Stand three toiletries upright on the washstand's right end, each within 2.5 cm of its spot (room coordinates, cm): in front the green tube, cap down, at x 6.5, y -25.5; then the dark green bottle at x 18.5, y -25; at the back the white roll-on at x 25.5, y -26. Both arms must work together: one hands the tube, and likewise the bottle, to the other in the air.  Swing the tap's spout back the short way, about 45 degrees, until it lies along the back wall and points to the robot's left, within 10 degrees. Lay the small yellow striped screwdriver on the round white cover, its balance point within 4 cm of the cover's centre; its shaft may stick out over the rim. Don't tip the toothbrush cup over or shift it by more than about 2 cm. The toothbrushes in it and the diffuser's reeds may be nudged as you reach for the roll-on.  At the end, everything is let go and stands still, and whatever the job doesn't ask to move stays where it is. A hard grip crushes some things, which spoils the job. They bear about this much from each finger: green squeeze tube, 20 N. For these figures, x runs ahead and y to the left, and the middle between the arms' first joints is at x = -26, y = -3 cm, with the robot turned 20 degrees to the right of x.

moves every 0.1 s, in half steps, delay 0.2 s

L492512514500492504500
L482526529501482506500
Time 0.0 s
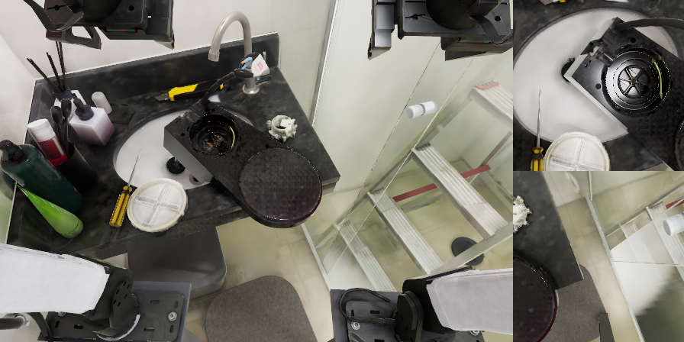C555 R549561339504588546600499493092 L460559346502588548600500495092

L470542548502472511495
L461552556504462514495
L464542545503466512500
L454542544504462514490
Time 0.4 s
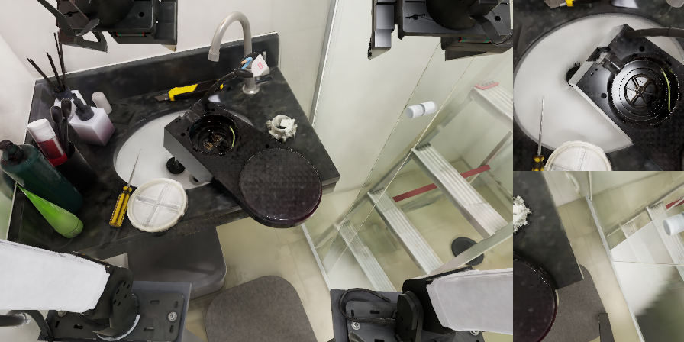C555 R549561339504588546600499493092 L459565352496587549600504502088

L450542549507458515490
L453538542505462513495
L451544543507460515490
L449546547509458515490
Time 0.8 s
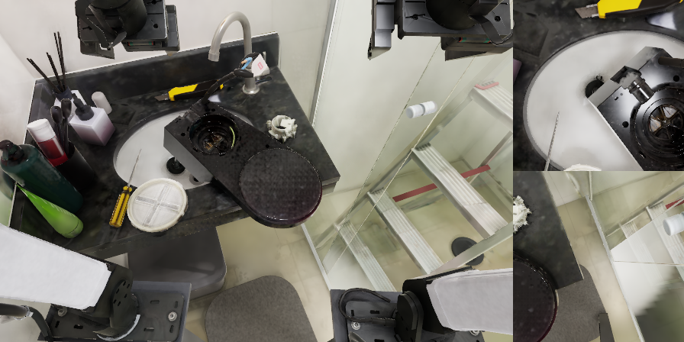C555 R549561339504588546600499493092 L455573359483586547598510518078

L452540540508462514495
L448546538507460515489
L446546542511458514490
L450542537510462513495
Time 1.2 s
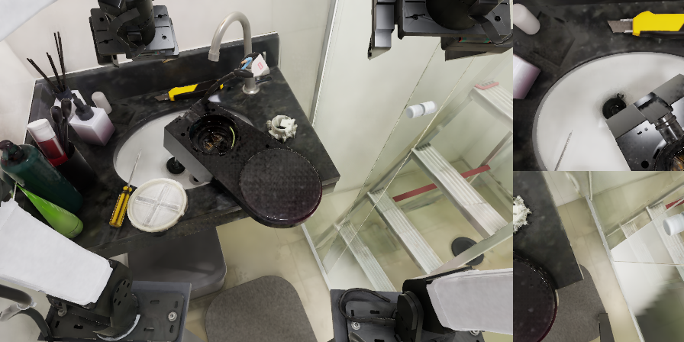C555 R549561339504588546600499493092 L451580366472584546594514532065

L446548535508460514490
L444548538511458514490
L448544534511462514495
L446548530511462514491
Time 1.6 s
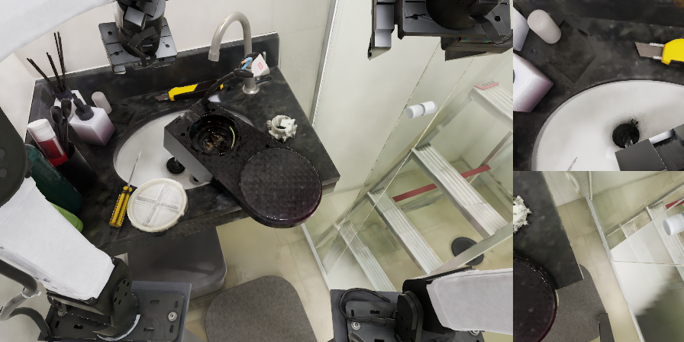C555 R549561339504588546600499493092 L445588372460581544586516548051

L443550534514460515491
L446542530514464515500
L443550525514462515500
L439550527516460516500
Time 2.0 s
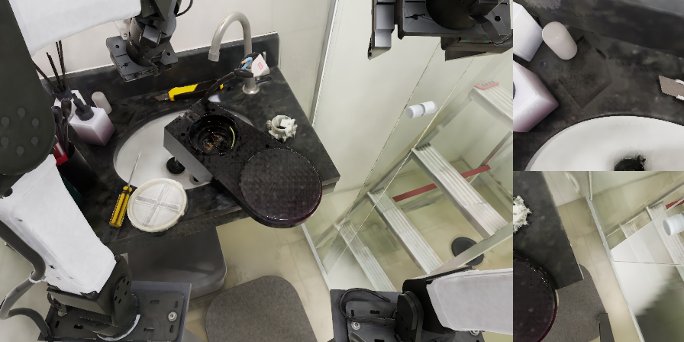C555 R549561339504588546600499493092 L439597379449576540576518562040

L443542522515464514500
L441548522515462514500
L437546524520460514500
L444538519517466513500
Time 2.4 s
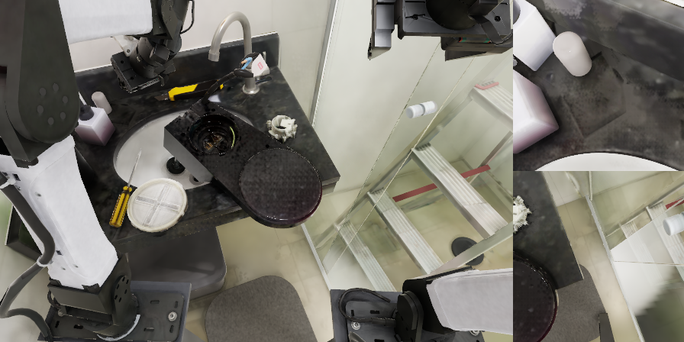C555 R549561339504588546600499493092 L433607384440571536565517574040

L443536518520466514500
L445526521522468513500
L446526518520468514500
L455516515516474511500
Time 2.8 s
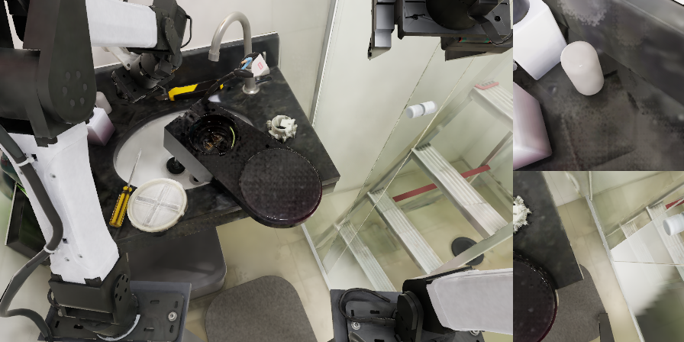C555 R549561339504588546600499493092 L426615387432566531552514584040

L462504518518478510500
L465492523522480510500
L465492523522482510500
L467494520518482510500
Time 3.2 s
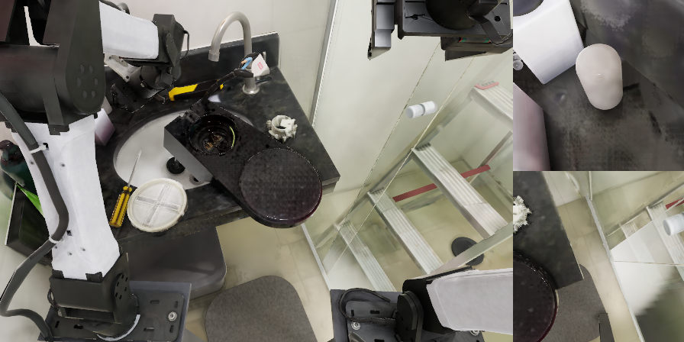C555 R549561339504588546600499493092 L421622388427563526542512590040

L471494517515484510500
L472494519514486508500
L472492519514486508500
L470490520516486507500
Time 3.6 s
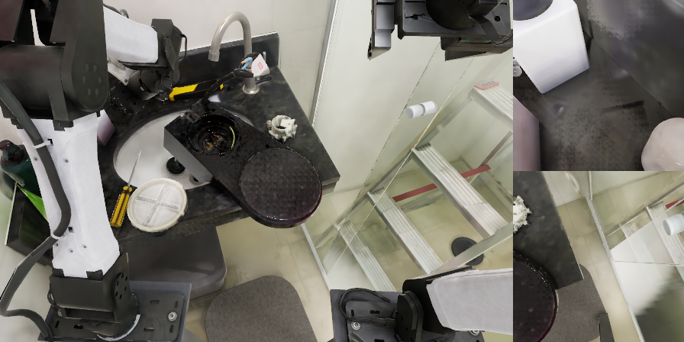C555 R549561339504588546600499493092 L418624389424560525537508593040

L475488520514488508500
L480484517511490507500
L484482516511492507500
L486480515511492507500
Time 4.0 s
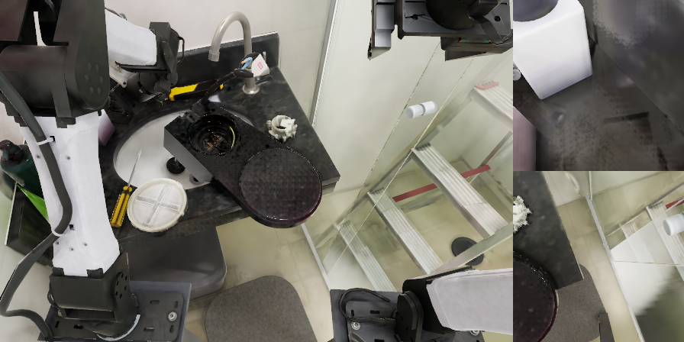C555 R549561339504588546600499493092 L416625389423559524534506594040

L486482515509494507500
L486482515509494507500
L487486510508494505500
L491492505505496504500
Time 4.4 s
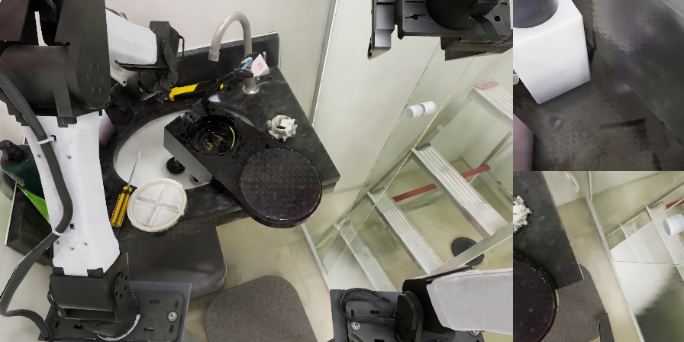C555 R549561339504588546600499493092 L416624391422558524532504595040

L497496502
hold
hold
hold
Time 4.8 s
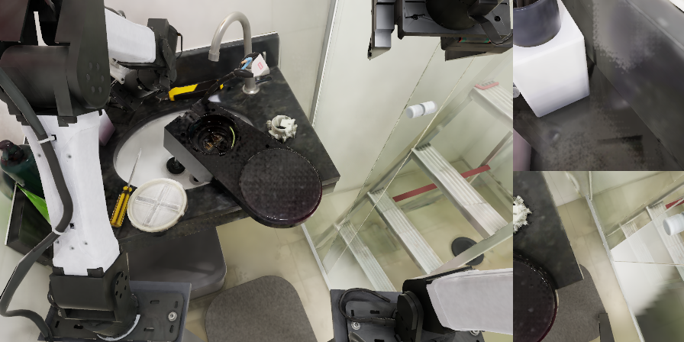C555 R549561339504588546600499493092 L414623391420555523530503595040

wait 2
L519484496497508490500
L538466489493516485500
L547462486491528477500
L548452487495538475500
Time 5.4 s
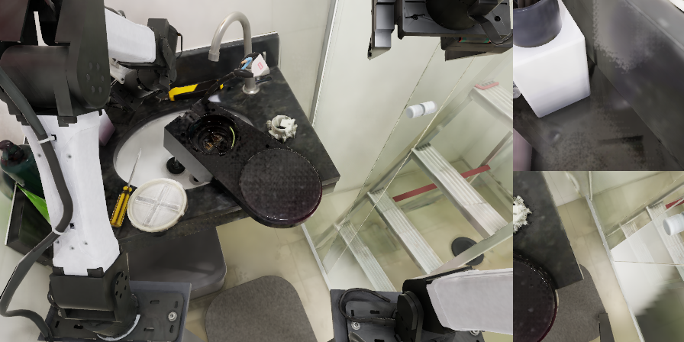C555 R549561339504588546600499493092 L414623391421556523530504595040

L551462481490548476500
L553482475482554478500
L551498472479554480505
L546502475480550482505
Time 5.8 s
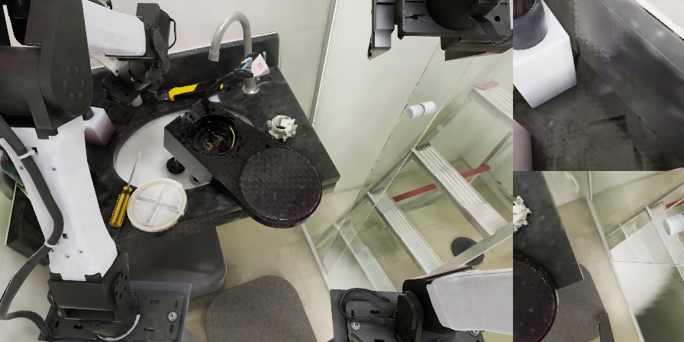C555 R549561339504588546600499493092 L418617390430564533543500590040

L539500476483544482500
L539496479486540485500
L536494478487538487500
L531494477489538486500
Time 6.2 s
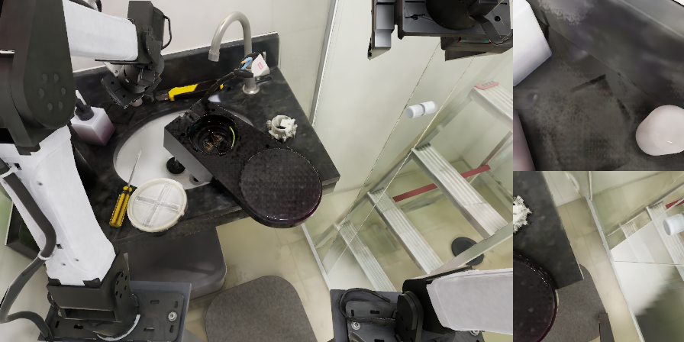C555 R549561339504588546600499493092 L424618388443571541561503580044

L525494480490532487500
L519494481492524491500
L518496483496516493500
L515496482497512495500
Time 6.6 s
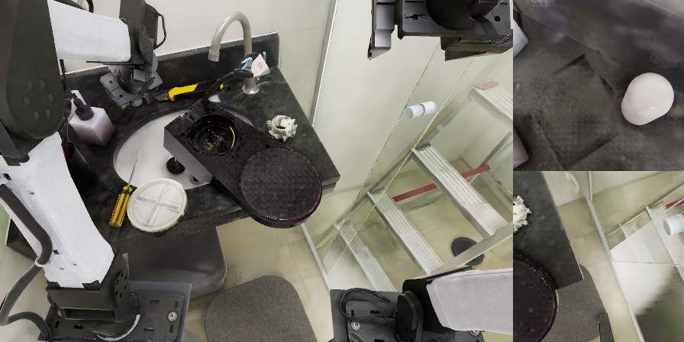C555 R549561339504588546600499493092 L427617387453576545571503571044

L512494481497510495500
L510492482500510496500
L509492483500508496500
L507492489501506497500
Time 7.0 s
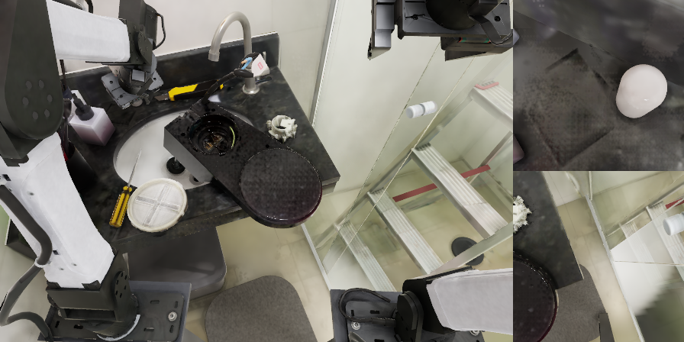C555 R549561339504588546600499493092 L428618387455577545573503568044

L504496495
L501502495
L501504497
hold
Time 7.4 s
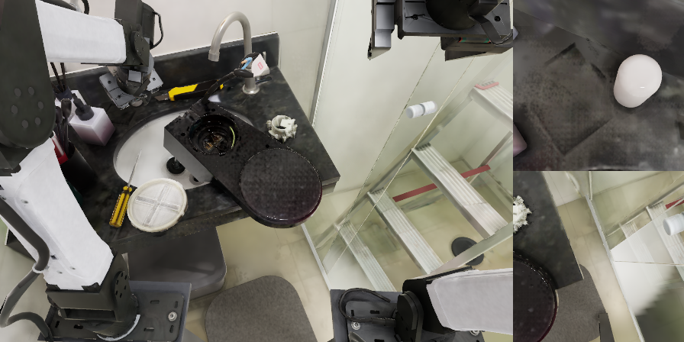C555 R549561339504588546600499493092 L429617385457578546575502566044

hold
hold
L495510508503508501500
L491522512507514503500
L488540519506526506500
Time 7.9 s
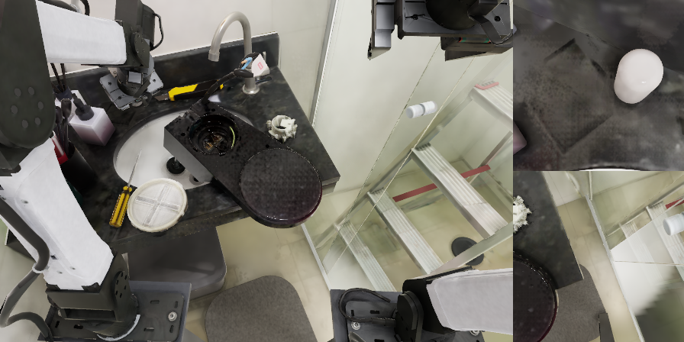C555 R549561339504588546600499493092 L429617385458577547575501566044

L488554523505536509500
L489560539505540513500
L489570548502542515500
L490580550498538515500
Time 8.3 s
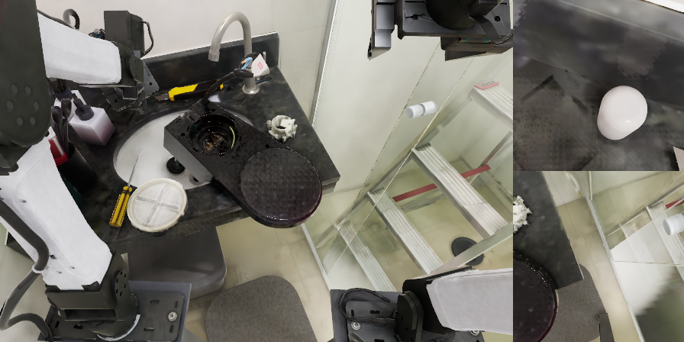C555 R549561339504588546600499493092 L426618391461569562582495557044

L491580543494534513500
L492568537494528513500
L501552525493520509500
L507540515493514504500
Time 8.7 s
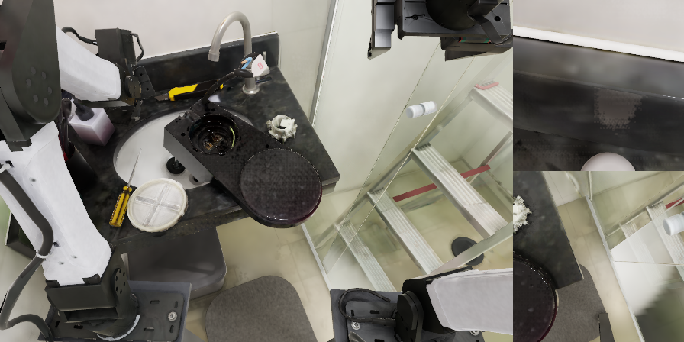C555 R549561339504588546600499493092 L422624400467561572590498543044

L507528512494508501500
L504526511495504499500
L503526510495502499500
L503526510495502499495
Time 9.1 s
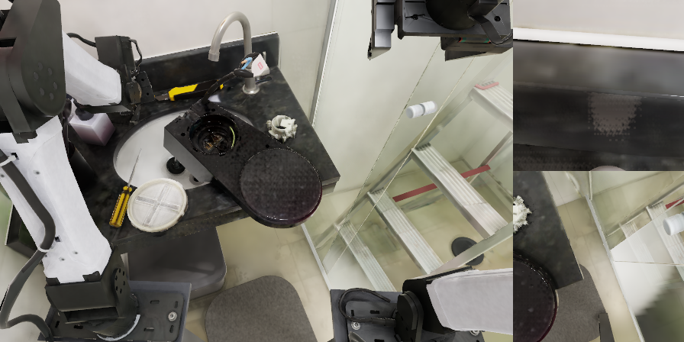C555 R549561339504588546600499493092 L422627402469560574592501538044

L503526512495502499495
L502526511495502499493
L502518511497502499495
L502504511500502500479
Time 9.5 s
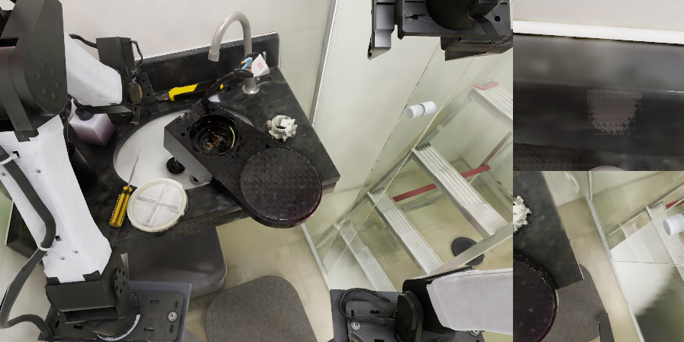C555 R549561339504588546600499493092 L422629402469561573593502538039

L501496509502502499481
L501490502502500499487
L502484496500500500488
L504466491500500500488
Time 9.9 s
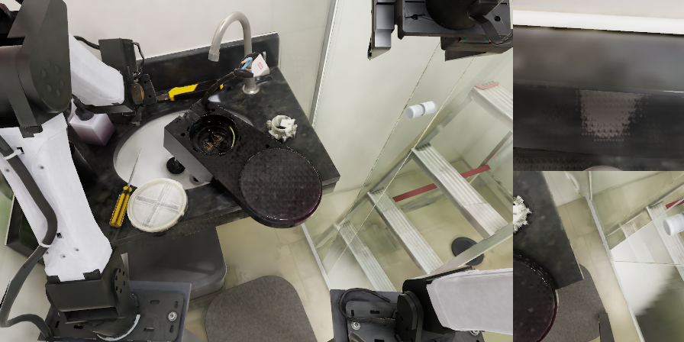C555 R549561339504588546600499493092 L422630403470562572593502537029

L506446487
L504446488
L503448498510500501490
L504460500510500501490
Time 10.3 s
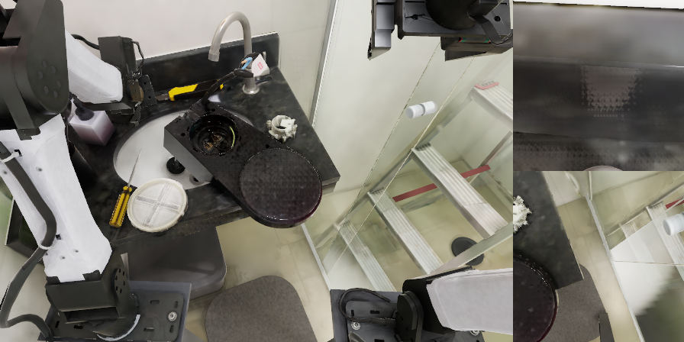C555 R549561339504588546600499493092 L422630401471565570593503537029

L503468498507500500490
L505468497507500500490
L503468498507500500490
L505474497505500501490
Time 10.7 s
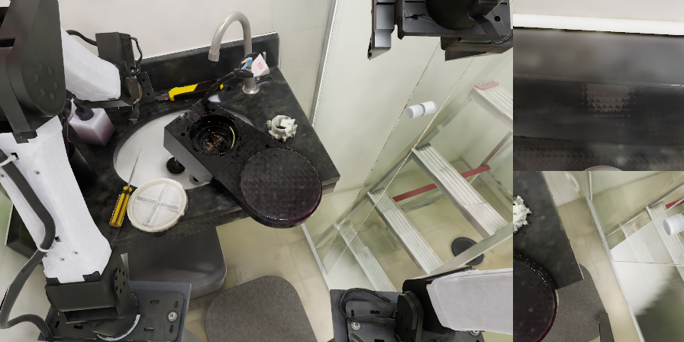C555 R549561339504588546600499493092 L422628401471564571593502537029

L504488495
L502504492
L502510492
L501508495
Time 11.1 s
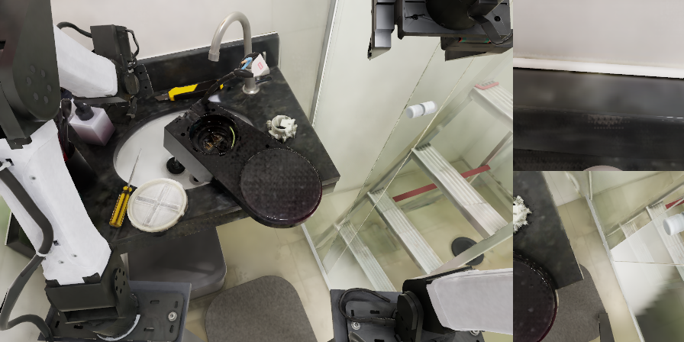C555 R549561339504588546600499493092 L422623402470562573593501537029

hold
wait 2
L509476492
L519450484
L539412476
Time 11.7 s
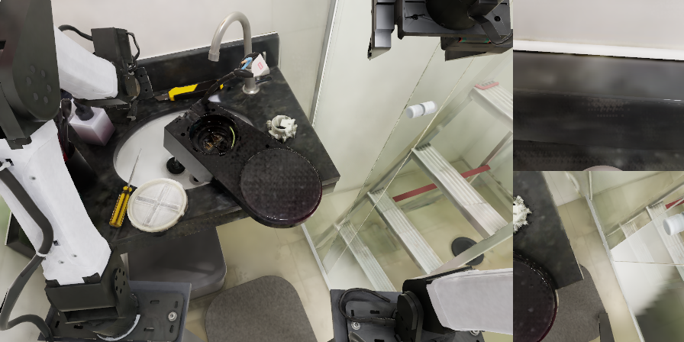C555 R549561339504588546600499493092 L422624400470563572593502537029

L556384476
L568376478505498501490
L571372483510498501490
L574366491514498501490
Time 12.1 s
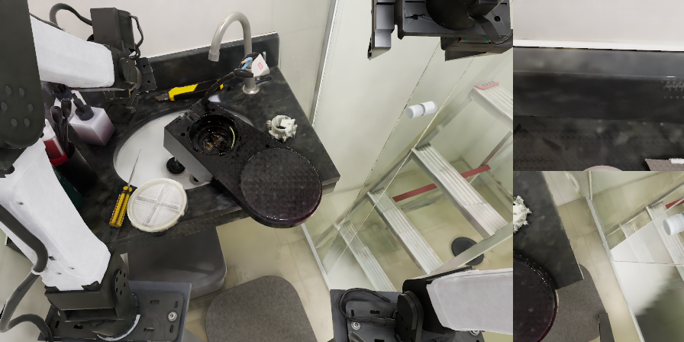C555 R549561339504588546600499493092 L430613394472566570594504534029

L575364493516498500490
L579366492516498500490
L584370492518500499490
L590376490518500499490
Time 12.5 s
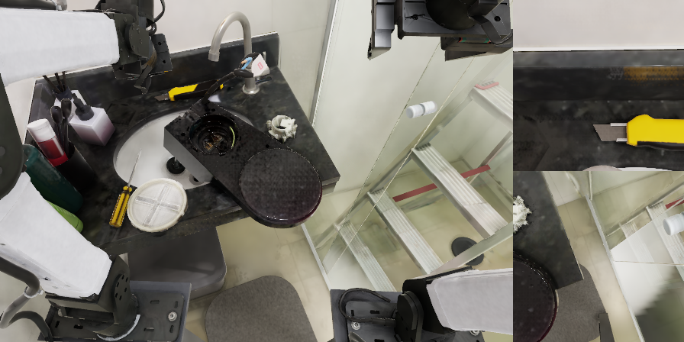C555 R549561339504588546600499493092 L444596389475566571595505529029

L592380489517500497490
L597388491517500497490
L600392492519502496490
L594412497517500497490
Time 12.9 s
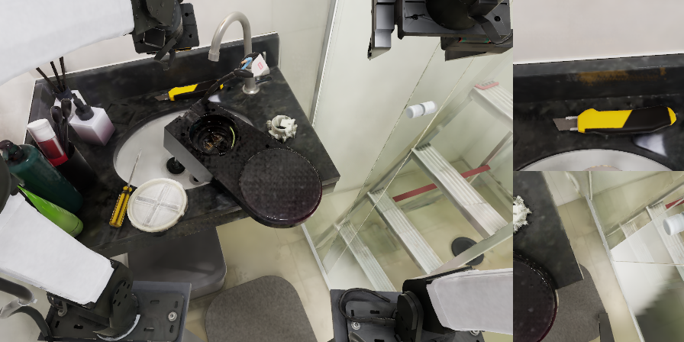C555 R549561339504588546600499493092 L461580385479563574597505523029

L584434504514498496490
L578456509509496499490
L552480513504494500490
L557490517504496500490
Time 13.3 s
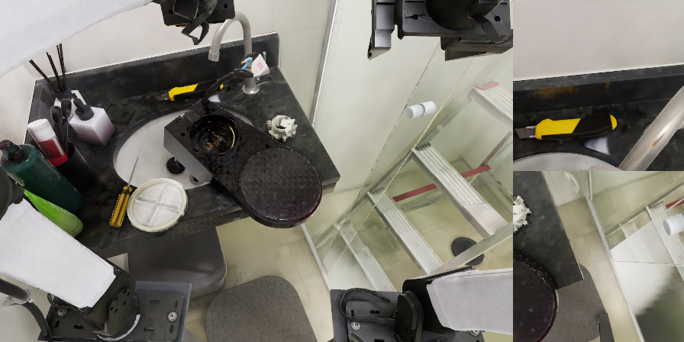C555 R549561339504588546600499493092 L477566382485558580598501518029

L565492519
L583492522505498501490
L563498520
L557510524
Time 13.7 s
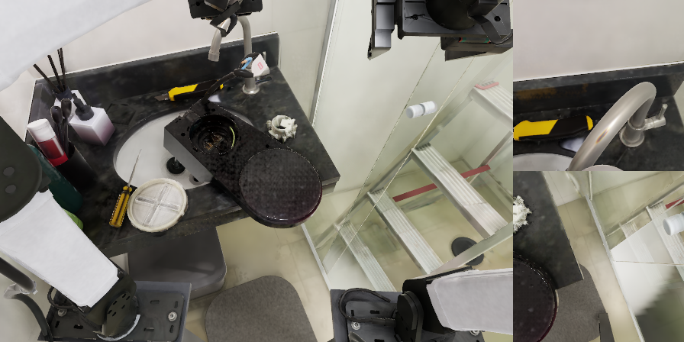C555 R549561339504588546600499493092 L488564383487557581599501516029

L562516530504494502490
L579524534
L559526525
L552534529501496502490
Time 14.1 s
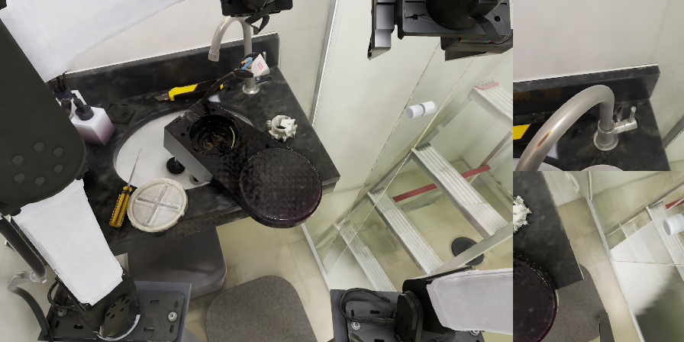C555 R549561339504588546600499493092 L499565385488556582599501514029

L552536536501494502490
L563546544504494502490
L552542532
L545552532502494503490
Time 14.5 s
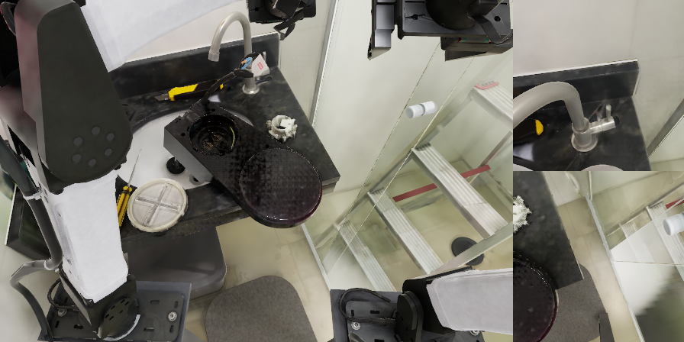C555 R549561339504588546600499493092 L508570389488556582599501514029

L541550538503494501490
L547560547504494500490
L538554536501494502490
L531564533499494503490
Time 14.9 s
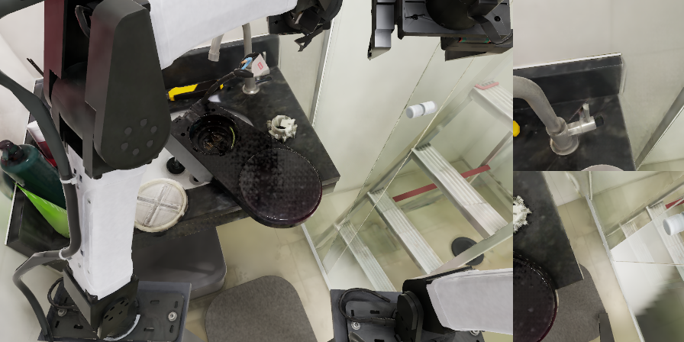C555 R549561339504588546600499493092 L515579394487556582599502514029

L527564537501494502490
L528576544503494501490
L519566535501494502490
L509572534499494503490
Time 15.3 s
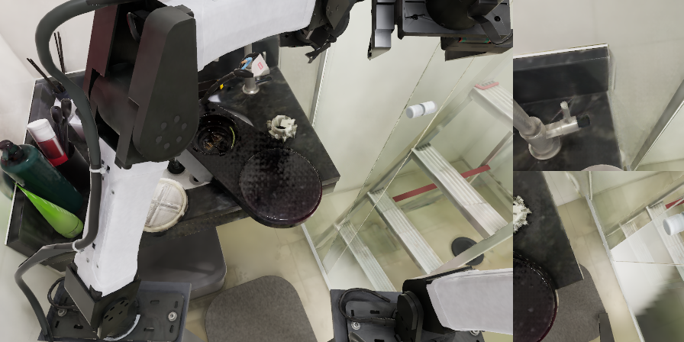C555 R549561339504588546600499493092 L519587398487557581599502515029

L505574539498494501490
L504588542497494502490
L497584534496494505490
L489586537495494503490
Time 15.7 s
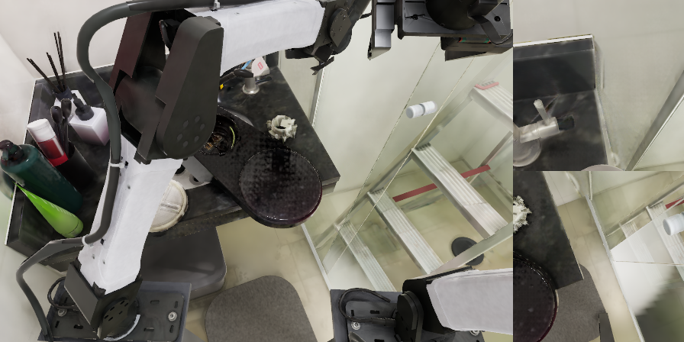C555 R549561339504588546600499493092 L522596402487556581599502515029

L485584537496496500490
L480602537494496501490
L478604525489498504490
L474622515484500508490
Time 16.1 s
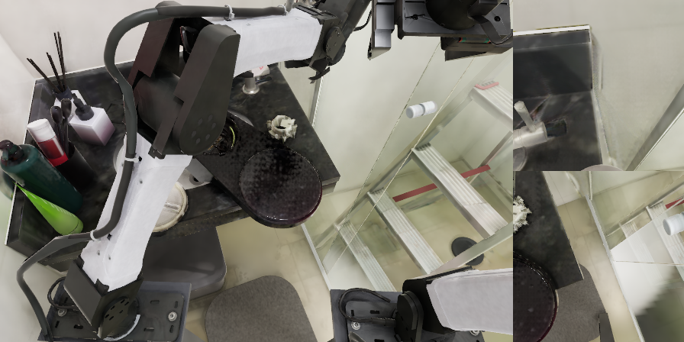C555 R549561339504588546600499493092 L522604408487555582599498517029

L476624514485502507490
L474630515485502507490
L475616508485502509490
L480598502485502509490
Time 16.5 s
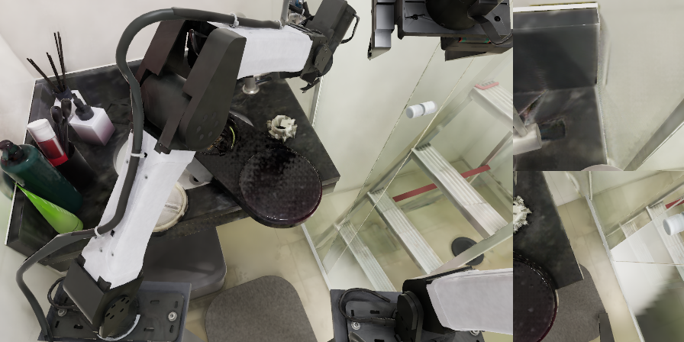C555 R549561339504588546600499493092 L520614411487557581598497517029

L488578500488502507490
L493564500492502507490
L490566499492500507490
L489568497491500508490
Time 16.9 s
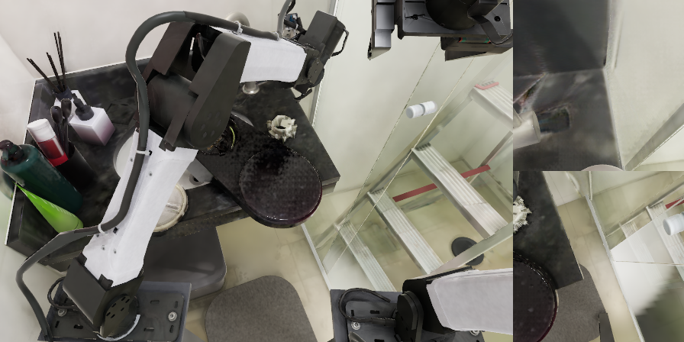C555 R549561339504588546600499493092 L518622411488559579599498516029

L489564497491500508490
L489562497491500508490
L487558498491500508490
L487558498492500510490
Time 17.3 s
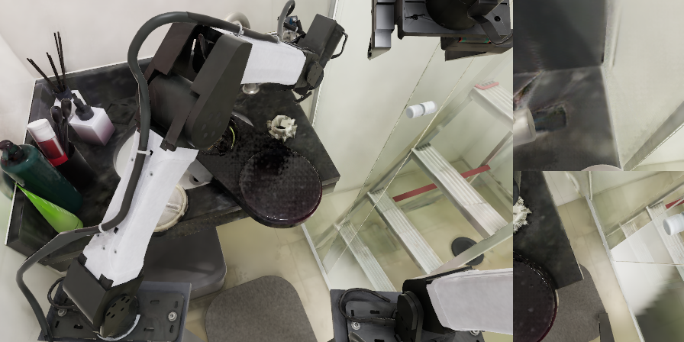C555 R549561339504588546600499493092 L518623411488559580599498516029

L487558498492500510490
L487560498492500510490
L487552498491498508490
L490530499496498505520
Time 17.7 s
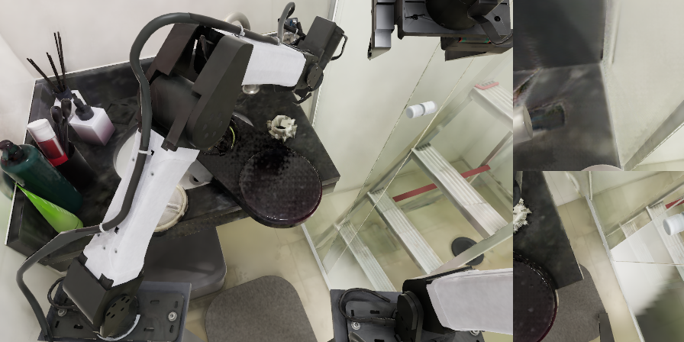C555 R549561339504588546600499493092 L518625411488560579599499516029

L494508501498498501520
L497502502500498500513
L497502502
L497502502
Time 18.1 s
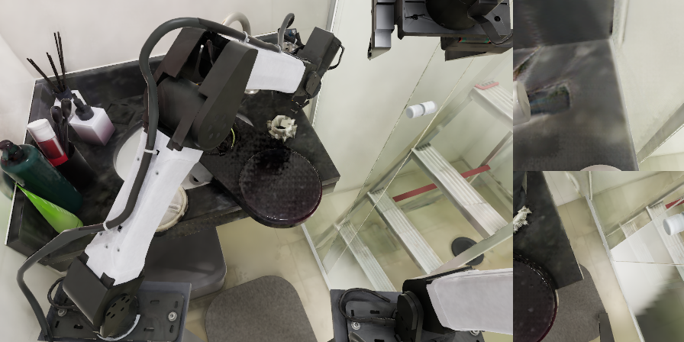C555 R549561339504588546600499493092 L517630411486562577599502516047

hold
L500492493
L502482487
L505460469
L509434453
L511426463505498497500
L519416481512500493500
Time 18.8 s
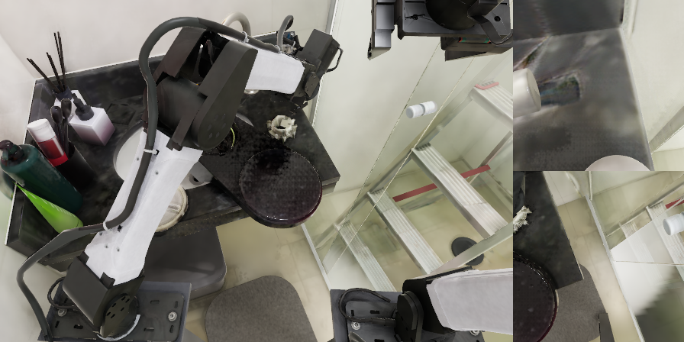C555 R549561339504588546600499493092 L515633409484564575599506516047

L519424493513500490500
L510442494509498492500
L509450495509498495500
L509452495509498495500
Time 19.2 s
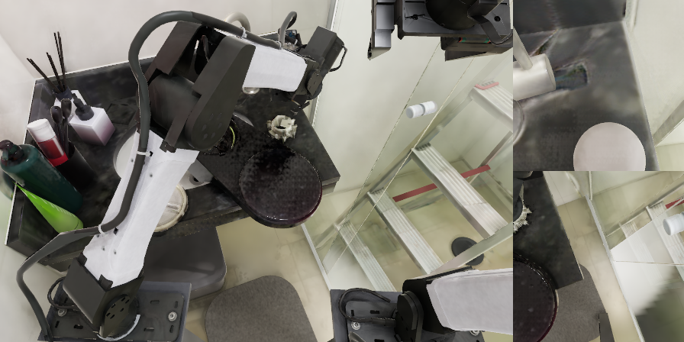C555 R549561339504588546600499493092 L516629406484564575599506516047

L510454494509500495500
L509468495507500496500
L505486497
L500502500
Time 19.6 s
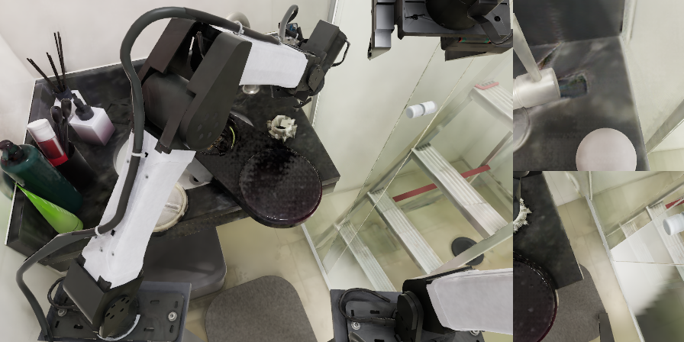C555 R549561339504588546600499493092 L517623405485562577598503517047

L498508501
L501506502
L501506502
L501506502
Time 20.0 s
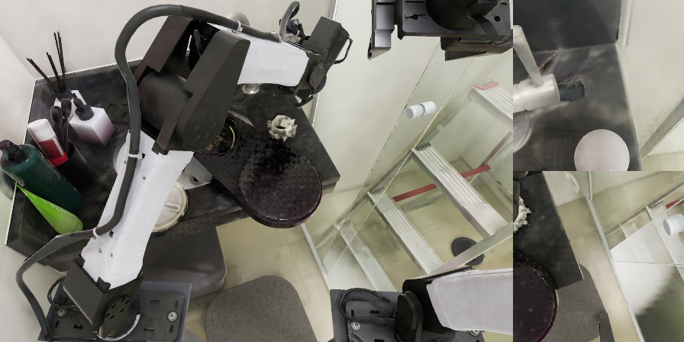C555 R549561339504588546600499493092 L517622405485561577598502517047

L501506502
L498506501
L500506500
L498506501
L500506500
L500506500
L500506500
L500506500
L500506500
L500506500
L500506500
L504490479491508501500
L510476459485516502500
L518460436481522500500
L529432424484528493500
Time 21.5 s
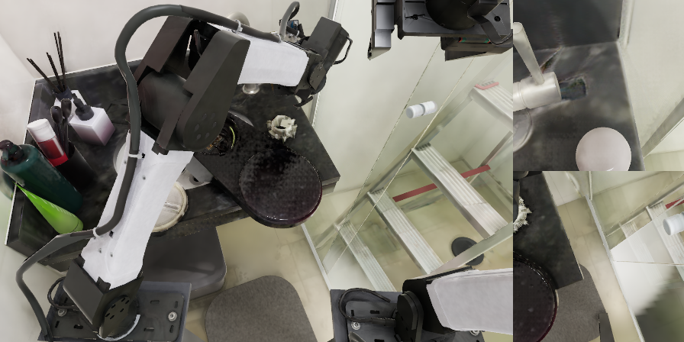C555 R549561339504588546600499493092 L516623404484563576599504517047

L539414421487530489500
L530428445491522489500
L522444443488522491500
L511458428483522494500
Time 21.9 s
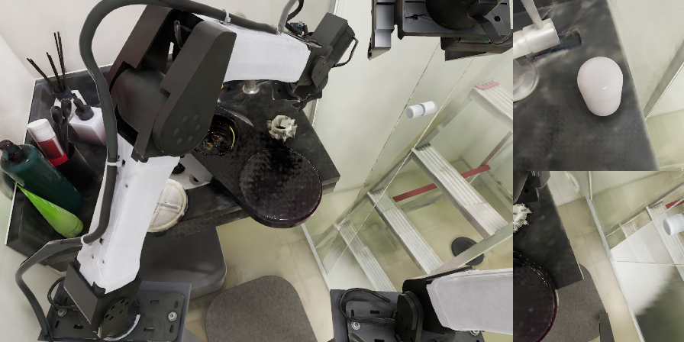C555 R549561339504588546600499493092 L519618393491571570600506506047

L510456412481526495500
L517450439490520492500
L512446439491520489500
L500452430486520492500
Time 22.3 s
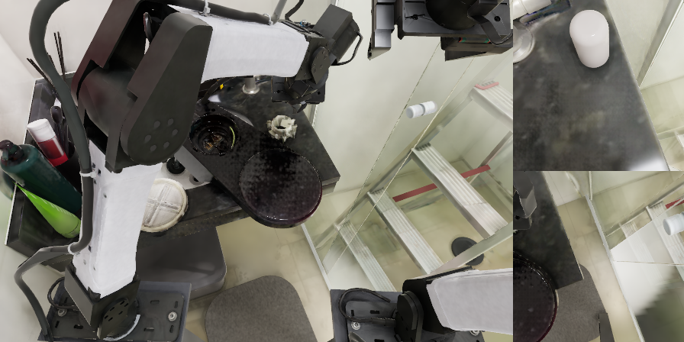C555 R549561339504588546600499493092 L519614383497577564600506497047

L494454413481522492500
L504456437489518490500
L499456436489518490500
L485462428486516492500
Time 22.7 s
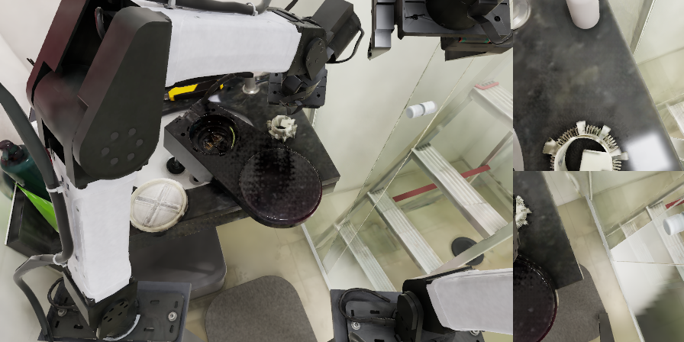C555 R549561339504588546600499493092 L518607372504581558599502489047

L476460414483518491500
L490460441489514490500
L484460442491514489500
L471466436488512491500
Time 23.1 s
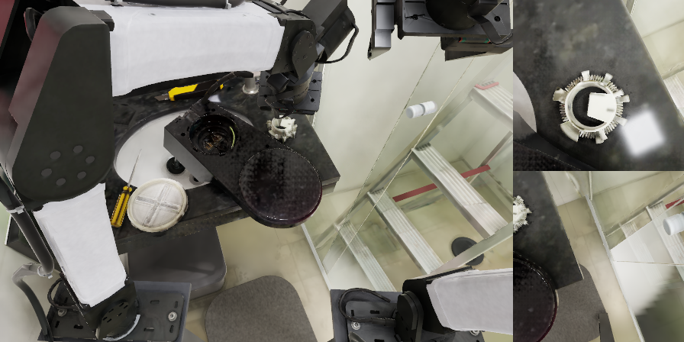C555 R549561339504588546600499493092 L515604363507585552599500485047

L458466422484514493500
L475466447490512492500
L468468454492510491500
L453476449489508493500
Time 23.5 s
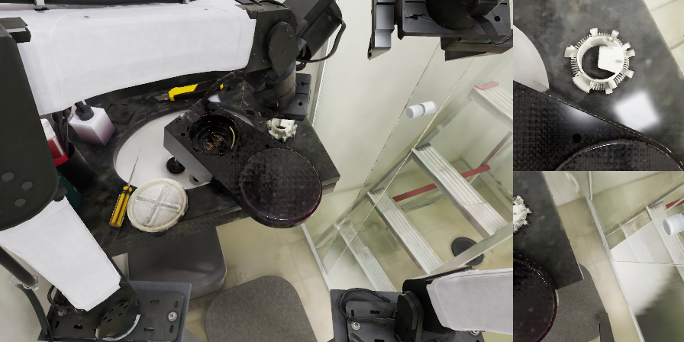C555 R549561339504588546600499493092 L509599354511588547598497482047

L436474440487506494500
L456472461492504491500
L454474467494504490500
L443484464491504493500
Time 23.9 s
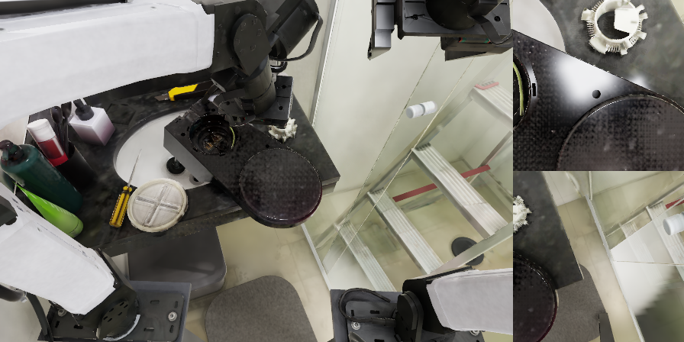C555 R549561339504588546600499493092 L502595346513590543598495481047

L425484456488502496500
L451482469493504492500
L452482470495504491500
L442490465491502493500
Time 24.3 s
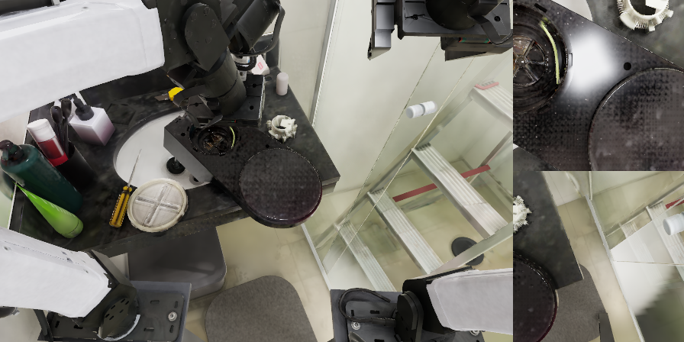C555 R549561339504588546600499493092 L490591341514591540598492484048

L425490461492498495500
L450488471496502493500
L452490470497502495500
L443496467495500496500
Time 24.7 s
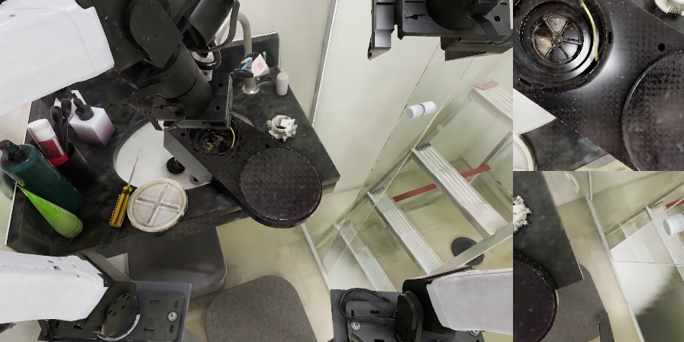C555 R549561339504588546600499493092 L479589338513591539599491488048

L427496460493496497500
L452494470
L455496471500500496500
L446502465499498498500
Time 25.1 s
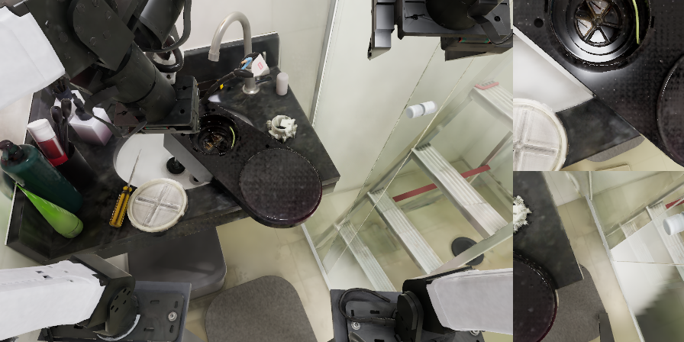C555 R549561339504588546600499493092 L470588334511592538599491493048

L429502456500492500500
L455498468
L457502467503496501500
L450508460501492502500
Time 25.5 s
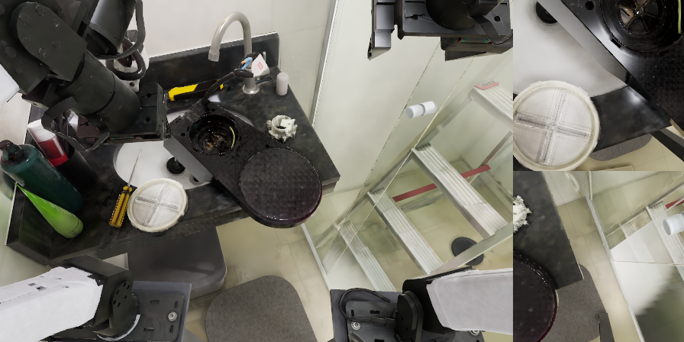C555 R549561339504588546600499493092 L459588330508592539600492500048

L434508448503488505500
L458502465504494502500
L459506462506492506500
L450510455506486510500
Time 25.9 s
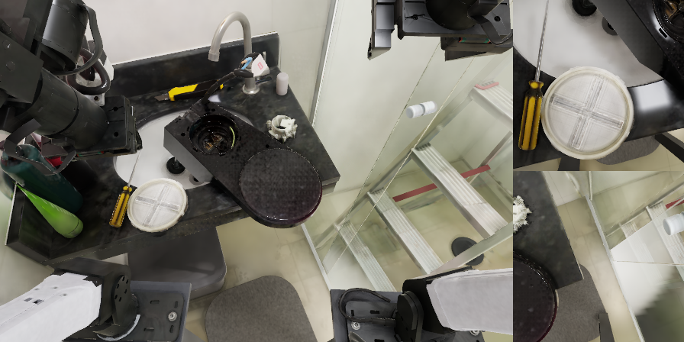C555 R549561339504588546600499493092 L449587324502591542599494509048

L446514453504482511500
L442510451512476516500
L439512448515472521500
L439518448513466522500
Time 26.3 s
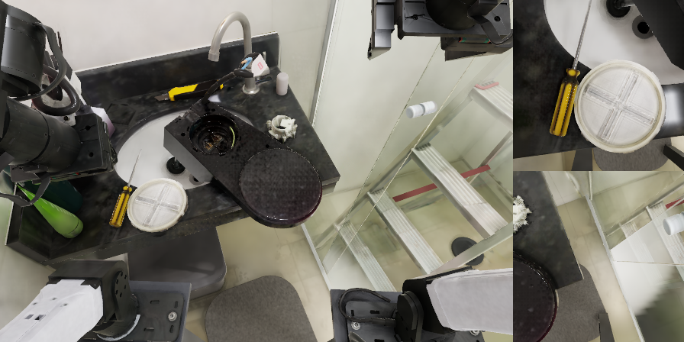C555 R549561339504588546600499493092 L441588318494588547598497519048

L437518454516462523500
L439520464517458520500
L441518472519454519500
L442516486521452515500
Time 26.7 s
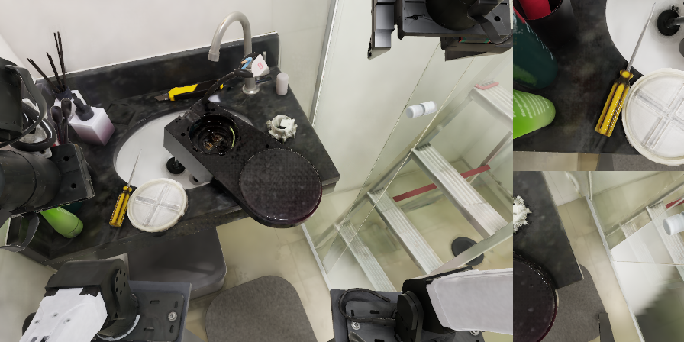C555 R549561339504588546600499493092 L431591310474581553593506536048

L444514492522448513500
L450512498522450510500
L456512501519454508500
L463510501517460506500
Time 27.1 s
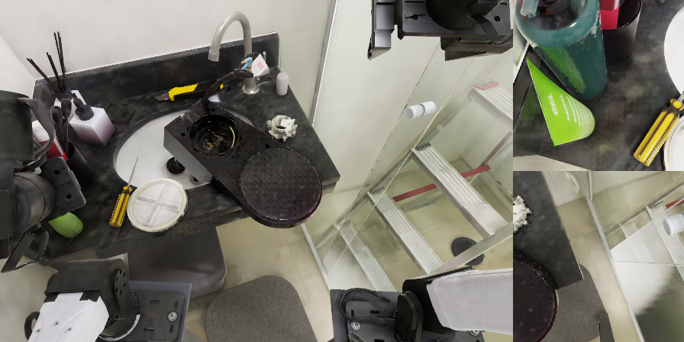C555 R549561339504588546600499493092 L424593309458574553583508555048

L471510501514468503500
L476510503511474503500
L480512502510476501500
L480514502507478500500
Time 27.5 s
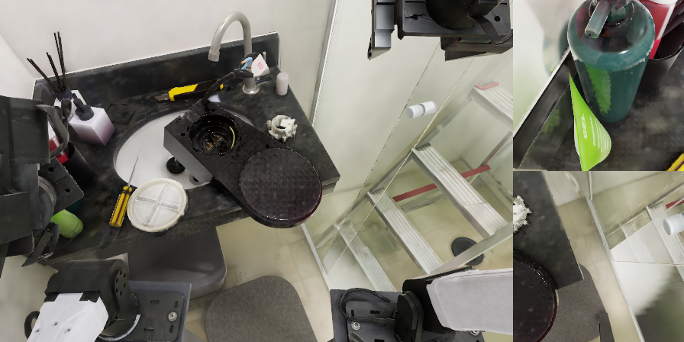C555 R549561339504588546600499493092 L419594310446567550570504571048

L480516502507478500500
L487514501504482500500
L491512496500488500500
L493508497500492500500
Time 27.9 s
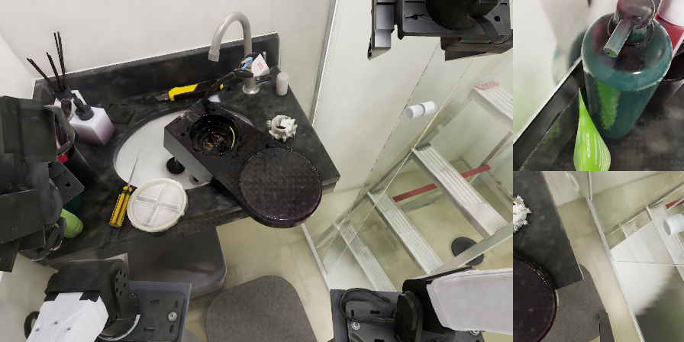C555 R549561339504588546600499493092 L417595311441565548564501577048

L496508498
L496508498
L497508499
L497506499
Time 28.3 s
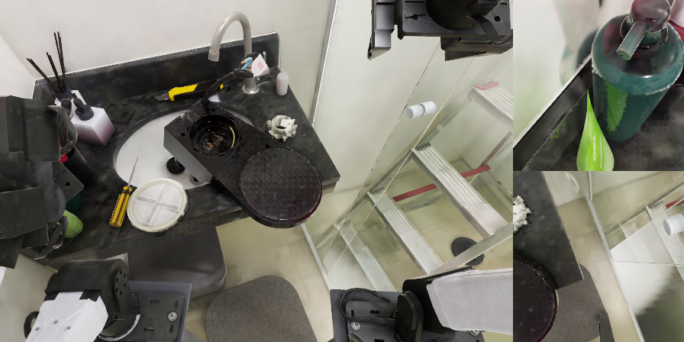C555 R549561339504588546600499493092 L416596311440565547562500579048

L499504498
hold
hold
hold
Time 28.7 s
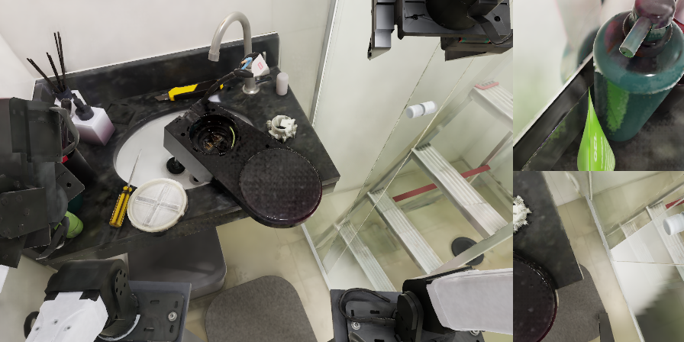C555 R549561339504588546600499493092 L416596311439565546561500579048

hold
L489526504501502502495
L479550508502502503495
L475566513499506505500
L482562517496514505500
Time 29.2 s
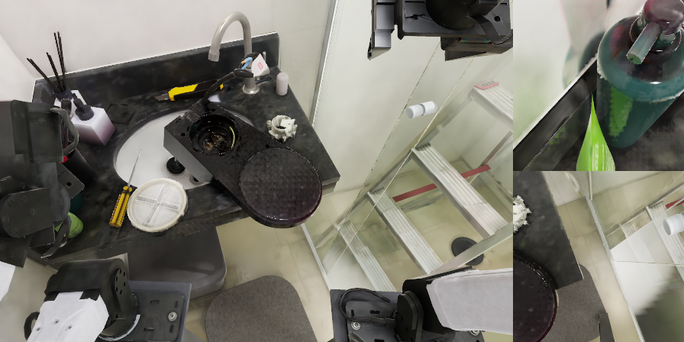C555 R549561339504588546600499493092 L414599312437563545558499582044

L493542516494516501500
L498530515496518500500
L498524520498516501500
L502520515497514499495
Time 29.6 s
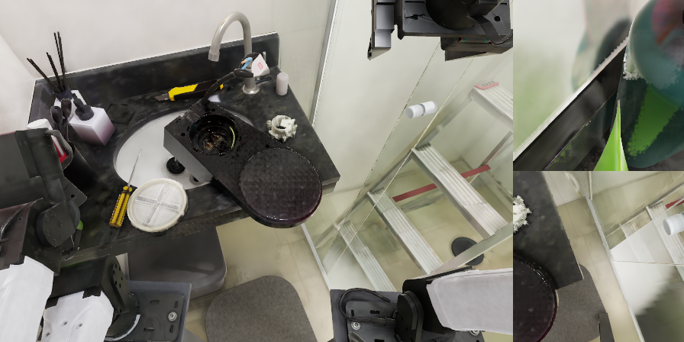C555 R549561339504588546600499493092 L409608313435562544556500583043

L507510512497512499495
L506502510499510498495
L505502509499510498495
L505502509499510498495
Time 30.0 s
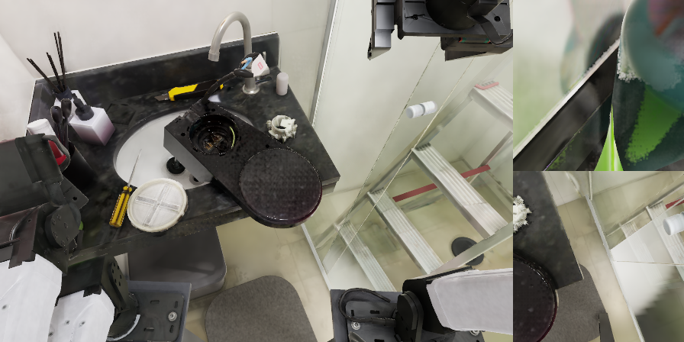C555 R549561339504588546600499493092 L408611314436561545558501581038

L506502510499510498495
L505502509500506500495
L503502505500504500495
L501504502500502500495
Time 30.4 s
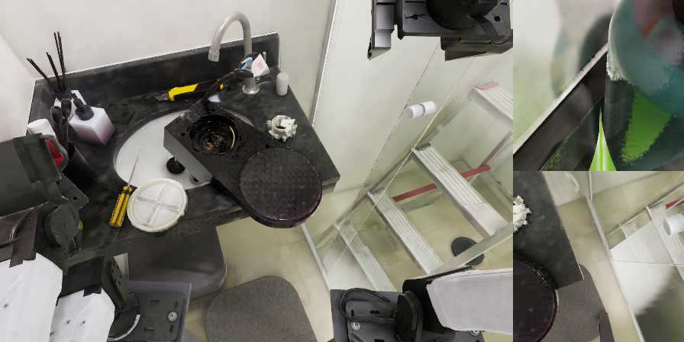C555 R549561339504588546600499493092 L408611315437562547560501580030

L499502503502502499495
L498500501500500500495
L498498501500500500495
L500498500500500500495
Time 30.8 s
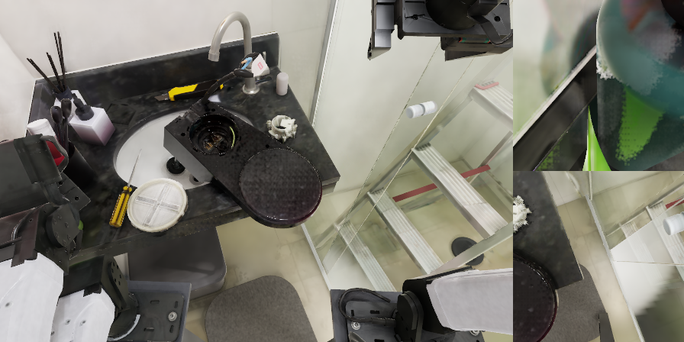C555 R549561339504588546600499493092 L409612316438562548562501579023

hold
hold
hold
hold
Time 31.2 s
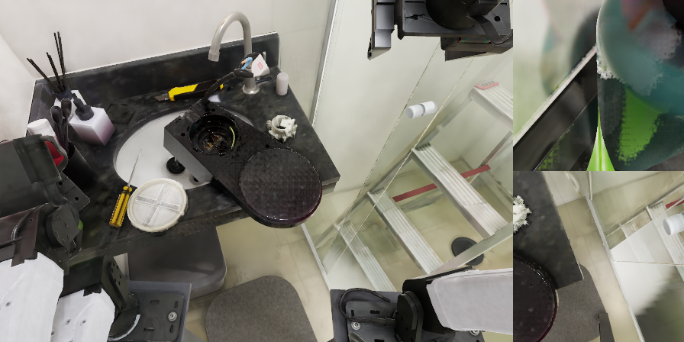C555 R549561339504588546600499493092 L409612316438562548562501579019

L500498500502498499495
L500496500502498499495
L501490502502498499495
L503484501501500502508
L507468500
L509454499
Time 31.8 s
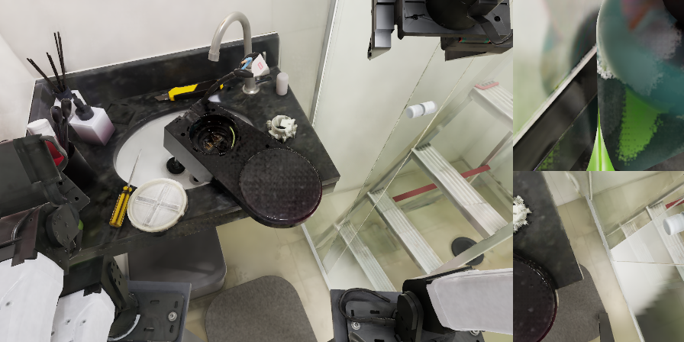C555 R549561339504588546600499493092 L409612316438562548562501579018

L504454502505496501500
L494456506511492503500
L491464505510492505500
L492468502509494504500
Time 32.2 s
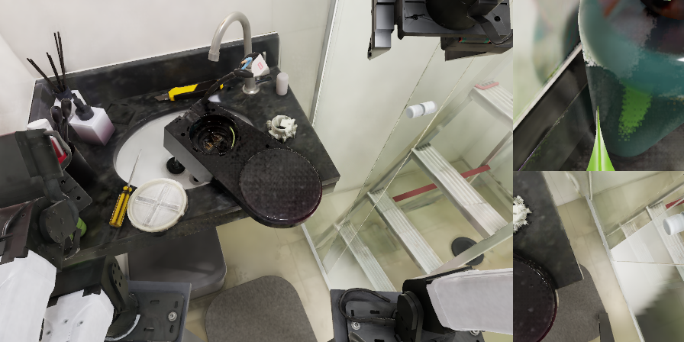C555 R549561339504588546600499493092 L411610315440565547564503577019

L492468502508494505500
L492468502508494505500
L492474502508494505500
L496486500504496502500
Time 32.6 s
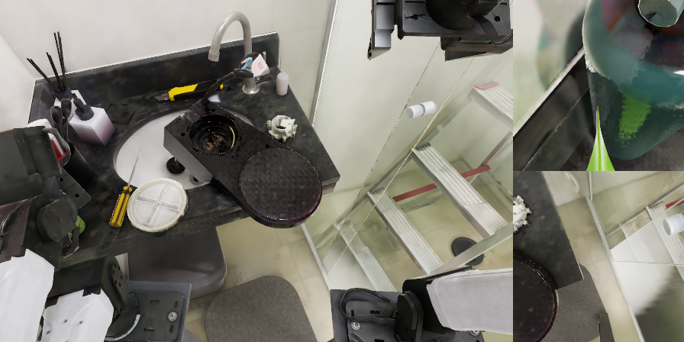C555 R549561339504588546600499493092 L410608315439564547562502578019

L498494501
L501496502
hold
hold
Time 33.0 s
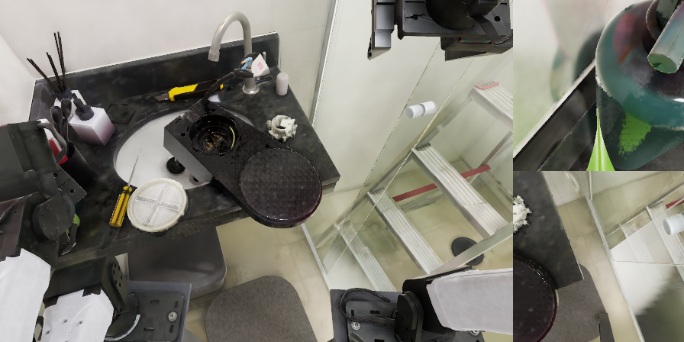C555 R549561339504588546600499493092 L410606315437562547561501579019

hold
hold
L511496498498510501500
L521490497497520502500
R483510503503492505500 L538484498498534504500
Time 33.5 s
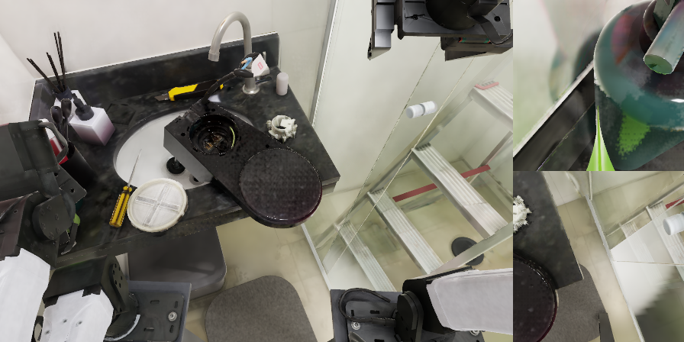C555 R549561339504588546600499493092 L410606315438563547561502579019

R467518503506484510500 L551478504498546504500
R443534502509472518500 L557478510498552501500
R424538497512460523500 L559480516498554501500
R437528489507466519500 L545486517498544501500
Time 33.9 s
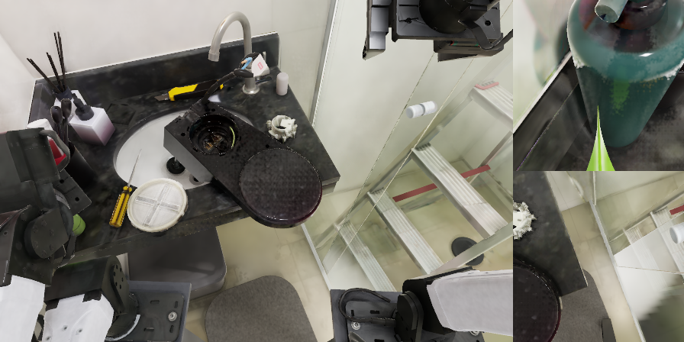C555 R547563341501587549600501495092 L415604313444563553571504570019

R433530486506464517495 L548488522497546499500
R423534492511460522495 L554486524497548499500
R436530490508466516500 L546488519499540498500
R434532483506462517495 L549488524499544498500
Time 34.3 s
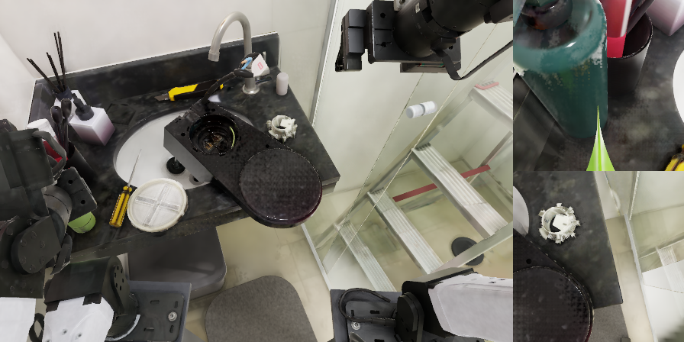C555 R537568343485583554599511511089 L421602315455564563584505555019

R426534489512458521495 L556488527499548498500
R438526486508464516500 L547490523499542498500
R434532479508462516500 L554490528499546498500
R425532487514458520500 L560488534499550498500
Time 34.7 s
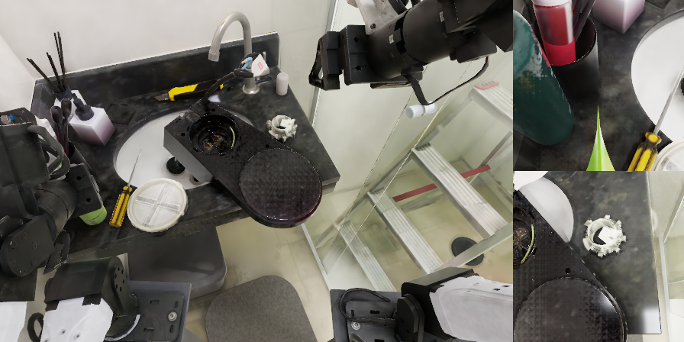C555 R527575343467577554594519529084 L428599318469565570593505536019

R439530480508464514500 L550490529501540497500
R437534477507462515495 L554490528501544497500
R426532481513456518495 L562486533502550496500
R417542478517450520495 L571482541502558496500
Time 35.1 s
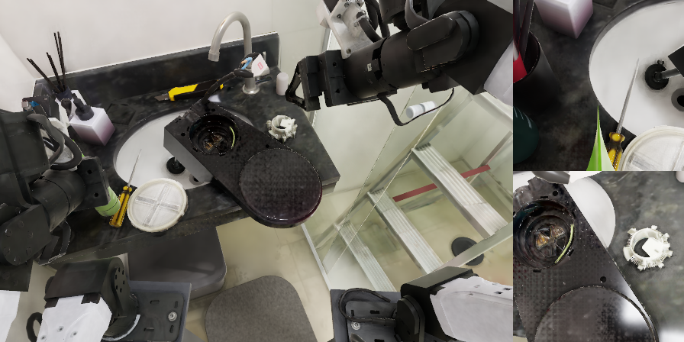C555 R519580344455571554587523543082 L433598322480566573597505522019

R415548471516448519495 L577484540502562496500
R416550469516446519495 L579486539502564496500
R415552467515446517495 L581486538504564495500
R418556465514446515500 L583484537506566494500
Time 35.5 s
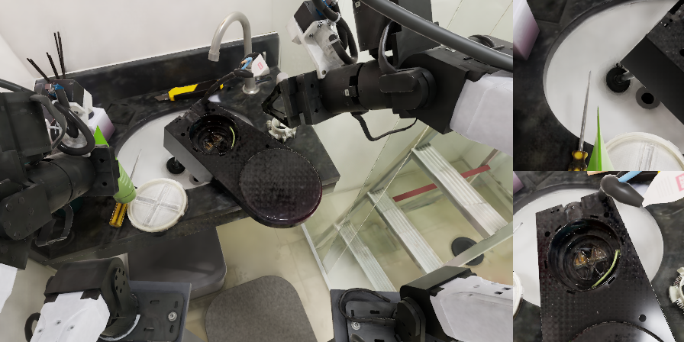C555 R508585344437558552574524563075 L441596328498566575600504500019

R419554462515446514500 L583484534506566494500
R424552462518448515500 L585484533509566495500
R425550461520448514500 L585482533510566494500
R429550459522450513500 L583482530509566492500
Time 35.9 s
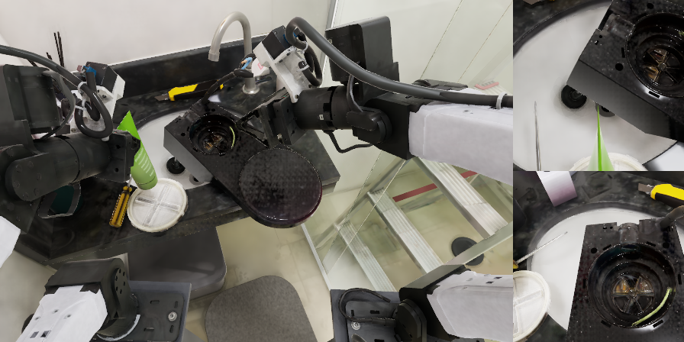C555 R494592343420544540552519583072 L452595335521567571595502470019

R430548460523450514500 L582482528509566492500
R432544461524452513500 L565482515510550494500
R433544463526454512500 L546482503510534494500
R430540469516466507500 L529482494510522494500
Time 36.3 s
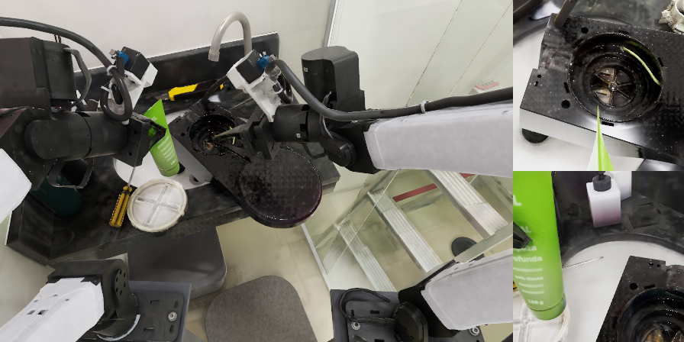C555 R482597342409530528531508595072 L461596341540567562584500447019

R433538475505478501500 L521482497510516494500
R446520483500486500500 L520482498510514494500
R449500500504492502500 L517484497509514495500
R453492512505498504500 L514488496507510496500
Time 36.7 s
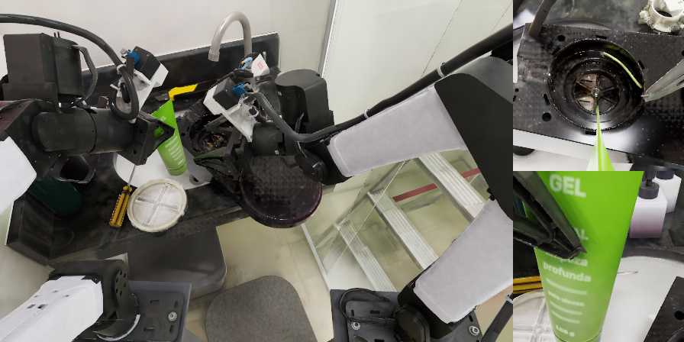C555 R474604338405527517519503598072 L463595341543566561582500443019

R455496511 L510490497505508497500
R463500508 L503494498
R468498510
R471496510
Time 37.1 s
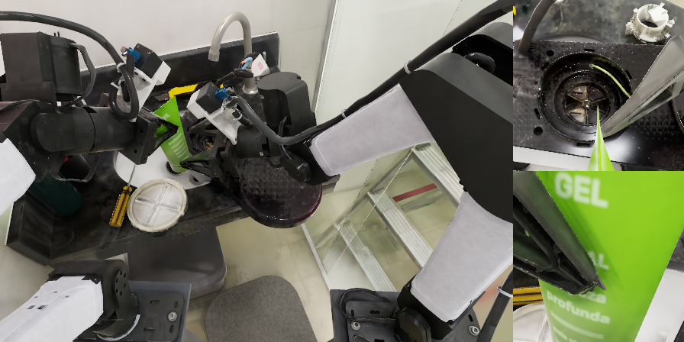C555 R468605338405526515516502599072 L465594340547563561579500439019

R471496510
R470496509
R476494507
R480492505501500502495
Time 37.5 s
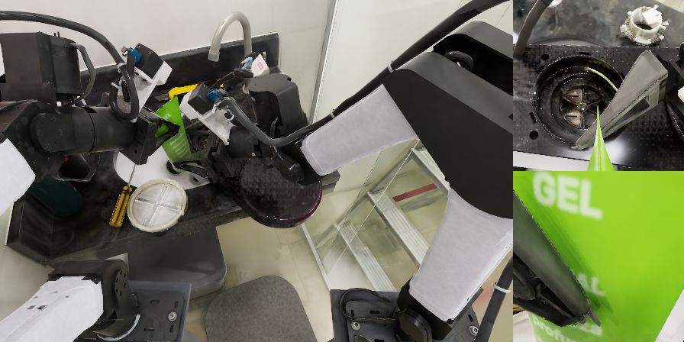C555 R465606339405526516517502599072 L465593340548563561578500437019

R484492505501500502495
R483492503501500502495
R483496503501500502495
R483496503501498502495
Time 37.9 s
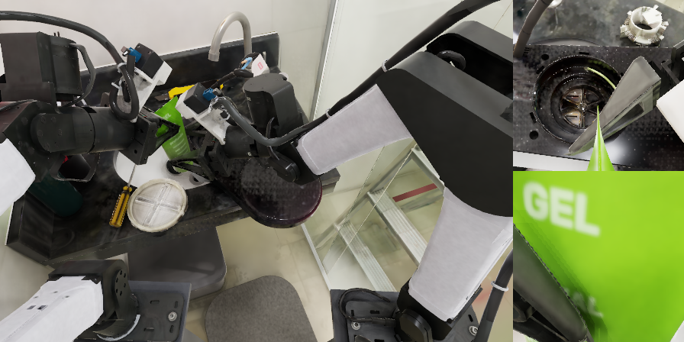C555 R464606339405526516517502599067 L465593340548563561578500437019

R484496505501498502495
R484492505501500502495
R483492503501498502495
R485492502501498502495
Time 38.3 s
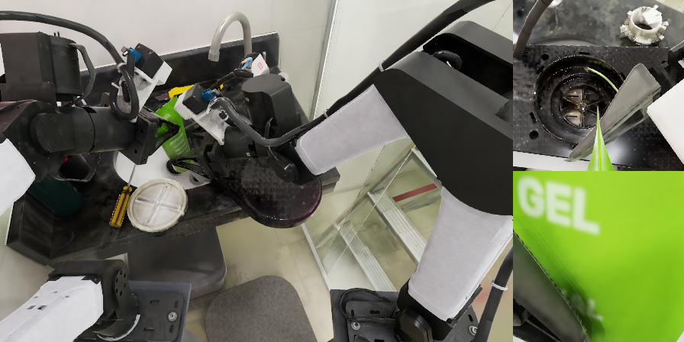C555 R463606339405527516517502599059 L465593340548563561578500437019

R485494502501498502495
R487496501499498503495
R487496501499498503495
R491496501499500503495
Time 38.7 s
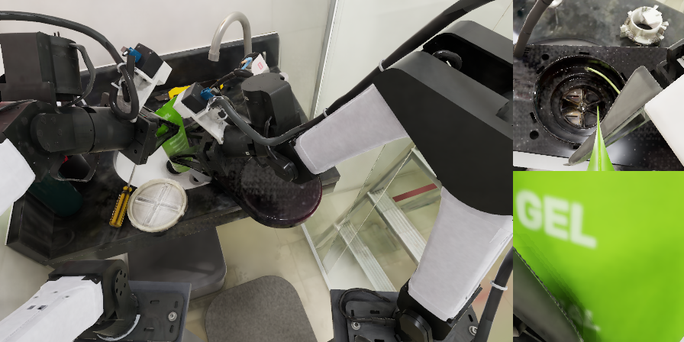C555 R463606340405526516517501599053 L465593340548563561578500437019

R494494501501500502495
R498494504501500502495
R498496504
R500496504
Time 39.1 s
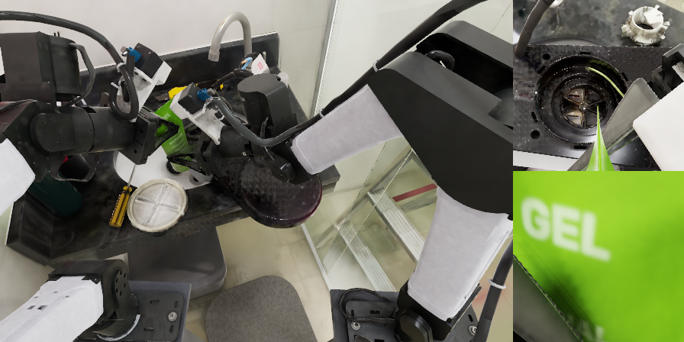C555 R462606339405526515516502599046 L465593340548563561578501438019

R500496504
R500496504
R500496504500502500495
R500496504500502500495
R500496504500502500495
R499496503500500500508
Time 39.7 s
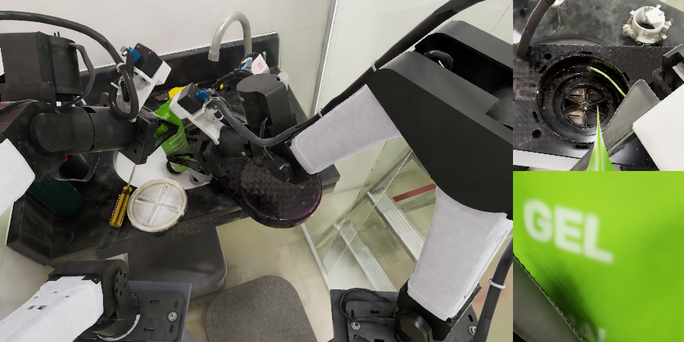C555 R461606339405526515516502599045 L465593340548563561578501438019

R499496503
R499496503
hold
hold
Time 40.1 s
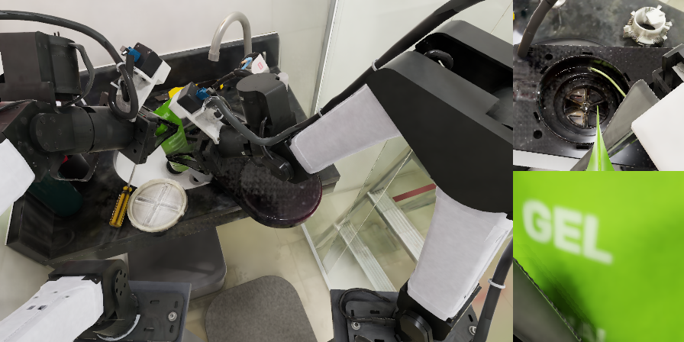C555 R461606339405526515516502599045 L465593341548563562578501438019

L503502498
hold
hold
L502502499499500498525
L502500499499500498525
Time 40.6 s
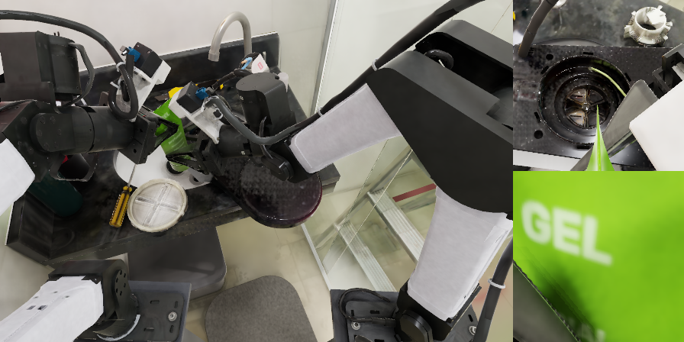C555 R461606339405526515516502599045 L465593341547563562579501438019

R502502496 L497494495499500498517
R505508492 L495488491500498500505
R505508492 L486466485
R505508492 L477442481
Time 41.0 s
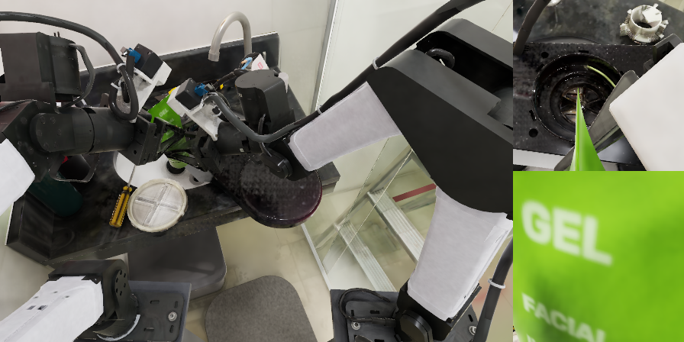C555 R461605340404525516516501599045 L465594340548564560578499438046

R531508500499506498500 L473446479504492502500
R555510507501510497500 L476462479502486503500
R580508513501516497500 L475484473495478503500
R588492519504518500500 L468496470491470505500
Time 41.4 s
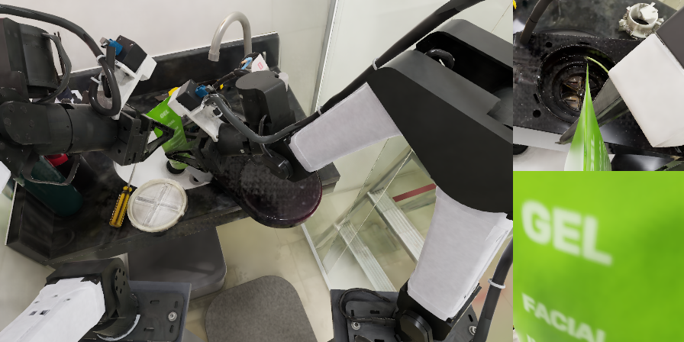C555 R462606340405526516517502598045 L462588335547565560580497440047

R587484518508518502500 L461500470490464506500
R587486513510516501500 L457504472490460506500
R588492510509514499500 L457508475490460506500
R586492507507512500500 L457512475488460507500
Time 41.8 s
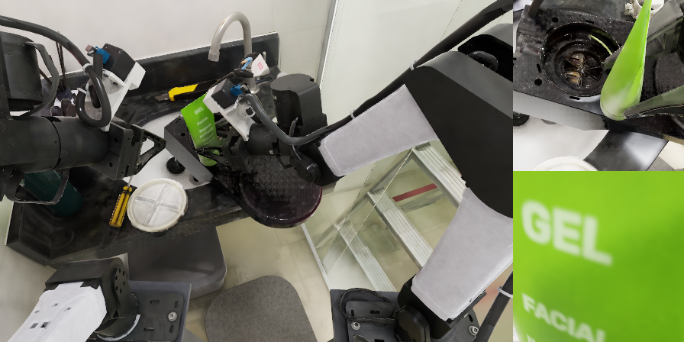C555 R478607345408528529531503595045 L459587327539568562587495451047

R584492504507512500500 L455518480488458507500
R585496498506512499500 L451520485488458507500
R582496497506512499500 L452524487488458507500
R582498497506512499500 L452528489486458508500
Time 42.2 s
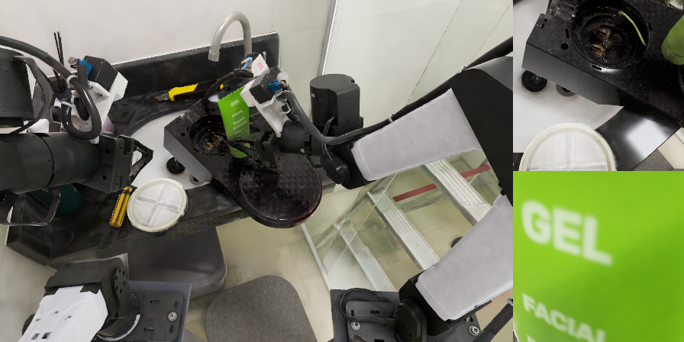C555 R492607349413528540542501591045 L454589323526572564595494468047

R582500497504512500500 L449532493487458510500
R581504496504512500500 L450536495486458511500
R580504494504512500500 L449540496486458511505
R580504494504512500500 L448544499486456511505
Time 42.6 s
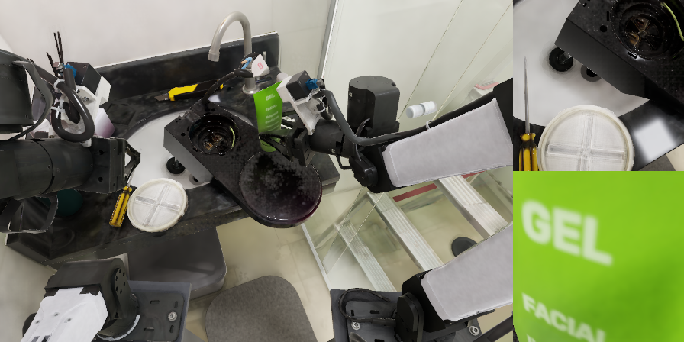C555 R505606352418527550552499586045 L449590322515574565598495483047

R576502494505512501500 L446544500486456511500
R575506497504514500500 L446544504487456513500
R574508500503514501500 L446544507487456513500
R574504502505514501500 L448544506487456513500
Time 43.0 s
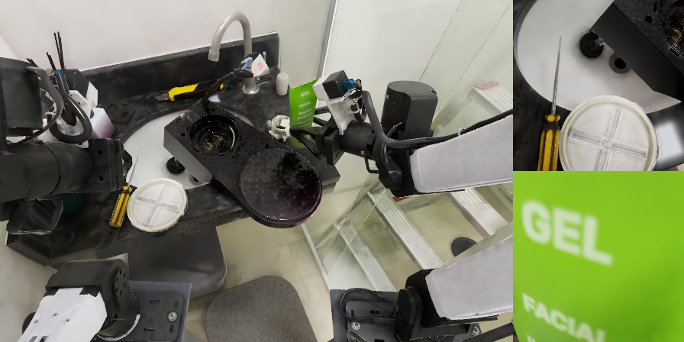C555 R522608355426527561563498577045 L444593322501578563600497503052

R552518520504510502500 L445542505488454514508
R530538535499506503500 L443542506489452516508
R513550534492504502500 L448538503489456516500
R491546536493498504500 L452538501491458517500
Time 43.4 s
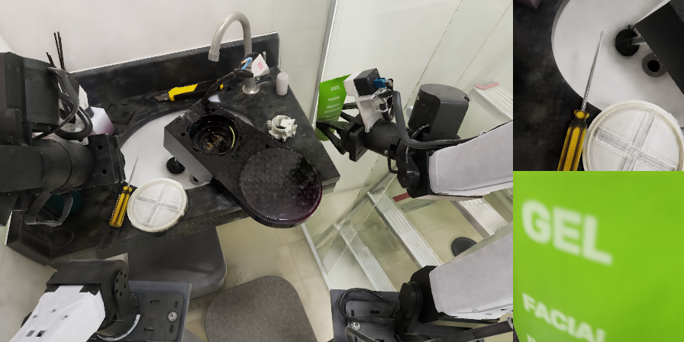C555 R532608359432524569571496571045 L439597324489580559598500519058

R473542540499494505500 L452534501495458519500
R461554540494492506500 L451534499495456519500
R466550521491494505500 L446534500496450521508
R481532511495496503500 L443534499498446524508
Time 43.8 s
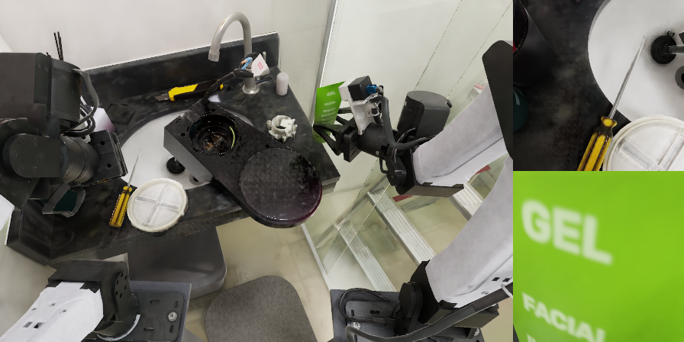C555 R531617365431525569570498571045 L434600326475581554593505535060

R492518507 L443530494502442527507
R493516504 L443526490506442529500
R492512502 L443518487511440531506
R492508502 L444512485515440533505
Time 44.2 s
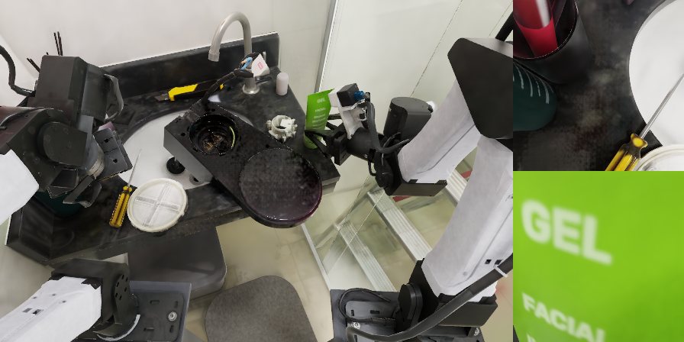C555 R529622367430526567569501572045 L429604328459579545583512555070

R492504502 L446504483520442533506
R492504502 L446500483523444535500
R492504502 L448490482526446536500
R492506502 L449488481528448535500
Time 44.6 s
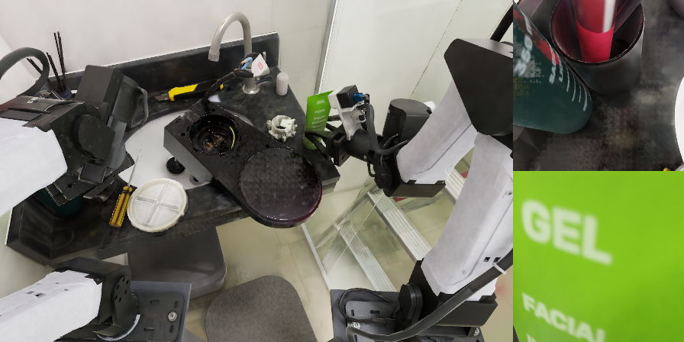C555 R529623367430526567569502572045 L424607327441573535564517575078

R494504501 L452482482529452534500
R496504500 L458478488528458532500
L462476490525464530500
L467474496525470527500
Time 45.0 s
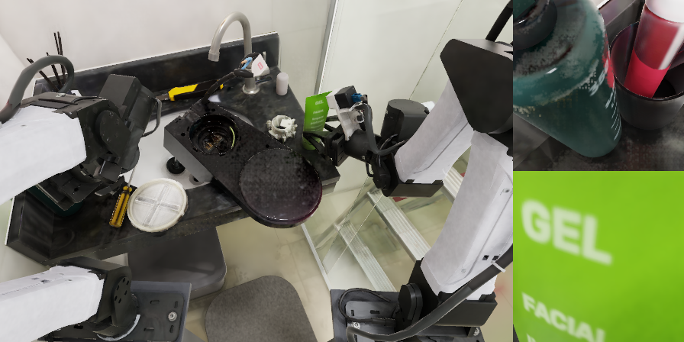C555 R528624367430526566569502573045 L419607326426562526543514589078

L469470502527472526500
L471468506527474526500
L474468506523478523500
R500502500500500500517 L477472504517484520500
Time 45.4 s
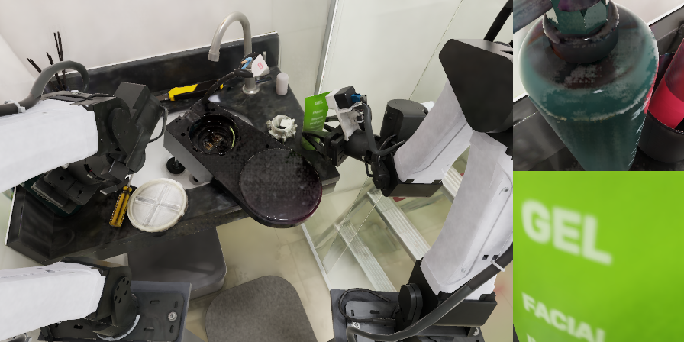C555 R528624367429526566569502573045 L416606325419555520528508596078

R500502500500500500517 L481474504512490516500
R501504497500500500509 L483478503508494516500
R500506496 L485480502505496516500
R500506496 L485480502504496514500
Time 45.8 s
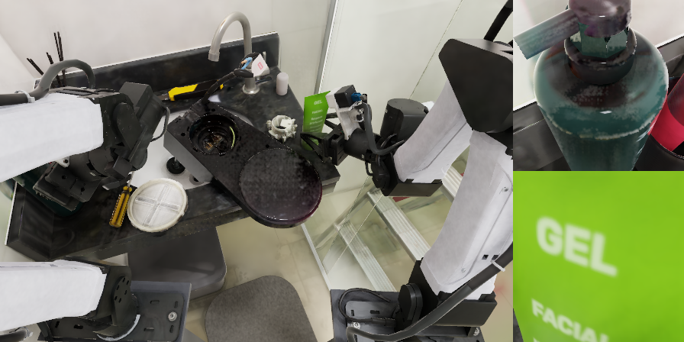C555 R528623368429525566569501573061 L414605326416551518522502598078

R500506496 L487482501501496513500
R500504496 L489484502503498512500
R500504496 L494488501501500509500
R500504496 L496492500
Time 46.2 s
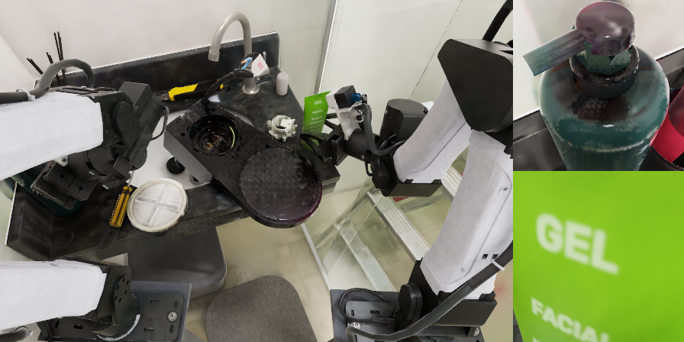C555 R528624368429525566569501573061 L413604326414548517520502598078

R500502496
R501502497
R501502497
R501502497
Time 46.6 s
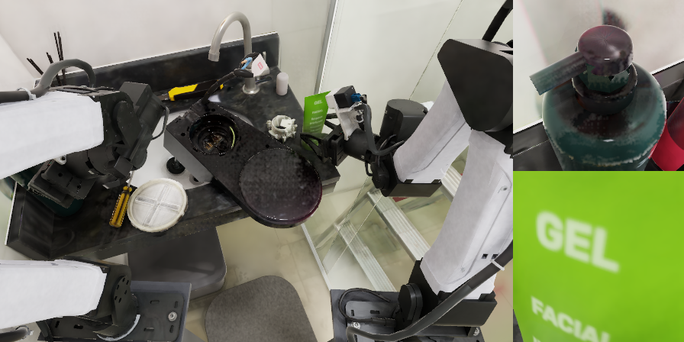C555 R528624368429525566569501573061 L412602326412545517520502598078

R501502497
R501502497
R501502497
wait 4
R508496493 L492508507501494502500
R515490486 L486516515501486506500
R530476475 L472526519499478514500
R540454469 L462530518505472520500
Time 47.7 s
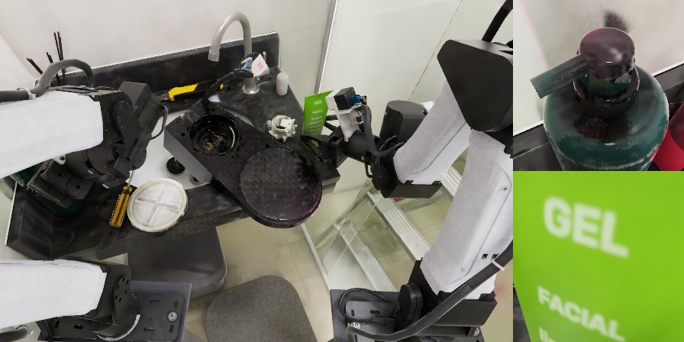C555 R528625366429526566569503573061 L412603326412544515518503598078

R545438471512498500500 L452528510510470524500
R538440470513496499500 L451524504512470523500
R526454477513494499500 L463514501511478522500
R513466487512494497500 L480504505511488514500
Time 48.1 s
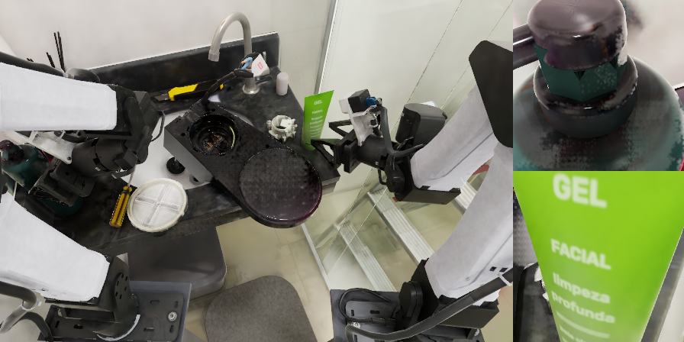C555 R534621360431528566570507571061 L404610327407536498501507600078

R506476494511494498500 L492496507511496510500
R502480496511496498500 L494494506509498507500
R504480500511498498500 L496498505508500505500
R504480500511498498500 L498500504505500504489
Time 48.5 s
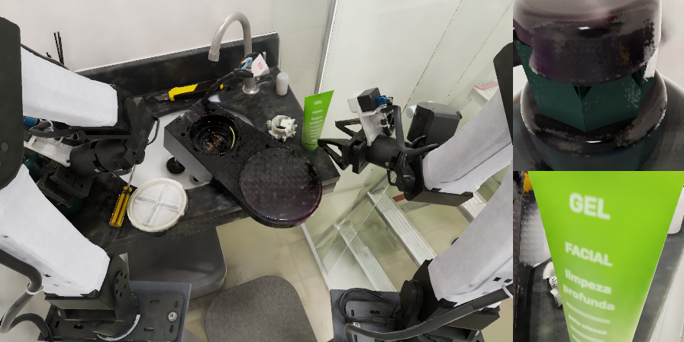C555 R535619359430528566569506572061 L402611328405532495496505600078

R505480501511498498500 L497498499502500503490
R505482501509498499500 L497500499501500502492
R503488501506498499500
R502494499 L498502497498500501495
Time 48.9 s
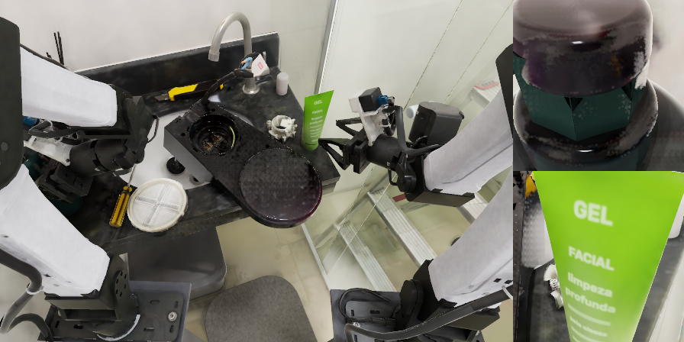C555 R536618359429526566569503572061 L402610328405531496496502600067

R500496500 L498502497
L497504495498500501476
L498504497498500501478
L501496495497500499484
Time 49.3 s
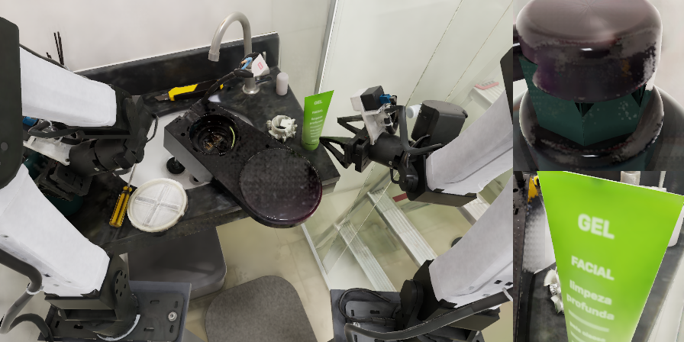C555 R536617359429525566568501573061 L401610329405530496496501600060

L505490492497500499484
L506482494498500501484
L507476496
L505472501
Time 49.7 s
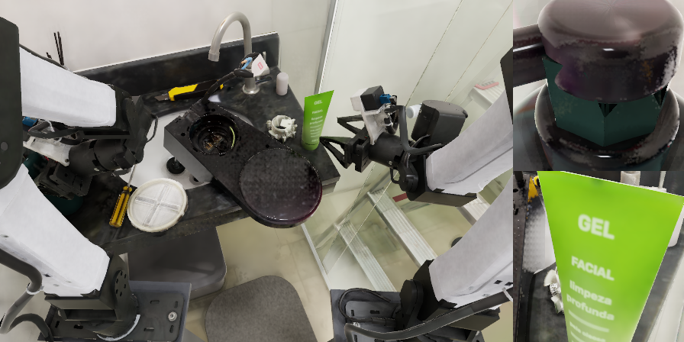C555 R536617359429525566568501573061 L401610328405531495495502600056

L507466508508502502490
L506462510511502503490
L505458513512502504490
L504458514513502506490
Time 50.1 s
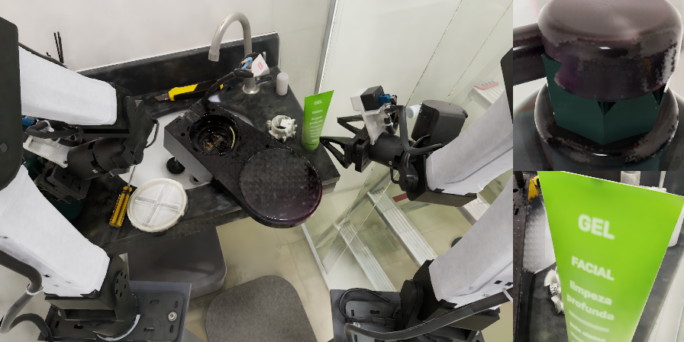C555 R536617359429525566568502573061 L402610325406532492494508600056

L503464517515502505490
L504468519515504505490
L504470519513504506490
L503472517513504506490
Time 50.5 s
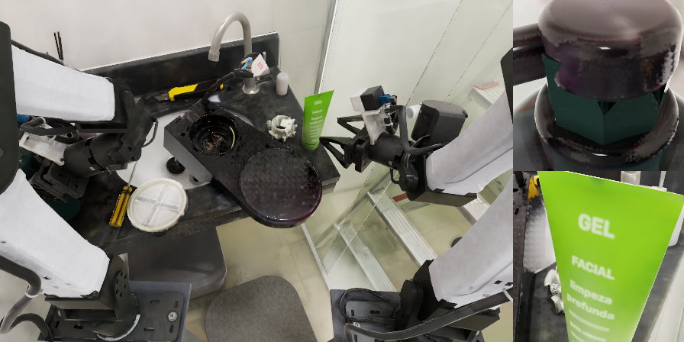C555 R536617359429525566568502573061 L402608325406532491493508599056

L501474518513504506490
L501474518510504505490
L502476515509504507490
L500482512506504506490
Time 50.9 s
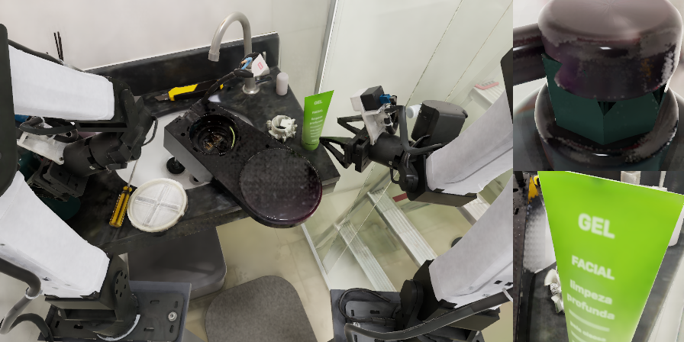C555 R536617359429525566568502573061 L403606325406533492494505600056

L500490504
L498494501
hold
hold
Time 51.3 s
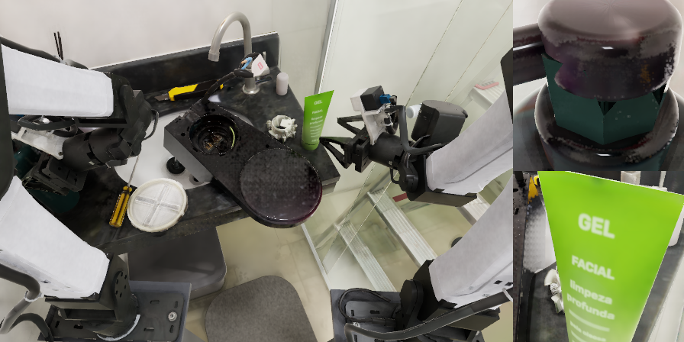C555 R536617359429525566568502573061 L403604327405531495495502600056

hold
hold
hold
hold
hold
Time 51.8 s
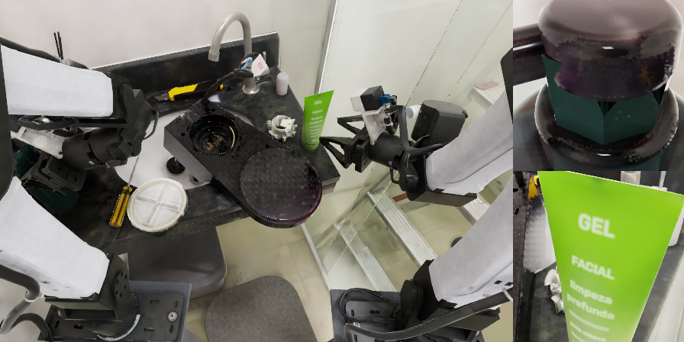C555 R536617359429525566568502573061 L403604327405530495495501600056

L509500499493508497490
L518500499491516493490
L528502497485530490490
L534510487474538488490
L536518486467546487490
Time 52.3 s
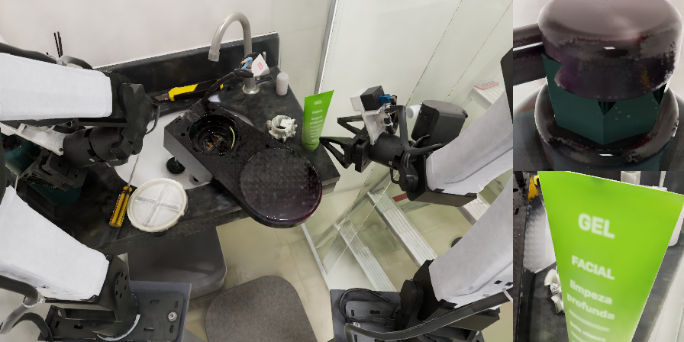C555 R536617359429525566568502573061 L404602329405531501501498600056

L535522488464548487490
L535524496461552486490
L534524503462554488490
L533524513465556488490
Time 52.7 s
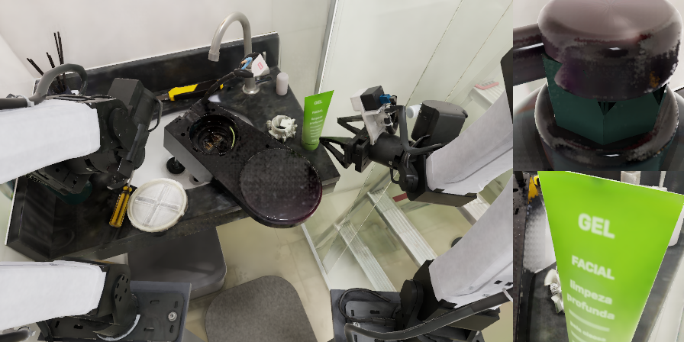C555 R536617359429525566568502573061 L410600329410537524526499597056

L532524518466558490490
L533522527472560491490
L534520533474562492490
L538520536477562493490
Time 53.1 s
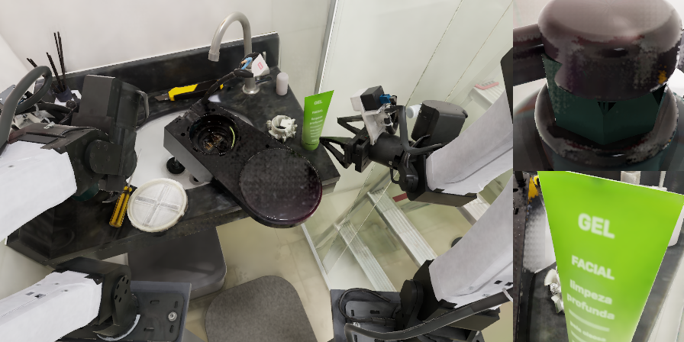C555 R536617359429525566568502573061 L415597332421542546550500586056

L542522540480564493490
L549522543485566495490
L556520543490568495490
L564522541492570495490
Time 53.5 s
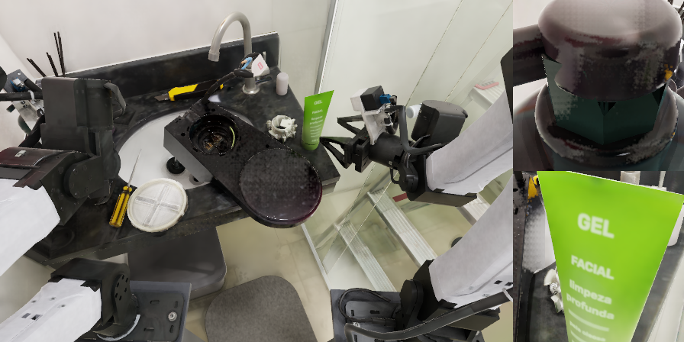C555 R536617359429525566568502573061 L418595337433543561568501573056

L570520540495570496490
L576518538496570498490
L583516537498572497490
L588514534500572496490
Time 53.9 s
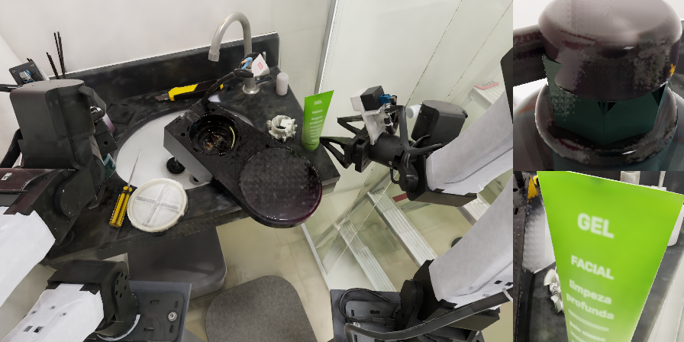C555 R536617359429525566568502573061 L423594341451542577585501553056

L592512529502574496490
L597510526502574496490
L601508521502574496490
L604508517502576496490
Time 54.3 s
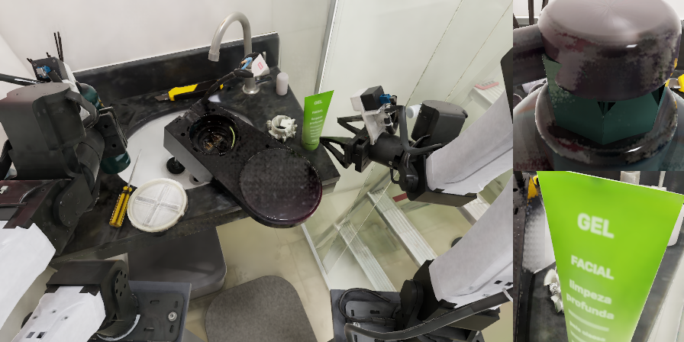C555 R536617359429525566568502573061 L431593345473540588596502529056

L605506512502576496490
R501488486500500496500 L606506506502576496490
R500474469501502490500 L610504501504576495490
R492450456510498485500 L607504496503576493490
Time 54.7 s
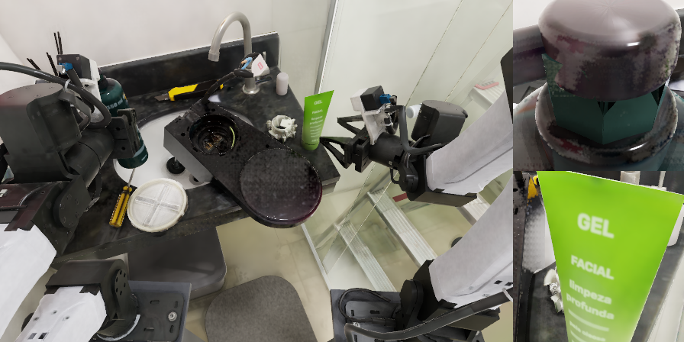C555 R536617358429526566568503573061 L442592347497538592600503502056

R484444446510492482500 L607504492501574495490
R485464460508492486500 L587508490500562493490
R476460468511486487507 L586498488502560492490
R462460467506480487507 L590494483502564492490
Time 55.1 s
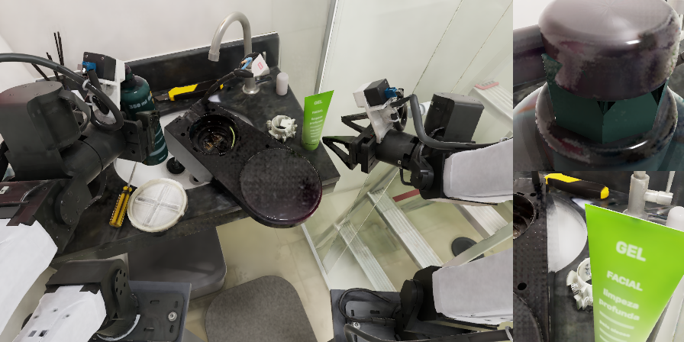C555 R536608352430530566568499573061 L452592348521537590597504475056

R466456478510480489500 L580492485504556491490
R464432494516478488500 L581484484507558491490
R455430492510472489500 L584476480508560490490
R455432492511472491500 L579478481505558490490
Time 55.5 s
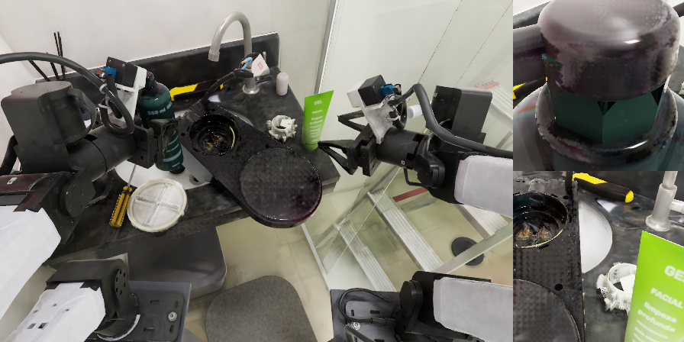C555 R532603346428534560563496578067 L460594347538540584591503458056

R454424493514470492506 L581470479507558489490
R446424488509468492506 L584462477509562488490
R446422488510466494500 L582458477512560488490
R443416490512464493500 L582458474511562487490
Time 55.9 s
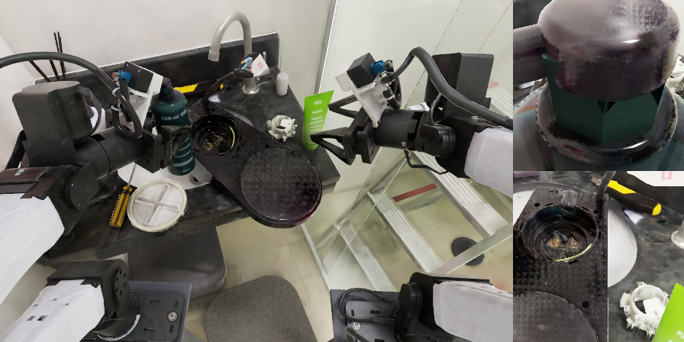C555 R526595344423539550553495585072 L466597345551541575582501443056

R442418488508460493500 L585460470510564485490
R444430492507462496500 L579460472510560485490
R440436494504460495500 L581460468509564483490
R434438488500456496500 L585460463510568482490
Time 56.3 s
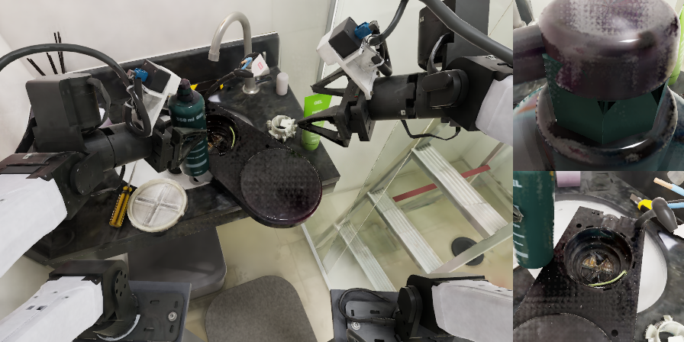C555 R518582341418544537538494592073 L474596344565541564570501429056

R445450493503464498500 L574460465510560482490
R444456496503462498500 L576462459509562480490
R438462490495458496500 L580460459508568479490
R431472494494452494500 L567460464507558480490
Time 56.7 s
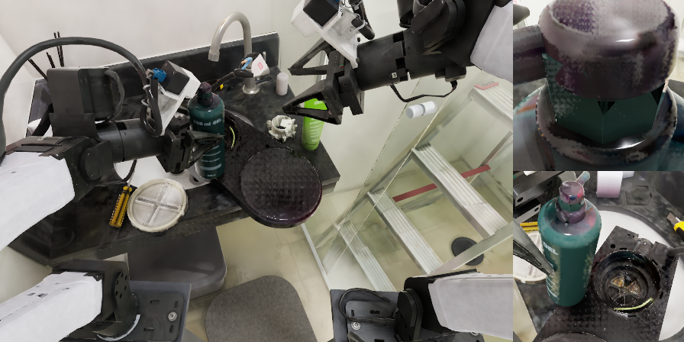C555 R510574339415549520521496598073 L482596342577540550555501416056

R432484496495450496500 L548460467507544480490
R433514498500464500500 L531460470507532480490
R434532502506478506500 L528462474505528481490
R449534496503488505500 L527464475503526482490
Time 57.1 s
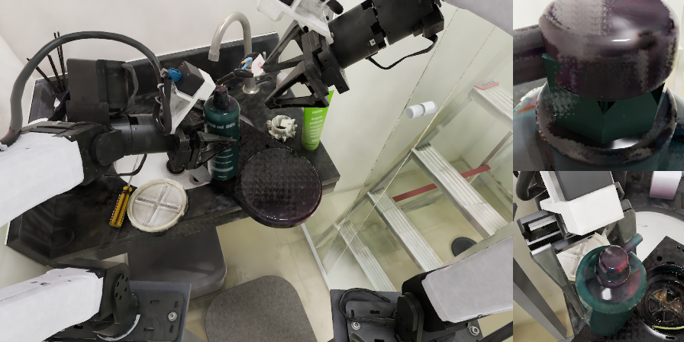C555 R502571337417556498500504600073 L487596340584539538541501409056

R460546487489494502500 L525464476503526482490
R466546490488498500500 L523466477501524483490
R469544488487500498500 L522474478500522484490
R474540488487500498500 L517482478499518487490
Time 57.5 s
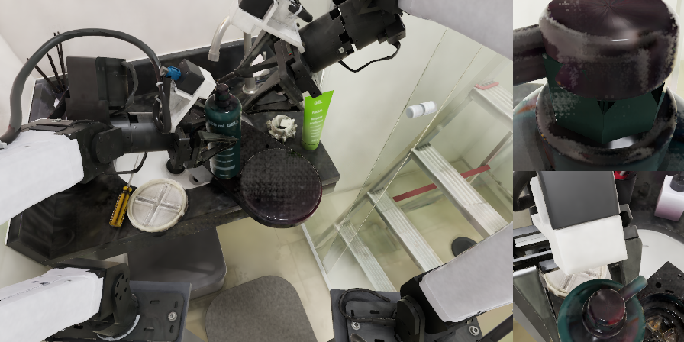C555 R494574338416553496492496600073 L489594340586537536538502407056

R477534488487500498500 L512486481498514489490
R479530489490500499500 L510490485498510492490
R479530489490498499500 L505492490500506496490
R481530488490498499500 L503496493
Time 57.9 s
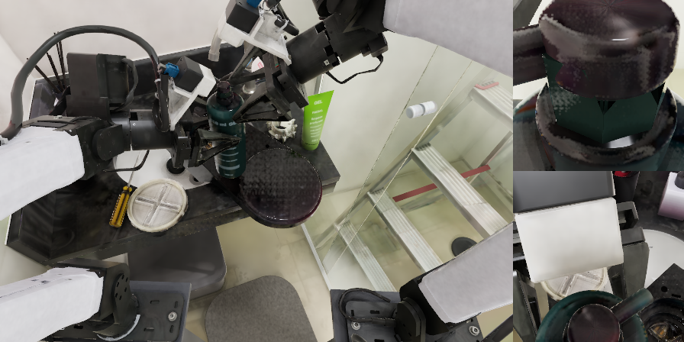C555 R491578337416554496493497600073 L490592338590532531532501405056

R482526490490498499500
R487526489490498499500
R489524490490498499500
R490522492491498501500
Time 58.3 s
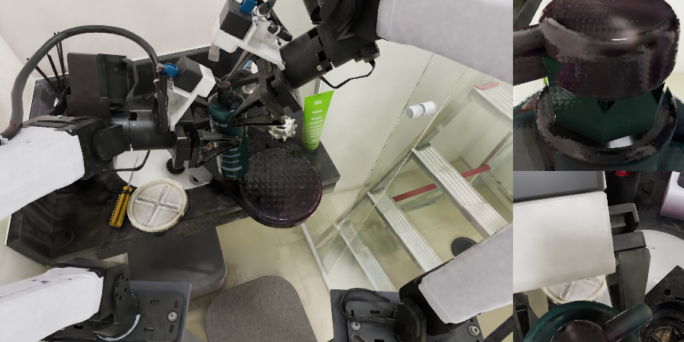C555 R489579337416554495493497600073 L491591337591531528530500405056

R490522492493498500500
R489522490493498500495
R490518492493498500495
R493512497495498499492
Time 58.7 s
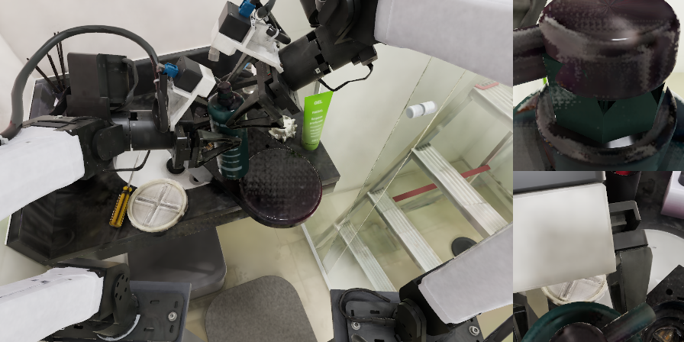C555 R488580337416554495493498600072 L491591337591531528530500405056

R495510499496498500495
R495510499496498500474
R495510499496498500476
R495510499496498500484
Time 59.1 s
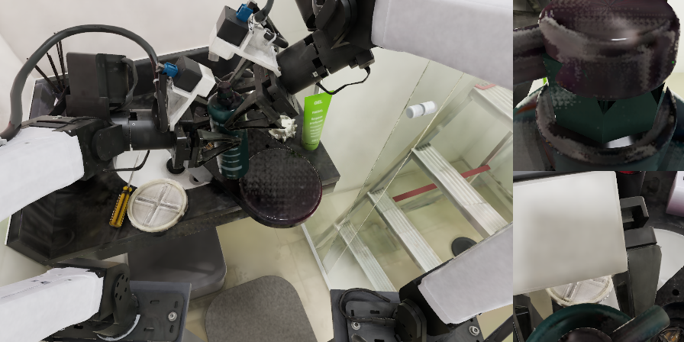C555 R488581336416554494493499600061 L491591337591531528530500405056

R495510499496498500485
R496508500496498500485
R496508500 L499502503500500500528
R496508500 L499500503500500500528
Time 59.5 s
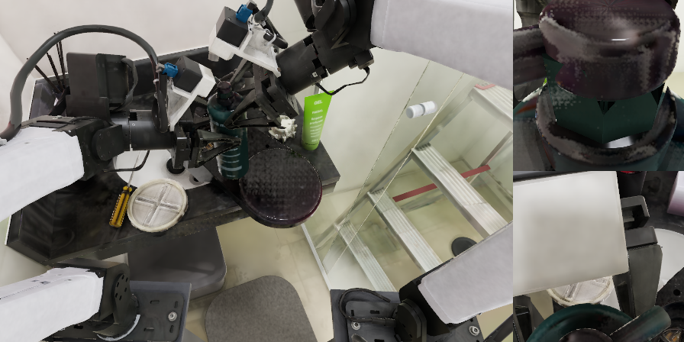C555 R488581336416554494493500600056 L491591337591531529530500405056

R496502498 L498502501499500498518
R499484494 L497512499
R499478494504498507490 L497514499
R499478494504498507490 L497516499494498501500
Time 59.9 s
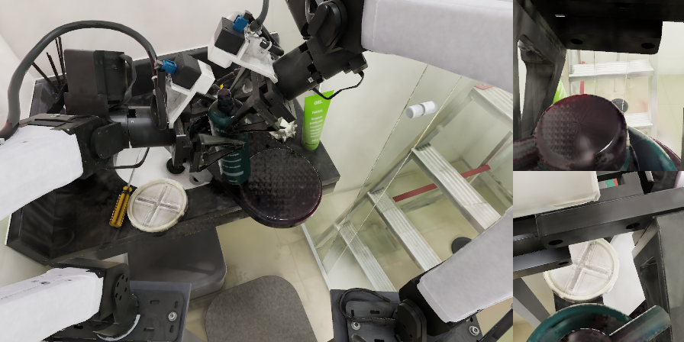C555 R488585337418556492493503600056 L491589337591529529529502404083

R499478494504498507490 L497516499494498501500
R499478494503498505490 L499516498494498501500
R499480494503498505490 L499516498494498501500
R498484497 L499514498494498501500
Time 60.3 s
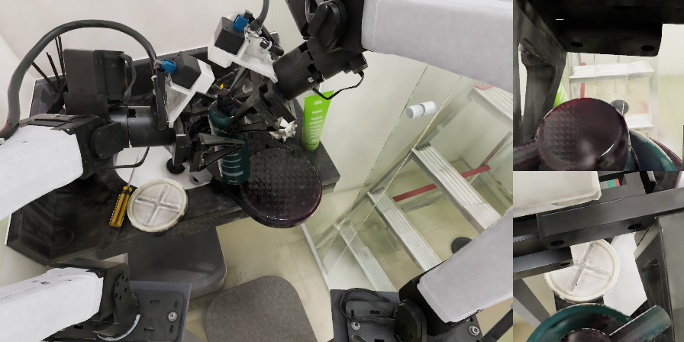C555 R488585336417556492493503600056 L491589337591529529529503404083

R499490498 L497514499
R498494501 L497512499
L499508498
L499506498
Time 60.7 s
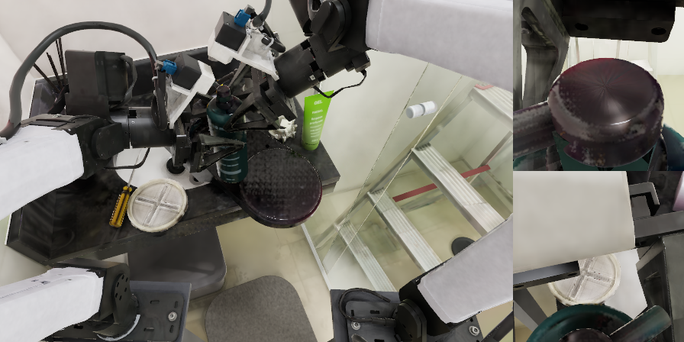C555 R487583336416554492492502600056 L491590337591530528529501404083

hold
hold
hold
hold
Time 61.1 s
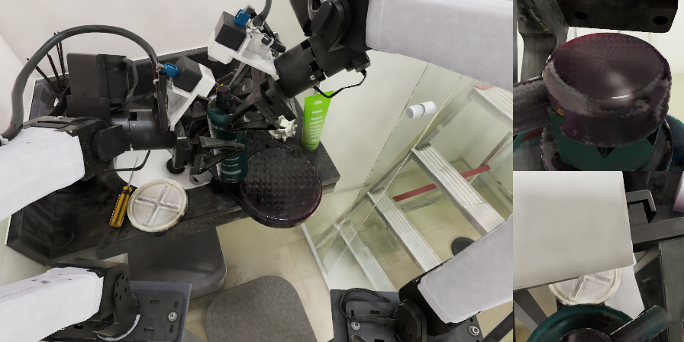C555 R487583336416554492492502600056 L491591337591530528530500404083

R513494506
R528490511
R548476522
R565462535509500504490
R559466537510500505490
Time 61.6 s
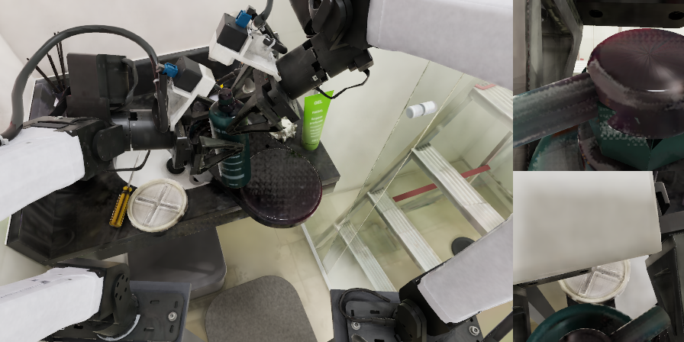C555 R489582334417555490492506599056 L491591337591530528530500405083

R544472539510506505490
R535478539507516503490
R538466547503528501490
R543450556500538500490
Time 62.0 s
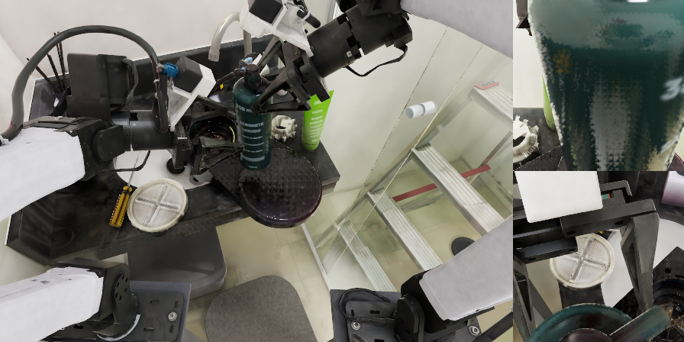C555 R498576338416554494495502600056 L491591337591531528530500405083

R540446551504536500490
R540442555504540500490 L486496499498496501500
R541446561502542499490 L469496500498490501500
R540456560499540498490 L467490503502488499500
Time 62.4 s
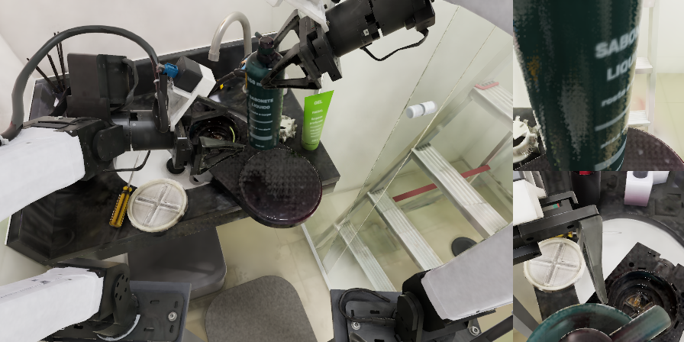C555 R503569344415553507509501600056 L491592336591531528530499405083

R543458568499544498490 L454484513503482501500
R542456575499548498490 L443484518498476501500
R541460569501544497490 L450482521501478502500
R542468578499546498490 L454470537503478505500
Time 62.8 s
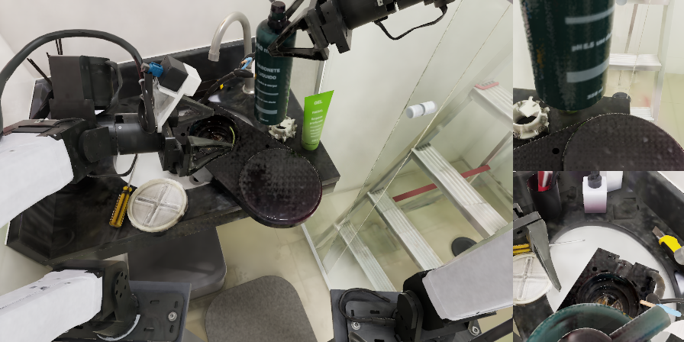C555 R506561352417552522526501597056 L485592337588533535539494408083

R545480590498550497490 L455462553502474508500
R542486582498546497490 L458458555505478509500
R542508594495548496490 L464456564502476508493
R541530608491550496490 L466460572498476508493
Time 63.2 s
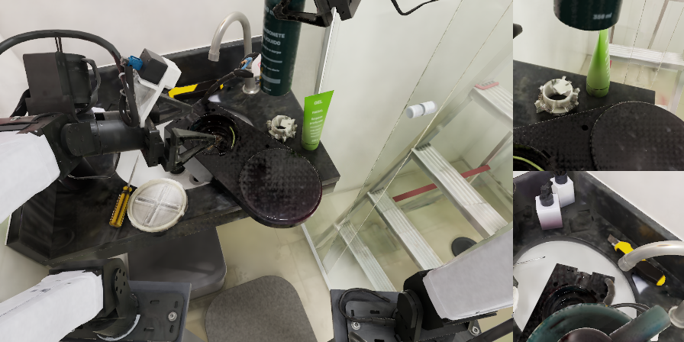C555 R509553361422549538543499590056 L477590340582536545551493414083

R541538604491548496490 L470462567498476508500
R542554601490548495490 L474464569498478508494
R540560597492550495490 L478466569497478507494
R540576597491550493490 L481466574497478507500
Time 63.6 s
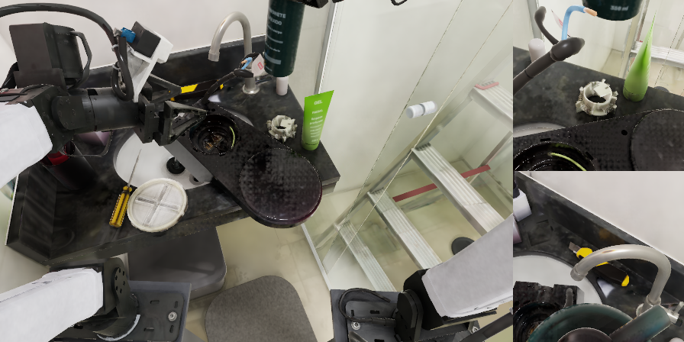C555 R511553372429548551558500581056 L473587349575541552560493420075

R540606590484550493490 L489468574498478508494
R537628585480550491490 L496468575498480508494
R534634580480548491490 L498470578498482508500
R529608560485540490490 L497472560501484506500
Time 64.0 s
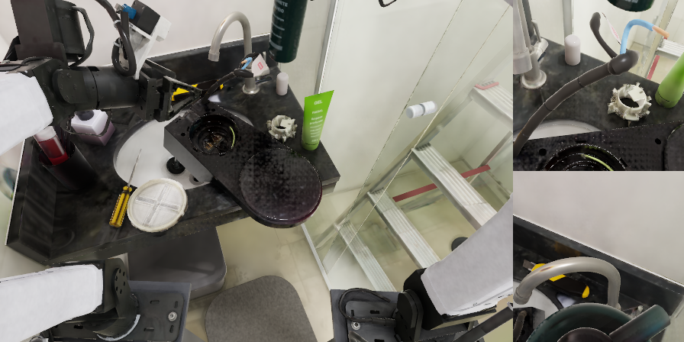C555 R515557384439546564572500569056 L471585358567546558568492427067

R531604551487540489490 L502476562501486506495
R530606550489544490490 L510478567500486507495
R529618553491548489490 L513476576501484509500
R531632540487540489490 L520484584499482510495
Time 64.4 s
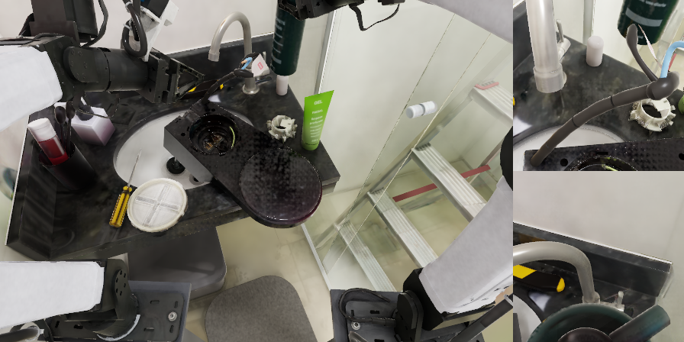C555 R515568392449549570582502558056 L471585366562551560573492432062

R535634528487532489490 L525490592498480513495
R535602519489524490490 L516488574501482509500
R532590514494518490490 L518496573501480509500
R527584514497516490490 L522498575502480511500
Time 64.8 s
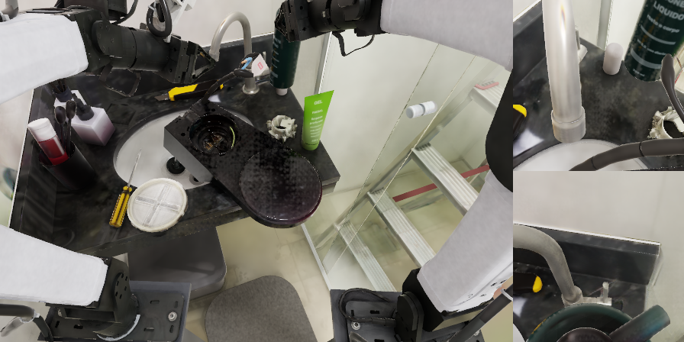C555 R515581395457551574588503548056 L476586376555557561577494436056

R526578512494516490490 L522494568502484508500
R528582511491516489490 L518502561501484509500
R527576510494514490490 L514498559502484508500
R525570511494514490490 L519498559505486509500
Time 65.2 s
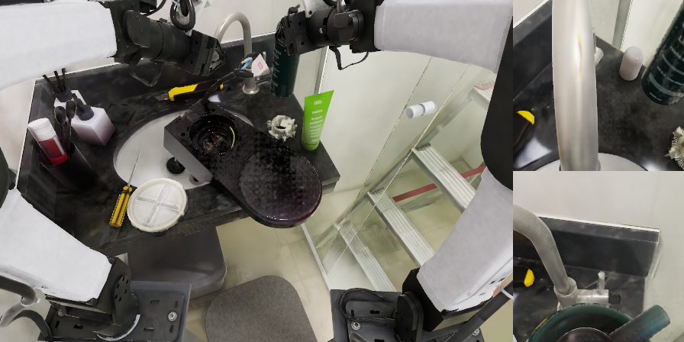C555 R516587396458551575588503547056 L480590383548562562581496442056

R527568510494514490490 L515498552504488507500
R527562510494514490490 L510492543505490504500
R526564508494514490490 L507484535507492503500
R526564508494514490490 L505480527507494500500
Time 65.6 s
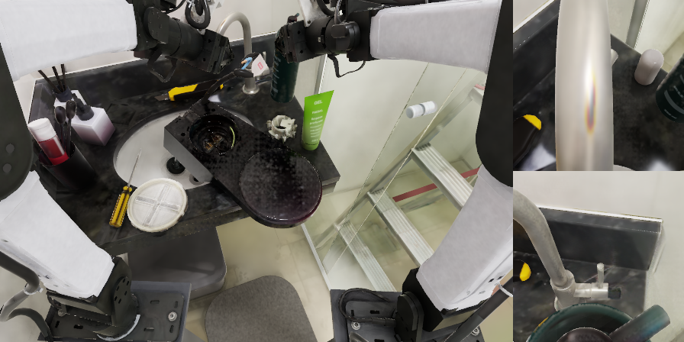C555 R516591396458551575588503547056 L482593389542565563584499446056

R527566510494514490490 L505478525507496500500
R526562508494514490490 L507478524506498499500
R526562508494514490490 L507478524506498499500
R526560508497514490490 L507480524506498499500
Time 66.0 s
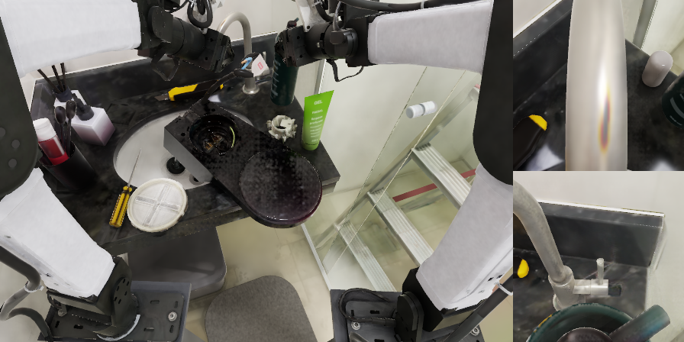C555 R516593396458552575588503547056 L482593390540566564585500448056

R527558510497514490490 L505488516
R527558507494514490490 L503494510
R527554507494514490490 L503496505
R526550508494514490490 L502496503
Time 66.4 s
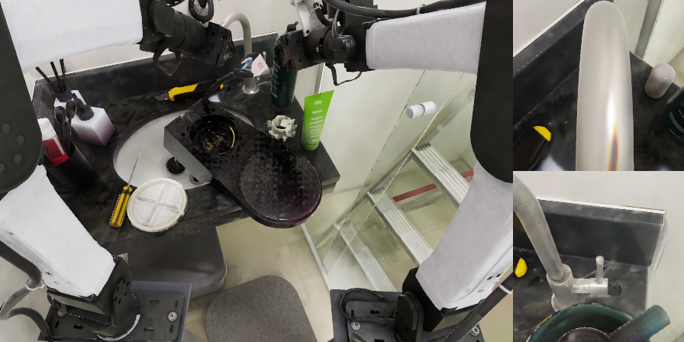C555 R516595396458551575588503547056 L482591392539564566586500449056

R526550508494514490490
R526550508494514490490
R524546504495512491490
R519528505498510492490
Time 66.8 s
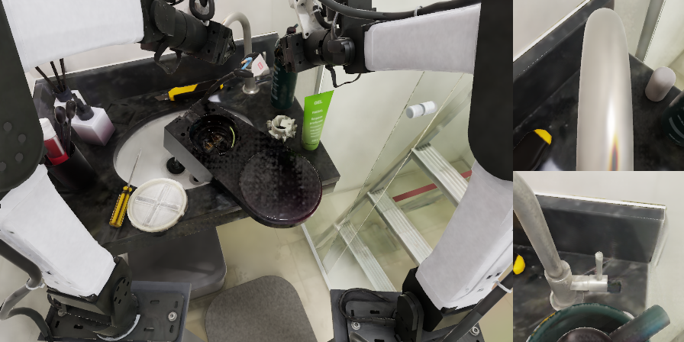C555 R516598396459552575589503546056 L483591392539564566586500449056

R514514503500506496525
R513514502498506497525
R512518500497504495517
R510520497495504496500
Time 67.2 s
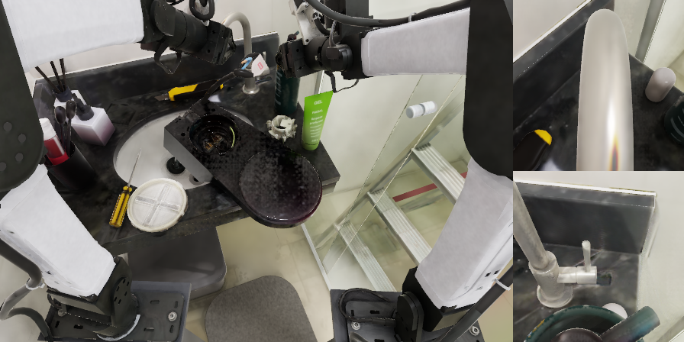C555 R518600397462552576590501544071 L483591392539564566586500449056

R510520497495502496500
R507518496493502497500
R505516497
R502512499
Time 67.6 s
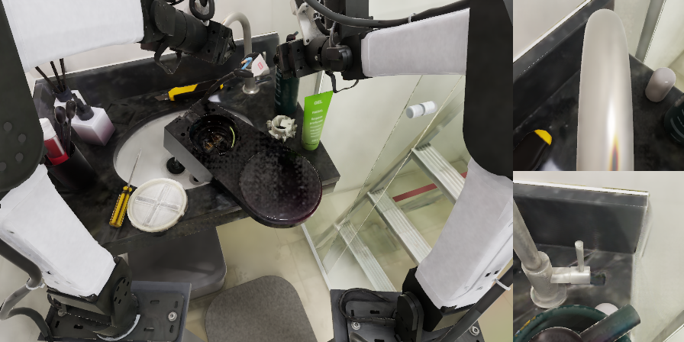C555 R518600397464553577591500542080 L483591392539564566586500449056

R500506500
hold
hold
hold
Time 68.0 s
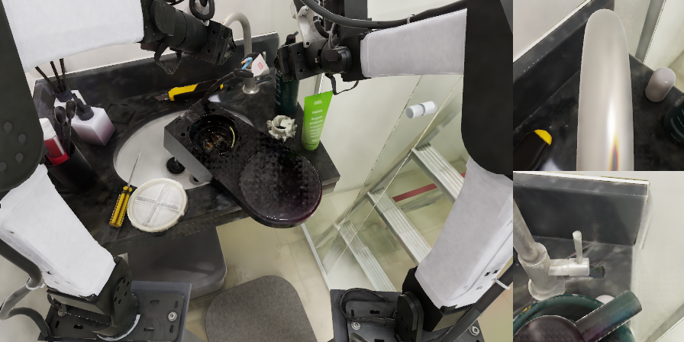C555 R519602397465555576591500542080 L483591392539564566586500449056

hold
R503490493 L497500502500502500488
R506480487 L495500503500502500488
R515456470 L490500506500506500486
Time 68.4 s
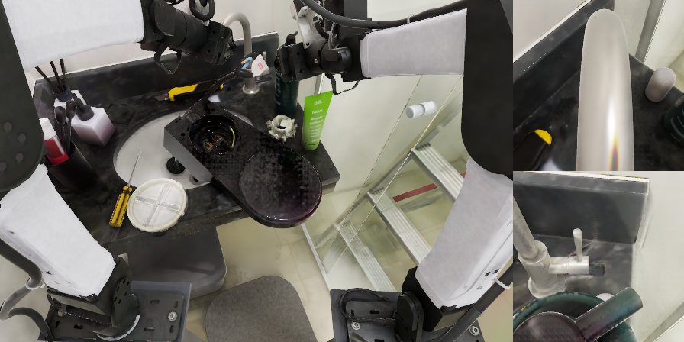C555 R519602397465555576591501542080 L483591392539564566586500449053

R520428455505498501500 L485498509500510500491
R514418466511498503500 L487500505500510500500
R521402469516500504500 L480502510500514500500
R526410459511498503500 L477502512500518500500
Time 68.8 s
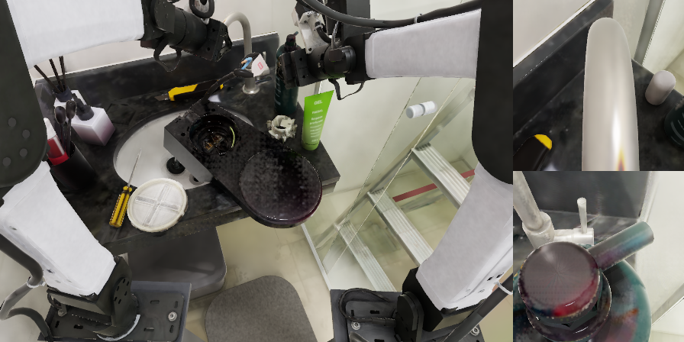C555 R520602391466560573591501541080 L482591394540563566585500448036

R528418453508498502500 L476502514500518500500
R530410449512498504500 L471502517501518502500
R532412444512496504500 L468500521502518503500
R532420441509494504500 L468500521502518503500
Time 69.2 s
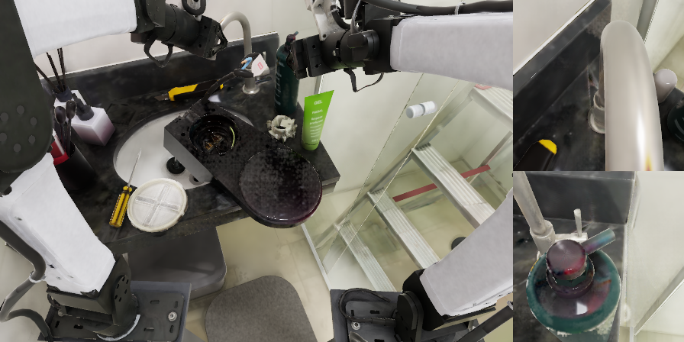C555 R525592386467558574592500540080 L480591396546563563581499442036

R534422440509494504500 L469500523504518502500
R531428439509494504500 L472500524503520501500
R529434443509494504500 L474500523503518501500
R516448460509492504500 L479498515503514501500
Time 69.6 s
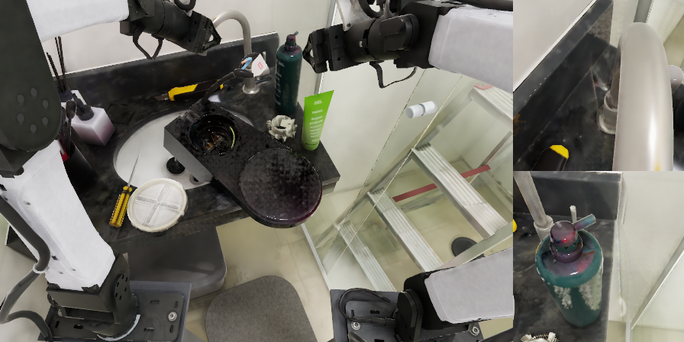C555 R531583377468558575592501539080 L477591400550564558576499436036

R512458465509492504500 L480498514503514501500
R512466465507492503500 L481498516503514501500
R513464464507494503500 L481498519503514501500
R511460468509494504500 L481498516503512501500
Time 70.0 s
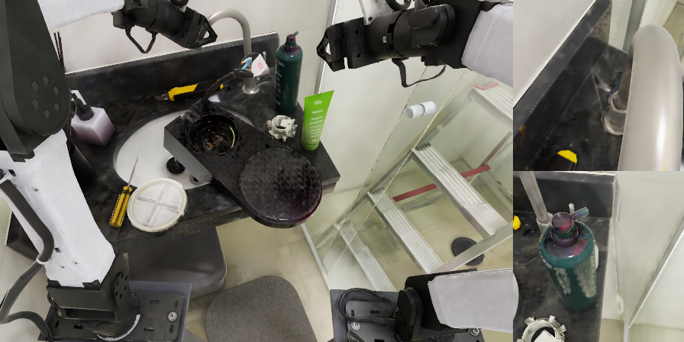C555 R536578371467557575592501539080 L475591403554564555572499430036

R503468477509494504500 L481498516504512500500
R499476482508494502500 L481498516504512500500
R496482486505494501500 L484498516503512501500
R497482488505494501500 L486498511503510501500
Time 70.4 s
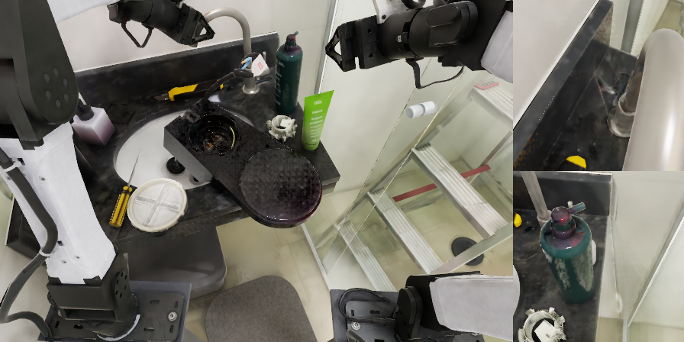C555 R538575368467556576592501540080 L474591406557564552568499427036

R496480489507494503500 L487498513503510498500
R497478490507496503500 L485498514503510498500
R497482490507496503500 L486498511503508498500
R499488494 L487498505502506499500
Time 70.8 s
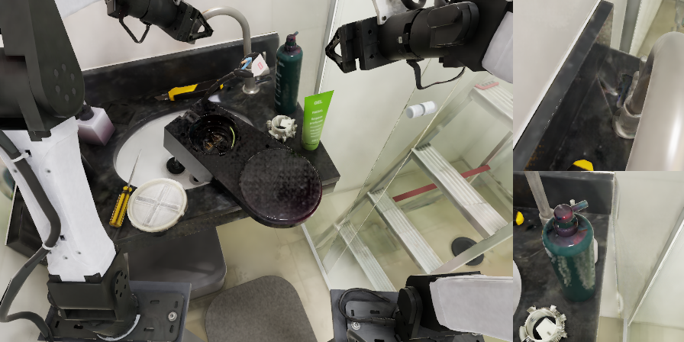C555 R538574367466556576591501541080 L473591408559564549565499424036

R498496497 L488498500
L488498500
L488498500
L488500500
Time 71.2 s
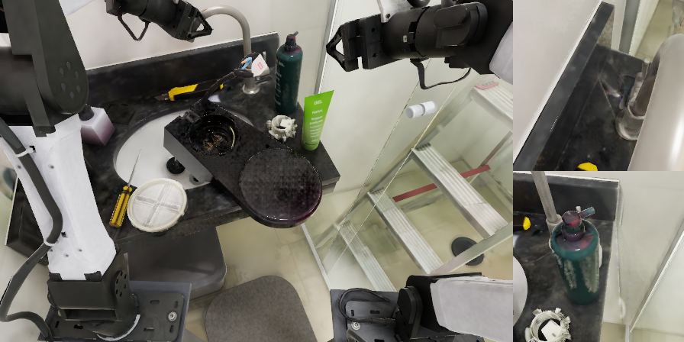C555 R537573366464554576591501542080 L473591409559564549563500423036

L488500500
L491500501
L494500501
hold
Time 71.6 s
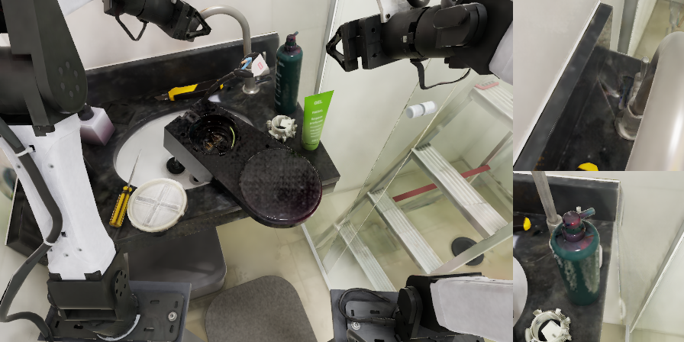C555 R537573367464554576591501542080 L472591409561563548562500422036

hold
hold
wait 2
L495496496500500500510
L490492492500500500510
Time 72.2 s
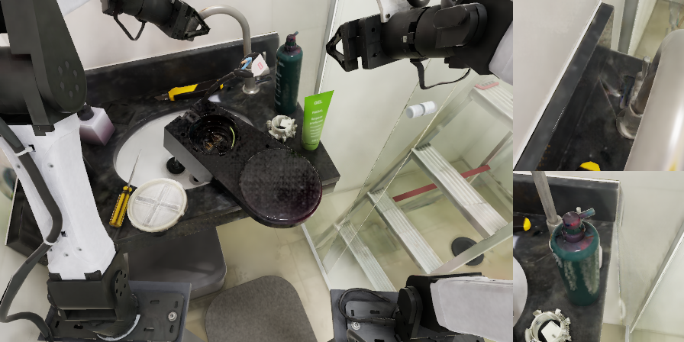C555 R537573367464554576591501542080 L472591409561563548562500422036

L479480480500500500505
L477464469
L478454455505496504500
L482442443511488507500
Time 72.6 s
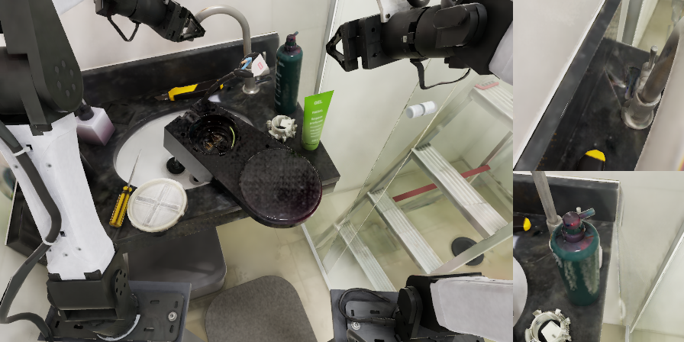C555 R537573367464554576591501542080 L467592408559565548564498423046

L487444419511480510500
L483460405507476512500
L480482400500470512500
L487498428495476508500
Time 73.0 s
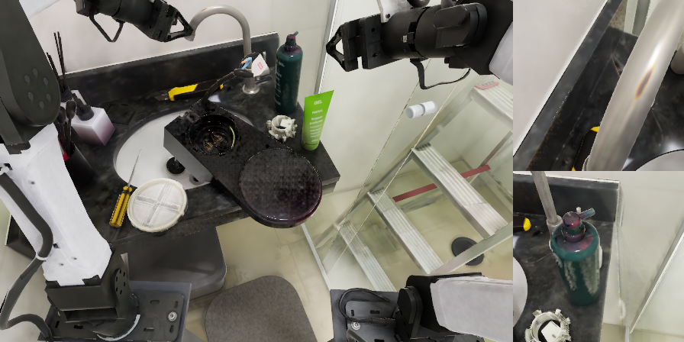C555 R537573367464554576591501542080 L462584399552565556570505428046

L490508429495478508500
L492518421495478508500
L490522401493476509500
L495508426499480505500
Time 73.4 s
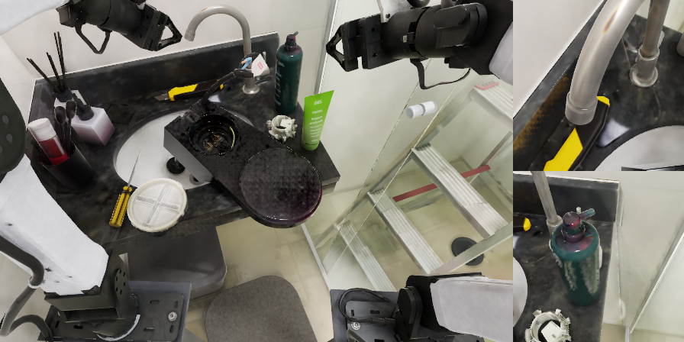C555 R537573367464554576591501542080 L459584390543567560576508436046

L496508428499482505500
L498522419497482507500
L498534403495480508500
L501522427499484505500
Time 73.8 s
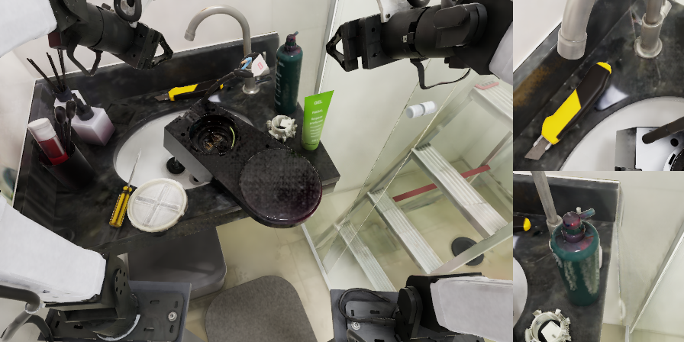C555 R537573367464554576591501542080 L456585378534569564582511444046

L497524429498484504500
L493534422496482505500
L493544406494480506500
L497532429498486504500
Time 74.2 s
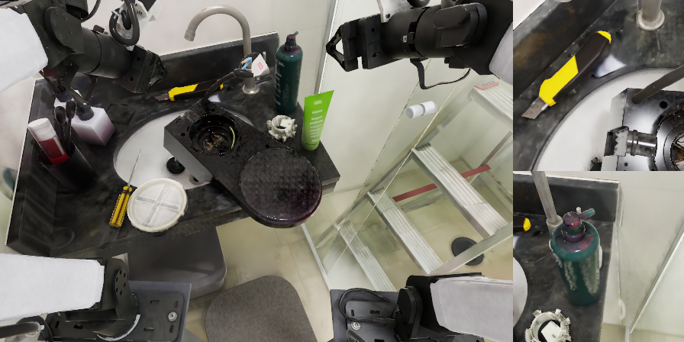C555 R537573367464554576591501542080 L454587367526570567586514451046

L493536430495484503500
L489550423492484502500
L487556408490482503500
L491542431495486503500
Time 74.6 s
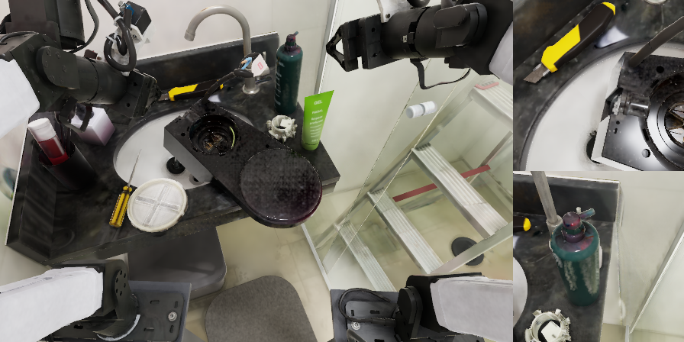C555 R537573367464554576591501542080 L452591355519571568589517458046

L489544434495486503500
L483556429490484503500
L479566415488482503500
L484550438491484501500
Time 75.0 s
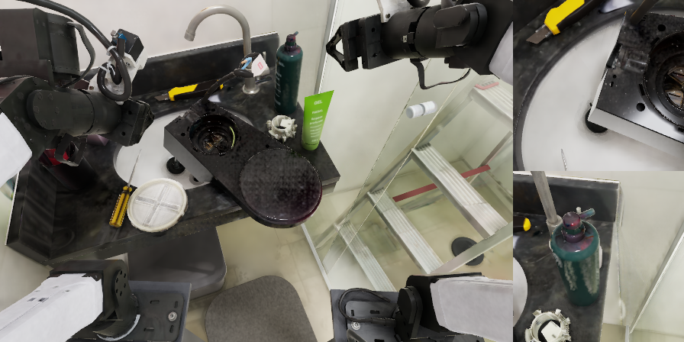C555 R537573367464554576591501542080 L449594346513571569591518464046

L479554442490482499500
L469562437487480498500
L464574424483476499500
L476556444488484500500
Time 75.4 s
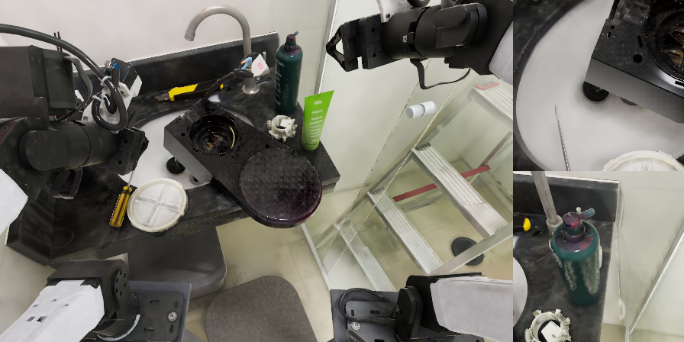C555 R537573367464554576591501542080 L447599336508574567594517469046

L471556452486484497500
L467562452480482493500
L469568449478484490500
L485556460483494491500
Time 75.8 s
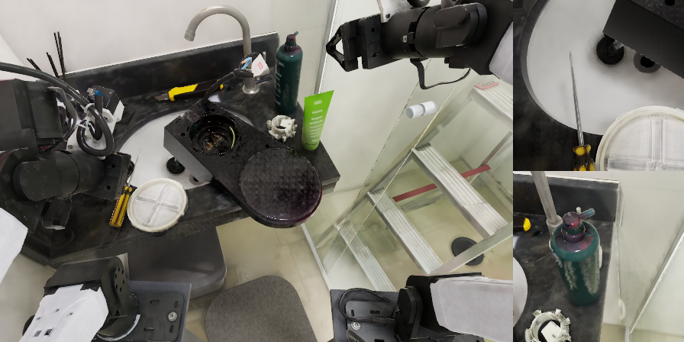C555 R537573367464554576591501542080 L440605328500578563597516481046

L495550468487498489500
L500550472486502488500
L503550475486502488500
L507548477486504488500
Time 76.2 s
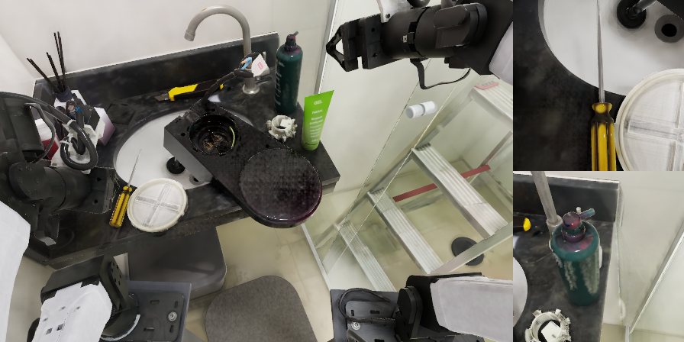C555 R537573367464554576591501542080 L433610323496582557599511490046

L510544478488504488500
L508542479488502488500
L510542478488502488500
L510542478489502490500
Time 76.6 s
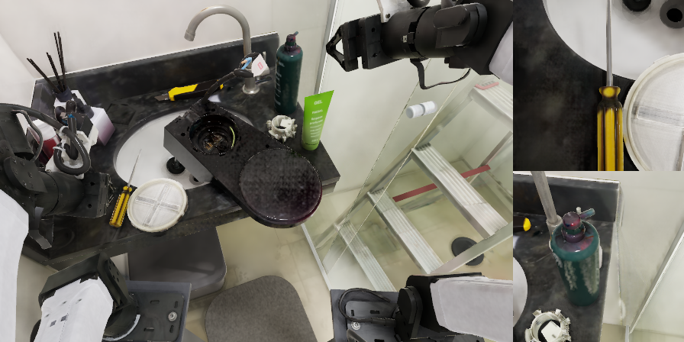C555 R537573367464554576591501542080 L431613321498585553599507492046

L512540481491504489500
L516534484492504491500
L520530486495506491500
L520526486496506493500
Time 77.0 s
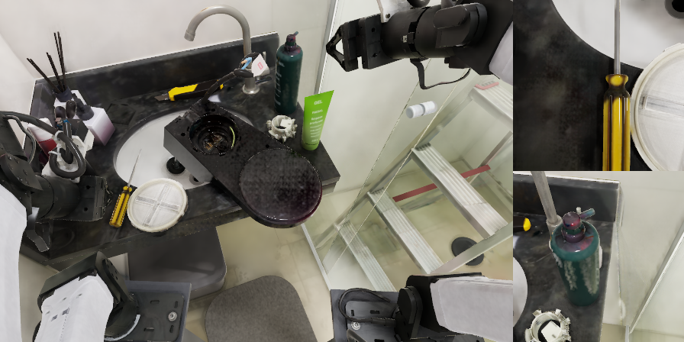C555 R537573367464554576591501542080 L429615320499587550600504494046

L520526486496506493500
L520528486496504493500
L515520491
L509510495
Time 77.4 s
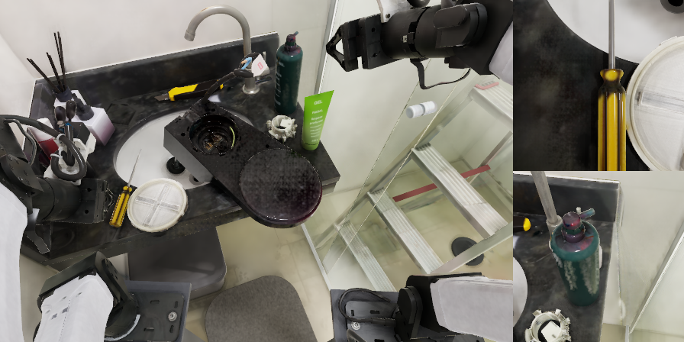C555 R537573367464554576591501542080 L431618319502588548600502493046

L504502500
hold
hold
hold
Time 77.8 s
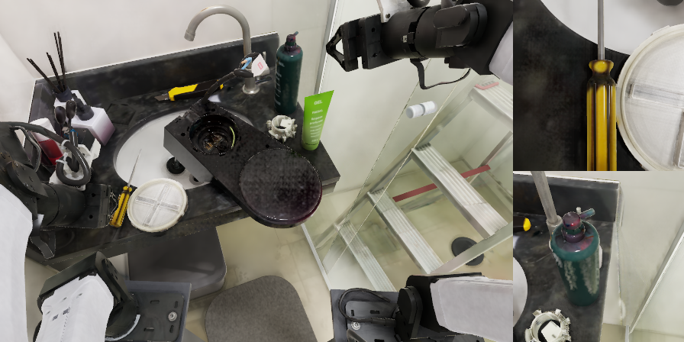C555 R537573367464554576591501542080 L431619318503588548600501492046

L497526495497500502494
L493548488494500501494
L492566484487500501493
L494570483480500502500
L493562485479500503500
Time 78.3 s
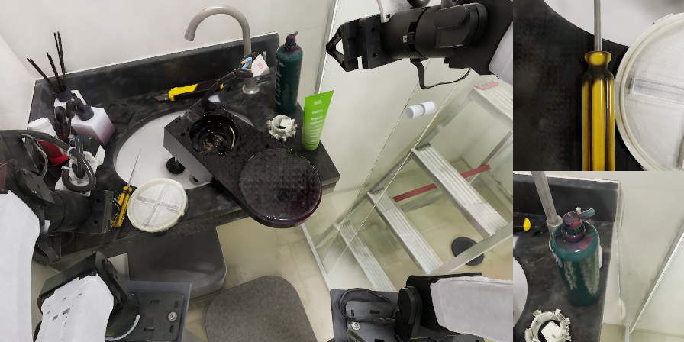C555 R537573367464554576591501542080 L432624317504588547600500492039

L492552486481498507500
L490532495488498507500
L490520499491496505500
L486508508496494505500
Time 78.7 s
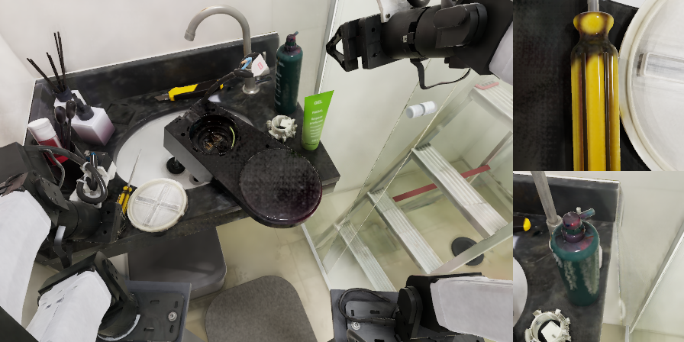C555 R537573367464554576591501542080 L432633316505592539600499490036

L485504514497494502500
L482502517497494502500
L483500522498496504500
L480494526500496504500
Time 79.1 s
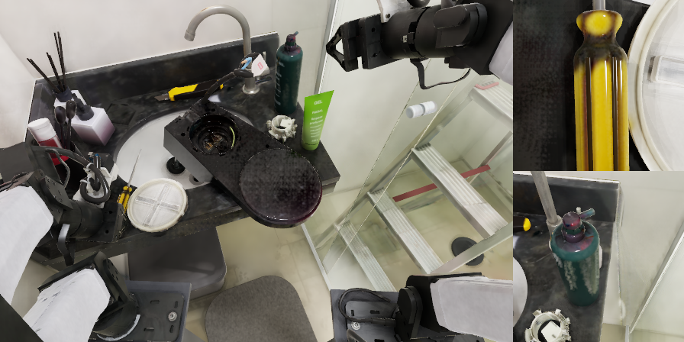C555 R537573367464554576591501542080 L431635316504593537600499490036

L484494524498496504500
L485494518498494504494
L488494514499494505494
L487494510499494505474
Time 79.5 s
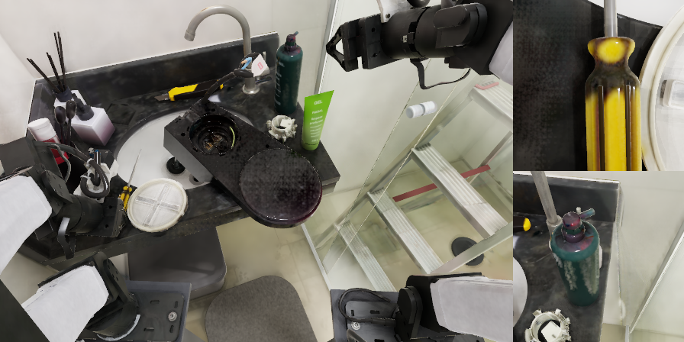C555 R537573367464554576591501542080 L430636319505593537599499490035

L489494509499496503477
L488494507499496503487
L489494509499496503487
L491494508499496503487
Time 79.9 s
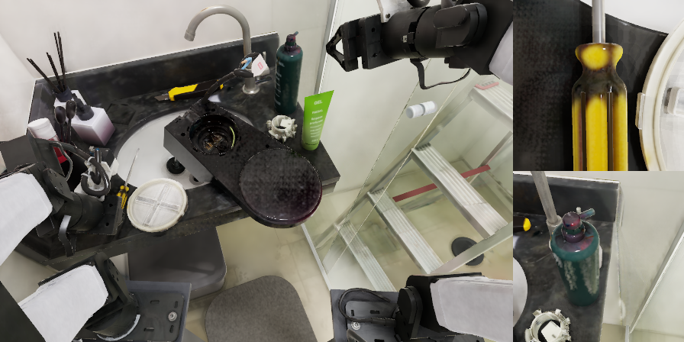C555 R537573367464554576591501542080 L430636320504593537600500491021

L490486506
L491478505
L490456503
L489432509503498505490
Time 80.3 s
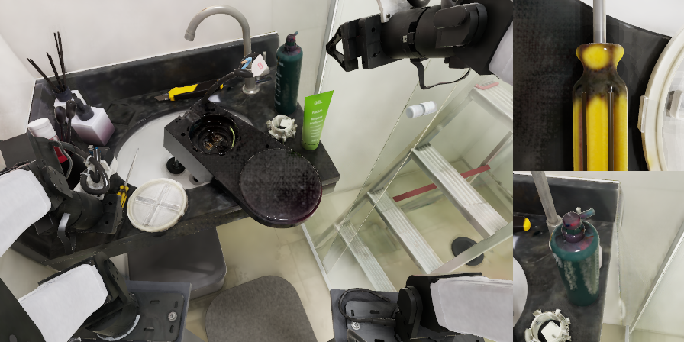C555 R537573367464554576591501542080 L430636320505593535600498492021

L484436519510498508490
L482454525512500509490
L488476514506500506490
L490482511503500505490
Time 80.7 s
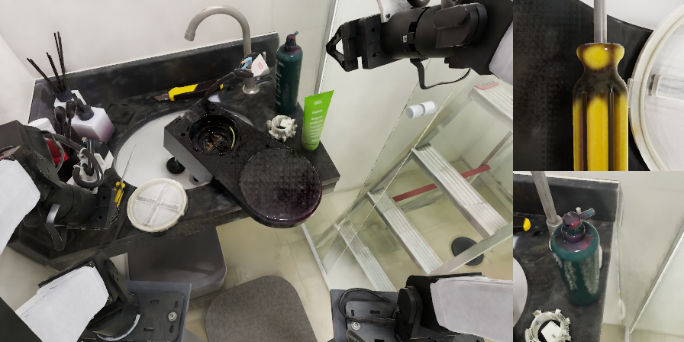C555 R537573367464554576591501542080 L430630319505594534600498492021

L489482513505500504490
L489482513506500506490
L492486510
L496492505
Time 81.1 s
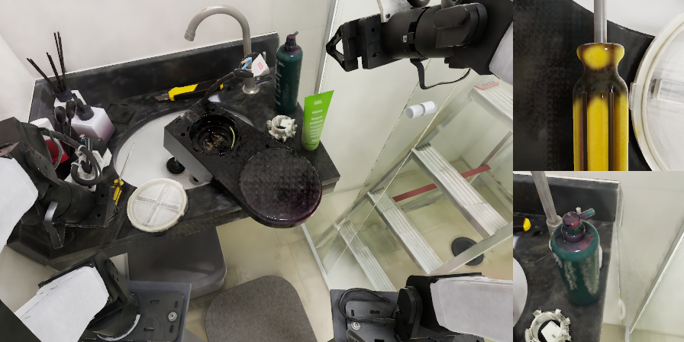C555 R537573367464554576591501542080 L430629319504594534600499492021

L498494504
L499496503
hold
hold
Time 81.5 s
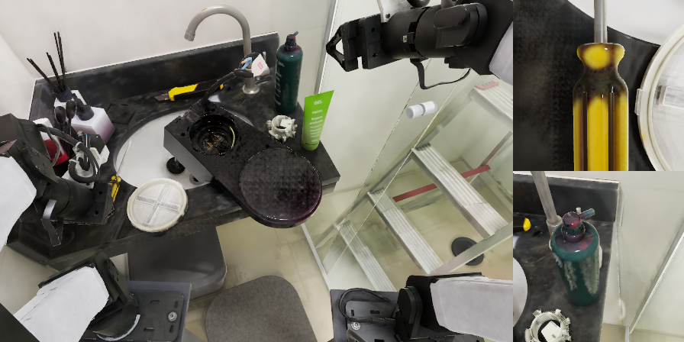C555 R537573367464554576591501542080 L429627320502593536600500492021

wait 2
L508498502497490499490
L518496503495482499490
L529494506492470498490
L536494506490458499490
L539496507491448501490
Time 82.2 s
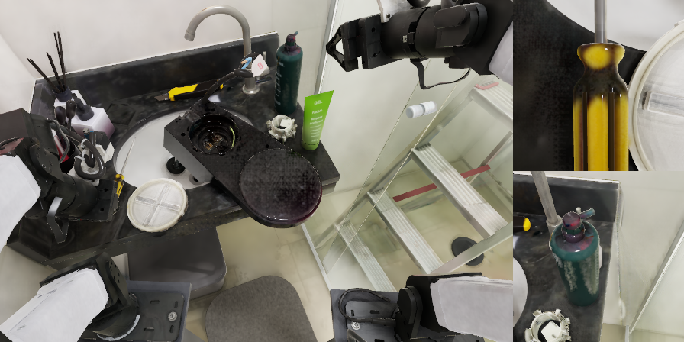C555 R537573367464554576591501542080 L432627321502594535600501493021

L537498503493442500490
L535502500494438501490
L533504497495436503490
L532506495500434504490
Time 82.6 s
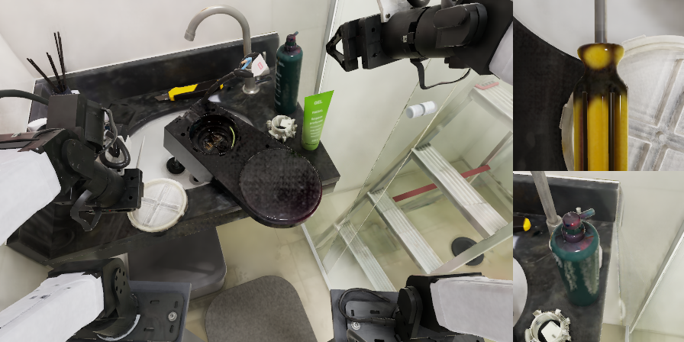C555 R537573367464554576591501542080 L442625323498595531600500507021

L531506493506434506490
L527508491510434505490
L524512490513432506490
L507516496513446506490
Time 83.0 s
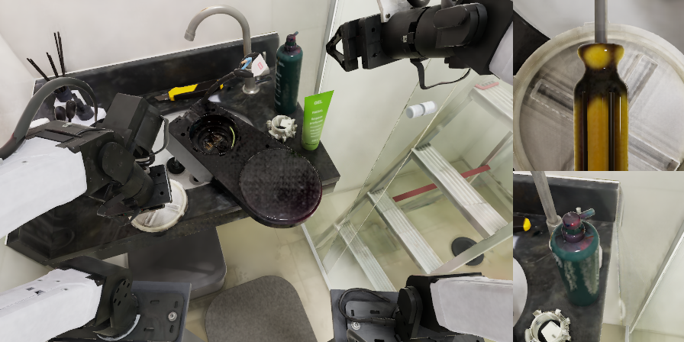C555 R537573367464554576591501542080 L451626322491595529596501528021

L492518498510460505490
L482520501508474505490
L481526495501486506490
L479532489496492509490
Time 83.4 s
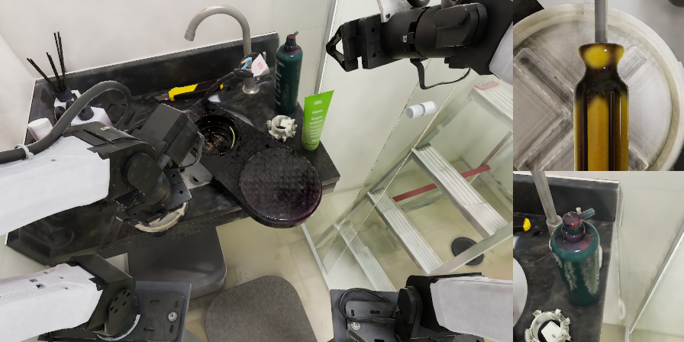C555 R537573367464554576591501542080 L455627322485594531588498548021

L477536481495494510490
L476534479493496511490
L476530479493496511490
L477528481493496511490
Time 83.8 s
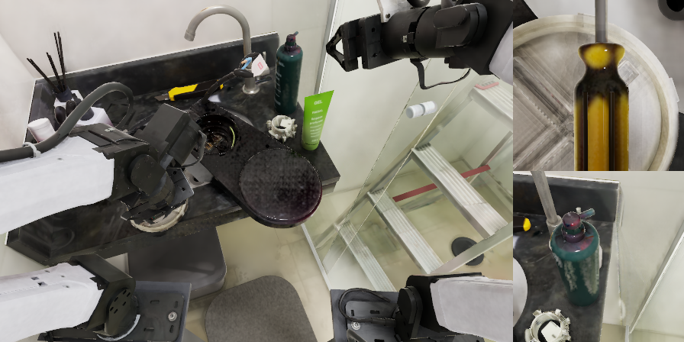C555 R537573367464554576591501542080 L456628323485593533586496551021

L479528480493496509490
L479526480493498509490
L479526480493498509490
L479526480493498509490
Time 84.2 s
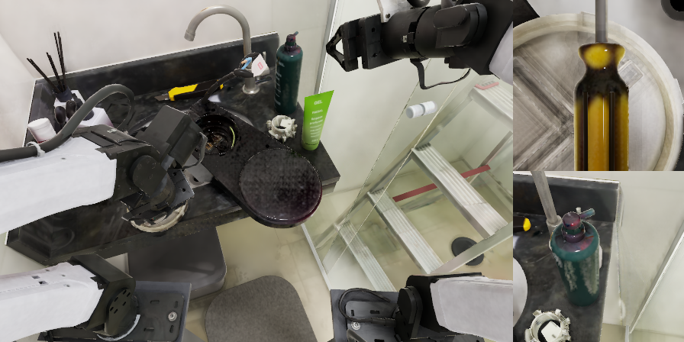C555 R537573367464554576591501542080 L456629323484593533586496551021

L479526480493498509490
L481520484493498509490
L489512493497498507490
L493506497499498503522
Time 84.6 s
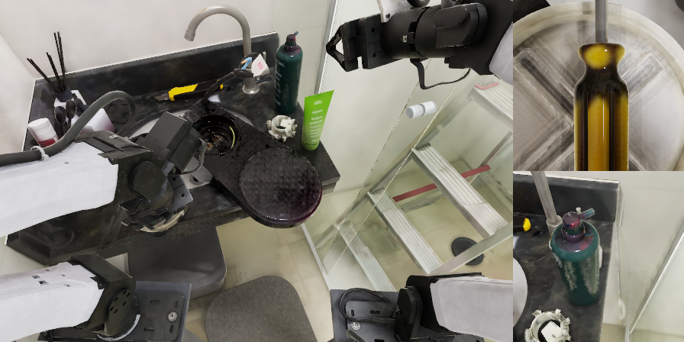C555 R537573367464554576591501542080 L454631321482593531586499551021

L496504498501498502522
L497498499500500500515
L498492501
L495462510
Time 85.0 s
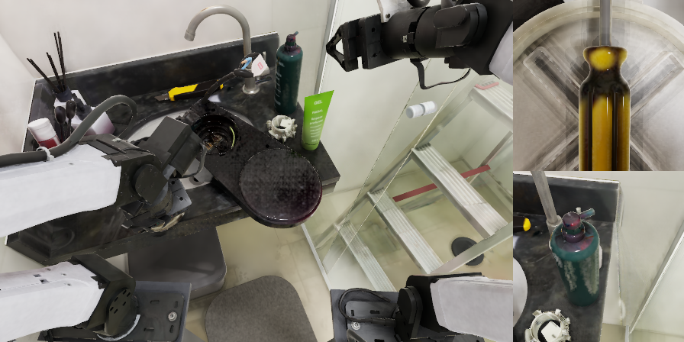C555 R537573367464554576591501542080 L453632321480593530585502552041

L491432520
L493392544507502496500
L500370558510504494500
L503404545509506492500
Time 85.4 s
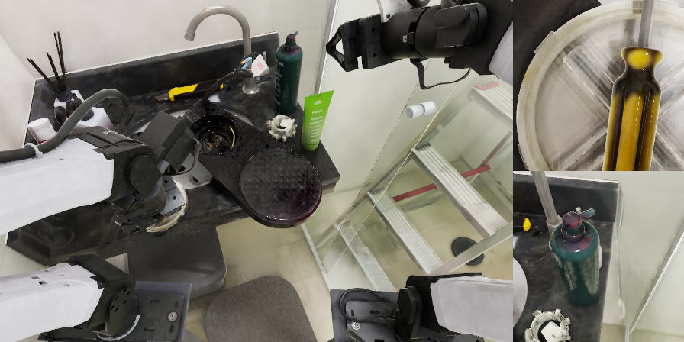C555 R537573367464554576591501542080 L450628320477594526584506554042

L509446530508508493500
L510476513501508495500
L510480508501506495500
L511480510503506493500
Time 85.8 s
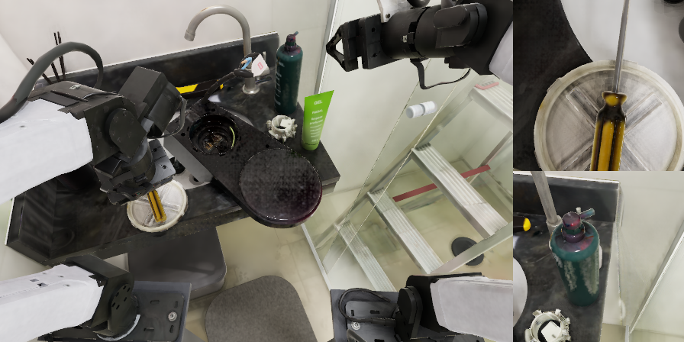C555 R537573367464554576591501542080 L449616325477593529584504554042

L512480512503504493500
L511484510503504493500
L508490505
L503496501
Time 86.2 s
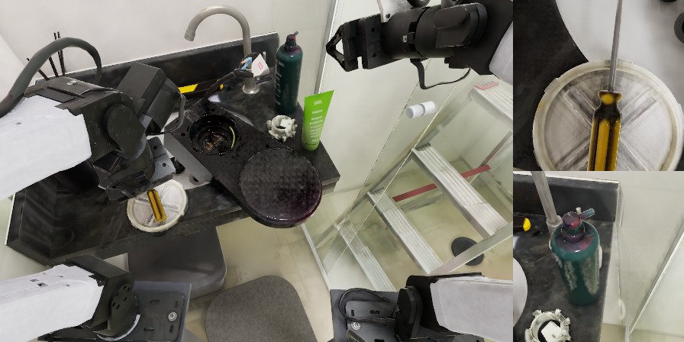C555 R537573367464554576591501542080 L449614326479593530585503553042

hold
hold
hold
hold
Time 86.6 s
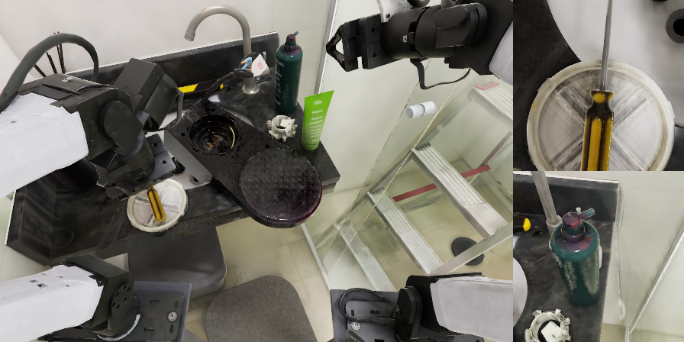C555 R537573367464554576591501542080 L450614326481593530586501552042

hold
hold
hold
hold
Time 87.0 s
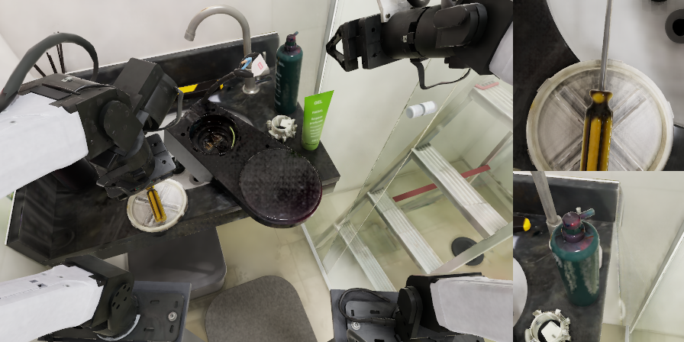C555 R537573367464554576591501542080 L450614326481593530586501552042

hold
hold
hold
hold
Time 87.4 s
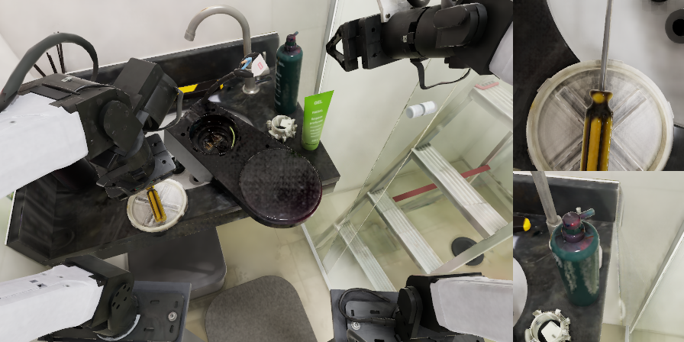C555 R537573367464554576591501542080 L450614326481593530586501552042

hold
hold
hold
hold
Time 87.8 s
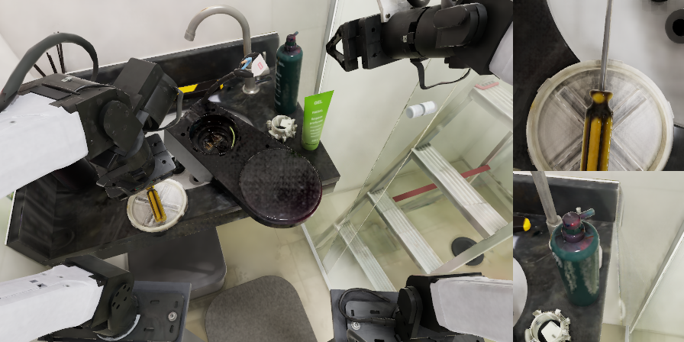C555 R537573367464554576591501542080 L450614326481593530586501552042

done
